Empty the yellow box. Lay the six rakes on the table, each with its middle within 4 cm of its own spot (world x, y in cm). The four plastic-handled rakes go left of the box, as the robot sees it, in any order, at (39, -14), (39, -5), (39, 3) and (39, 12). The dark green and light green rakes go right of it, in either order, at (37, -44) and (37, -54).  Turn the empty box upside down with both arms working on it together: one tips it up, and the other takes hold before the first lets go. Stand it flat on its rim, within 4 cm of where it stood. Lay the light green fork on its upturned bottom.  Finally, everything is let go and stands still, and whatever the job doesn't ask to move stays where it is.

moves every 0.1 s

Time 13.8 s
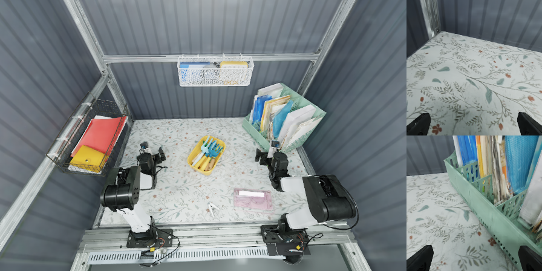C550 R586697385505535594600506493090 L423701389481532593596488524091

L514496499495504501493
L529491497490508503493
L535486498489509504500
L538481499488510505492
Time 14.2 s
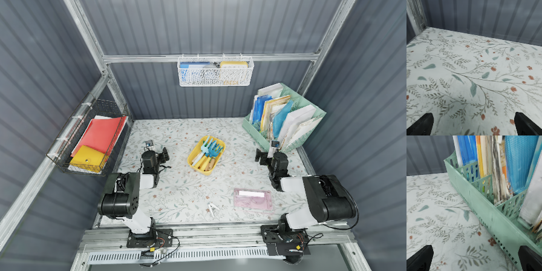C550 R586697385505535594600506493090 L432698389489538592598490516083

L536488496485510506492
L532495493483509506500
L534496491482509506493
L535496490481509507493
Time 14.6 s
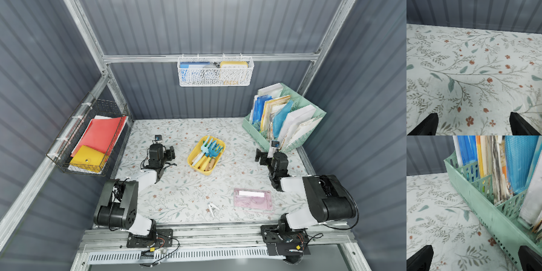C550 R586697385505535594600506493090 L445694388498550587600495505073

L532495491483509507500
L533494490483509507493
L533494488483509507493
L531495489484509507500
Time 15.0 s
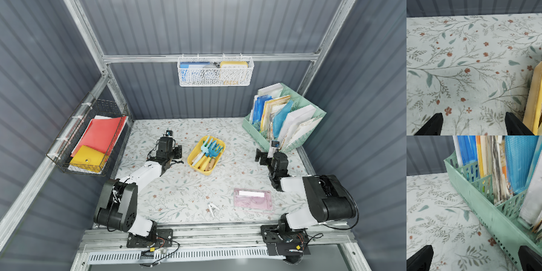C550 R586697385505535594600506493090 L458690387505562578600499494065

L532498488484509507492
L533504487481510508493
L531506487482509508500
L532504487483510508493
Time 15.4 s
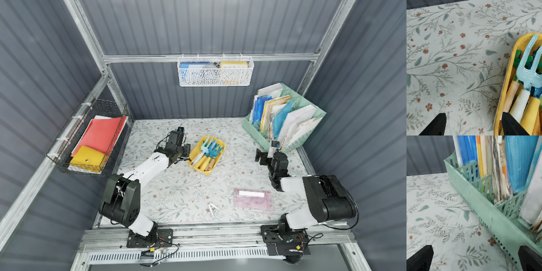C550 R586697385505535594600506493090 L470689385511573568598502482056

L533505485482510508493
L530505486484509507500
L533506485483510506493
L534507483482510506493
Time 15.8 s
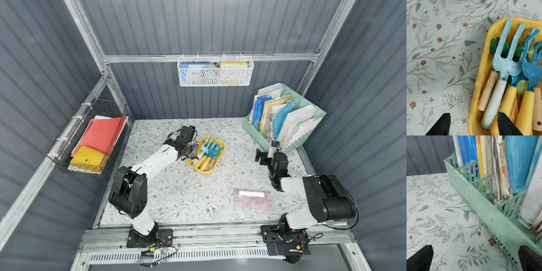C550 R586697385505535594600506493090 L481689383513582556596505471047

L532506484483510506500
L534507483482510506493
L532509481482510506494
L530508482483510506500
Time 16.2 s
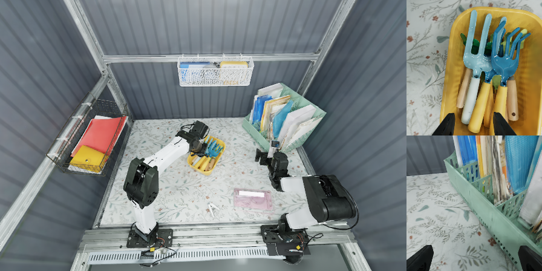C550 R586697385505535594600506493090 L494690382514590542592504460039

L518508483487507504500
L513507484488506504493
L512505486489505504493
L515504490491505504500
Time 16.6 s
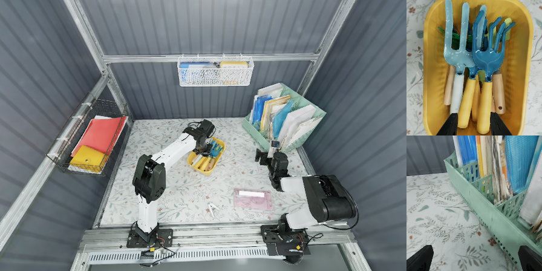C550 R586697385505535594600506493090 L499691379514593533590503456033

L514504489491506503500
L510505488492505503500
L508504490493504503500
L508503491493504503500
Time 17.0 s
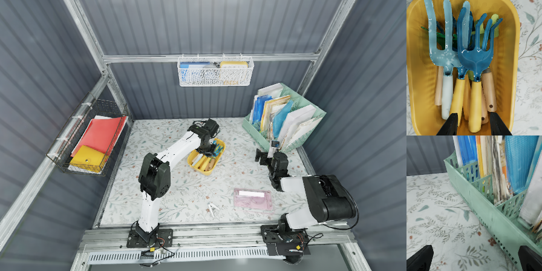C550 R586697384505535594600506493090 L503691378514595527588501452033

L508503492494504503500
L508503492494504503500
L505504492494504503500
L503503493496503502500
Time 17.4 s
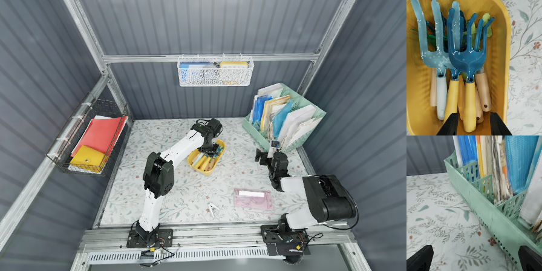C550 R586697384505535594600506493090 L506692377513596524586500450033

L500503493496502502500
L499503493497502502500
L500503494497502502500
L500502495498502502500
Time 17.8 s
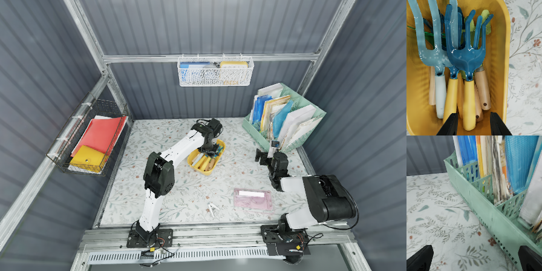C550 R586697384505535594600506493090 L506692376513597522586500449033

L500502496
L501501498
L500501499
hold
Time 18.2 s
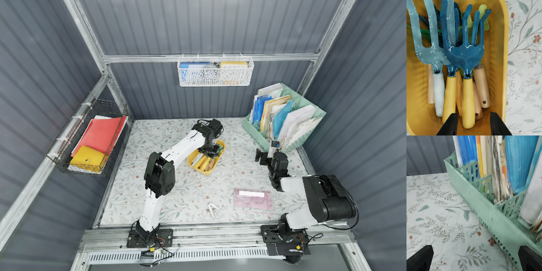C550 R586697384505535594600506493090 L506692376512597521585501448033

hold
hold
L497514503
L493529505
L491537506
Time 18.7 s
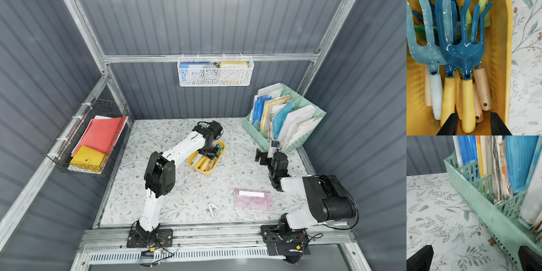C550 R586697384505535594600506493090 L505698375511598519585501447033

L494541507
L498539511503499497500
L501528511503499497500
L502524509503499497500
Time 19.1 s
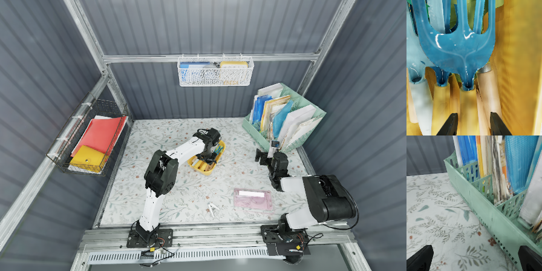C550 R586697384505535594600506493090 L504709375510598518585501447033

L502520509503499497500
L500515507503499498500
L499510506
L498506505
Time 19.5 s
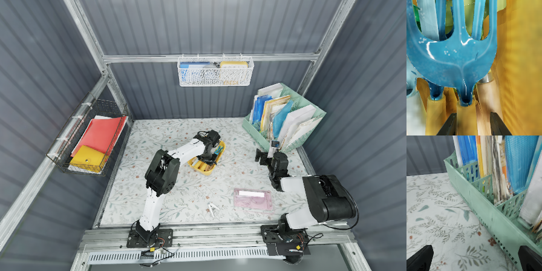C550 R586697384505535594600506493090 L505712376512597520585501447033

L497505504
L496505503
L496503502
L497502501
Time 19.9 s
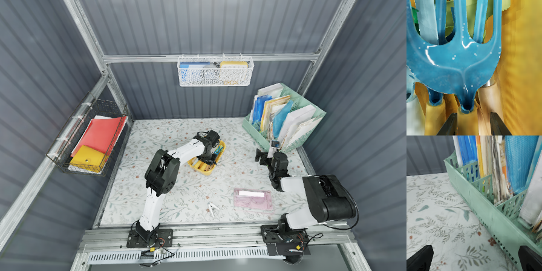C550 R586697384505535594600506493090 L505713376513597521585500447033

L498501500
L499500500500500500467
L499500500500500500467
L500499499499500500482
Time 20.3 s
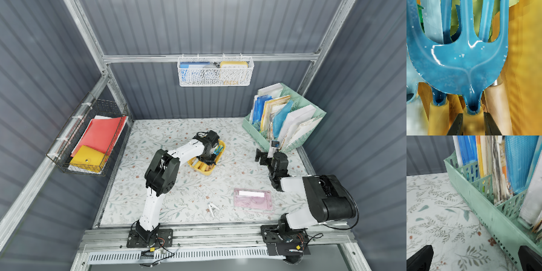C550 R586697384505535594600506493090 L504714377512597521585501447019

L500499499500500500482
L500499499500500500482
L501493501
L502486502
L503470503
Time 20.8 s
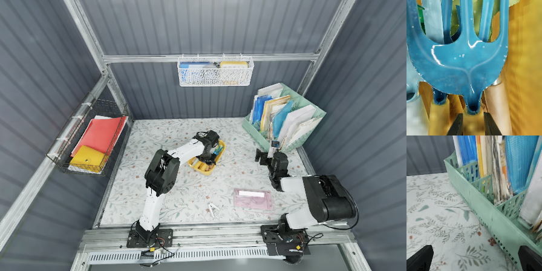C550 R586697384505535594600506493090 L504712377512597521585501447019

L504455505
L504445504
L501443501
L498463496
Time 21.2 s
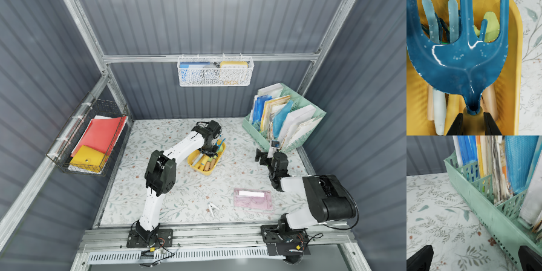C550 R586697384505535594600506493090 L506698380514596524585501447019

L496482492496500502490
L495497491495500503490
L497499494497500502490
L500497498
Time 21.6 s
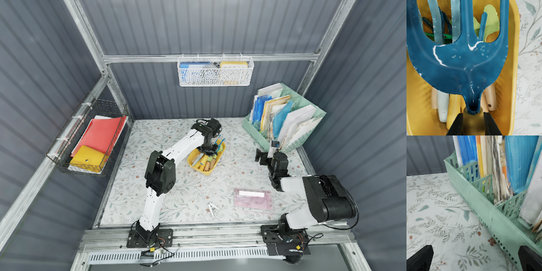C550 R586697384505535594600506493090 L505694378512597520585501447019

L501496500
L502496501
L502496501
L502498501
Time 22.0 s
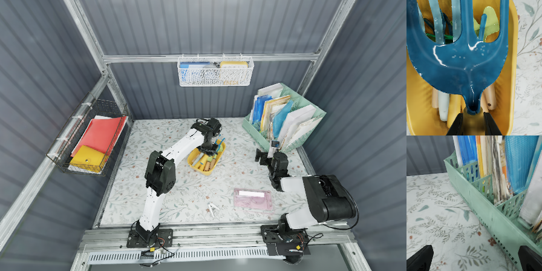C550 R586697384505535594600506493090 L505693378512597521585501447019

hold
hold
hold
L486501498498495496490
L471501497496490492490
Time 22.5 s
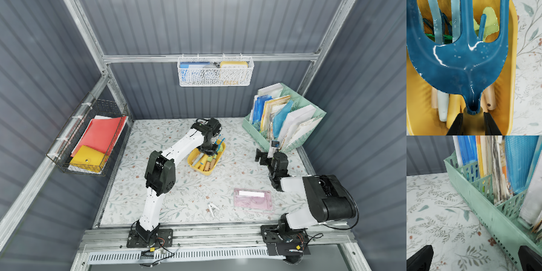C550 R586697384505535594600506493090 L504695378513597519586499448019

L464501496495488490490
L460490498498486487490
L464483500500486485490
L471483498501488485490
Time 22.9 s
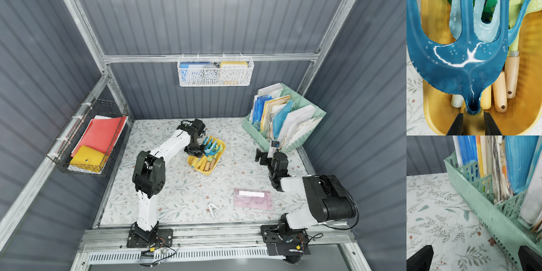C550 R586697384505535594600506493090 L489697376518597514592489463019

L470487498500487485490
L467491496499486485490
L470492495498487486490
L468492496498487485490
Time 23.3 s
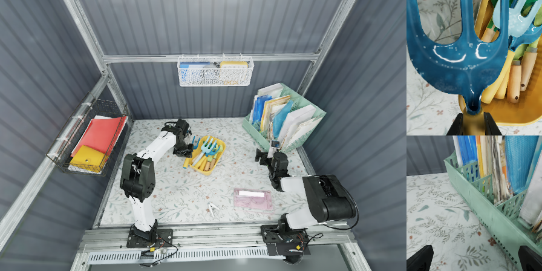C550 R586697384505535594600506493090 L476697375526596513595477478019

L468493496499486484490
L474495495499488486490
L483508496499488486490
L494519498499488485490
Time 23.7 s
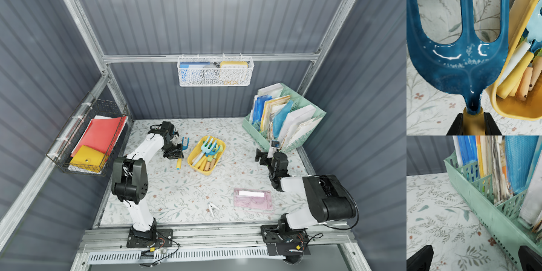C550 R586697384505535594600506493090 L466700374535593513594466494019

L500520497500491487490
L506519501502493490490
L511515506504495492490
L513517506504497494490
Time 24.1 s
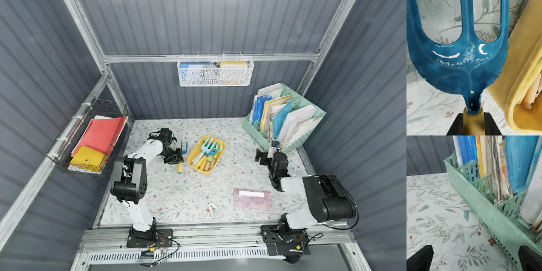C550 R586697384505535594600506493090 L466707373540591513591459502019

L512517504503498495490
L511517502502499496490
L510515501501500497490
L508513500501500497490
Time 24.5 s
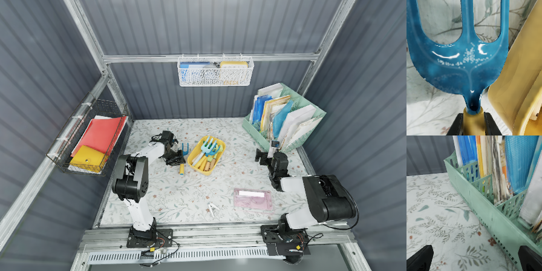C550 R586697384505535594600506493090 L468712374542589516590457503019

L507511500
L507512498
L507512497
L507512497
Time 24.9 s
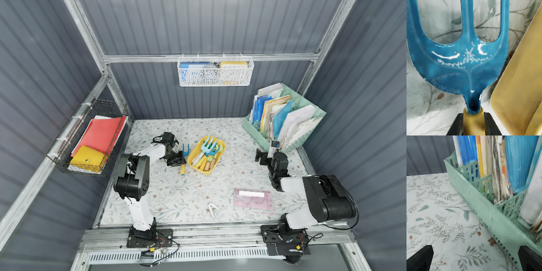C550 R586697384505535594600506493090 L469715374542589516590457503019

L506509497
L506506497
L505504497
L505503496
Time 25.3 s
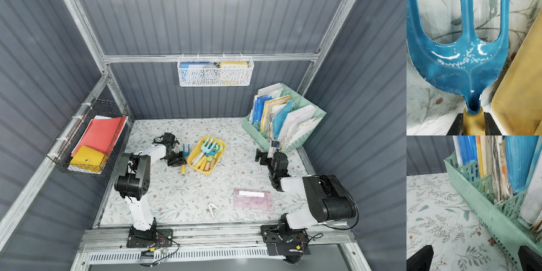C550 R586697384505535594600506493090 L469716375542589517590457503019

L504504495
L504504495
L504503496
L503500498
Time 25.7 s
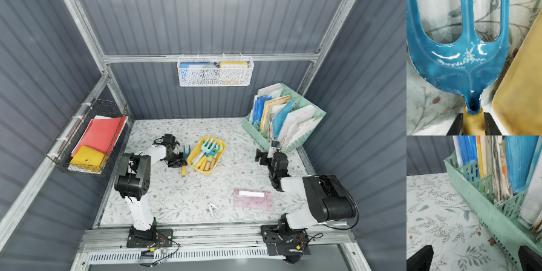C550 R586697384505535594600506493090 L470717374543589516590456503019

L502499500
hold
hold
hold
L500499500500500500514
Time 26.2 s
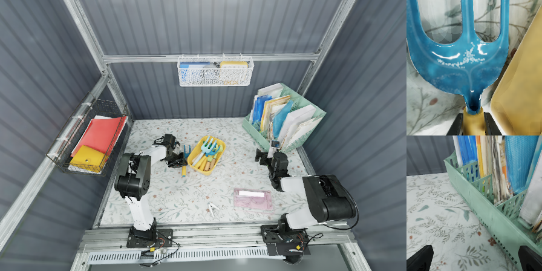C550 R586697384505535594600506493090 L470717374544588516589455503019

L499499500500500500513
L500499500500500500511
hold
hold
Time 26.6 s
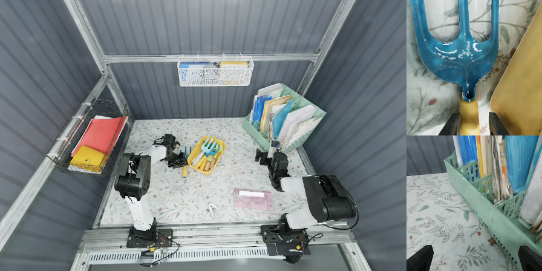C550 R586697384505535594600506493090 L470717374544588516589455503030

hold
L495482498
L491465497
L497446501
L504433508503501501500
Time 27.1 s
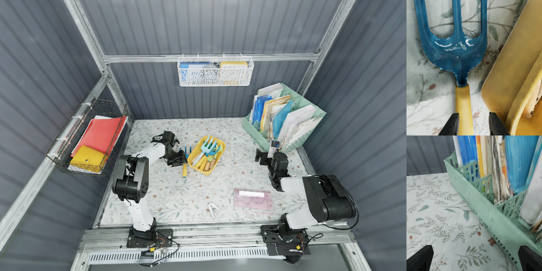C550 R586697384505535594600506493090 L470708374544588516589455503030

L515439513505506504500
L522452511504510507500
L525471508504515511500
L521488509505517514500
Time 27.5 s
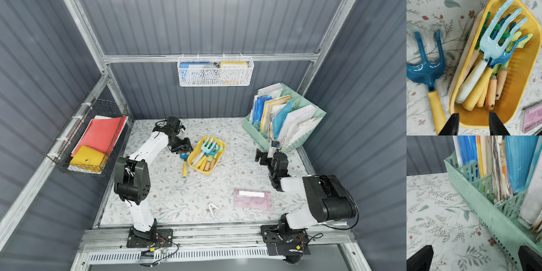C550 R586697384505535594600506493090 L480690381544587521590457488030

L515503508505517516500
L512508510506518517500
L512505513508518516500
L513502516510519515500
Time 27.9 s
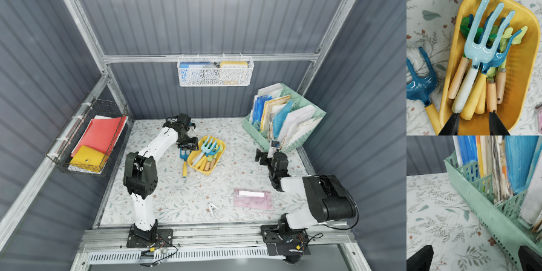C550 R586697384505535594600506493090 L486690383538591519590468472030

L512502516511518515495
L510502514510516514495
L507503513508514512500
L501503510505510510500
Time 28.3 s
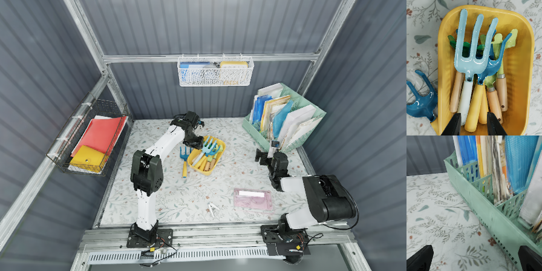C550 R586697384505535594600506493090 L492690387532592523586481453026

L500503509505508509500
L500504507504507508500
L502503508504507508500
L504503509504508507500
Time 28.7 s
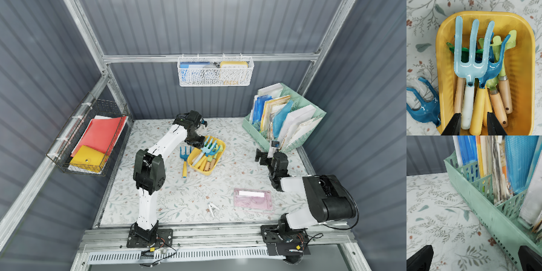C550 R586697384505535594600506493090 L493690388530592524584486448026

L503503509505507507500
L502503508504507507500
L501503506503505506500
L499503507502503505500
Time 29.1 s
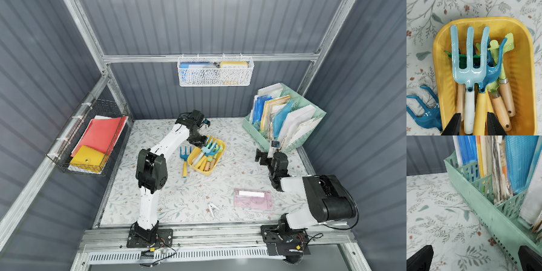C550 R586697384505535594600506493090 L496690390528593525581491442026

L497504505501502504500
L496503504501501504500
L497503504501501504500
L497503504501501504500
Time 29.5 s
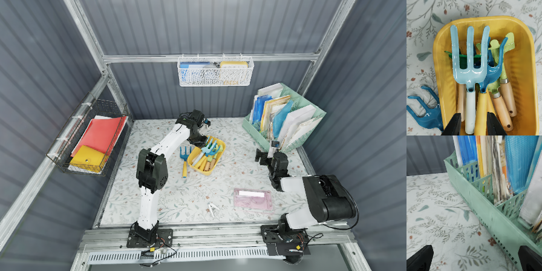C550 R586697384505535594600506493090 L496690390527593525580492441026

L498503503501501503500
L498502502
hold
hold
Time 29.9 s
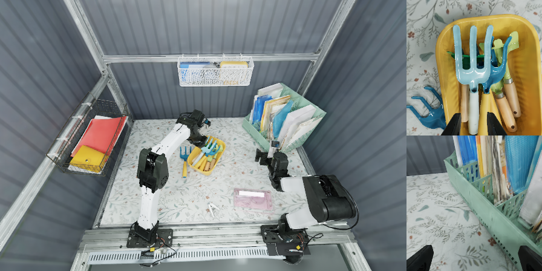C550 R586697384505535594600506493090 L495690391525593526580495440026

hold
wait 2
L500515499
L500530499
L500542498500501500500
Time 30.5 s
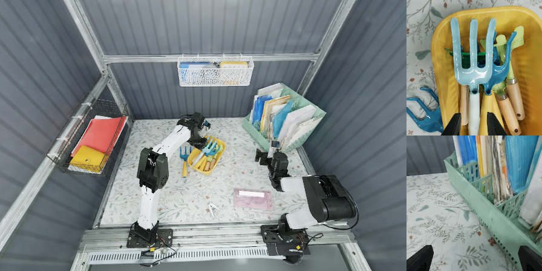C550 R586697384505535594600506493090 L494696390524594524580494440026

L501529500
L503522505504501498500
L504519507504501497500
L503523504503500498500
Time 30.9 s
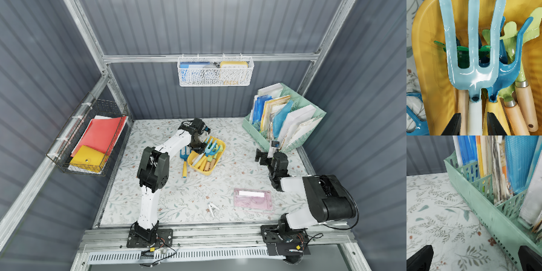C550 R586697384505535594600506493090 L494704389524594524579495440026

L503522503
L502520502
L502517502
L502515501
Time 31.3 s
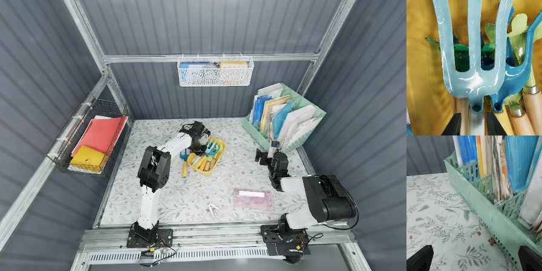C550 R586697384505535594600506493090 L495709390525594525579495439026

L502514501
L502514500
L501515499
L501514499
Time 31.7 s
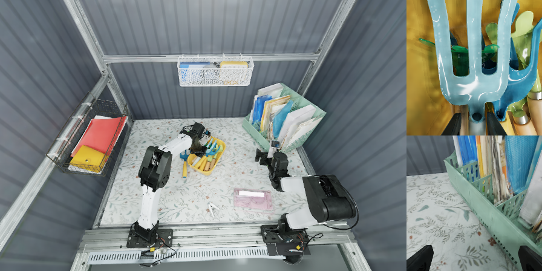C550 R586697384505535594600506493090 L495711390525593526579495439026

L500511499
L500508499
L500506498
L500506498
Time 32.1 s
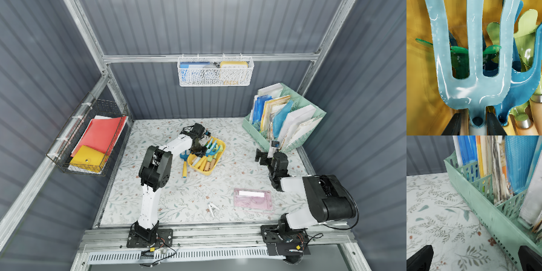C550 R586697384505535594600506493090 L495713390525593526579495439026

L500506497
L500504498
hold
hold
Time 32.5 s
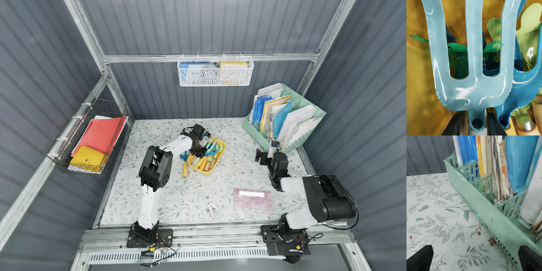C550 R586697384505535594600506493090 L495714390525593526579495439026

hold
hold
L499501498499500500473
L499501498499500500473
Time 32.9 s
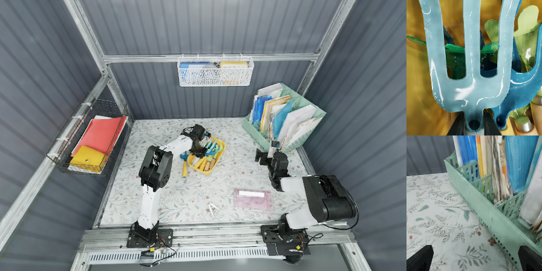C550 R586697384505535594600506493090 L496714390526593526579495439018

L499500499499500500482
L498500499499500501482
L498500499499500501482
L498494501
L497487503
L497470505
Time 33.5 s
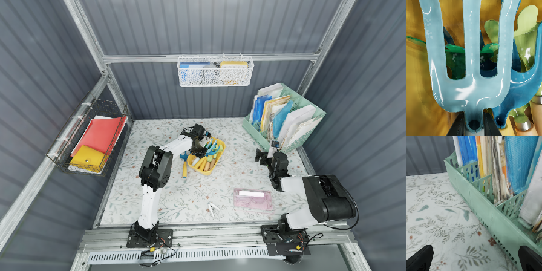C550 R586697384505535594600506493090 L495714390526593525579495439018

L497454508
L498442509
L496439507
L494458502
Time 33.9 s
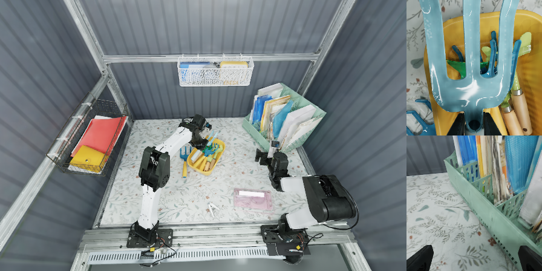C550 R586697384505535594600506493090 L496697393526593527579495439018

L493477498
L494493496
L496495498
L498493503
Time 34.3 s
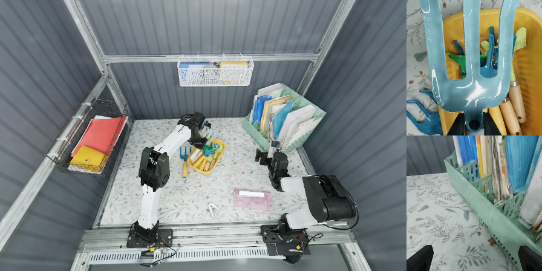C550 R586697384505535594600506493090 L495695391524594523580494440018

L499492505
L499492506503501499490
L500493505503501498490
L501496503
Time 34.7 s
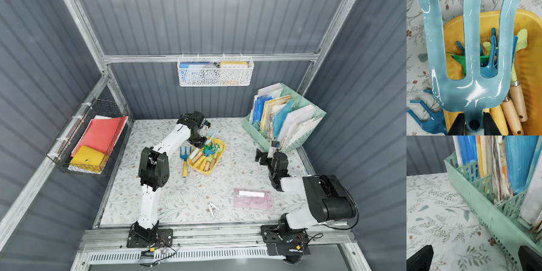C550 R586697384505535594600506493090 L494694392524594524579495439018

L502497502
L503497502
L503497501
L502497501
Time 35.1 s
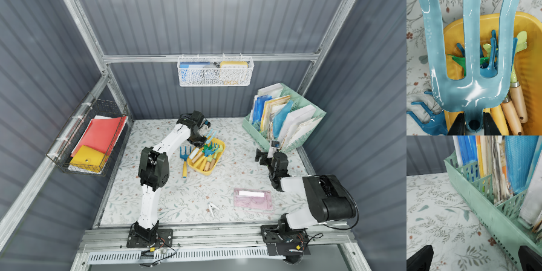C550 R586697384505535594600506493090 L494694393525593525579495439018

L501498500
L500498499
hold
L499499498
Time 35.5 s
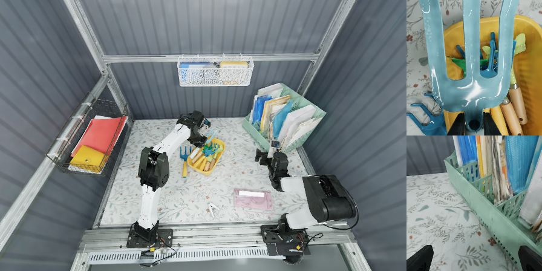C550 R586697384505535594600506493090 L495694393526593525579495439018

L499499498
L499498499
L500497499
L500496500
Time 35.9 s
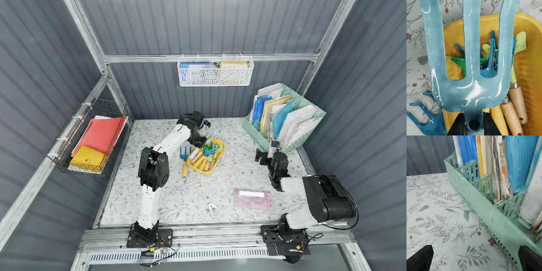C550 R586697384505535594600506493090 L495694393526593525579495439018

L500497500
hold
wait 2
L486500495496493500490
L472501491493486500490
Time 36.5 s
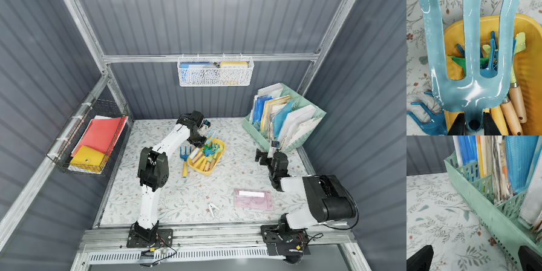C550 R586697384505535594600506493090 L493694392526593525580494440018

L460502486490480499490
L454503483488477499490
L455505482487476498490
L457506481486477498490
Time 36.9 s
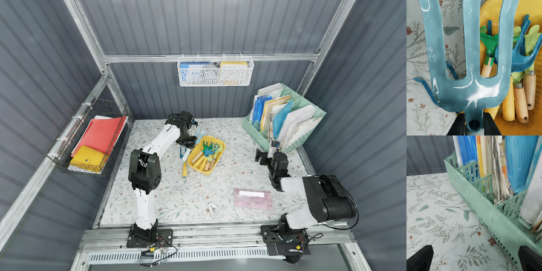C550 R586697384505535594600506493090 L479693389522595523591489459018

L458511479486478498490
L458513479486479498490
L467514480488483499490
L469517482490486499490
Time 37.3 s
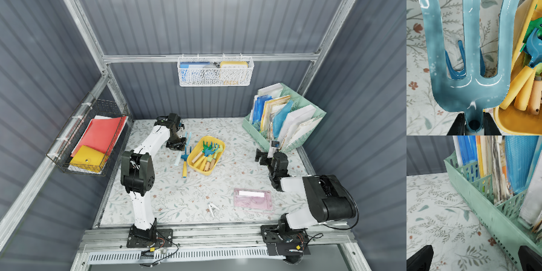C550 R586697384505535594600506493090 L466695385520597517597484479018

L469521482491488499490
L472521484492490499490
L470524488495492499490
L472526491497494499490
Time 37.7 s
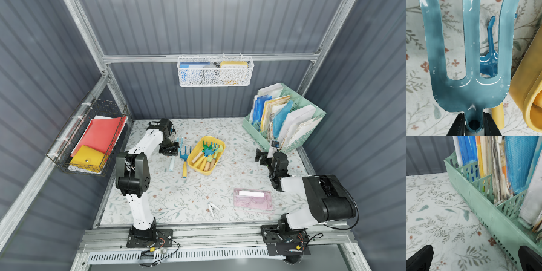C550 R586697384505535594600506493090 L455702380519597512598482491018

L477524491497496499490
L482524495
L489523497
L492523497
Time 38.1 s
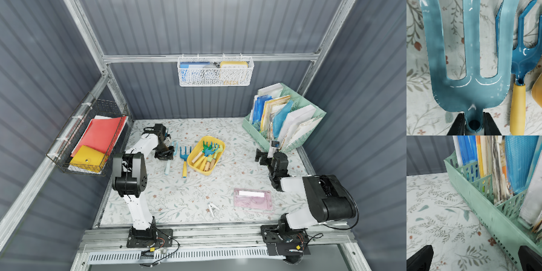C550 R586697384505535594600506493090 L449709377519598511598482495018

L493520497
L496518499
L498518499
L500518498
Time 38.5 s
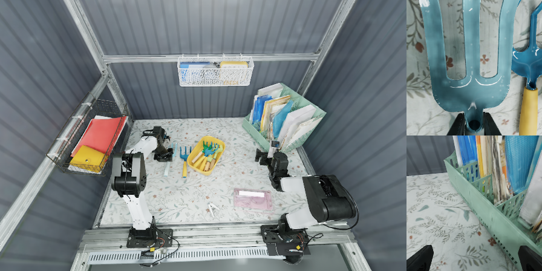C550 R586697384505535594600506493090 L448712378519597513598482494018

L500518497
L500520496497500500490
L500521495496499500490
L500521495495500500490
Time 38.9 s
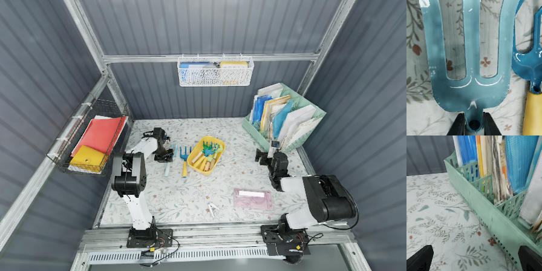C550 R586697384505535594600506493090 L448714378519597515598482493018

L500518496495500500490
L500517495495500500490
L500517494495499500490
L500517494494499500490
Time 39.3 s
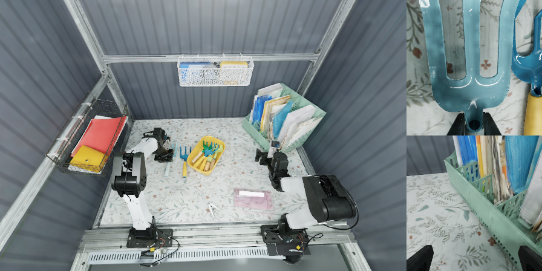C550 R586697384505535594600506493090 L448714379519597516598482493018

L500516493494500500490
L500516493494500500490
L500513494495500500490
L500508495497499500490
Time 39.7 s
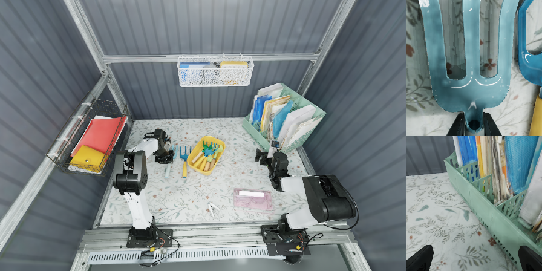C550 R586697384505535594600506493090 L448718378519597512598482494018

L500504496
L500501497
L500500500
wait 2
L500499500500500500514
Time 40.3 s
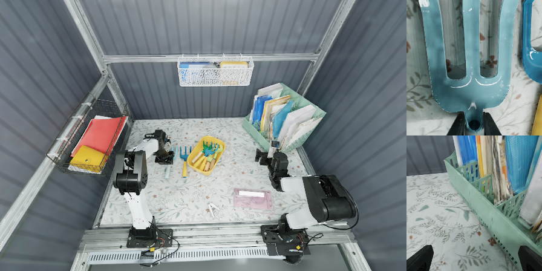C550 R586697384505535594600506493090 L448718377519598511598482494018

L500499500500500500512
L500499500500500500510
hold
hold
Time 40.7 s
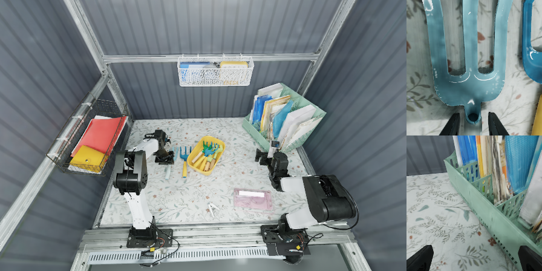C550 R587697384505535594600506493090 L448718377519598511598482494029

hold
L498480499
L497460498
L507441499
L517427500502501500500
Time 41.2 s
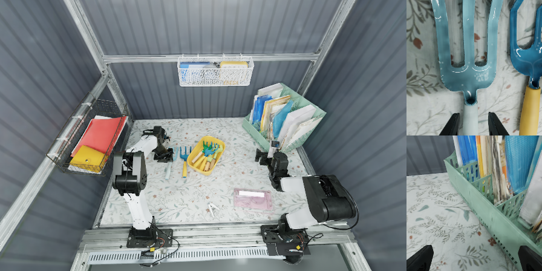C550 R587697384505535594600506493090 L448709378519598511598481495029

L533432496503508501500
L547444491502514502500
L549466487501520504500
L544479488502522505500
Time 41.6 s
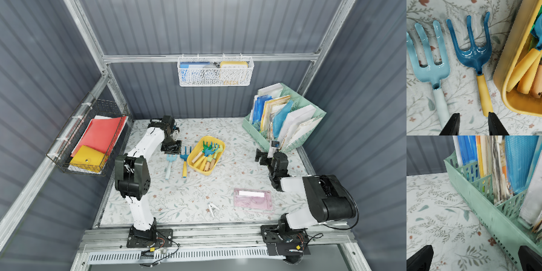C550 R587697384505535594600506493090 L461694378521597513597481482029

L537489492503523506505
L535494496505525506505
L534497500505525506505
L530499501505523506500
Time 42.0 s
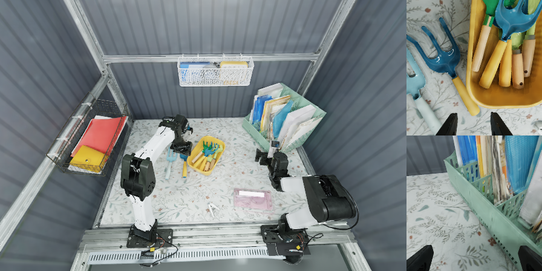C550 R587697384505535594600506493090 L476691376521597511589486457034

L525499502505520506500
L514499502504514505500
L511498502504512504500
L510499502504510504500
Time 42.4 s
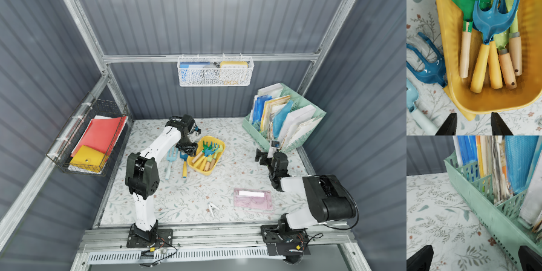C550 R587697384505535594600506493090 L482691375520597511583489445035

L511499503504510504500
L512499503503510503500
L511498503503509503500
L509499503503509503500
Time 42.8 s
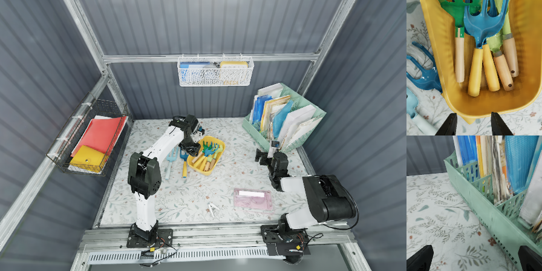C550 R587697384505535594600506493090 L485691376520597511579491440035

L510499502503509503500
L509499502503508503500
L506499503502506503500
L503499503502504502500
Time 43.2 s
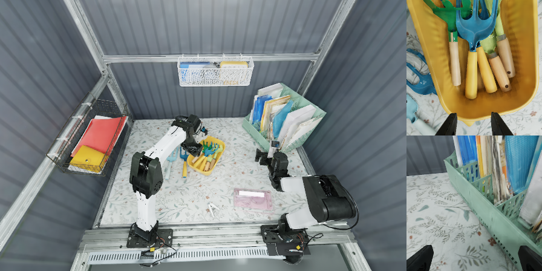C550 R587697384505535594600506493090 L487690375519598511576492435035

L501499503502503502500
L501500502502503502500
L501499502502503502500
L501499502502503502500
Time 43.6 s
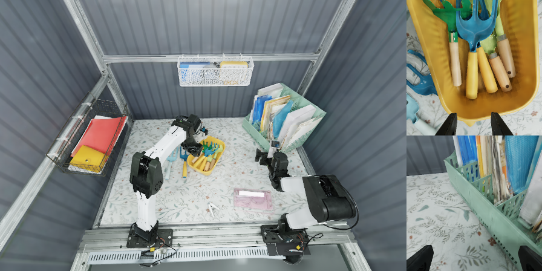C550 R587697384505535594600506493090 L487690376519598511575493434035

L501499502502502502500
hold
hold
hold
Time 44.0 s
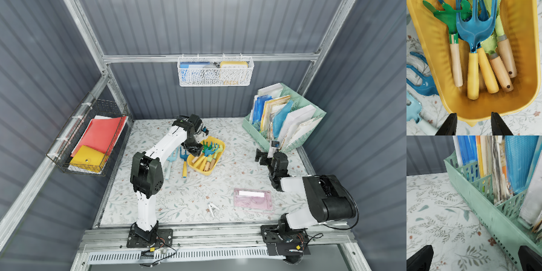C550 R587697384505535594600506493090 L488690376518598512574495433035

hold
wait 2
L503514504
L506529507
L507535509
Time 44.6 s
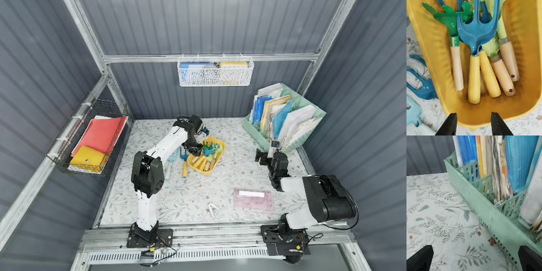C550 R587697384505535594600506493090 L488694377517598512574495433035

L506543505
L505542504500500499500
L505538503
L505525505
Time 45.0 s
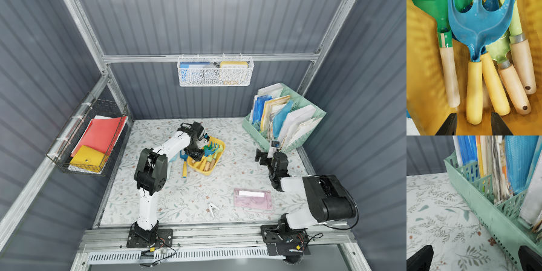C550 R587697384505535594600506493090 L489705377516598510574494433035

L505521504503500498500
L504519503503500498500
L502521500
L502518500
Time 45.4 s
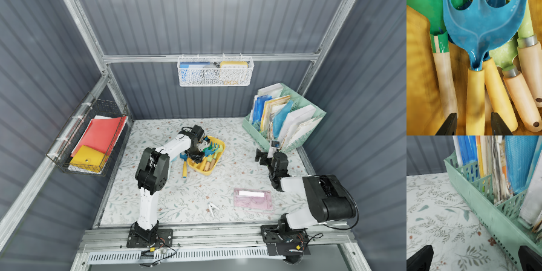C550 R587697384505535594600506493090 L490711378517598511573495432035

L502515501
L502514500
L501514499
L501515498
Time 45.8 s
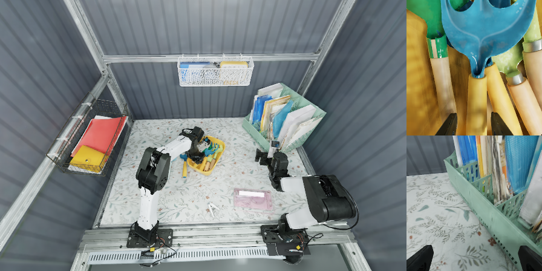C550 R587697384505535594600506493090 L490714378518598513573495432035

L500516497
L499516496
L498514496
L497512496
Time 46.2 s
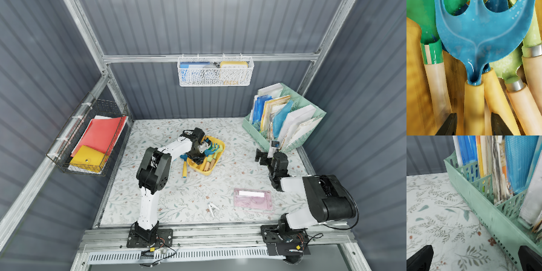C550 R587697384505535594600506493090 L491715379519597514573496432035

L496511496
L496511496
L496511496
L497510495
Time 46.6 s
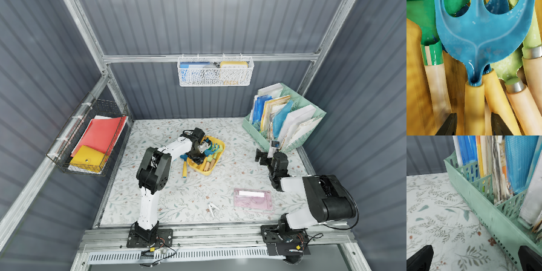C550 R587697384505535594600506493090 L491715379519597514573496432035

L497510494497499501500
L497510494497499501500
L496510494497499501500
L496510494497499501488
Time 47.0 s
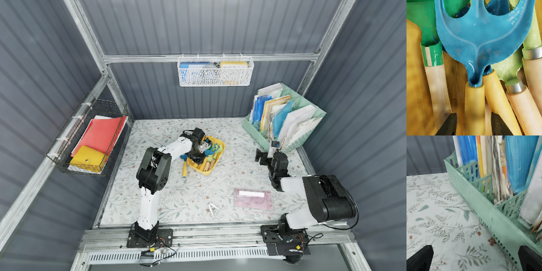C550 R587697384505535594600506493090 L491716379519597515573496432033

L497510493496499501488
L497508494497500501493
L498502497
L498501498
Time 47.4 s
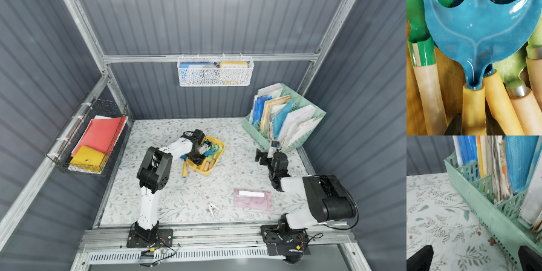C550 R587697384505535594600506493090 L491718378518597513573495432024

L498501498
L499500498499499500476
L499499498499499500476
L499491499499500500479
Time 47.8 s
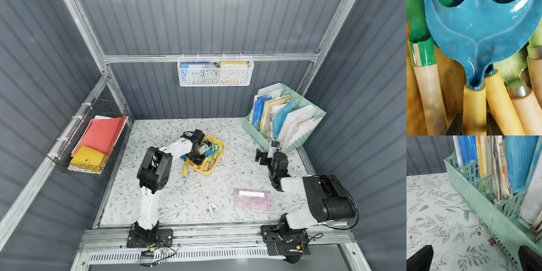C550 R587697384505535594600506493090 L491718378518597513573495432021

L500482501499500500479
L500462503499500500479
L501442507
L501429509
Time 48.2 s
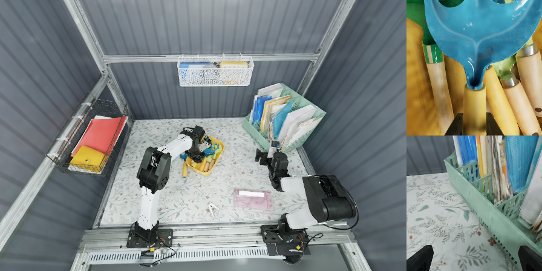C550 R587697384505535594600506493090 L491710379517598510573494432021

L500424508
L498445501
L498466497
L497484494
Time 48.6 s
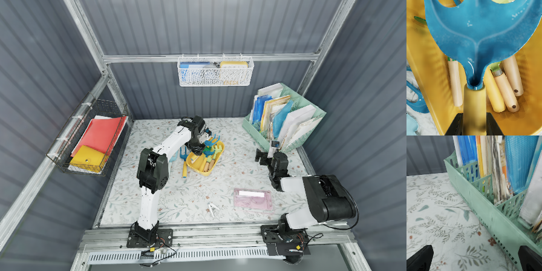C550 R587697384505535594600506493090 L491697380517598510573494432021

L499486498
L502485503503500498490
L503484505504500498490
L503484506504500497490
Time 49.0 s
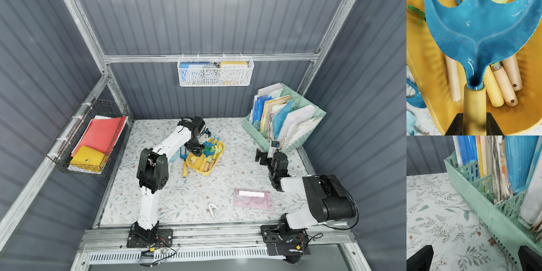C550 R587697384505535594600506493090 L490697379516598508573494432021

L503486506504500497490
L502490503503500498490
L502492502
L502493501
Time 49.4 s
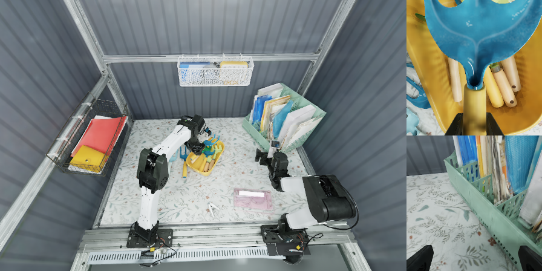C550 R587697384505535594600506493090 L490695380517598510573494432021

L501493501
L501495501
L501498501
hold
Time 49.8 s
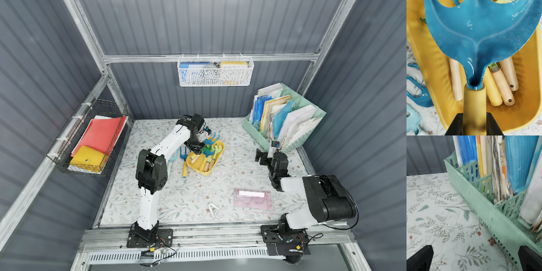C550 R587697384505535594600506493090 L491693380518598511573494432021

hold
hold
hold
L501502501
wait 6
L485502497500496503490
L470502495500491506490
L458503492500488509490
L449499491501485511490
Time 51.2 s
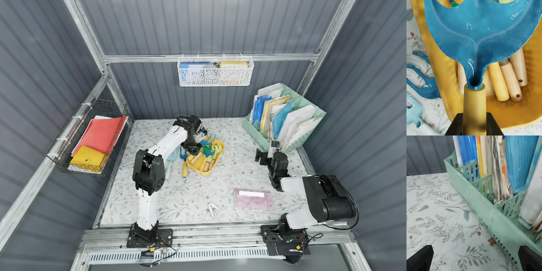C550 R587697384505535594600506493090 L484694379514598511578497437021

L448498492502485512490
L449498492502485512490
R486496501496502503492 L449500492502485512490
R471492503493504505492 L449502491501484513490
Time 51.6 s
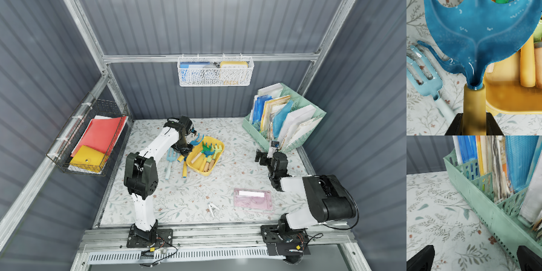C550 R586697384505536593600506492087 L472694377505599514585503447021

R460487505490506508500 L448502490501484513490
R460484505489508509492 L448501490501484513490
R467490501486511509492 L447501489501484513490
R470496498484512508500 L447500489501484514490
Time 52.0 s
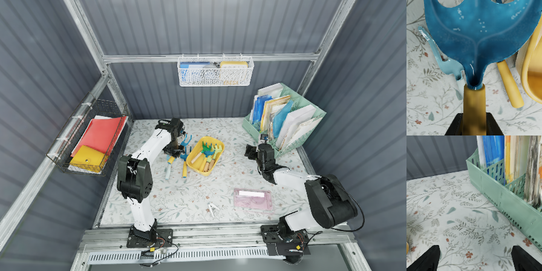C550 R570691388501543590599514492076 L457694375493599514591512460021

R469499496483513508492 L447500488501485514490
R468501496482513507492 L447500488500485514490
R467505496481513506500 L447501487500485514490
R468508494481512506491 L447502487500485514490
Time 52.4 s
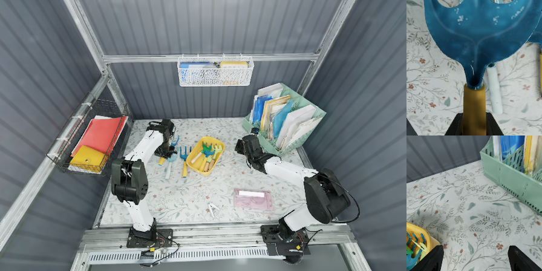C550 R554686390502556583596523482066 L441694373480597513594522476021

R468508493481512506491 L447504485500485514490
R468508493482512506495 L448504486500486514490
R467508493482512506491 L450507487500488513490
R466509491482511505491 L453511488500489512490
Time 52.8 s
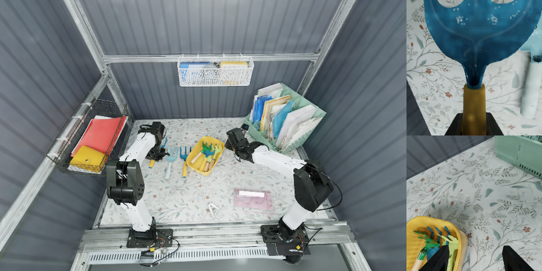C550 R539685391502568574592529472054 L427697370471595509595530489021

R466510490482511505495 L454514488500490511490
R465511489482511505490 L458517489500492510490
R465513489482510505490 L460518491500494509490
R464514488482509506494 L462519491500496509490
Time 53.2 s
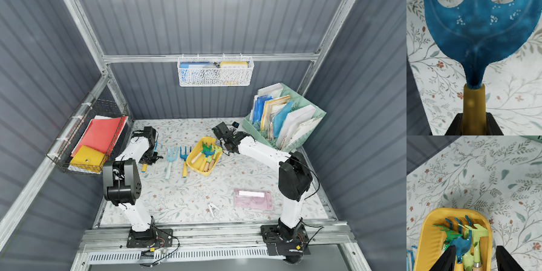C550 R525685392501577564586532460042 L416703367465594506594535498021

R463516486481509506490 L468521493500498508490
R462517485481508506490 L473523493500499507490
R464517485481508505494 L478523495499499507490
R477516484484506502500 L483518496499500506490
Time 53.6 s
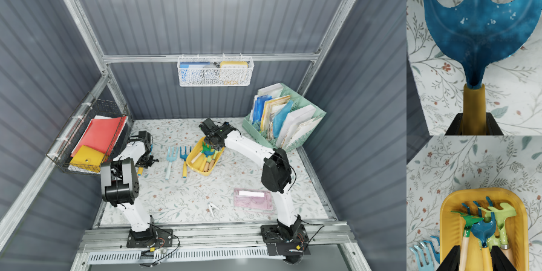C550 R511687392497584554580535451032 L409709366463592507593537501021

R483515484486506501490 L487517496498500506490
R488514484487505500490 L491518494497500505490
R486512487489504500495 L492519492496500504490
R486513488489503500500 L493519491495500504490
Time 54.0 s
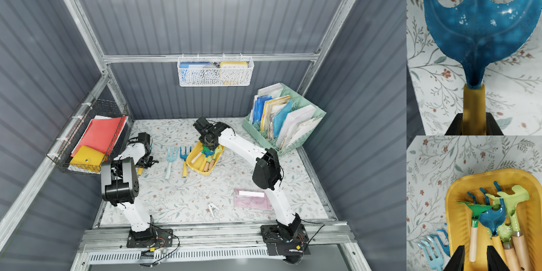C550 R504688391495588547576534445023 L408711367462592510592538501021

R490513487490502499500 L493517491495499504490
R493513488491502498500 L493515491495499504490
R495512488492502497500 L494514490495499504490
R494511489493502497500 L494514489495499504490
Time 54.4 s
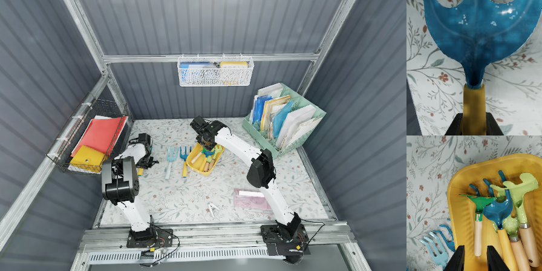C550 R501688391493590544574534441023 L408713368462592510592538502021

R494511489493501497500 L494515489494499504490
R495512489492501497500 L494515489494500504490
R499512489493501497500 L494513489494500504490
R502512489494501496500 L494511489495499504490
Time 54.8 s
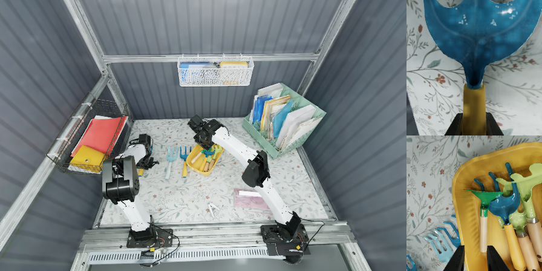C550 R498689391492591542572534440023 L408715368462592510592538501021

R505512488494500495500 L494510489495499504490
R504511489495500495500 L494510488495499504490
R503511491496500496500 L494510488494499504490
R502510492497500496500 L495508490495499503490
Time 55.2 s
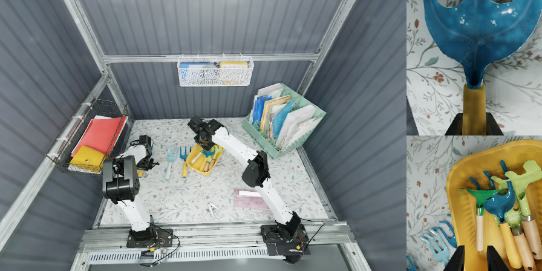C550 R498689390493591540572532439023 L407716367460591508592540501021

R502509493497500497500 L496504494497500502490
R502509495497500497500 L497501495
R503507497498500497500 L499499498
R502504499 L500498500
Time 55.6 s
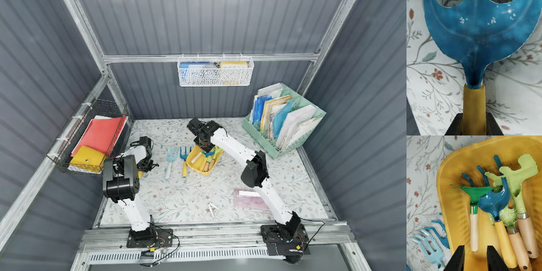C550 R499692388496593536574527438023 L406718365458591505591542500021

R501498501 L500498501
R500494502 L500498501
R499494503 L501498501
R499494502 L501498501
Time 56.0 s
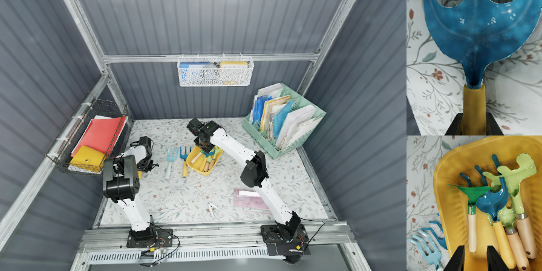C550 R499692388496593536574527438023 L406718365458591505591542500021

R500495502 L500498501
L500498501
L501498501
hold
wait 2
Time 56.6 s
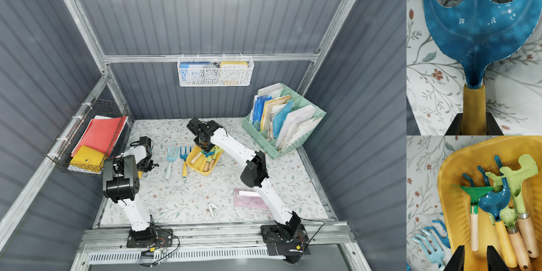C550 R499692388496593537573528438023 L406718365458591505591542500021

hold
hold
R500498501
R500497501
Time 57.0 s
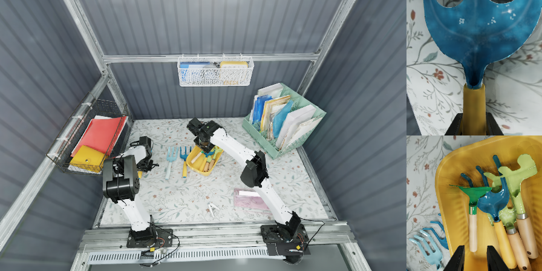C550 R499692388496593536574527438023 L406717365458591506591542500021

R500497501
R500497501
R500497501
R493511503 L500500500500500500514
R487524505501500502500 L500500500500500500514
R484530505 L500500500500500500512
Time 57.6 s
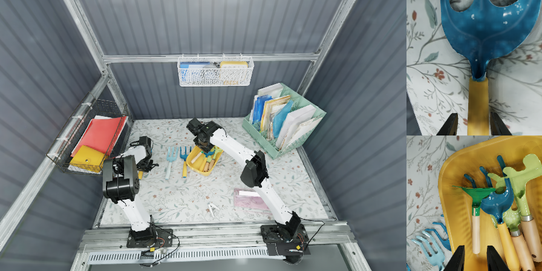C550 R498694389496593538573529438023 L406717365458591506591542500033

R484542505 L504486500
R482542507 L508472499
R485545507 L509465499
R487549507 L520466499502500496500
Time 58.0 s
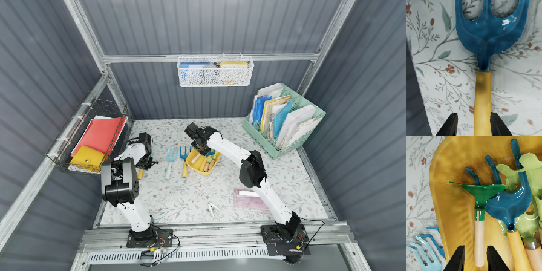C550 R494703390494592539573530439023 L407709366458591508591542500033

R489549506 L531474494502500493500
R491539504 L529486492501500492500
R493534502 L534489493502500490500
R493531502 L537489495504499489500
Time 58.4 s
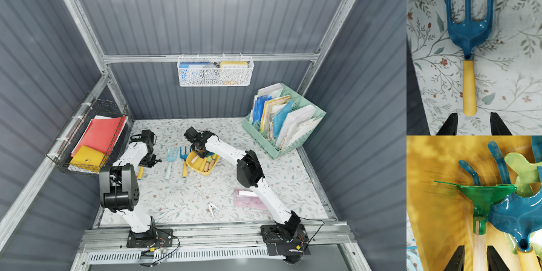C550 R492711392494592539573531439023 L416702365465593512593536500033

R494527501 L532491497504499490500
R496524499 L536490497505499489500
R498520497 L538490496505499488500
R499517497 L533493496504499490500
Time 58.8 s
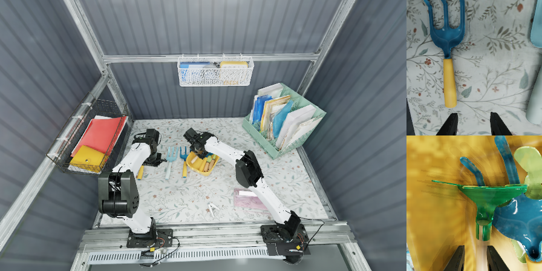C550 R491714393493592540573532439023 L427698365474595519596527500033

R499517497 L537492496504500489500
R499517496 L538492495504499488500
R500517496 L532495495503499489500
R500516496 L536493496504500489500
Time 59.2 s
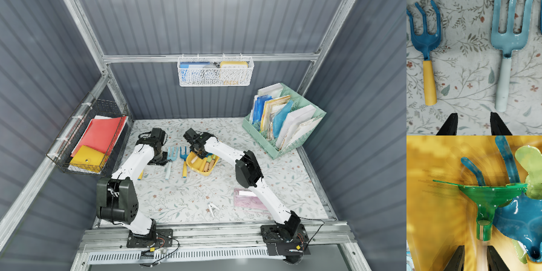C550 R491714393494591540573532439023 L437694364484595526599517500033

R500516496 L538492496504499488500
R500515496 L533495496503500490500
R500515496 L521499496501499492500
R500515497 L508503497500498496500
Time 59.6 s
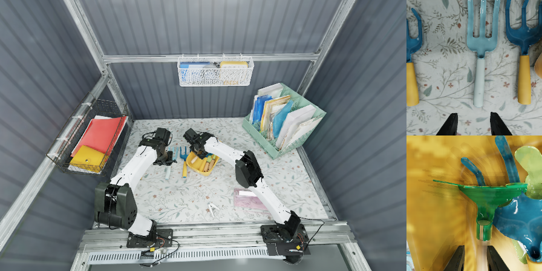C550 R491714393494591540573532439023 L446690364492595530600509499033

R500515497 L504505498499498498500
R500515496 L503506498
R500515496498500499477 L502505499
R500515496498500499477 L501505499
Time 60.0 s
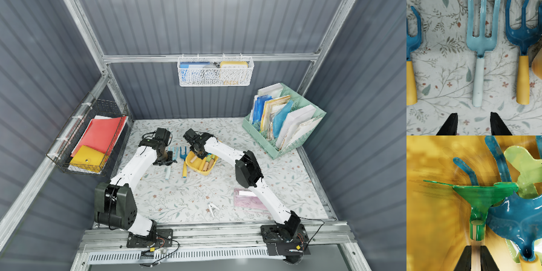C550 R491714393494591541572532439004 L446691363492595530600508500033

R499514497498500500491 L501505499
R502513495496499499500 L501504500
R502513494496499499500 L501503501
R502513494496499499500 L501502502
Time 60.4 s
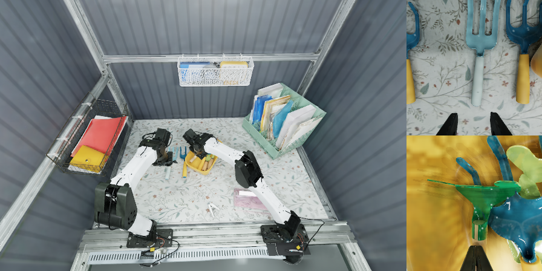C550 R490714394494590542572534439000 L447691363493595529600507501033

R504504494495499499500 L501502502
R507494493495499498500
R509480491495499499500
R511467490496499499500
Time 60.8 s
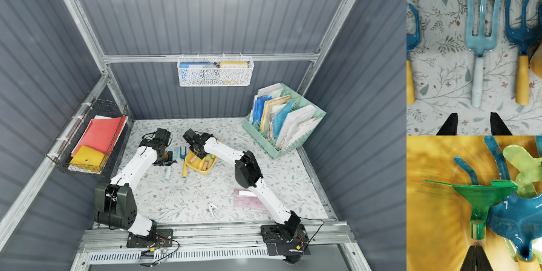C550 R491714393495591541573531439000 L447691363493595530600507501033

R512457490497499500500
R509456494
R507450496501500503500
R506448497502500504500
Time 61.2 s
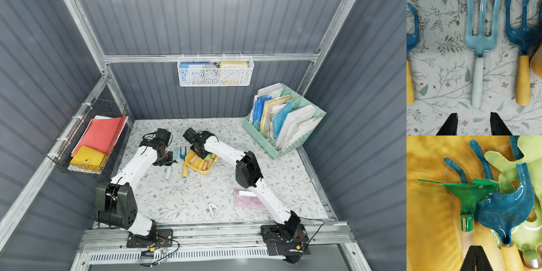C550 R493711391498593537574527438000 L447692363493595529600507501033

R506446498502500505500
R506447498503500505500
R506448498503500505500
R506450499503500506500
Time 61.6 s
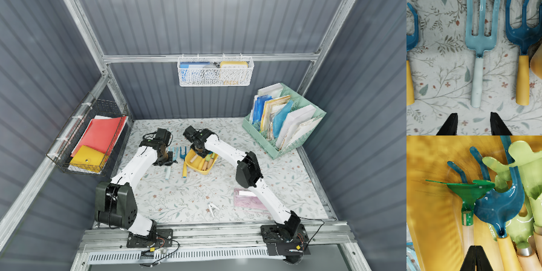C550 R494708390499593536574525438000 L447692363493595529600507501033

R505448500504500506500
R504447500504500507500
R503445500505500507500
R504446500505500507500
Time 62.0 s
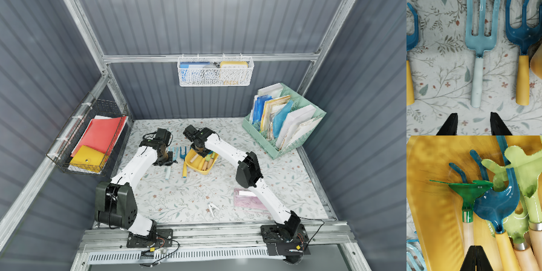C550 R494705389499593536574525438000 L447692363493595529600507501033

R504449500504500507500
R504451501504500507500
R503452502505500507500
R503455501505500507500
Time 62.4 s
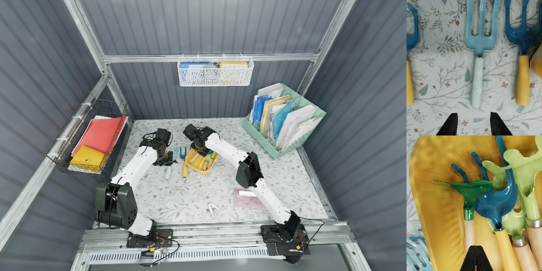C550 R495704389498593536574526438000 L447692363493595529600507501033

R503457501504500506500
R504457501504500506500
R502461501504499506500
R502469500503499505500
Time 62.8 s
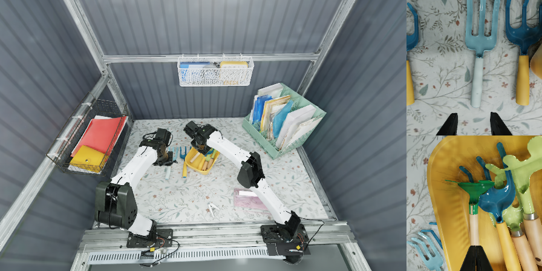C550 R495698389496593538573528438000 L447692363493595529600507501033

R502481501502500503500
R502497501
R501509501
R499510500
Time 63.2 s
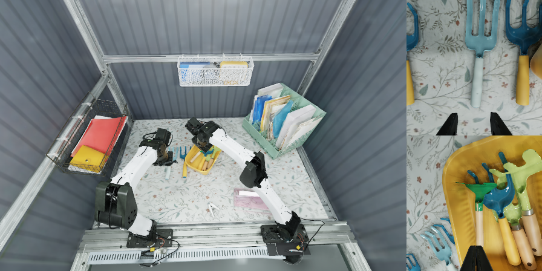C550 R495690389492591540572533439000 L447692363493595529600507501033

R499509501
R499509501
R499509501
R499508501
R499508501
R499507501
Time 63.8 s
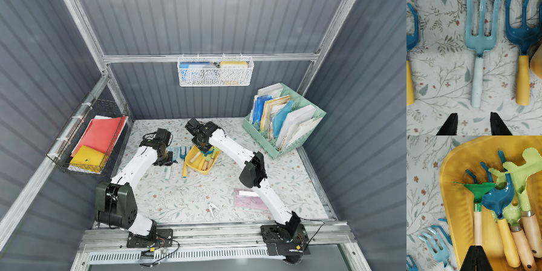C550 R495692389493592539572532439000 L447692363493595529600507501033

R499503501
hold
R499498501
R499498501
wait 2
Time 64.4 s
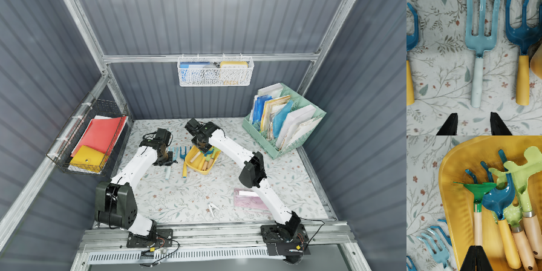C550 R495693389493592539572532439000 L447692363493595529600507501033

hold
hold
hold
R498510501500499499514
R496519503500499499508
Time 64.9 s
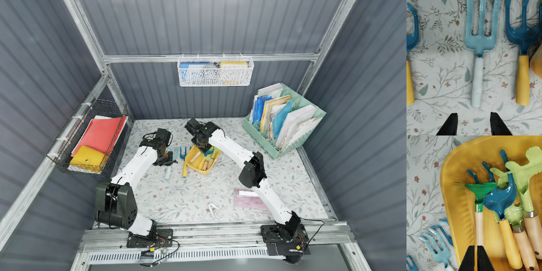C550 R495693389493591540572532439006 L447692363493595529600507501033

R494527504500499499509
R494532505
R494523504
R494522504501499500507
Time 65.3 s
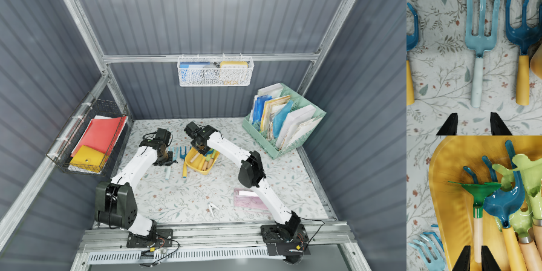C550 R493701391493592539573532439012 L447692363493595529600507501033

R495520503501499500507
R495520502
R496512502
R496511502500499500507
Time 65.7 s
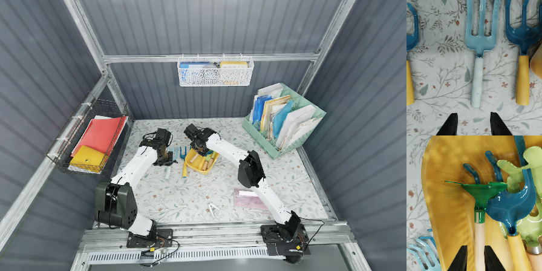C550 R492705392492591540573533440019 L447692363493595529600507501033

R498513501500499499507
R498516500
R498515499
R498515499
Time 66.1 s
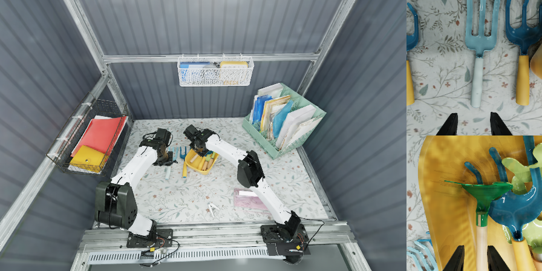C550 R491707393492591540573533440024 L447692363493595529600507501033

R499516499
R499514499
R501512498
R501509498
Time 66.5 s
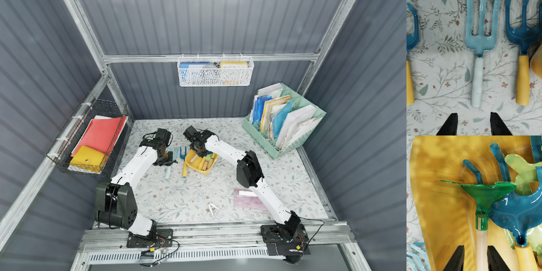C550 R491709393492591540573533440024 L447692363493595529600507501033

R501507497
R501506497
R501506497
R502505498
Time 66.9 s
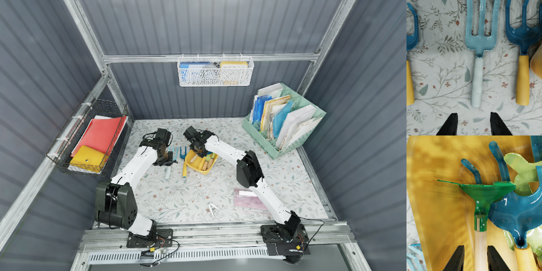C550 R491710393492591540573532440024 L447692363493595529600507501033

R502503499
R501502499
hold
hold
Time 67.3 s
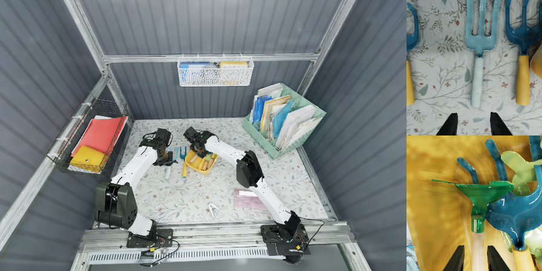C550 R491711393493592540574532440024 L447692363493595529600507501033

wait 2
R499504501
R498508501
R498513502
R497517502
R497519502
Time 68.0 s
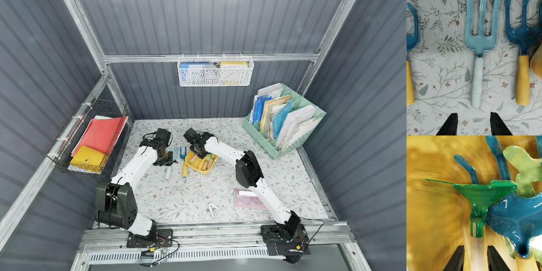C550 R491714393493592540574532440024 L447692363493595529600507501033

R496518503
R497512502
R497506502
R498501501
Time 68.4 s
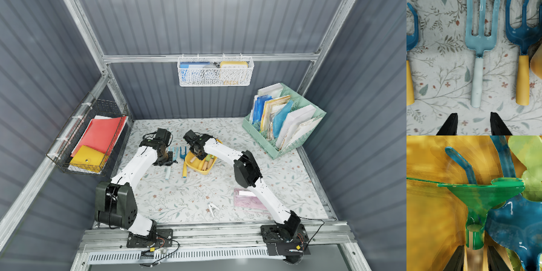C550 R490718394493592539574531440024 L447692363493595529600507501033

hold
hold
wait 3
R499500500500500500476
R499500500500500500476
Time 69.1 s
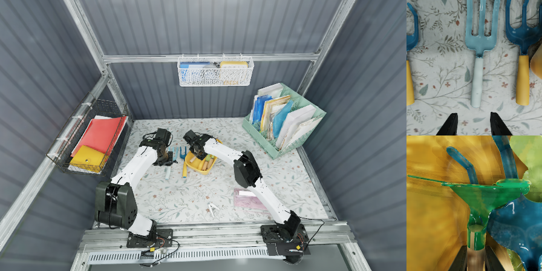C550 R490718394493592539574531440016 L447692363493595529600507501033

R499500500500500500484
R499500500500500500484
R499500500500500500484
R501488498
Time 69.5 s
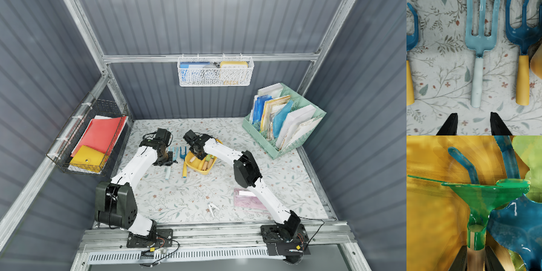C550 R490718394493591540574532440016 L447692363493595529600507501033

R503477497
R507459494
R509443493
R512431490501499502490
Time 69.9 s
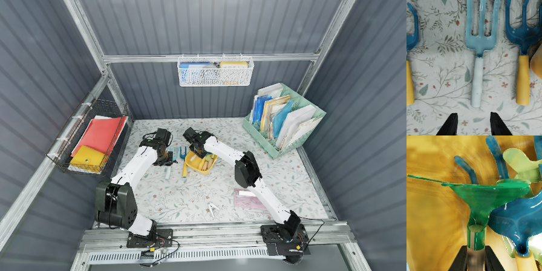C550 R491713393494592539574530440016 L447692363493595529600507501033

R515421489502499503490
R514436489502500502490
R510448493502500503490
R507463495502500503490
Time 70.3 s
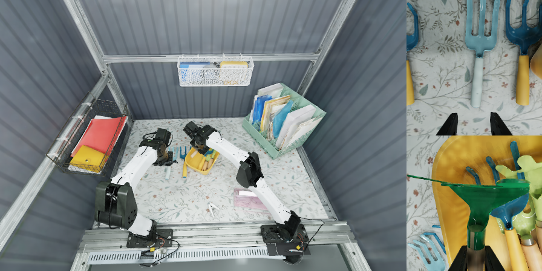C550 R493700391494592539574531440016 L447692363493595529600507501033

R506472496
R505473498502500503490
R504473498502500503490
R503475499502500503490
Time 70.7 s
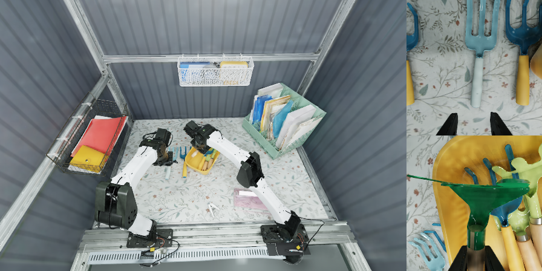C550 R494697390494592539574530440016 L447692363493595529600507501033

R502480500502500503490
R500488501502500503490
R499495501
R498502501
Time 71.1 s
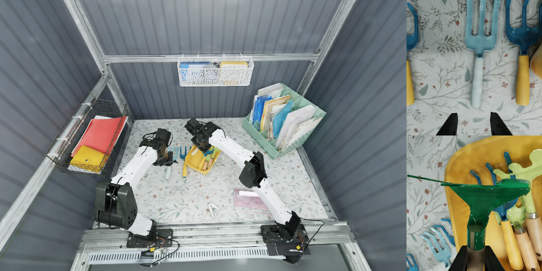C550 R494692390492591541573533441016 L447692363493595529600507501033

R497506502
R497507501
R498507500
R499507500
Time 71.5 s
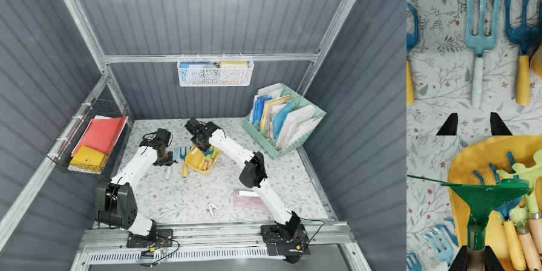C550 R494692390491590542573535441016 L447692363493595529600507501033

R500507500
R500505500
R500505500
R500505500
R500505500
R500504500
R500504500
R500504500
R500504500
R500503500
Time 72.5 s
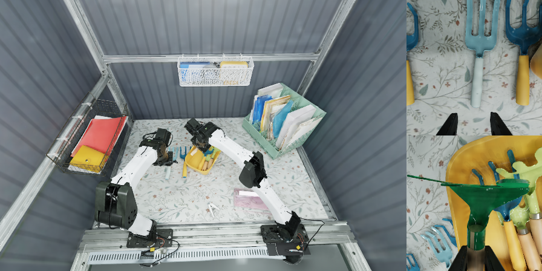C550 R493693390491591541573534441016 L447692363493595529600507501033

hold
hold
R500497500
R500497500
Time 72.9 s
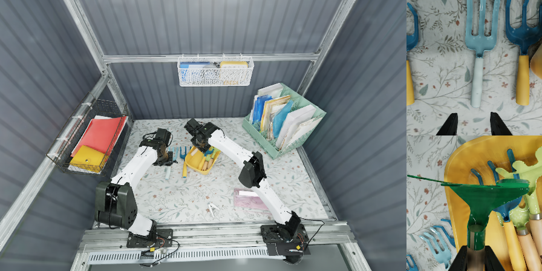C550 R493693390491591541574533441016 L447692363493595529600507501033

hold
hold
R515499496500494501490
R529499492500489501490
R537494490500486503490
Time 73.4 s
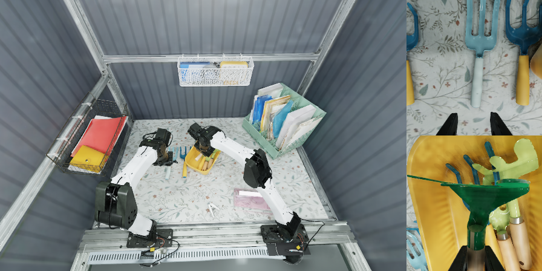C550 R501701385495595532579523443016 L447692363493595529600507501033

R533472500506484510490
R527465503509482513490
R525472499508481511490
R527480495506479509490
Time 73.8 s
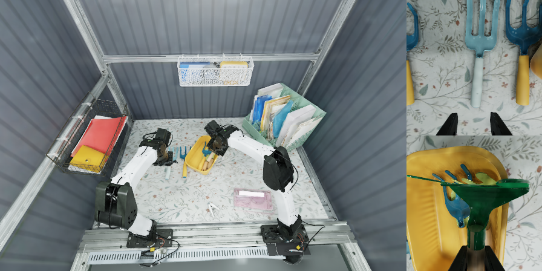C550 R514697384484593532584530455016 L447692363493595529600507501033

R529486493505478508490
R529487492504479507490
R530485491505479508490 L513499507499503497500
R530484491506478508490 L527498514498506494500
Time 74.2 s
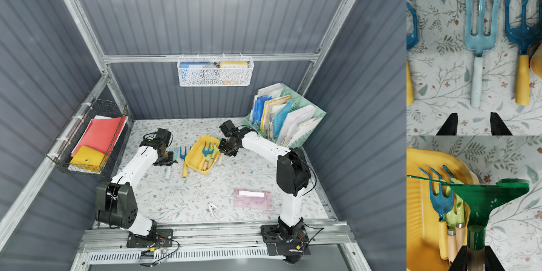C550 R527697381475593527589533469016 L448692364493596528600507499033

R530485489505479507490 L536497519498508492500
R531489489505479507490 L541495522498509490500
R530493488504478507490 L542494521498509490500
R529497485504478506490 L541494520498508490500
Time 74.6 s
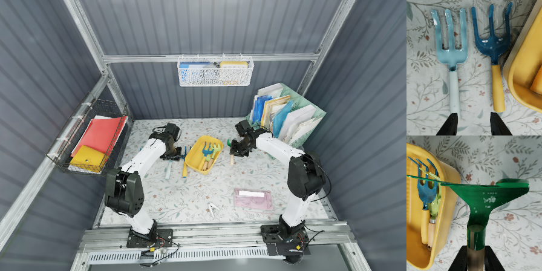C550 R540697379468592523592536484016 L460692371502596526600501490033

R522506487504479506490 L542495519497509489500
R516515486504480506490 L543495519497509489500
R511520488504481506490 L542495518497509489500
R504521492504485506490 L543495518497510489500
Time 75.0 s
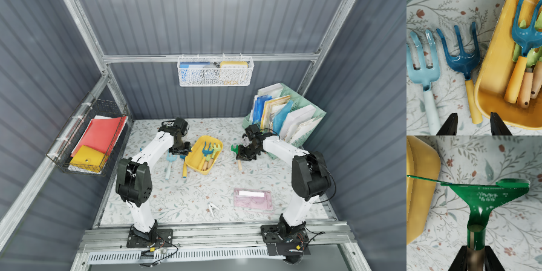C550 R547704375462591516592539498016 L472692378512596524598492482033

R498520498505489506490 L542496517496510489500
R494522499504492505490 L540496517497510490500
R494519499503494504490 L530497510497508492500
R495517499502496504490 L525497506497507493500
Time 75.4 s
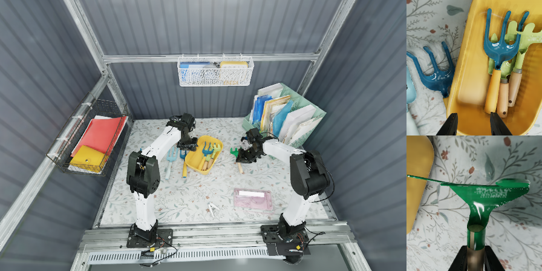C550 R547710374459590515591540506016 L482692383521596520596484475033

R496512500502498504490 L522496505497506493500
R496511500501499504490 L522495507498506494500
R497511498500499503490 L521497506498506494500
R497511497500499503490 L518498504498506495500
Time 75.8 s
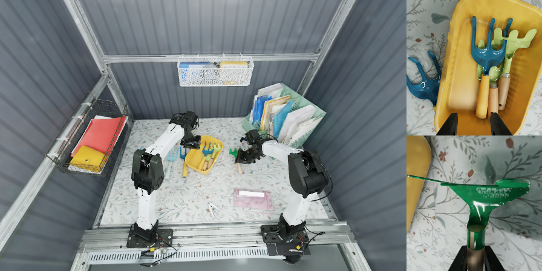C550 R547712375459590516591541507016 L487691386525595518594480472033

R498510496500499503490 L515498503498505495500
R497509496500499503490 L513498503498504496500
R497509496500499503490 L514497503499504496500
R497509496 L514497504499505496500
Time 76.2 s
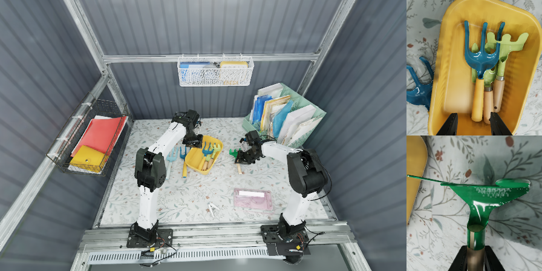C550 R547714375458589517591541507016 L490691387527595516593478470033

R497509496 L513498503499504496500
R497507496 L510498502499504496500
R497505495 L507499500499503497500
R498504495 L506498499499503497500
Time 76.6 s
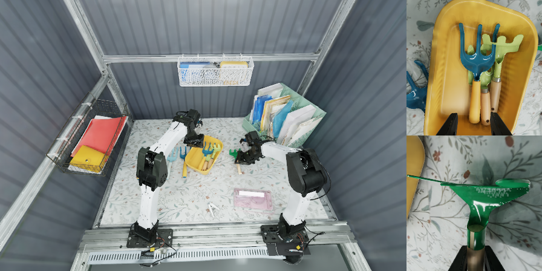C550 R547715375458589517591541507016 L492691388529595515592477469033

R498504494 L506498500500502497500
R498503495 L506498501500502497500
R498500498 L506498501500502497500
L505498501500502498500
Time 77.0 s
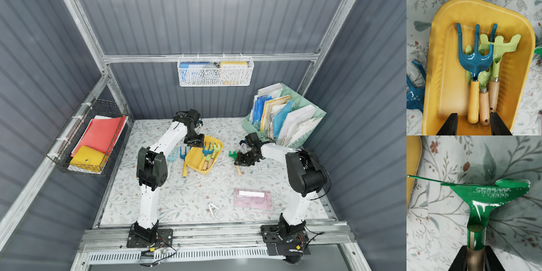C550 R546716374456589516590543508016 L492691388530594515592476468033

R500498501 L503499501
hold
hold
hold
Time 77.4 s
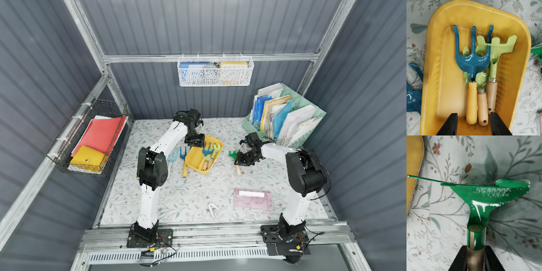C550 R546716374456588516590543508016 L493691388531594514591475467033

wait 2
R500499500500500500514 L501514497
R500499500500500500512 L503529494500501500500
R500499500500500500511 L504535492
R503486498 L507534494502502499500
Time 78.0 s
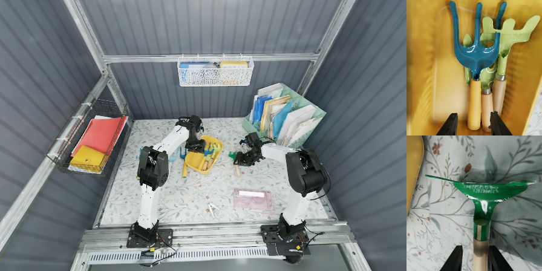C550 R546716374456588516590543508028 L493700384529595509591475467033

R507473497 L510529501506501497500
R508467497 L510525503506501497500
R510458496503501494500 L511525504506500497500
R511456492504502489500 L512524506506500497500
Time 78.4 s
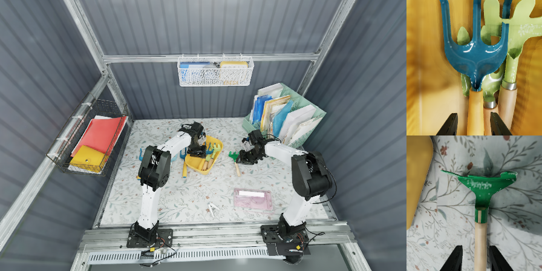C550 R549708373457589516590542507028 L496711383530595510590475465033

R515461486505503483500 L510526504505499498500
R518466482505505478500 L508526502503499498500
R514479486503505482500 L505518503502498499500
R516482489503506482500 L502510504502497499500
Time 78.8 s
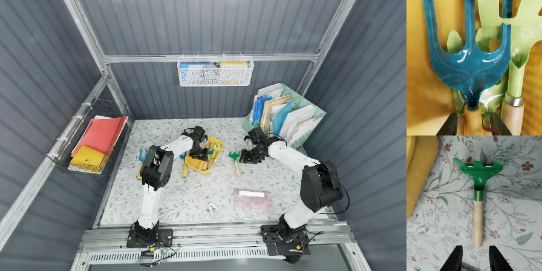C550 R552699368471593521596528508028 L498716383532594512589475463033

R517483492503506483500 L500508501
R516481492504506483500 L499507499
R511481496505505487500 L499506499
R511482497505505489500 L499505499
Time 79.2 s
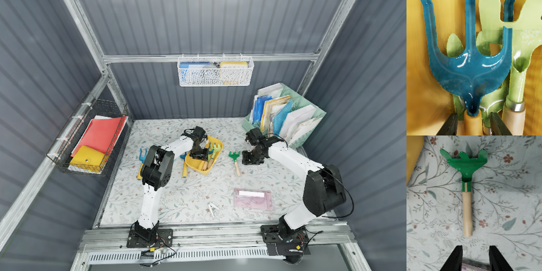C550 R555697365483596522598516506028 L499717384532594513589474463033

R510484498505505490500 L498504499
R509484498505504490500 L498504498
R508482498505504490500 L498503498
R508482499505504491500 L497502498
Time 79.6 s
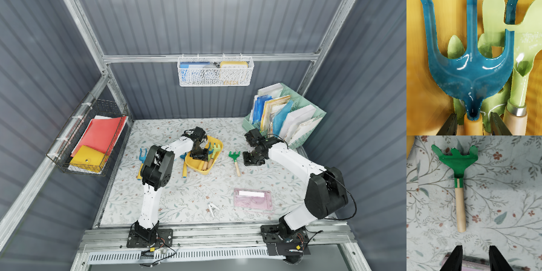C550 R557695363491597524600508505028 L499718384533593514590474465033

R508482499505504491500 L498501497
R508483499505504492500 L498501497
R506485500504503493500 L498501497
R505487502504503495500 L498501497
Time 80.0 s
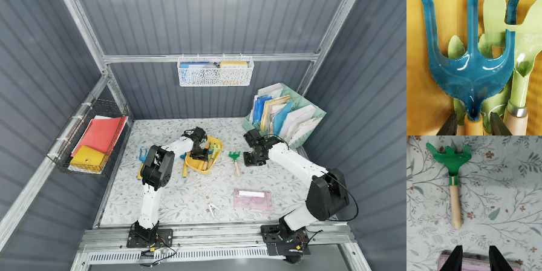C550 R558693361496597525600503504028 L499718384533593514590474465033

R503488504504503496500 L499500497
R503489504504503497500 L499500497
R502489504504502497500 L499500497
R501489504504502498500 L499500497
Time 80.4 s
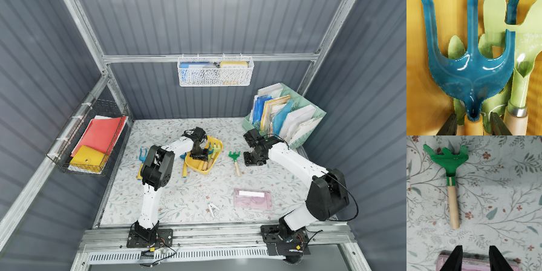C550 R559693362499597526600501503028 L499718384533593514590474465033

R501490503504502498500 L499500498
R501493502502501499500 L499500498
R501497501
hold
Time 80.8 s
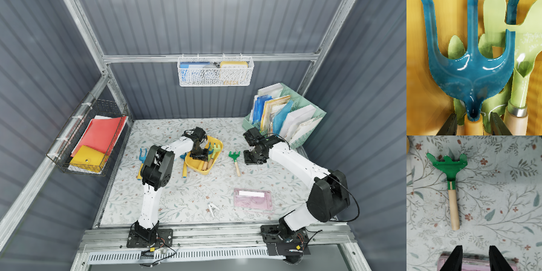C550 R559690363500596529600500502028 L499718384533593514590474465033

hold
hold
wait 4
L499500499500501500466
L499500499500501500466
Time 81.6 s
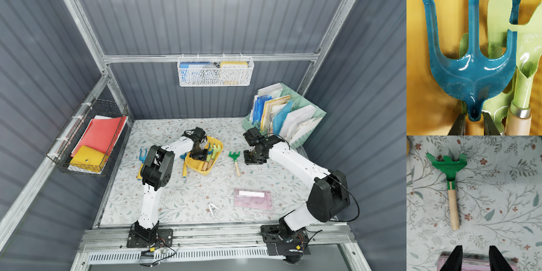C550 R559690362500596529600499502028 L498718384531594514590475465017

L501499500500501499483
L501499501500501499483
L501499501500500499483
L500490504
L498481506
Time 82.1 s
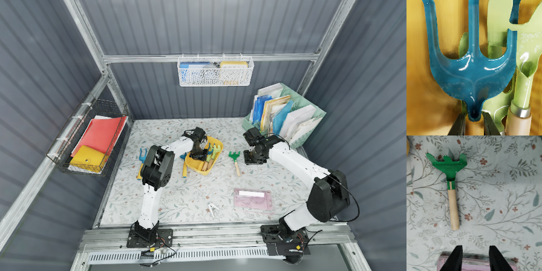C550 R559690362500596529600499502028 L498718383531594513590475465017

L494461510
L492442515
L489428519504499497490
L487422520505499496490
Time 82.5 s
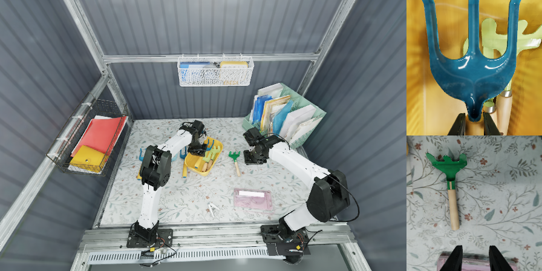C550 R559690362500596529600499502028 L495706384529595509590476465017

L490441513505499496490
L495460509505499497490
L499478505503500497490
L502484508504500496490
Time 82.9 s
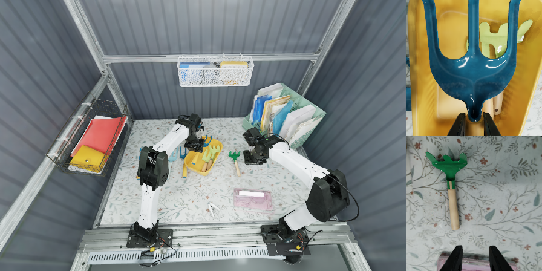C550 R559690362500596528600499502028 L492698384528596507591476465017

L504482513506499495490
L506483516507499495490
L505484516507499495490
L503488513506499496490
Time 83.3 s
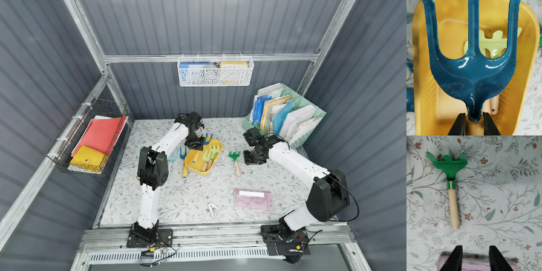C550 R559690362500596528600500502028 L493695386530595510590475464017

L501494508504499498490
L501496504503499499490
L501497502
L501497501
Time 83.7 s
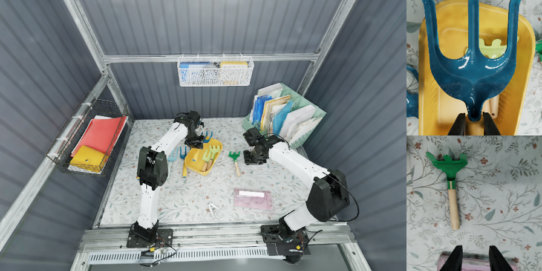C550 R559690362500596528600500502028 L493694388532594513590475464017

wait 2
L500501498
L500501498
L499502498
L499502499
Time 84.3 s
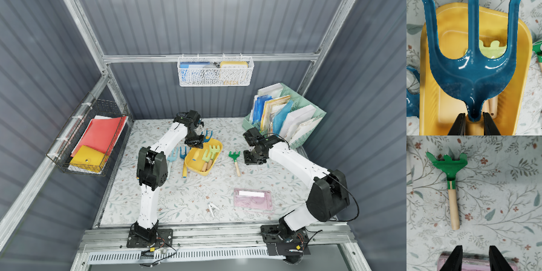C550 R559690362500596528600500502028 L493693388532594514590474464017

L499503499
L499502499
L499502500
hold
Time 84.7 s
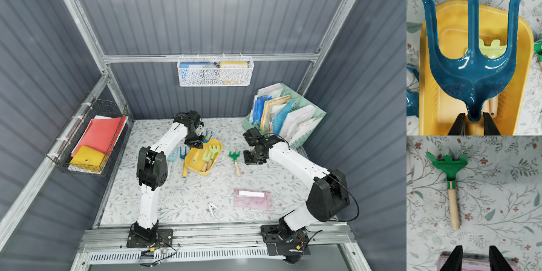C550 R559690362500596528600500502028 L493693387532594514590475464017

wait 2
L484501497499497502490
L470501494499494504490
L458501492499492505490
L465498497501493504490
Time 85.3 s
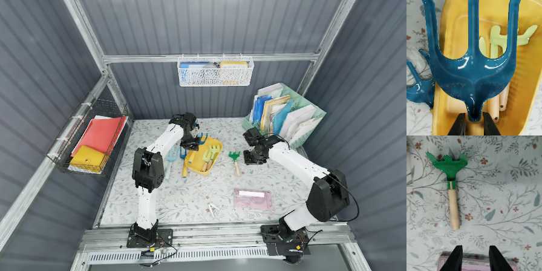C550 R559690362500596528600500502028 L485694385528595513593477470017

L465497498502493504490
L465500497502493505490
L458502493500492506490
L467501497500494505490
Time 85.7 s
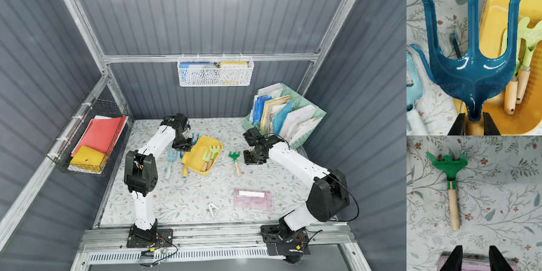C550 R559690362500596528600500502028 L474694383522596516596481477017

L466500498501493505490
L464502495500493505490
L457503490500492506490
L466501494500494505490
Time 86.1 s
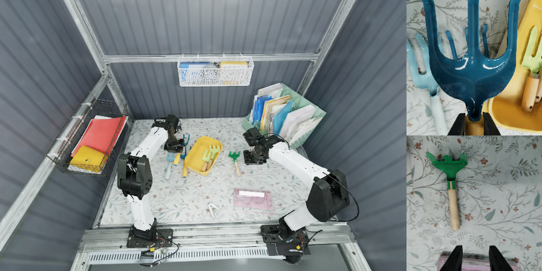C550 R559690362500596528600500502028 L462694381517597517598485486017

R488501506501503500500 L465502496501495505490
R475501513501506500500 L464505495500496505490
R464501520502508500500 L459508491499495506490
R460498524503510500500 L455511492500495506490
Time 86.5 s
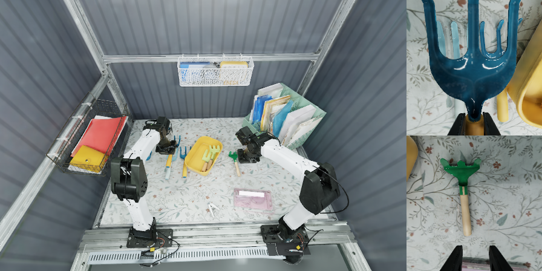C550 R550692366500596527600500500028 L451695379511598518599490494017

R463497524504512500500 L457514494500496506490
R466496522503513500500 L461517494500497505490
R467498520502514499500 L464521496501499504490
R468499519502514498500 L467524496501500504490
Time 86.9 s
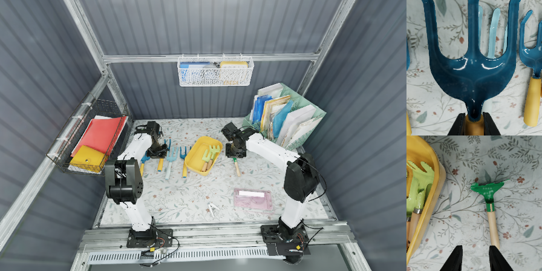C550 R536692375501595530600502491028 L438701376506598517600493501017

R469500518502513498500 L469524497502501503490
R469501517501513497495 L474524500502501503490
R470500517501513497495 L478525501502502502490
R473501516501513497500 L483524503502502502490
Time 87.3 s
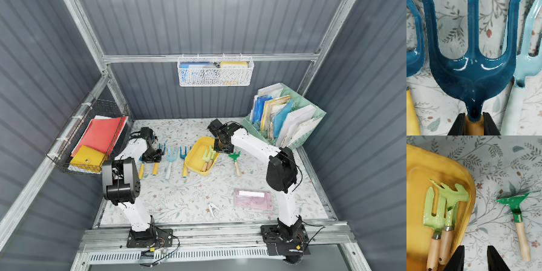C550 R523693382502595532598504482023 L430708374504598518600495503017

R485501508500510496500 L488519503501503501490
R490501504499509496500 L493519503
R492500503499508496500 L497519502
R491500505500507496500 L498522500
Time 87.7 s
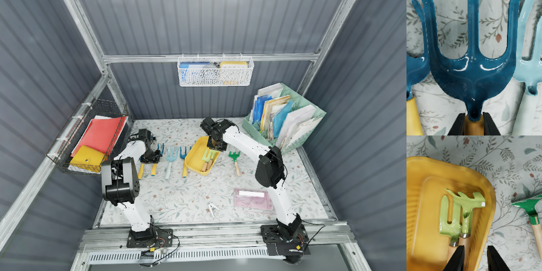C550 R517692386504595532597504476023 L428710375504598521600496502017

R492503503500506495500 L499522498497502500490
R495504500499506495500 L499521498497501500490
R497503499499505495500 L498519498
R499502499500505495500 L498518498497501500490
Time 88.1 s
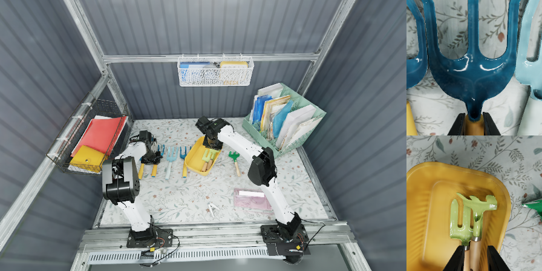C550 R512693388505595532596505472023 L428713375504598521600496501017

R500502500500504495500 L499518498497501500490
R499502500500504495500 L499518497497501500490
R499503500500504495500 L499518497496501500490
R502503498499503495500 L499516497496501500490
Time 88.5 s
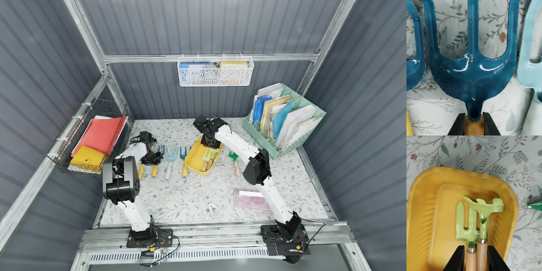C550 R510693390505594533595506469023 L428715375503598522600496501017

R505504495499502495500 L499515497496501500490
R507503494499502495500 L499513497497501500490
R506503495499502495500 L499513497496501500490
R506501496500502496500 L499513496496501500490
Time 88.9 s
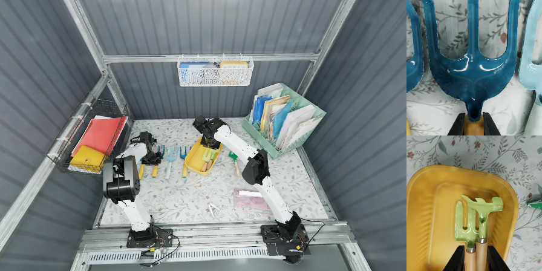C550 R510693390507595532595504469023 L428716375504598521600496501017

R505501496500501496500 L499511497497501500490
R503501497500501497500 L499506498
R503501497500501497500 L499502499
R503501498
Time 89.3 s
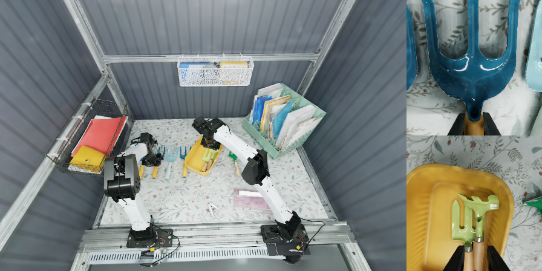C550 R511693389509594532595501468023 L428718375504598519600496501017

R502501500
hold
hold
hold
R498515495497501498500 L500500500499500500514
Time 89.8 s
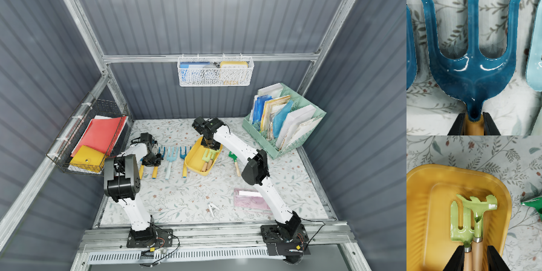C550 R511693389510594532595501467023 L428718374504598519600496500018

R497530490494502495500 L500500500499500500514
R497532489494502495500 L500500500500500500512
R499540490494501495500 L499484499
R501541494496500497500 L499469497
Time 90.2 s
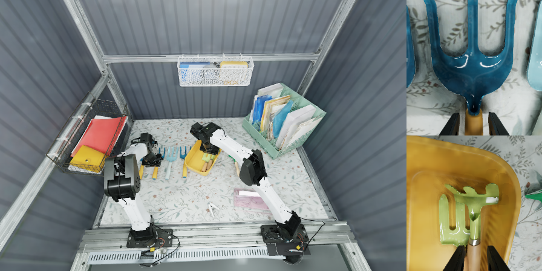C550 R511704385517595525594492467023 L428718374504598518600496501029

R500529500 L499467497
R496520505503500503500 L505458495503500501500
R494512508505500505500 L512455491504500502500
R495510507504500505500 L521456485504500504500
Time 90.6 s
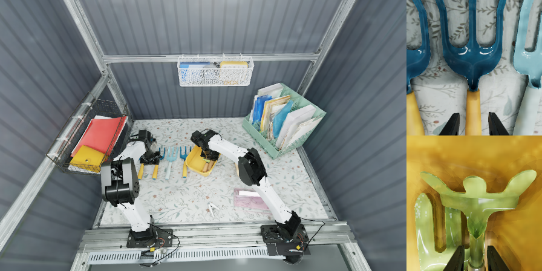C550 R512716384520595522594488467023 L428711373503598519600497500029

R496505506504500505500 L528458484506500505500
R496501505503500504500 L530462482506499505500
R497501504502500504500 L528467478505497505500
R497501503501500503500 L525471476504496505500
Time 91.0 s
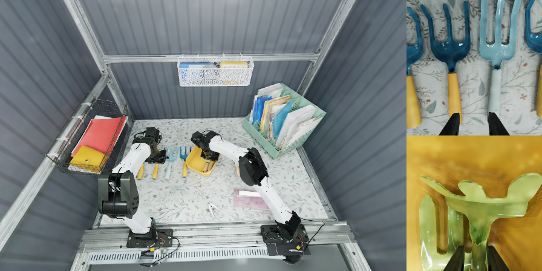C550 R512717384519595524594490466023 L439697369498596527600503497029

R498501503 L525472476504495506500
R498501502 L515480481503495504500
R498501502 L505488487501495503500
R498500501 L497495492500495501500
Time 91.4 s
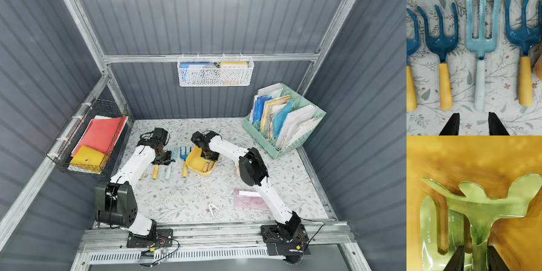C550 R512717385518595525594491466023 L445692365495595530600506497029

R498500501 L496498494500496501500
R498501501 L498497495500497501500
R498501502 L498497495
R498500502500500502477 L499496497
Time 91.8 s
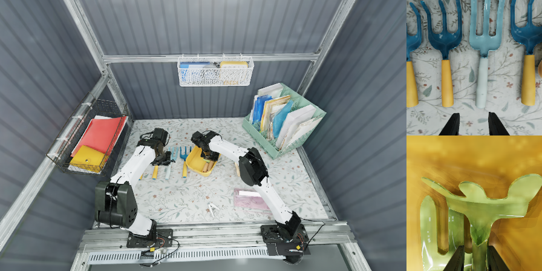C550 R512717385518595525594491466023 L444692364493596528600507500029

R498501501500500502477 L500496498
R498500501500500502485 L500498499
R499501500500500502485
R499501500500500502485
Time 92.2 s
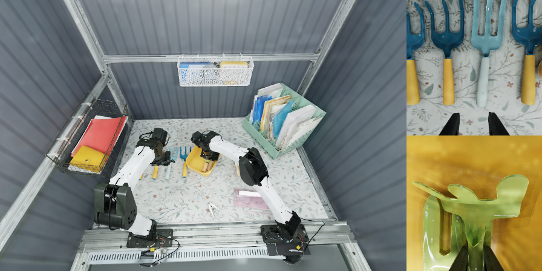C550 R512717385518595526594492466015 L444691363493595529600507501029

R497492502
R497483503
R495468505
R495459504500500502490
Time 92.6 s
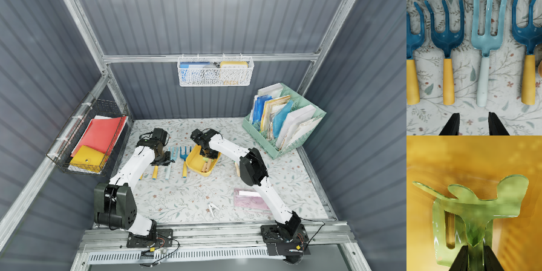C550 R509712387515595528594495466015 L444691363493595529600507501029

R498458500
R504473494
R507481492497500499490
R508487490497500499490
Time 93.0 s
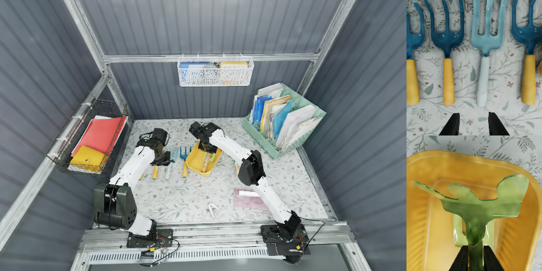C550 R508703389513594530594497466015 L444691363493595529600507501029

R505484492499500500490
R502475496501500503490
R501471497503500504490
R500468499504500505490
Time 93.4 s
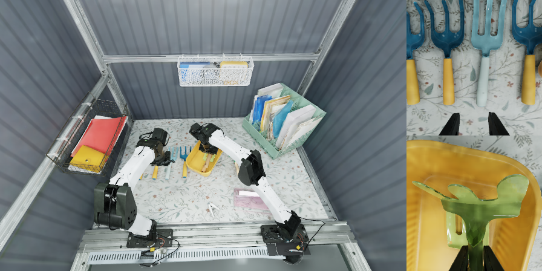C550 R509703387515595528594495466015 L444691363493595529600507501029

R499465499504500506490
R499464500505500506490
R499464500505500506490
R499464499504500506490
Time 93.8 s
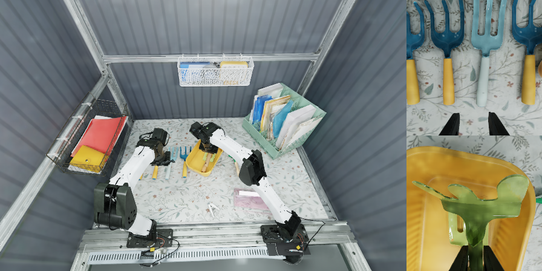C550 R509701388514595529594497466015 L444691363493595529600507501029

R499467500504500505490
R499469499504500505490
R500473499503500505490
R501476499503500504490
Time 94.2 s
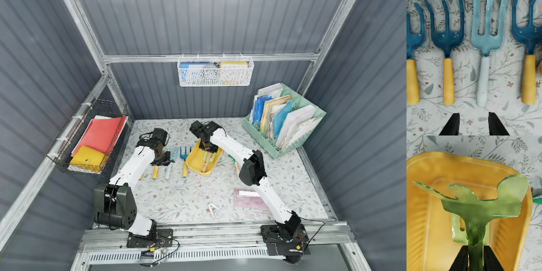C550 R509699388513594530594498466015 L444691363493595529600507501029

R501475499503500504490
R500475499503500504490
R499477499503500504490
R499483499502500503490
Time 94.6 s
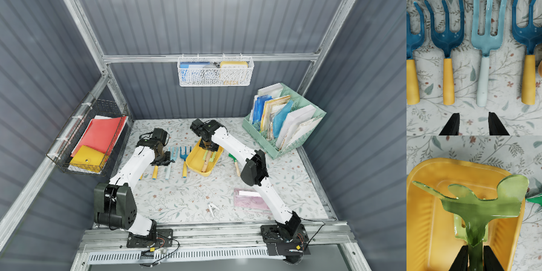C550 R509695388511594532594501466015 L444691363493595529600507501029

R499492500
hold
R500502500
R500503499
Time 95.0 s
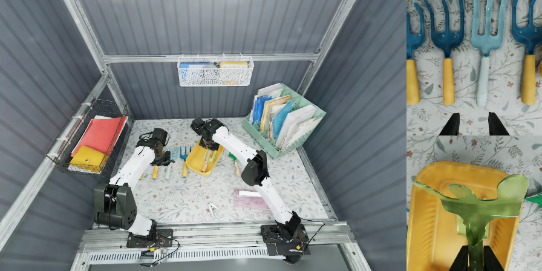C550 R509692387509594533594503466015 L444691363493595529600507501029

R500503500
R500503500
R500503500
R500503500
R500503500
R500503500
R500503500
R500503500
R501503500
R501503500
R501503500
R500502500
hold
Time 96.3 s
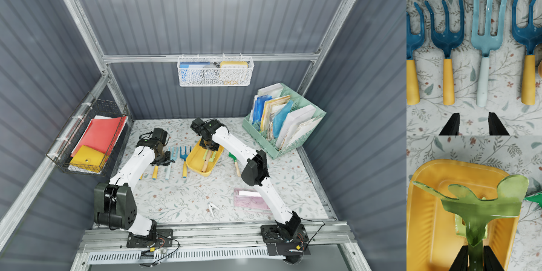C550 R509693387510594532594502466015 L444691363493595529600507501029

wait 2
R514500499499496501490
R529501497499492501490
R539498495499489502490
R539484503503487506490
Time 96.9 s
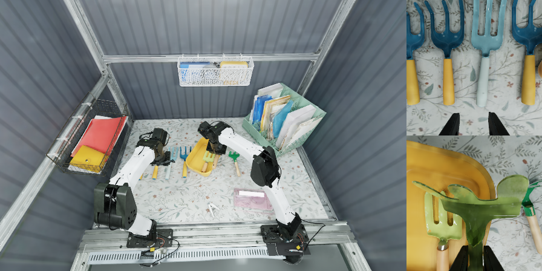C550 R521698383512596525595495470015 L444691363493595529600507501029

R533480508506485509490
R530486505505484508490
R531493502503483506490
R532496501502482505490
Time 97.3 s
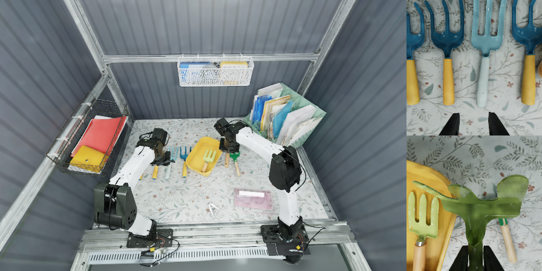C550 R534695382504596527598501481015 L444691363493595529600507501029

R533496500501482505490
R533496500501483504490 L515499503500502499500
R531498499502484504490 L530499506499504498500
R530501498502484504490 L543498509499505497500
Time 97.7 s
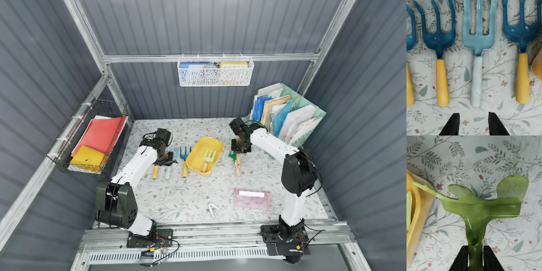C550 R548696381498597525600504492015 L449692364494596529600507496029

R518500498502487504490 L532496509499503497500
R517503500502489504490 L530494509499501497500
R518506500503489503490 L533494508499501497500
R524511497502490503490 L541495509498503497500
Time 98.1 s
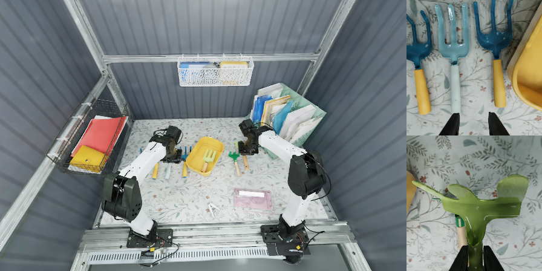C550 R556699380495597524600506500015 L460692367498596529600505491029

R518507499502492503490 L532497505498502497500
R516507502504493503490 L530497505497502497500
R514510502504493503490 L533496505497502497500
R519515499503493503490 L541495509498503497500
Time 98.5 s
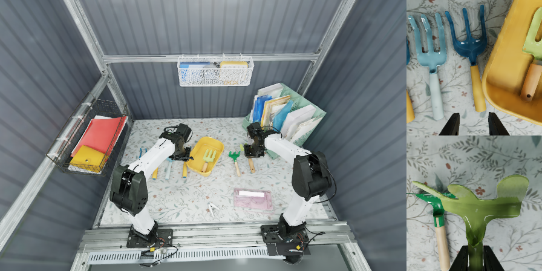C550 R562703379494597523600506503015 L469691369501596528599503487029

R514510501503494503490 L533496504498503498500
R510511503504495502490 L531497503497502498505
R505512504505495503490 L533497504497502498505
R505516503504495503490 L538497507497503497500
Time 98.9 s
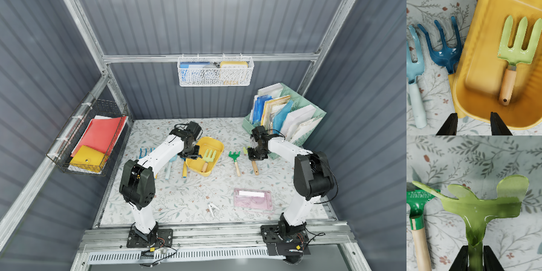C550 R568709378493597523600506505015 L481691372505596527598500482034

R505512503504496503490 L532499504497503498500
R502509505504497502490 L526499501496502498500
R498508505503497502490 L521498501497501499500
R496509503503497502490 L520497502497501499500
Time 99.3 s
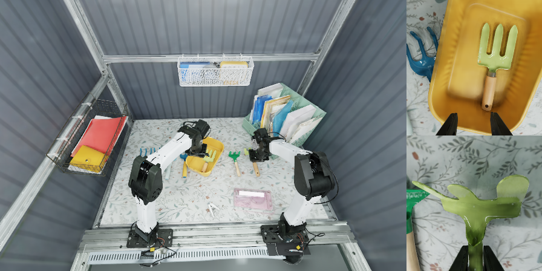C550 R570712378492597525600507506015 L491690374508596525597498477034

R497510502502497502490 L519499500497501499500
R497511500501497502490 L515500500497501499500
R497509501500497502490 L512500499
R497509501 L511500499
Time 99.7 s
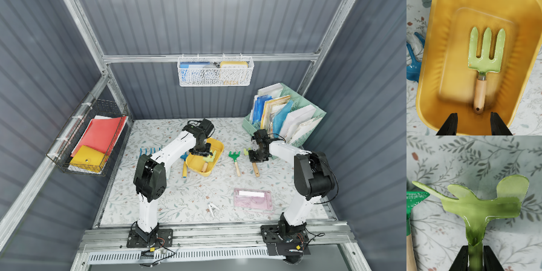C550 R570713378491596526599507507015 L496690375510596524597496475034

R497511500 L511499499
R498512500 L511499500498500500500
R498514499 L511500500497500499500
R498513498 L508500499
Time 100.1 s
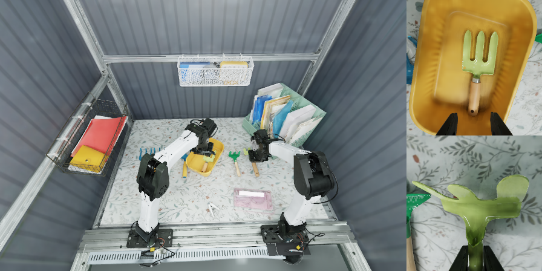C550 R570714379491596527599507508015 L499690376511596524597496474034

R498512498 L504501498
R499510498 L502500497
R498510498 L502500498
R499510498 L502500498
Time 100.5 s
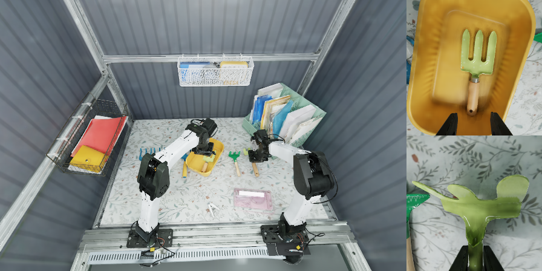C550 R570714379491596527599507508015 L499690376511597523597495474034

R499510498 L502500498
R499509497 L502500498
R499505498 L501500498
hold
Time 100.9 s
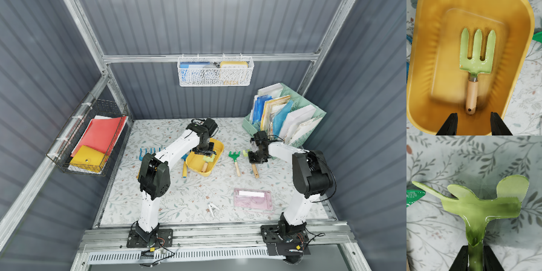C550 R570717378490596525599509509015 L500690375511597522597495475034

hold
hold
hold
hold
R500500500500501500514 L500515499501503500500
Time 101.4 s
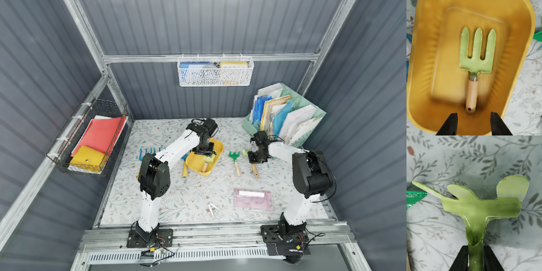C550 R569717378489596525599509509016 L500690375511597522597495475034

R500499500500501500512 L500530497501506500500
R500500500500501500511 L500537496501507500500
R501485498 L502536498502508499500
R501470495 L506531503505508497500
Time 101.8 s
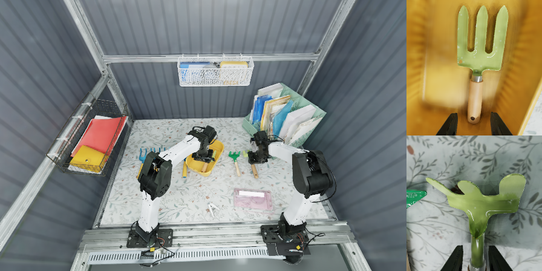C550 R570717377489596524599509509027 L499703372509598517596496471034

R501461494 L506529504505507497500
R494451491503502498500 L506530504505505497500
R488449484504503497500 L506530505505504497500
R488461482503503497500 L506526505504503498500
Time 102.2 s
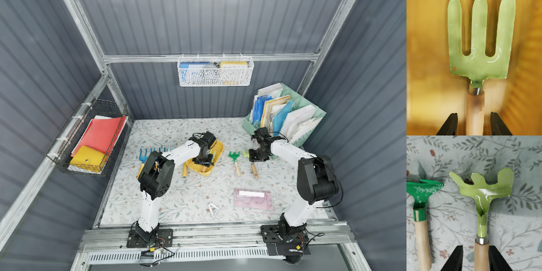C550 R567706375489596525599509509027 L499712372511597519595495468034

R485465478502504496500 L505524504503503499500
R485467476502506494500 L504520504503502499500
R488470480502506494500 L502516502502502499500
R487465480504506494500 L501512501
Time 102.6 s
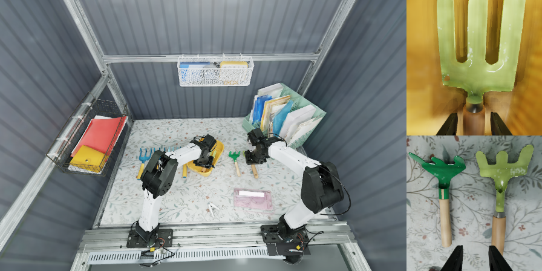C550 R561700367493597525600505508027 L500718373512597520595495468034

R488462479504508494500 L501508501
R490467482504507495500 L500505500
R496474488504506496500 L499505499
R505483495503506497500 L499505499
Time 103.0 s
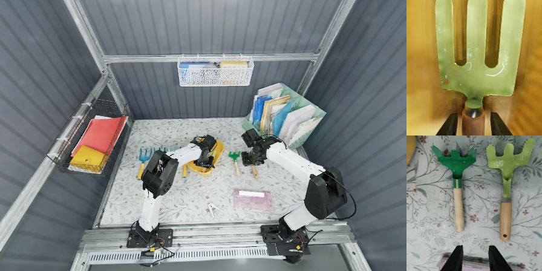C550 R556694363496596526600502506027 L501718373512597521595495468034

R507487499503505497500 L499505498
R505487501503503498500 L498504498
R503487502504502498500 L499503499
R503487502504502498500
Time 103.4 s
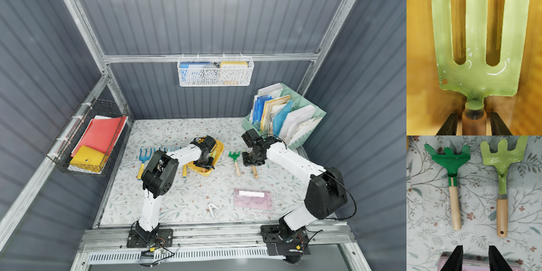C550 R558693362499597526600500502027 L500719373512597521594495467034

R502488502504501499500 L500500500500500500466
R501490501 L499500500500500500466
R500495500 L499500499500500500479
L499500500500500500479
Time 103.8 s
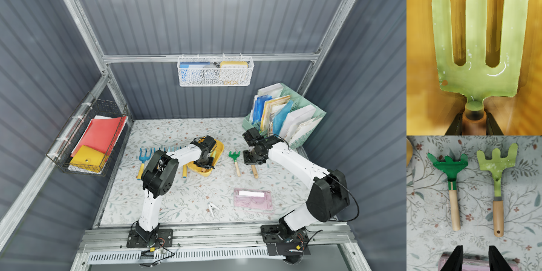C550 R558690363500596529600499501027 L500719373513597521594495466021

L499500499500500500479
L500491501
L500481503
L500467504
L500453506
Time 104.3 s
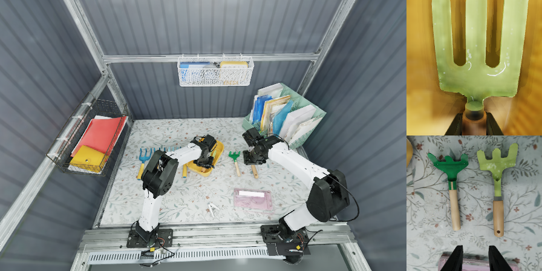C550 R558690362500596529600499502027 L500718373512597520594496466021

L500448506
L499456503
L497459500
L496460499
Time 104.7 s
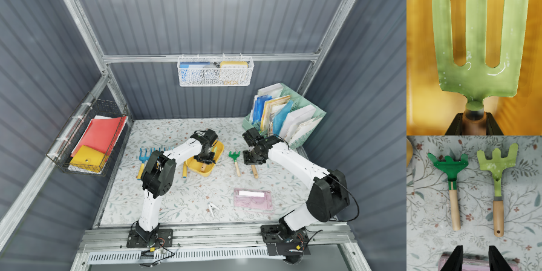C550 R558690362500596529600499502027 L501709374511598519594496465021

L497459501
L498460502503499498490
L497462503503499498490
L497465503503499498490
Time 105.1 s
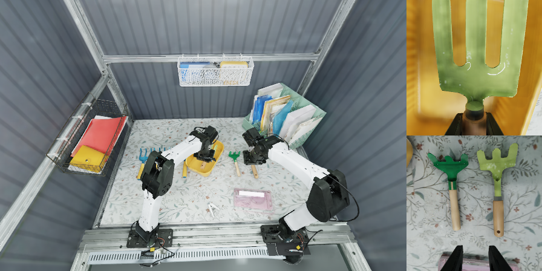C550 R558690362500596529600499502027 L501703374511598518594496465021

L497466503503499498490
L498467503503499498490
L497468503503499498490
L498469503503499497490
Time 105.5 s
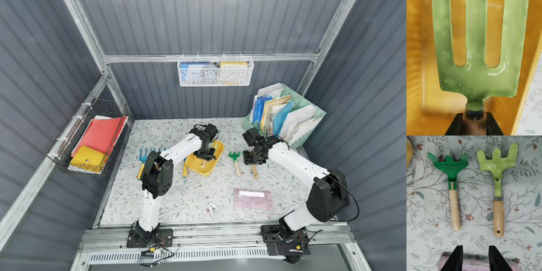C550 R558690362500596529600499502027 L501700374510598518594496465021

L497473502503499498490
L497476503503499498490
L498476503504499497490
L498477504504499497490
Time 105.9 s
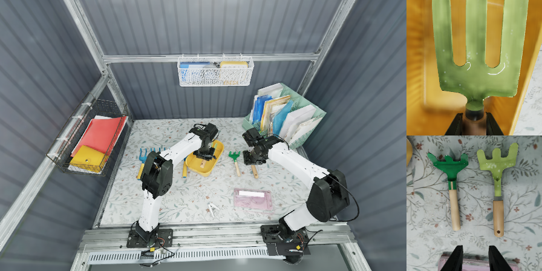C550 R558690362500596529600499502027 L501699374510598517594497465021

L498477504504499497490
L498477504504499497490
L499479504504499497490
L500484503503499498490
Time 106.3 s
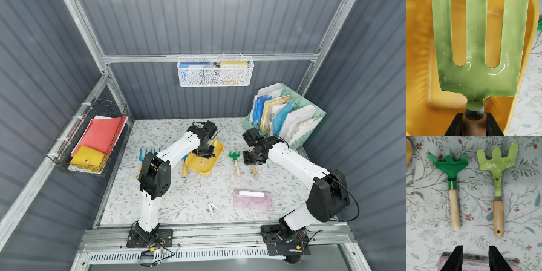C550 R558691362500596529600499502027 L500694375512597521594495466021

L500493501
hold
L500505499
L500505500
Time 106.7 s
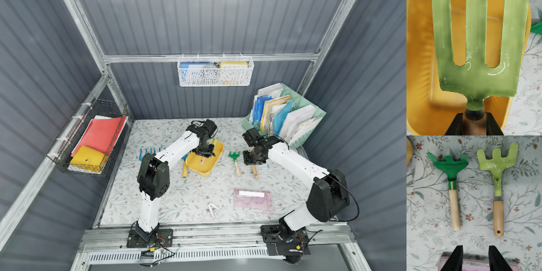C550 R558691362500596529600499502027 L500692375513597521594495466021

L500504500
L501504500
L501504500
L501504500
L501504500
L500504500
L500504500
L500504500
L500504500
L501503500
L500502500
hold
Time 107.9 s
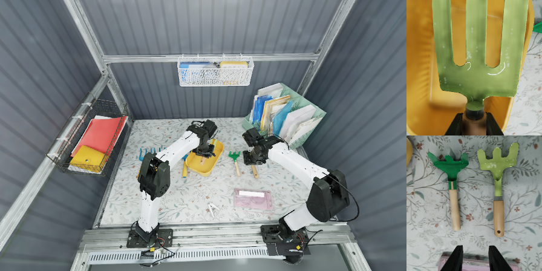C550 R558691362500596529600500502027 L500693375512597521594495466021

hold
hold
L492500488500498500490
L483501476500496500490
L475499465501495500490
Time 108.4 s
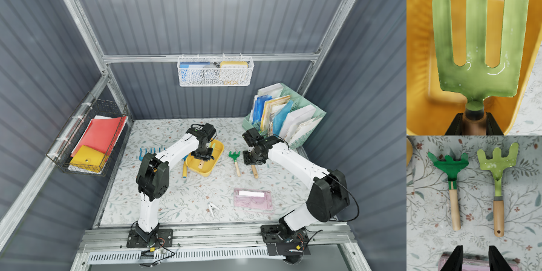C550 R558691362500596529600500502027 L498697372510598518594496467021

L482488476504496498490
L484481481507495496490
L483485480507494497490
L475492470504493499490
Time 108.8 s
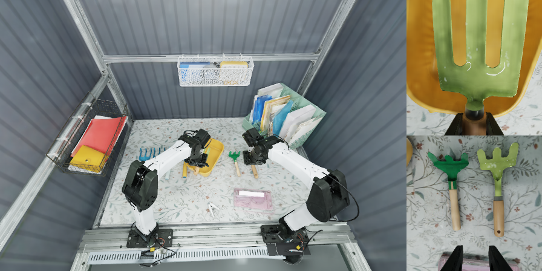C550 R558691362500596529600500502027 L490696360510598518596495473021

L481492478504494499490
L482491479505494499490
L480493477505494499490
L474495468504493500490
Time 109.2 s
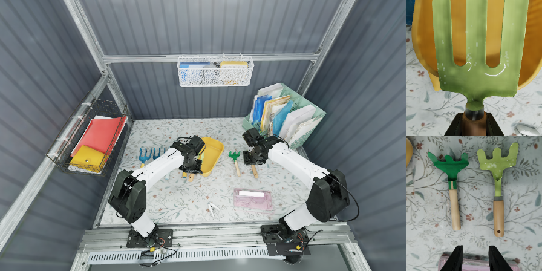C550 R558691362500596529600500502027 L484696351510598519598494479021

L480493477504495500490
L481495478504495500490
L478499474503495501490
L472504466502494502490
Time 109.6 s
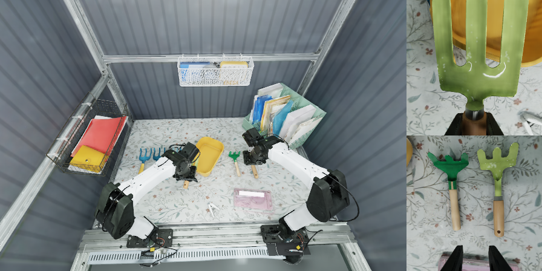C550 R558691362500596529600500502027 L477695343509597521598494484021

L472506465502494501490
L472510466503495501490
L474514469502495502490
L476518472502496502490
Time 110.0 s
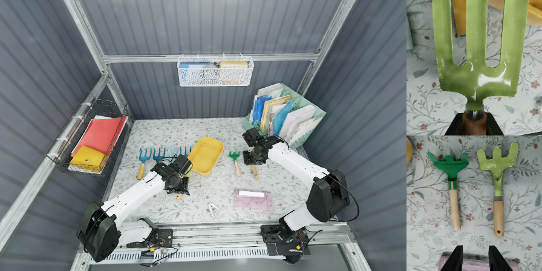C550 R558691362500596529600500502027 L470699332508597521599494488021

L478521475503497501490
L481521479503498501490
L485522484503498501490
L489520491504499500490
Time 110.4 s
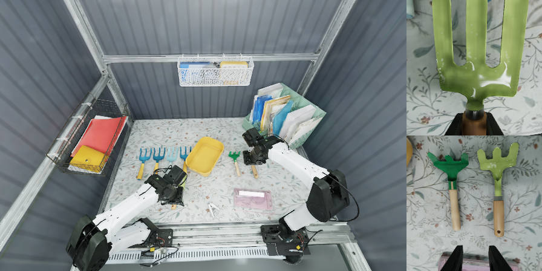C550 R558691362500596529600500502027 L463707323507598520599495491021

L491519494504499500490
L493515496504499500490
L496512500504499500490
L498511503504500500490
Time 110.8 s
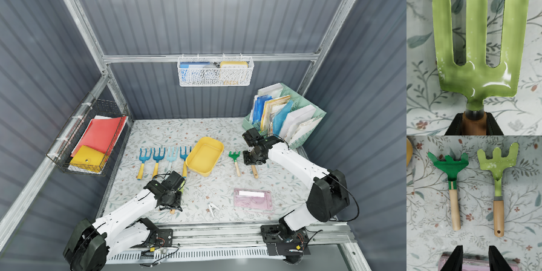C550 R558691362500596529600500502027 L461712320507598520599494492021

L498510504504500501490
L499510504504500501490
L498510503503500501490
L498510503503500501490
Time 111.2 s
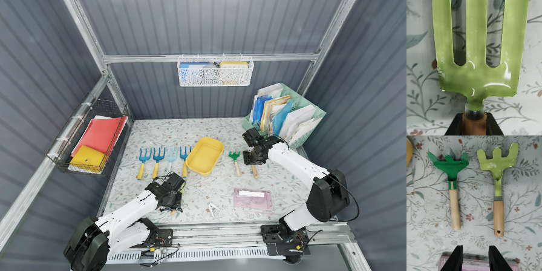C550 R558691362500596529600500502027 L461715320508597521599494492021

L498509503503500501490
L498506503503500501490
L498504503503500501490
L498502502
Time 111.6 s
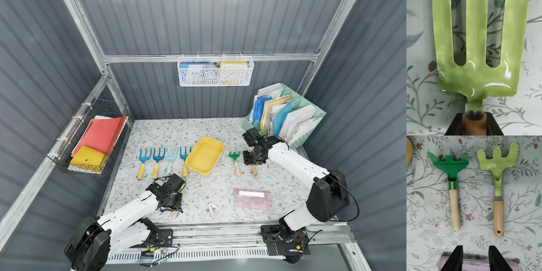C550 R558691362500596529600499502027 L462717321508597522599494492021

L497502502
L496502501
L496502501
L497501500
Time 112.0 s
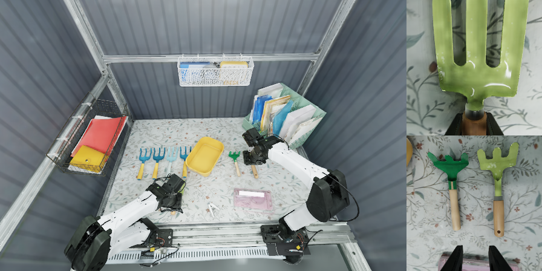C550 R558691362500596529600499502027 L461717321507597522600495492021

L498500501
hold
hold
hold
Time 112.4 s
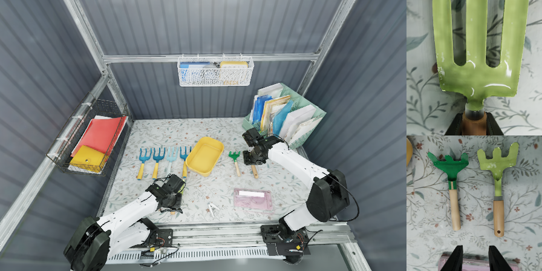C550 R558691362500596529600499502027 L461717321507597524600495492021

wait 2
L500500500500500500514
L500500500500500500514
L500500500500500500512
hold
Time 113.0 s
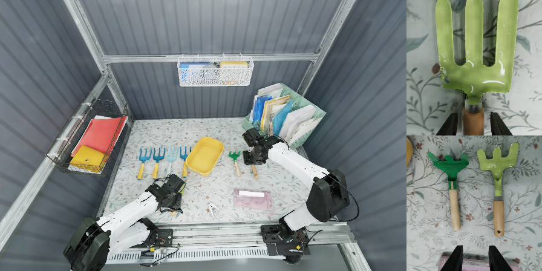C550 R558691362500596529600499502027 L461717321507597524600495492034

hold
hold
L499482497
L499464495
L502445500
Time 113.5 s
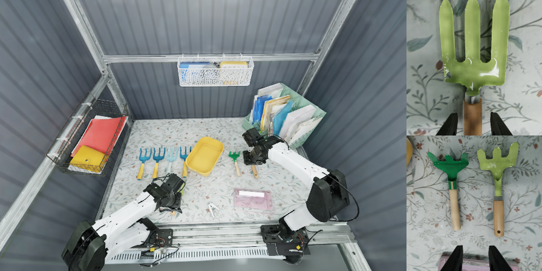C550 R558691362500596529600499502027 L462711321508596526599494491034

L504437505
L504454513496502502500
L504471520494504503500
L504486523492506504500
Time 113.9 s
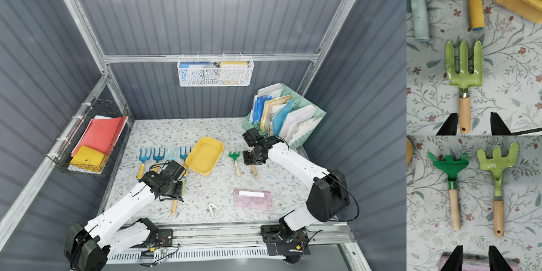C550 R558691362500596529600499502027 L464696329508596527599494491034

L508492529494508501500
L512493534496510498500
L515493538498511497500
L518494542499512496500
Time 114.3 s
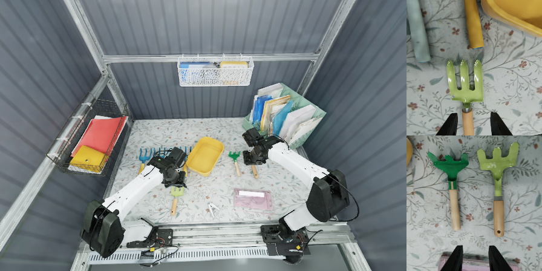C550 R558691362500596529600499502027 L466696339507598520599496485034

L519494545500512496500
L519493545500512495500
L519494546500512495500
L518494545499511495500
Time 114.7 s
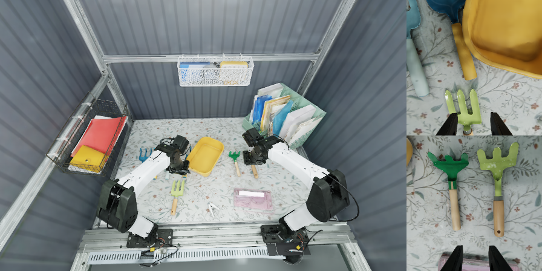C550 R558691362500596529600499502027 L470695353510598519597495477034

L518495544499511495500
L517496543499511496500
L516497541498511496500
L515498539497511496500
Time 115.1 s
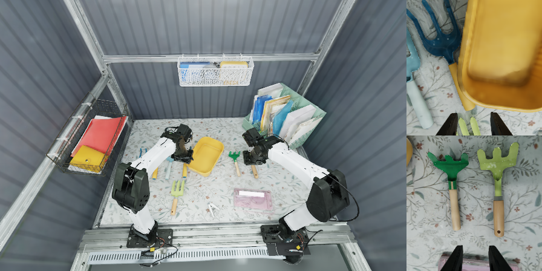C550 R558691362500596529600499502027 L475694369514597519595493468034

L514498539496511496505
L514499537496511497505
L513500533495510497500
L509501520495508497500
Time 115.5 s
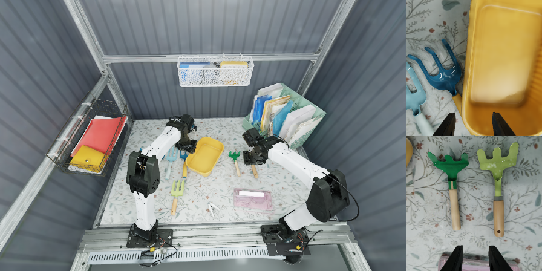C550 R558691362500596529600499502027 L480693383517597518592491461038

L507502514494507497500
L505502511494507498500
L507501514495506497500
L506503512495505498500
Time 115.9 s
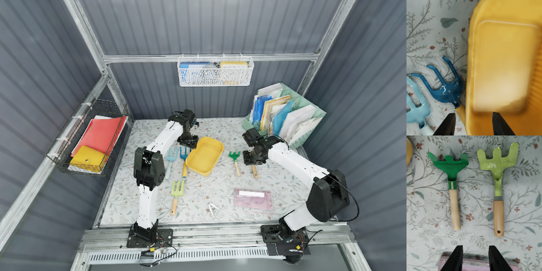C550 R558691362500596529600499502027 L481693389518597516590491457038

L504504507495505498500
L504503505495504498500
L503503504495504497500
L503503505496503497500
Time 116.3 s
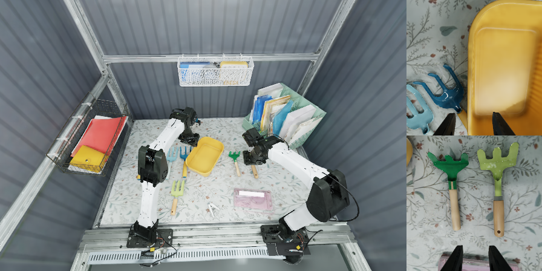C550 R558691362500596529600499502027 L482693393518597514588490454038

L503504505496503497500
L503505504496503498500
L503505502496502497500
L502505499496502497500
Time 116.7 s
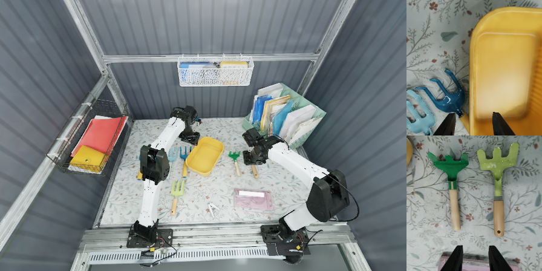C550 R558691362500596529600499502027 L483693394519597514588490453038

L501505498496502497500
L501504499496501498500
L501504499496501498500
L502504499496501498500
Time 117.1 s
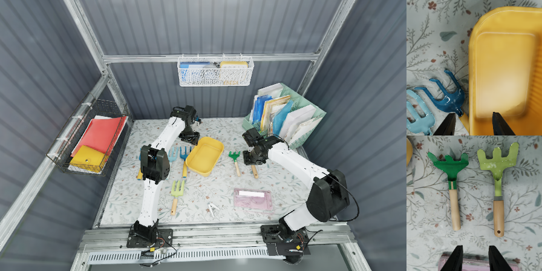C550 R558691362500596529600499502027 L483693395519597513587489453038

L501505498497501498500
L501503498
hold
hold
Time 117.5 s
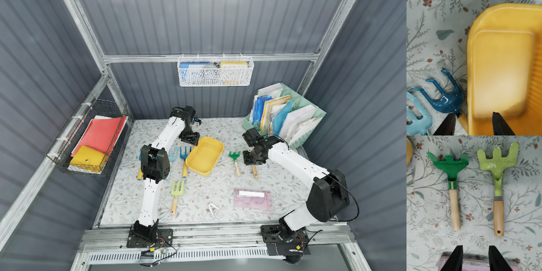C550 R558691362500596529600499502027 L483694394521597511587486452038

hold
hold
hold
L500514500
L500524500
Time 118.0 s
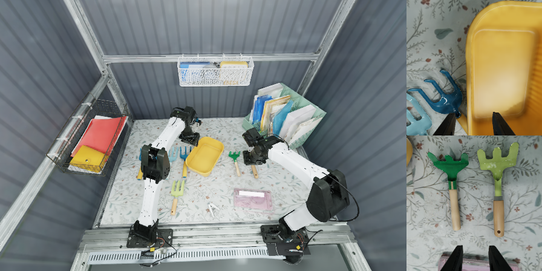C550 R558691362500596529600499502027 L483697393521597509587486452038

L501526500
L503517505503501499500
L505510510506501498500
L505508509506501498500
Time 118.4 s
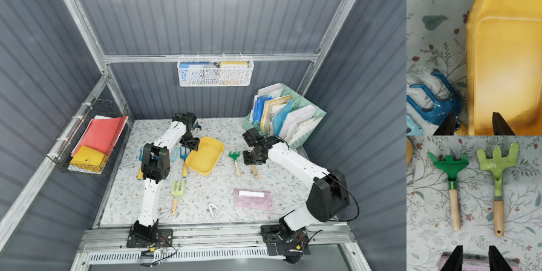C550 R558691362500596529600499502027 L483705392520598506587485452038

L504505507505500498500
L504502506504500499500
L505500507505500498500
L504503505504500499500
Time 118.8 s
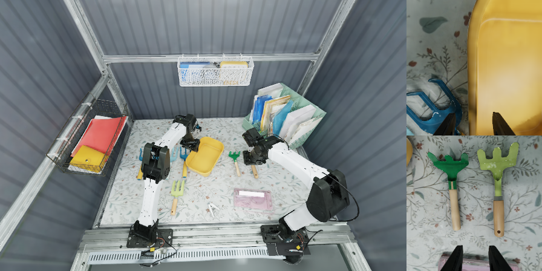C550 R558691362500596529600499502027 L483708393520598507587486452038

L504505503503500499500
L504504504503500499500
L504503505503500499500
L503501504503500499500
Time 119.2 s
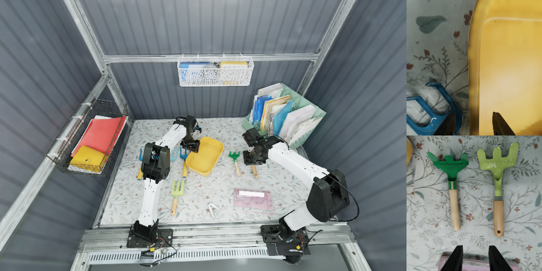C550 R558691362500596529600499502027 L483710393520598508587486452038

L503501503
L503500502
L503499502
L503498502
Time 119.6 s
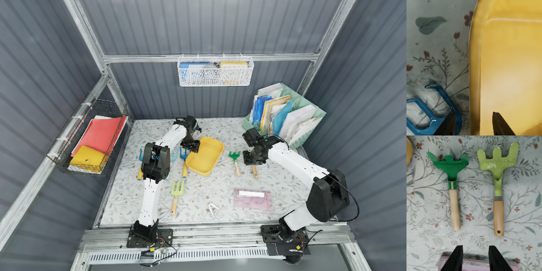C550 R558691362500596529600499502027 L483711393521597508587486452038

L502498502
L502498502
L501497501
L501497501501500500462
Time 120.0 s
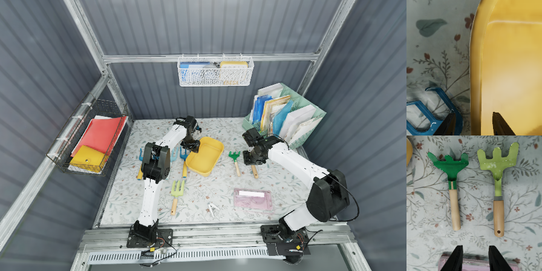C550 R558691362500596529600499502027 L484711394521597509586486452028

L501497500501500500461
L501496500501500500483
L501496500
L500496500
L500496500
L501496500
L500496500
L500496500
L500496501
L500497501
L500497501
L500497501
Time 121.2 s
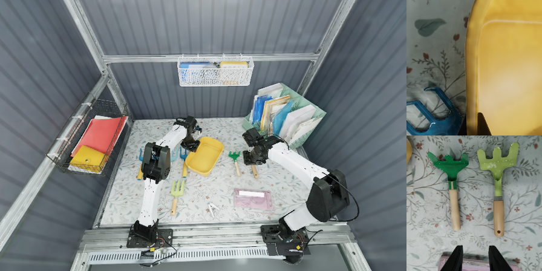C550 R558691362500596529600499502027 L484711394521597509586486452004

L500497501
L500498501
hold
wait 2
R496496500504496504505 L500485500502500498497
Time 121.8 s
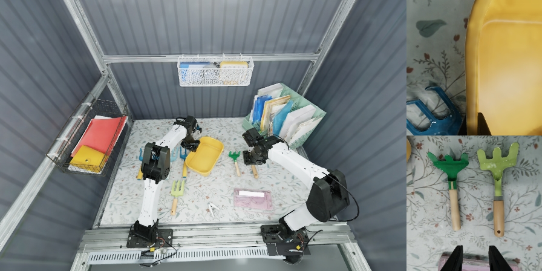C550 R558691362500596529600500502028 L484710394521597510586486451004

R493492500509491507505 L501471499505500497497
R489488499513487510509 L502461497511500493497
R487480502517484513506 L503459495517501489497
R484475506519483515509 L505464494520501487497
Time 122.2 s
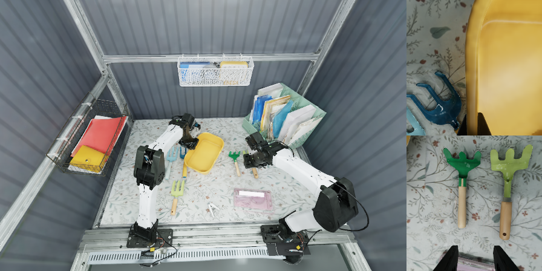C550 R556690360489593536599506513038 L483699390525595520586488450004

R483476507519483515506 L508469500523502485497
R484477507519483515509 L511470507525502483497
R483477507520482515506 L512469509526502482497
R483476507520482515508 L514468510528503482497
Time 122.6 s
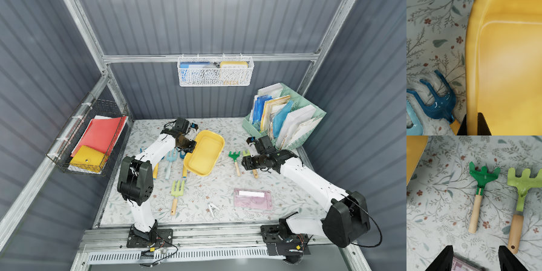C550 R553688360472585545594516529049 L484691386537585538583488446004

R481474507521482516506 L513467512529503482497
R481472507521481516509 L513469512529502481497
R481472506522481516506 L513470513529502481497
R481470505522481516508 L513471513530502480497
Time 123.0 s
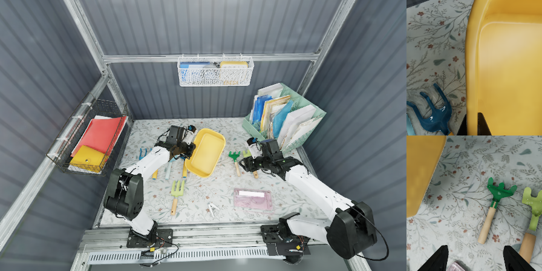C550 R550685360454573551586523545059 L485686384548569554581489442004

R480470504522481516506 L512469513531502480497
R480468503522481516509 L512467512531502479497
R481467503523480516506 L512465511532502479497
R482467502523480516508 L511463510533502479497
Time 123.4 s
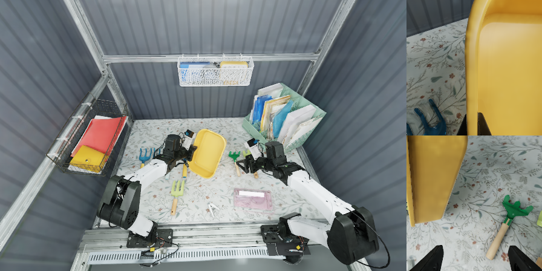C550 R546682360440561552576526559068 L487685382557551565579490439004

R482466501524480516506 L511462508534502479497
R482466499524480516509 L510461506535503479497
R482465498524480516506 L510459505535503479497
R486469499520485512500 L508465506528502483497
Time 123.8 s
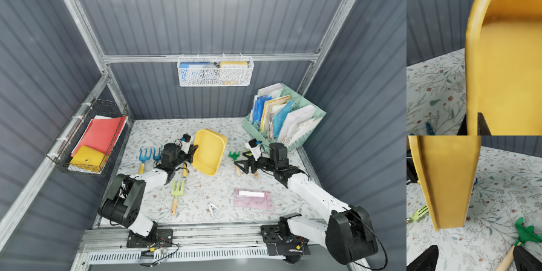C550 R542677360423541549561525575079 L489681383564522574577493436004

R488472499518486511506 L507469503525502484497
R489476499517487511506 L506471500524502485497
R491479498516487510500 L506476497523502486497
R491480497515487510506 L504481496518502489497
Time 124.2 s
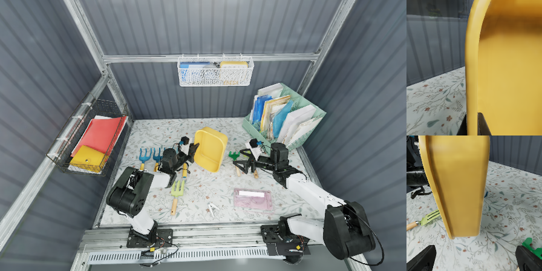C550 R539674360415529544550521584085 L491677383566504575576496435004

R491478497516487510506 L503481497514502492497
R492478497516487510500 L501481498511501494497
R494481497513490508500 L501487498508501495497
R497483497510493506500 L501493499505500496497
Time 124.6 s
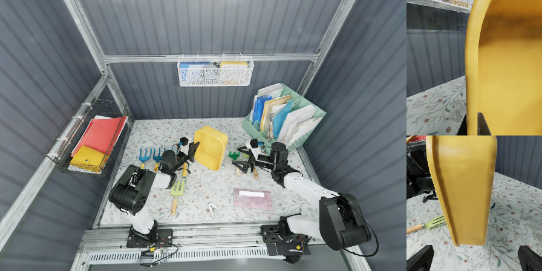C550 R536671360409518538541516590089 L491673383566495575575498434004

R499485497508496505500 L501496499504500497497
R500489497506497503500 L500497499503500498497
R501492498504498502500 L499497499503500498497
R501493499503499502500 L499496500503500498497
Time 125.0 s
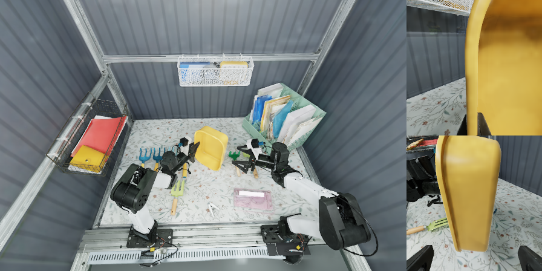C550 R536669360408515536538513592089 L491673382566493575575498433004

R501494499 L499497500
R500496499
R500498499
hold
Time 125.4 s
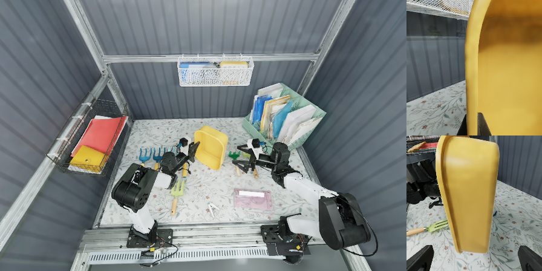C550 R536668360408513536537512592089 L491672382566490574574498433004

hold
hold
R487500502
R476501504
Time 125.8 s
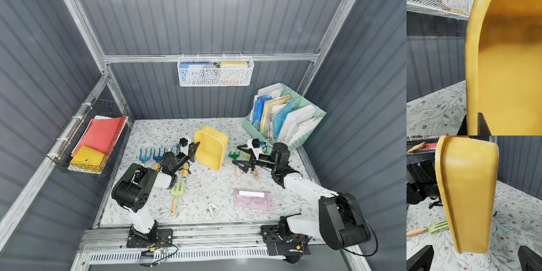C550 R535668359407513535537512592089 L491672382566490574574498433004

R476501505
R477502510
R480499514501504500500
R479497515502503500500
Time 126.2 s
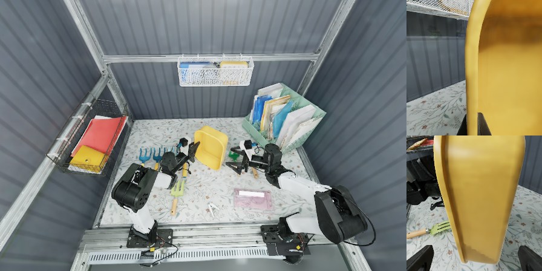C550 R528671359407514533535514592089 L491672382566490574574498433004

R484493514503503500500
R487491514503503500500
R488491513503503500500
R487494512503503500500
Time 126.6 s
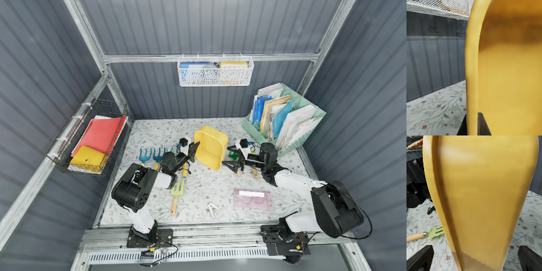C550 R524671361407514534535513593089 L491672382566490574574498433004

R487495512502503500500
R488495511502502500500
R488494512502502501500
R489493511503502501500
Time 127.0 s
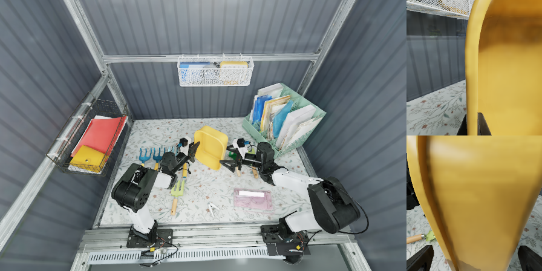C550 R521671362407515534536514592089 L491673382566491574574498433004

R491494509502502501500
R493493508503502500500
R495492508503502500500
R495493507503502500500
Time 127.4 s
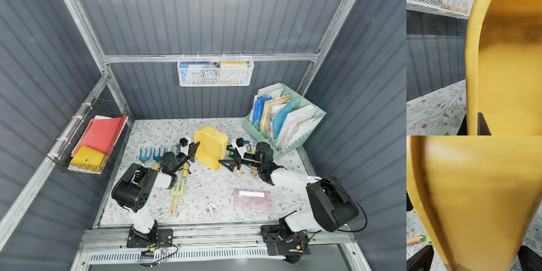C550 R521671362407514534536514592089 L491673382566491574574498433004

R495494507
R495494506
R496495505
R498497504
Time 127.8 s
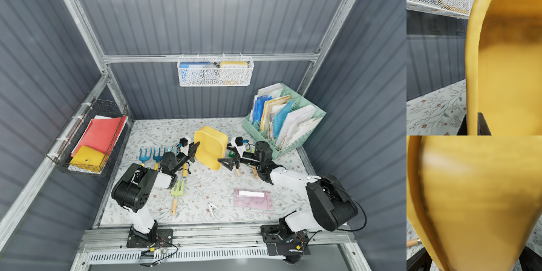C550 R520670364408514536537512592090 L491673382566491574574498433004

R499499502500501500462
R500500501500500500462
R500500500500499500479
R500500499500499500480
R500500500500500500480
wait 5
L500499500500500500535
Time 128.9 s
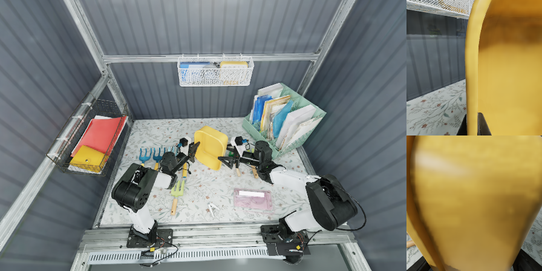C550 R520670364408514537538512592073 L491673382566491574574498433009

L500499500500500500535
L500499500500500500524
R500497499
R500497500
R500497500
R500497499 L490501489
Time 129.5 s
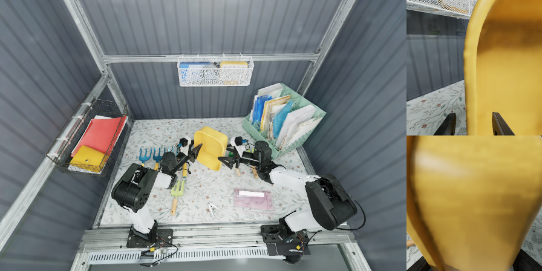C550 R520671364408515537538513591073 L491673382566491574574498433037

R500497499 L480503478
R500497499 L467504481
R500497499 L460501491
R500497499 L466500499
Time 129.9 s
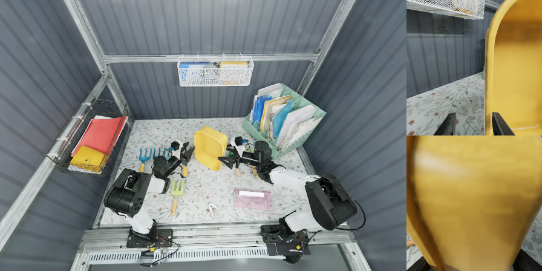C550 R520671365408515537539513591073 L480674378564491576576498436037

R500497499 L468504500499502501500
R500497499 L469505500497503502500
R500497499 L468506502496502502500
R500499502508498496490 L477512491488500504500
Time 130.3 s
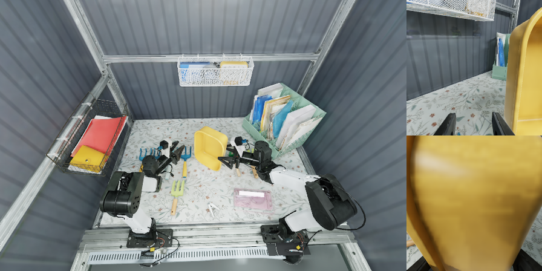C550 R519671364408515537538512591073 L467673380562492578578498438037

R500502505514496492490 L488518480481499507500
R499504507519495489490 L495521470477497509500
R499506510520494486490 L497530467473495510500
R499511510520493485490 L497545468467492511500
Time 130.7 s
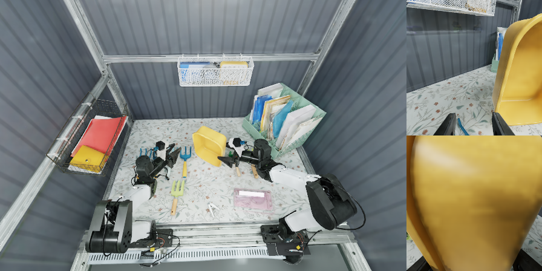C550 R519669366408515537536494593073 L465668372561500579579498439037

R499517510519493483490 L496554468464490512500
R500521509519493483490 L495555467463489513500
R501522509519493483490 L492553466464489513500
R501521510519493483490 L491547466465489514500
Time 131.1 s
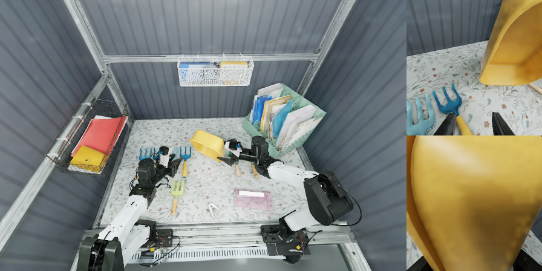C550 R518672368409521535526466590073 L466677361553529580585489448037

R501520510519493484490 L490539465467488514500
R501520510520493484490 L490535464468488514500
R502521511520494484490 L488534462469487514500
R503522511519494483490 L486533461469487514500
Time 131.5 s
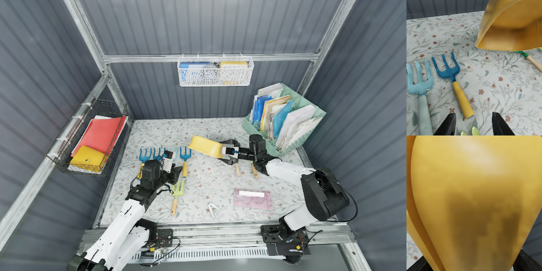C550 R517674370409526534515446583073 L466682352544551574589487456037

R503522512519494483490 L485531460470486514500
R503523512519494484490 L484528460470486514500
R503525512519494484490 L484526460471486514500
R503527511519494484490 L483523460472486514500
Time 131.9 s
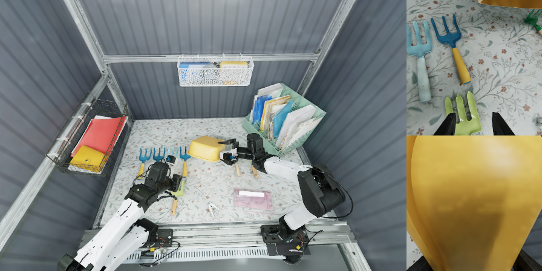C550 R517678372411531535502427569073 L466687341532572562593487467037

R503526511520493484490 L483523459473486515500
R503526511520493484490 L482523458472485515500
R502526511520492485490 L482521457473485515500
R502527510520492485490 L482518458474485515500
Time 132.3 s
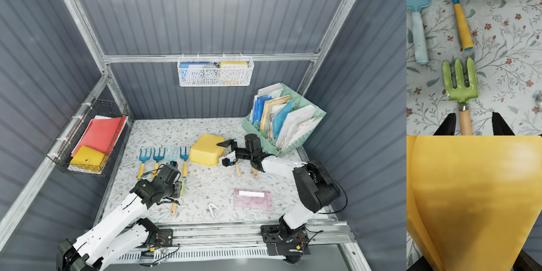C550 R517684375414536536484414548073 L465693329517589542597491480037

R502528510520492485490 L482517457474486516500
R501527510521492485490 L482512469481489513500
R501527511521491486490 L483507480488491510500
R501530510519492488490 L485503488494494507500
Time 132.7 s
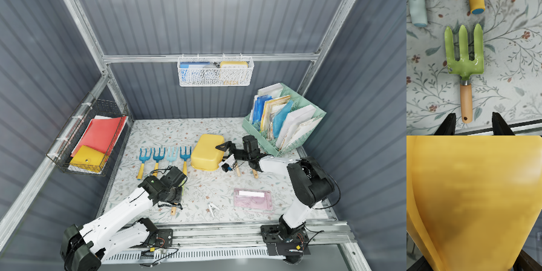C550 R518691377416540537469409528073 L464697321507596527599496489037

R501530509515493490490 L488500492497496506500
R502528507512495492490 L489499494497498506500
R502523505508496494490 L490500495497499506500
R503522502504498496490 L492500496498499505500
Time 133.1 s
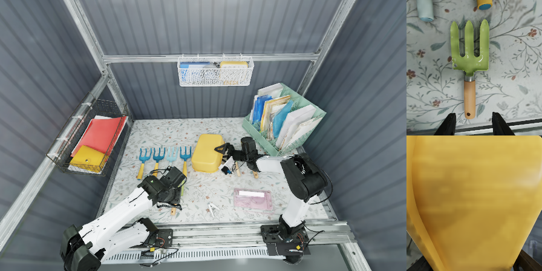C550 R517696379417540538462409513073 L462697320504597526600498491037

R503523500501499497490 L494500497498500504500
R503525498 L496500498
R504527497496499498490
R504528496495499498490
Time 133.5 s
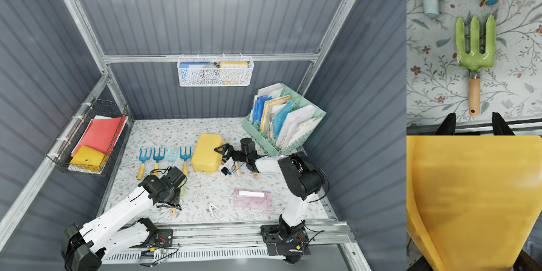C550 R517698380417540539461409510073 L461697319501597524600501492037

R504527496495499498490
R504525495495499499490
R504522495495500499490
R504520495495500499490
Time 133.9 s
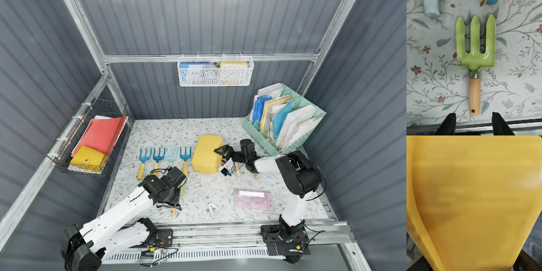C550 R517700380417540539461409509073 L460697319501597524600501492037

R504518495495500499490
R504518495495500499490
R504519495494500498490
R504520494494500498490
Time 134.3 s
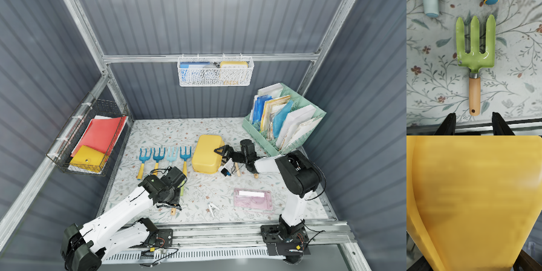C550 R517701380417540540461408509073 L460697319501597524600501491037

R504518495494500498490
R503513496495499499490
R501505498497499500490
R500502498
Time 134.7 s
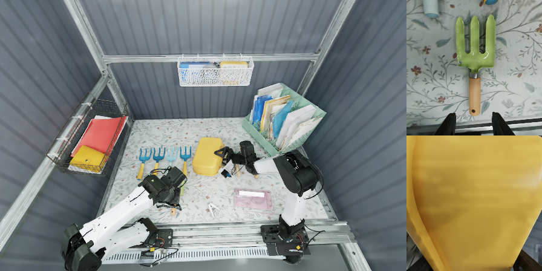C550 R518704379417542538460409512073 L460697319501597524600501491037

R500502498
R500502498
R500502498
R500502499
hold
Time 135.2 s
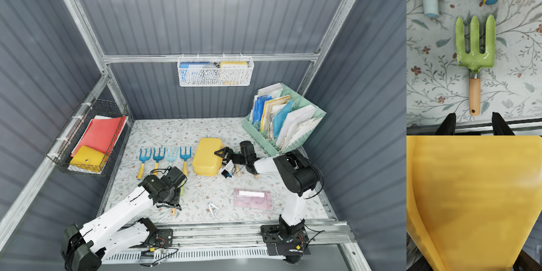C550 R518705379417542537460409512073 L461697319501597524600501491037

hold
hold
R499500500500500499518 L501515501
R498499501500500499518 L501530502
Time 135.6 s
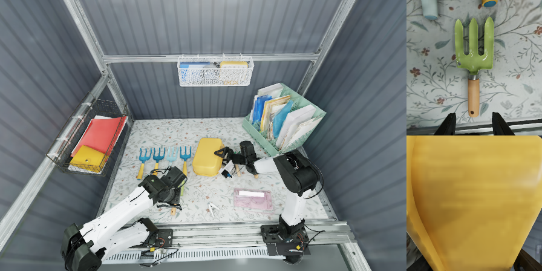C550 R518705379417542537460409513082 L461698320502597525600500491037

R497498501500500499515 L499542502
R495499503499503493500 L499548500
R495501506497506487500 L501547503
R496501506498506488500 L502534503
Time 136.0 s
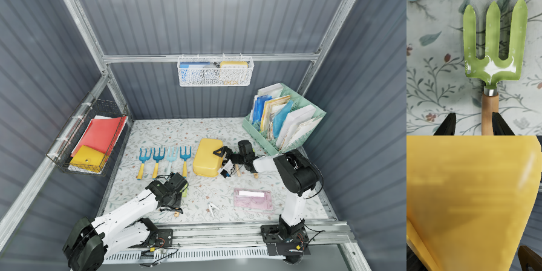C550 R517707379420547536456412517089 L460710319500597523600502491037

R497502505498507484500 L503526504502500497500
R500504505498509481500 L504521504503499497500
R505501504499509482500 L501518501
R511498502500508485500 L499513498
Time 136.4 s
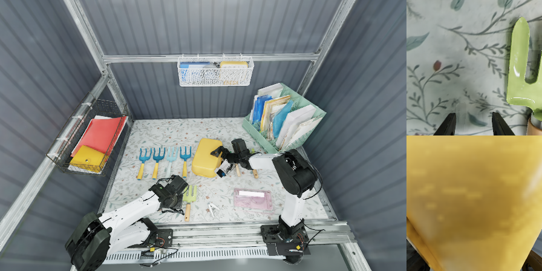C550 R516710379430562537443421525090 L461717321501597525600501491037

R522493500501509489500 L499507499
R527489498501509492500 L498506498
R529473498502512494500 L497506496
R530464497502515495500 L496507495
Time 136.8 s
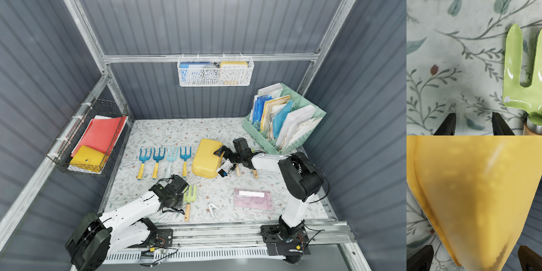C550 R521706379437567541440426529090 L462717321502597526600500491037

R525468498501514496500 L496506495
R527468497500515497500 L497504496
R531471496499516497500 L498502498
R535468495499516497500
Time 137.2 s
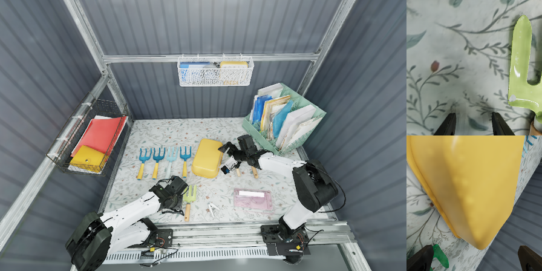C550 R526698378442567547442426535090 L461719320501597525600501491037

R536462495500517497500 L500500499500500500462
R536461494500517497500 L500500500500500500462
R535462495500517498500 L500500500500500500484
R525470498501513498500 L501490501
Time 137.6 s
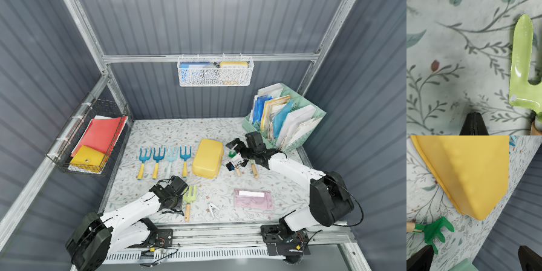C550 R535687376450568553447427543090 L461719320501597525600501491000

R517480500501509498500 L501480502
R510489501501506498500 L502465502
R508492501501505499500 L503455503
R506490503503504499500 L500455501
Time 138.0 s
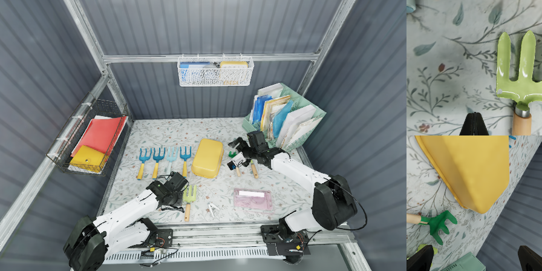C550 R538685375453570554448429547090 L462709322503596527600499491000

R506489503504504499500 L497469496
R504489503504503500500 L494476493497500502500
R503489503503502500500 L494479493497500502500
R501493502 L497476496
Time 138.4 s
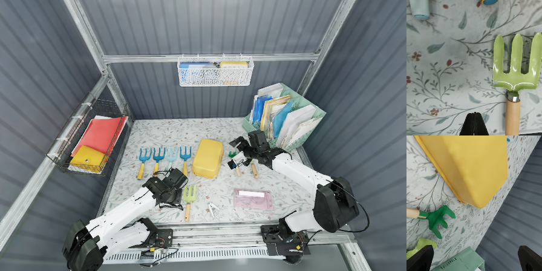C550 R539683376455569557449428546090 L462702322502597525600500491000

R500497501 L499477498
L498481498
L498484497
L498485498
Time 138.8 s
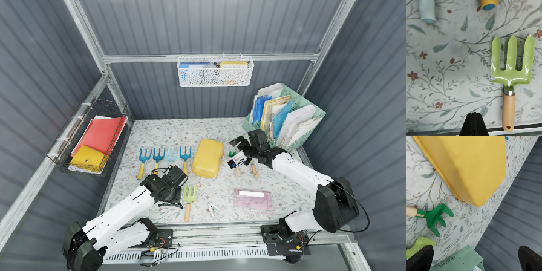C550 R539682376456568558449428546090 L462697321502597525600501491000

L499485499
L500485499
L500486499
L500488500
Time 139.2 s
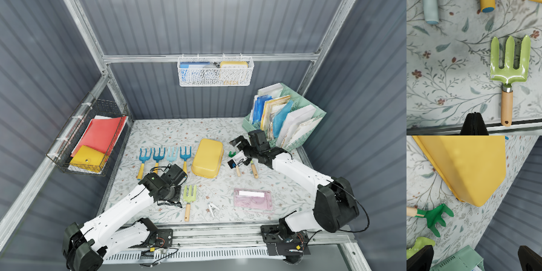C550 R539682376456568558449428546090 L461695321502597525600500491000

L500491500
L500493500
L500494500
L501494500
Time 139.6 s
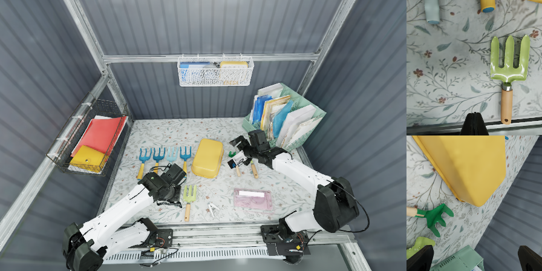C550 R539682376456568558449428546090 L461694321502597525600501491000

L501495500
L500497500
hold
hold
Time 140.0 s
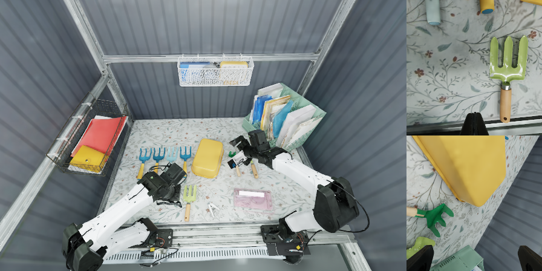C550 R539682376456568558449428546090 L461693321502597525600500491000

hold
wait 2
L513504494500499500517
L525509487500498500517
L523508488500497500513
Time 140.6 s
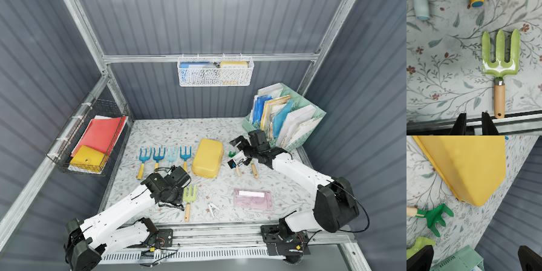C550 R539682376456568558449428546090 L466694318503597523599500488016

L520510491502494500517
L517510495503491500517
L519510494504493500509
L513510497503494500500
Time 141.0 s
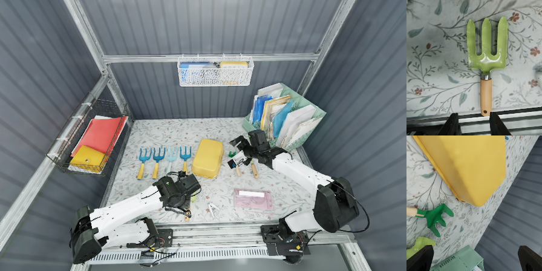C550 R539682376456568558449428546090 L473696314501598522600500491032

L509511500503494500505
L506512501503495500505
L504514501503497501500
L502515500502498502500
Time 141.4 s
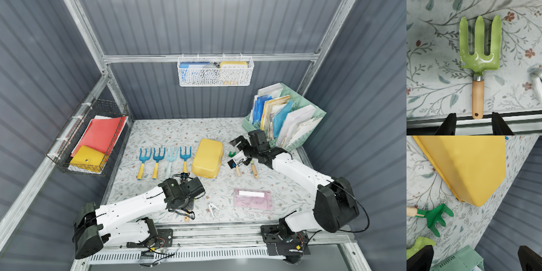C550 R539682376456568558449428546090 L476699313502597522600499495036

L501514501503498502500
L502514501503498502500
L501514501503499502500
L500512501502499502500
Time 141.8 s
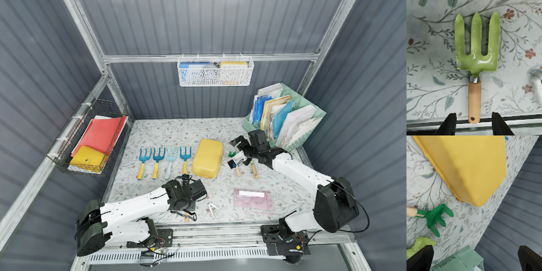C550 R539682376456568558449428546090 L477701313502597523600499496036

L499509501502499502500
L498507501502499502500
L496506501502499502500
L496506501502500503500
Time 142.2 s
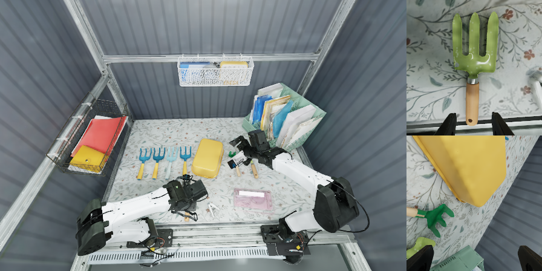C550 R539682376456568558449428546090 L478702313502597523600499496036

L495506501502500503500
L496505501502500503500
L497503501
L499501501
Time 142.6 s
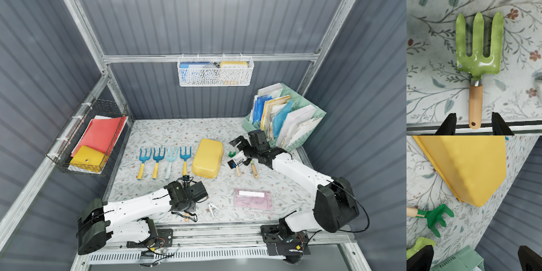C550 R539682376456569558449428546090 L477703313500597525600501496036

hold
hold
hold
hold
L501515499499502500500
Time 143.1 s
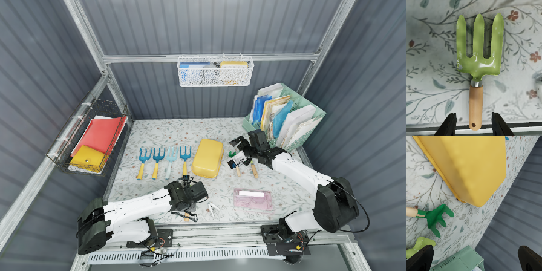C550 R539682376456569558449428546090 L477704314500597525600501496036

L503530498499504500500
L503528499499504500500
L507524501500503498500
L511521503502503495500
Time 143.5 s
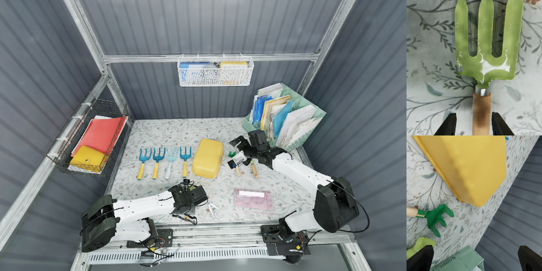C550 R539682376456569558449428546090 L476713313497597524600504495036

L509522502501502496500
L507521501501502497500
L508511503501502497500
L507504502501502497500
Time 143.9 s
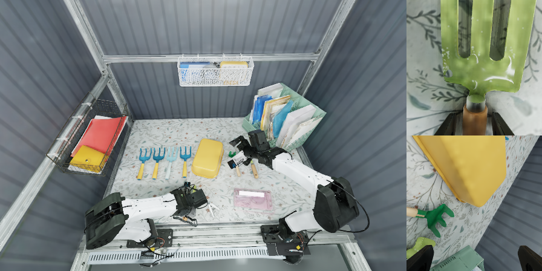C550 R539682376456569558449428546090 L476719313498597524600503495036

L507499503500502497500
L505499501
L503499501
L503499500
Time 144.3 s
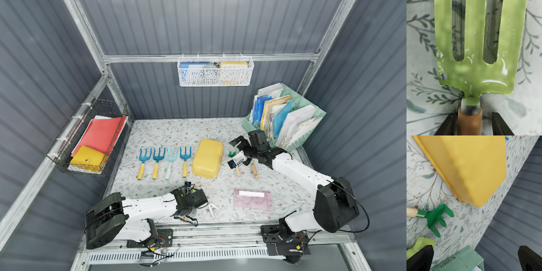C550 R539682376456569558449428546090 L477719313500597525600502494036

L502499500
L502499499
L502499499499500499463
L502499500500500499463
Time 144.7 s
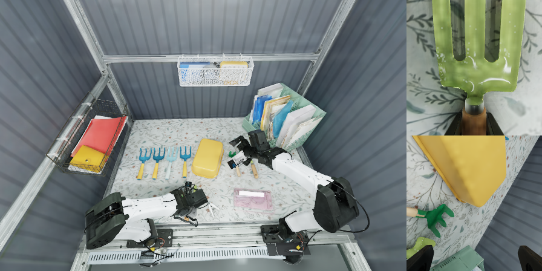C550 R539682376456569558449428546090 L477719313500597525600502492022

L501499500500499499479
L501499501500499499479
L501499501500499499479
L502489501
L503480502
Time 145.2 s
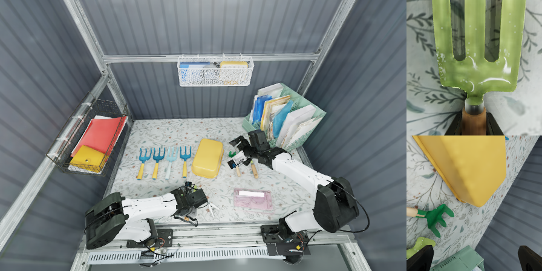C550 R539682376456569558449428546090 L478719313501597524600501493022

L503459502
L502444502
L497435500
L491436497499500504490
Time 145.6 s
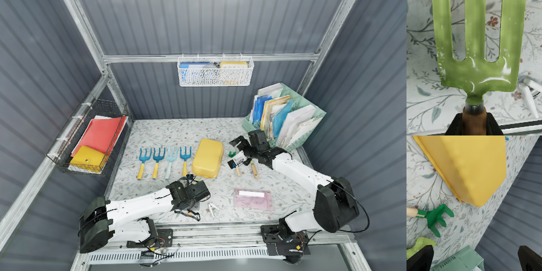C550 R539682376456569558449428546090 L482703315506596527600496493022

L485460494498500507490
L483482493497500507490
L483499493497500507490
L489501495498500505490
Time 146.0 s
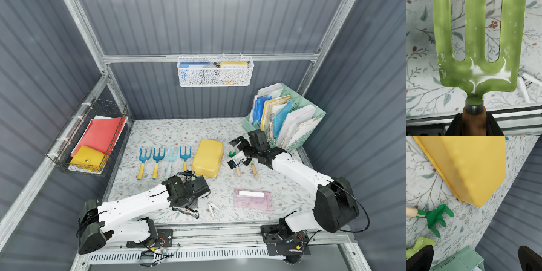C550 R539682376456569558449428546090 L480693314503597525600499493022

L493500497499500503490
L495499498
L497499499
hold
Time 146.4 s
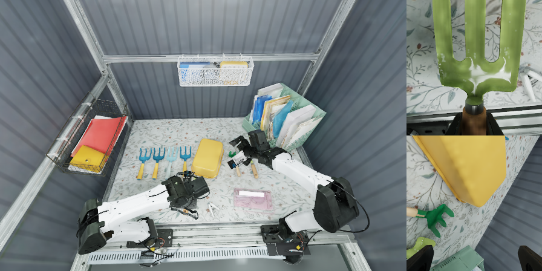C550 R539682376456569558449428546090 L479694314501597524600501493022

hold
hold
L501498501
L501498501
L501498501
L501498501
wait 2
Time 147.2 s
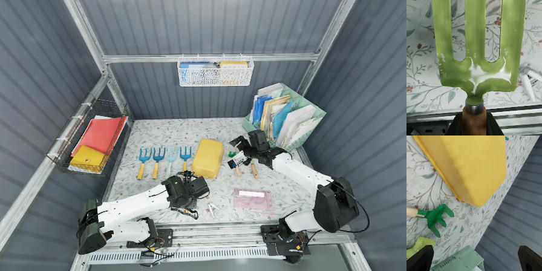C550 R539682376456569558449428546090 L479693314501597524600501493022

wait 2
L505500515501501500490
L510500529500503500490
L516500541500504500490
L516502532500505500490
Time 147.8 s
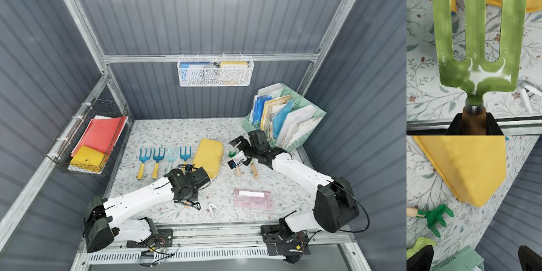C550 R539682376456569558449428546090 L480692322499597525600502494022

L519502531500507499490
L519502533499508498490
L521501542499507498490
L519502533499507498490
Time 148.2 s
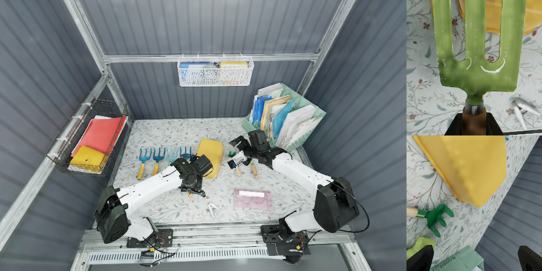C550 R539682376456569558449428546090 L484692333500597525599503490022

L520503531499508498490
L519503533498508498490
L521503541498507498490
L518504533499506498490
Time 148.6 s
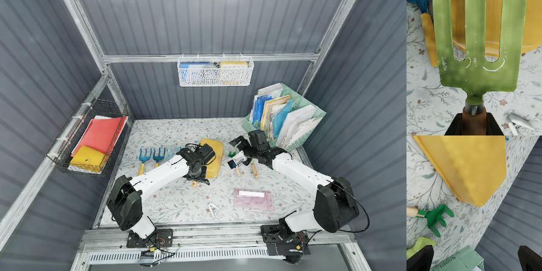C550 R539682376456569558449428546090 L489691345501597524599503485022

L518504531499506498490
L518504532498507498490
L520504540498506498490
L515506531498505498490
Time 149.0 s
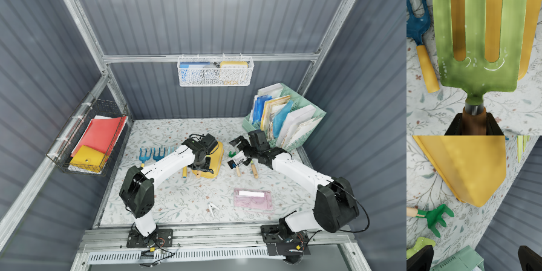C550 R539682376456569558449428546090 L494691357503597525598502481022

L514507528497506499490
L515506530497507499490
L519505539497507499490
L513508529497505499490
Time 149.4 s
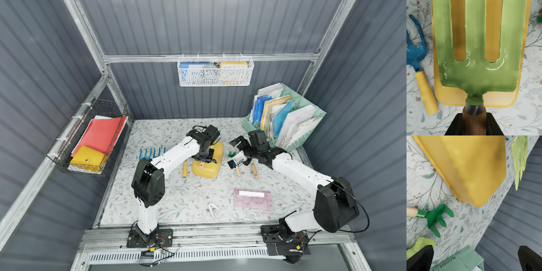C550 R539682376456569558449428546090 L499690368505597526597502476022

L511515523496505500490
L509519517495505500490
L511520519496504500490
L509520518496503499490
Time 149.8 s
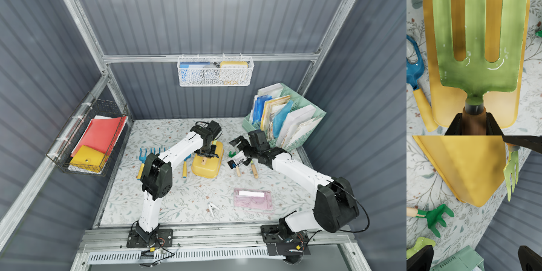C550 R539682376456569558449428546090 L501693375505597524596502473022

L506516511497503499490
L505516507497502499490
L504517504497502499490
L505519505498501498490
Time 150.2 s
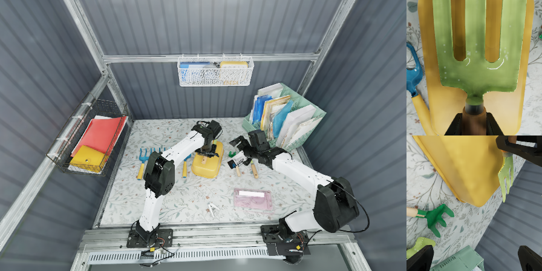C550 R539682376456569558449428546090 L501695377504597523596503471022

L506520505498501498490
L506520506
L505523505498501498490
L504525504497501499490
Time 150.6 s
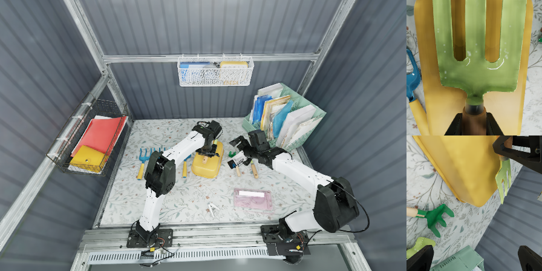C550 R539682376456569558449428546090 L502696378505597524596502471022

L503523503497500499490
L503520502497500499490
L503517502497500499490
L502516501497500498490
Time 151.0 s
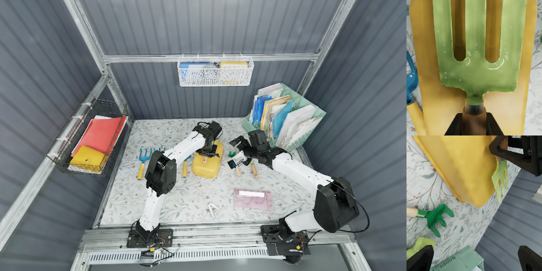C550 R539682376456569558449428546090 L502698379505597524596502471022

L502516501497500498490
L502515501497500498490
L502514500
L502510500
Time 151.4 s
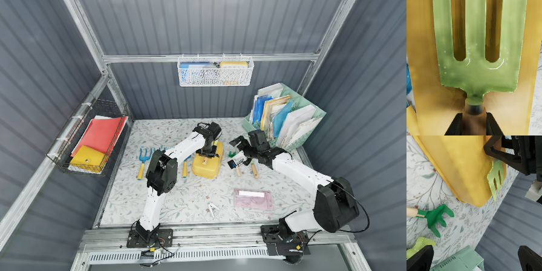C550 R539682376456569558449428546090 L503701379506598521596501471022

L502504499
hold
hold
hold
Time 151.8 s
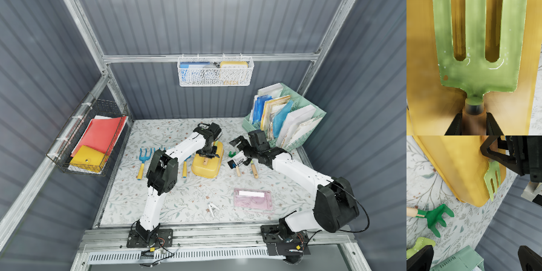C550 R539682376456569558449428546090 L503702379507598521596500471022

hold
L499499500501500501524
L499499500501500501524
L499499500500500501520
hold
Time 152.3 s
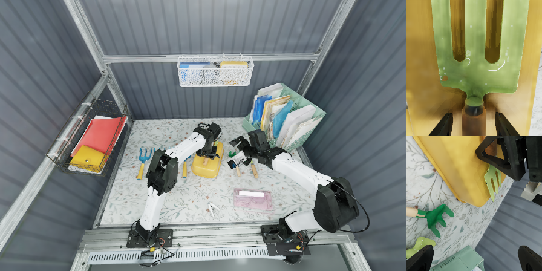C550 R539682376456569558449428546090 L503702379507598521596500471044

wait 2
L499483498
L499468496
L486459493504498500506
L471459488506495499506
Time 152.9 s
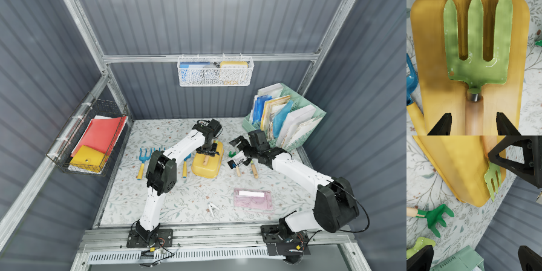C550 R539682376456569558449428546090 L502695378507597523596500471047

L457469482506493500510
L452472485509492498507
L456478492511491498500
L459483495511492497508
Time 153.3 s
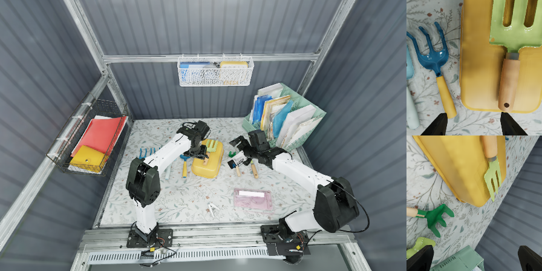C550 R539682376456569558449428546090 L487688371504596527598502479057

L464483497512492497508
L465484498512493497500
L476485501511495497500
L481486502510496497507
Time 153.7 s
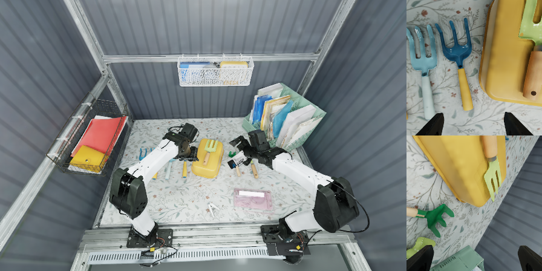C550 R539682376456569558449428546090 L476685369504594535599502486064

L484489502509497498507
L482491500507497498500
L484490501507497498500
L487489502507497498500
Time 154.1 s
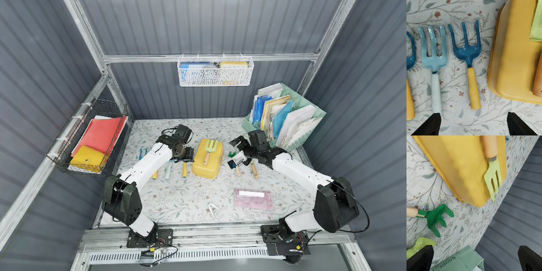C550 R539682376456569558449428546090 L470684368503592539599501489069

L490491502506498499500
L491492502506498499500
L491492502505498499500
L490492501505498499500
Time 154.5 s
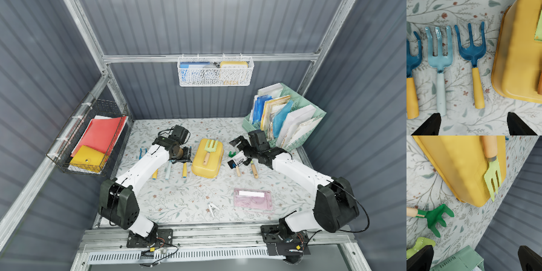C550 R539682376456569558449428546090 L468683367503591541600501491069

L491492501505498499500
L494493501505499499500
L497494502505499499500
L499495503504499499500
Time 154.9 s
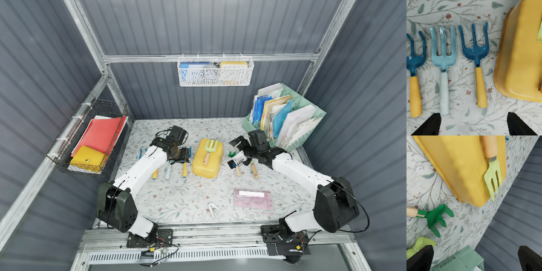C550 R539682376456569558449428546090 L466683367502591542600501492069

L499495504504499499500
L499495504504499499500
L499495504504499499500
L499495503503500499500
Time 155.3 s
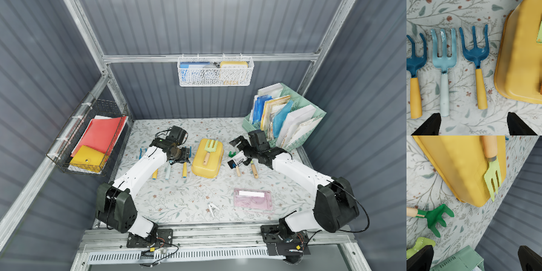C550 R539682376456569558449428546090 L466682367503590544600501492069

L499496502
L500498501
hold
hold
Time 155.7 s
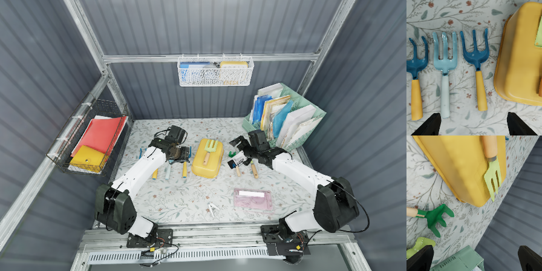C550 R539682376456569558449428546090 L466681368503589546600501492069

hold
hold
hold
hold
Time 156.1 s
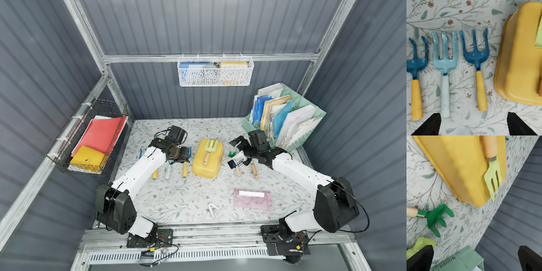C550 R539682376456569558449428546090 L466681368503589545600501492069

hold
hold
hold
hold
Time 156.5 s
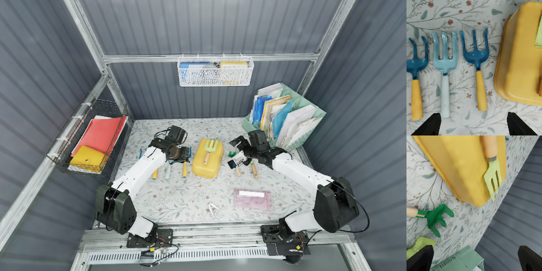C550 R539682376456569558449428546090 L466681368503589545600501492069

hold
hold
hold
hold
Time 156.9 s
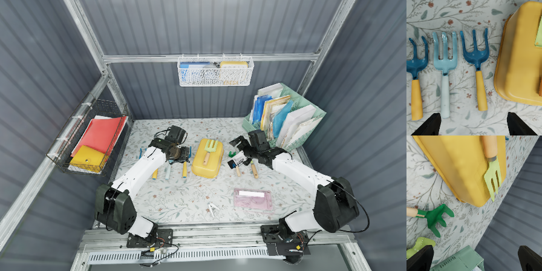C550 R539682376456569558449428546090 L466681368503589545600501492069

done
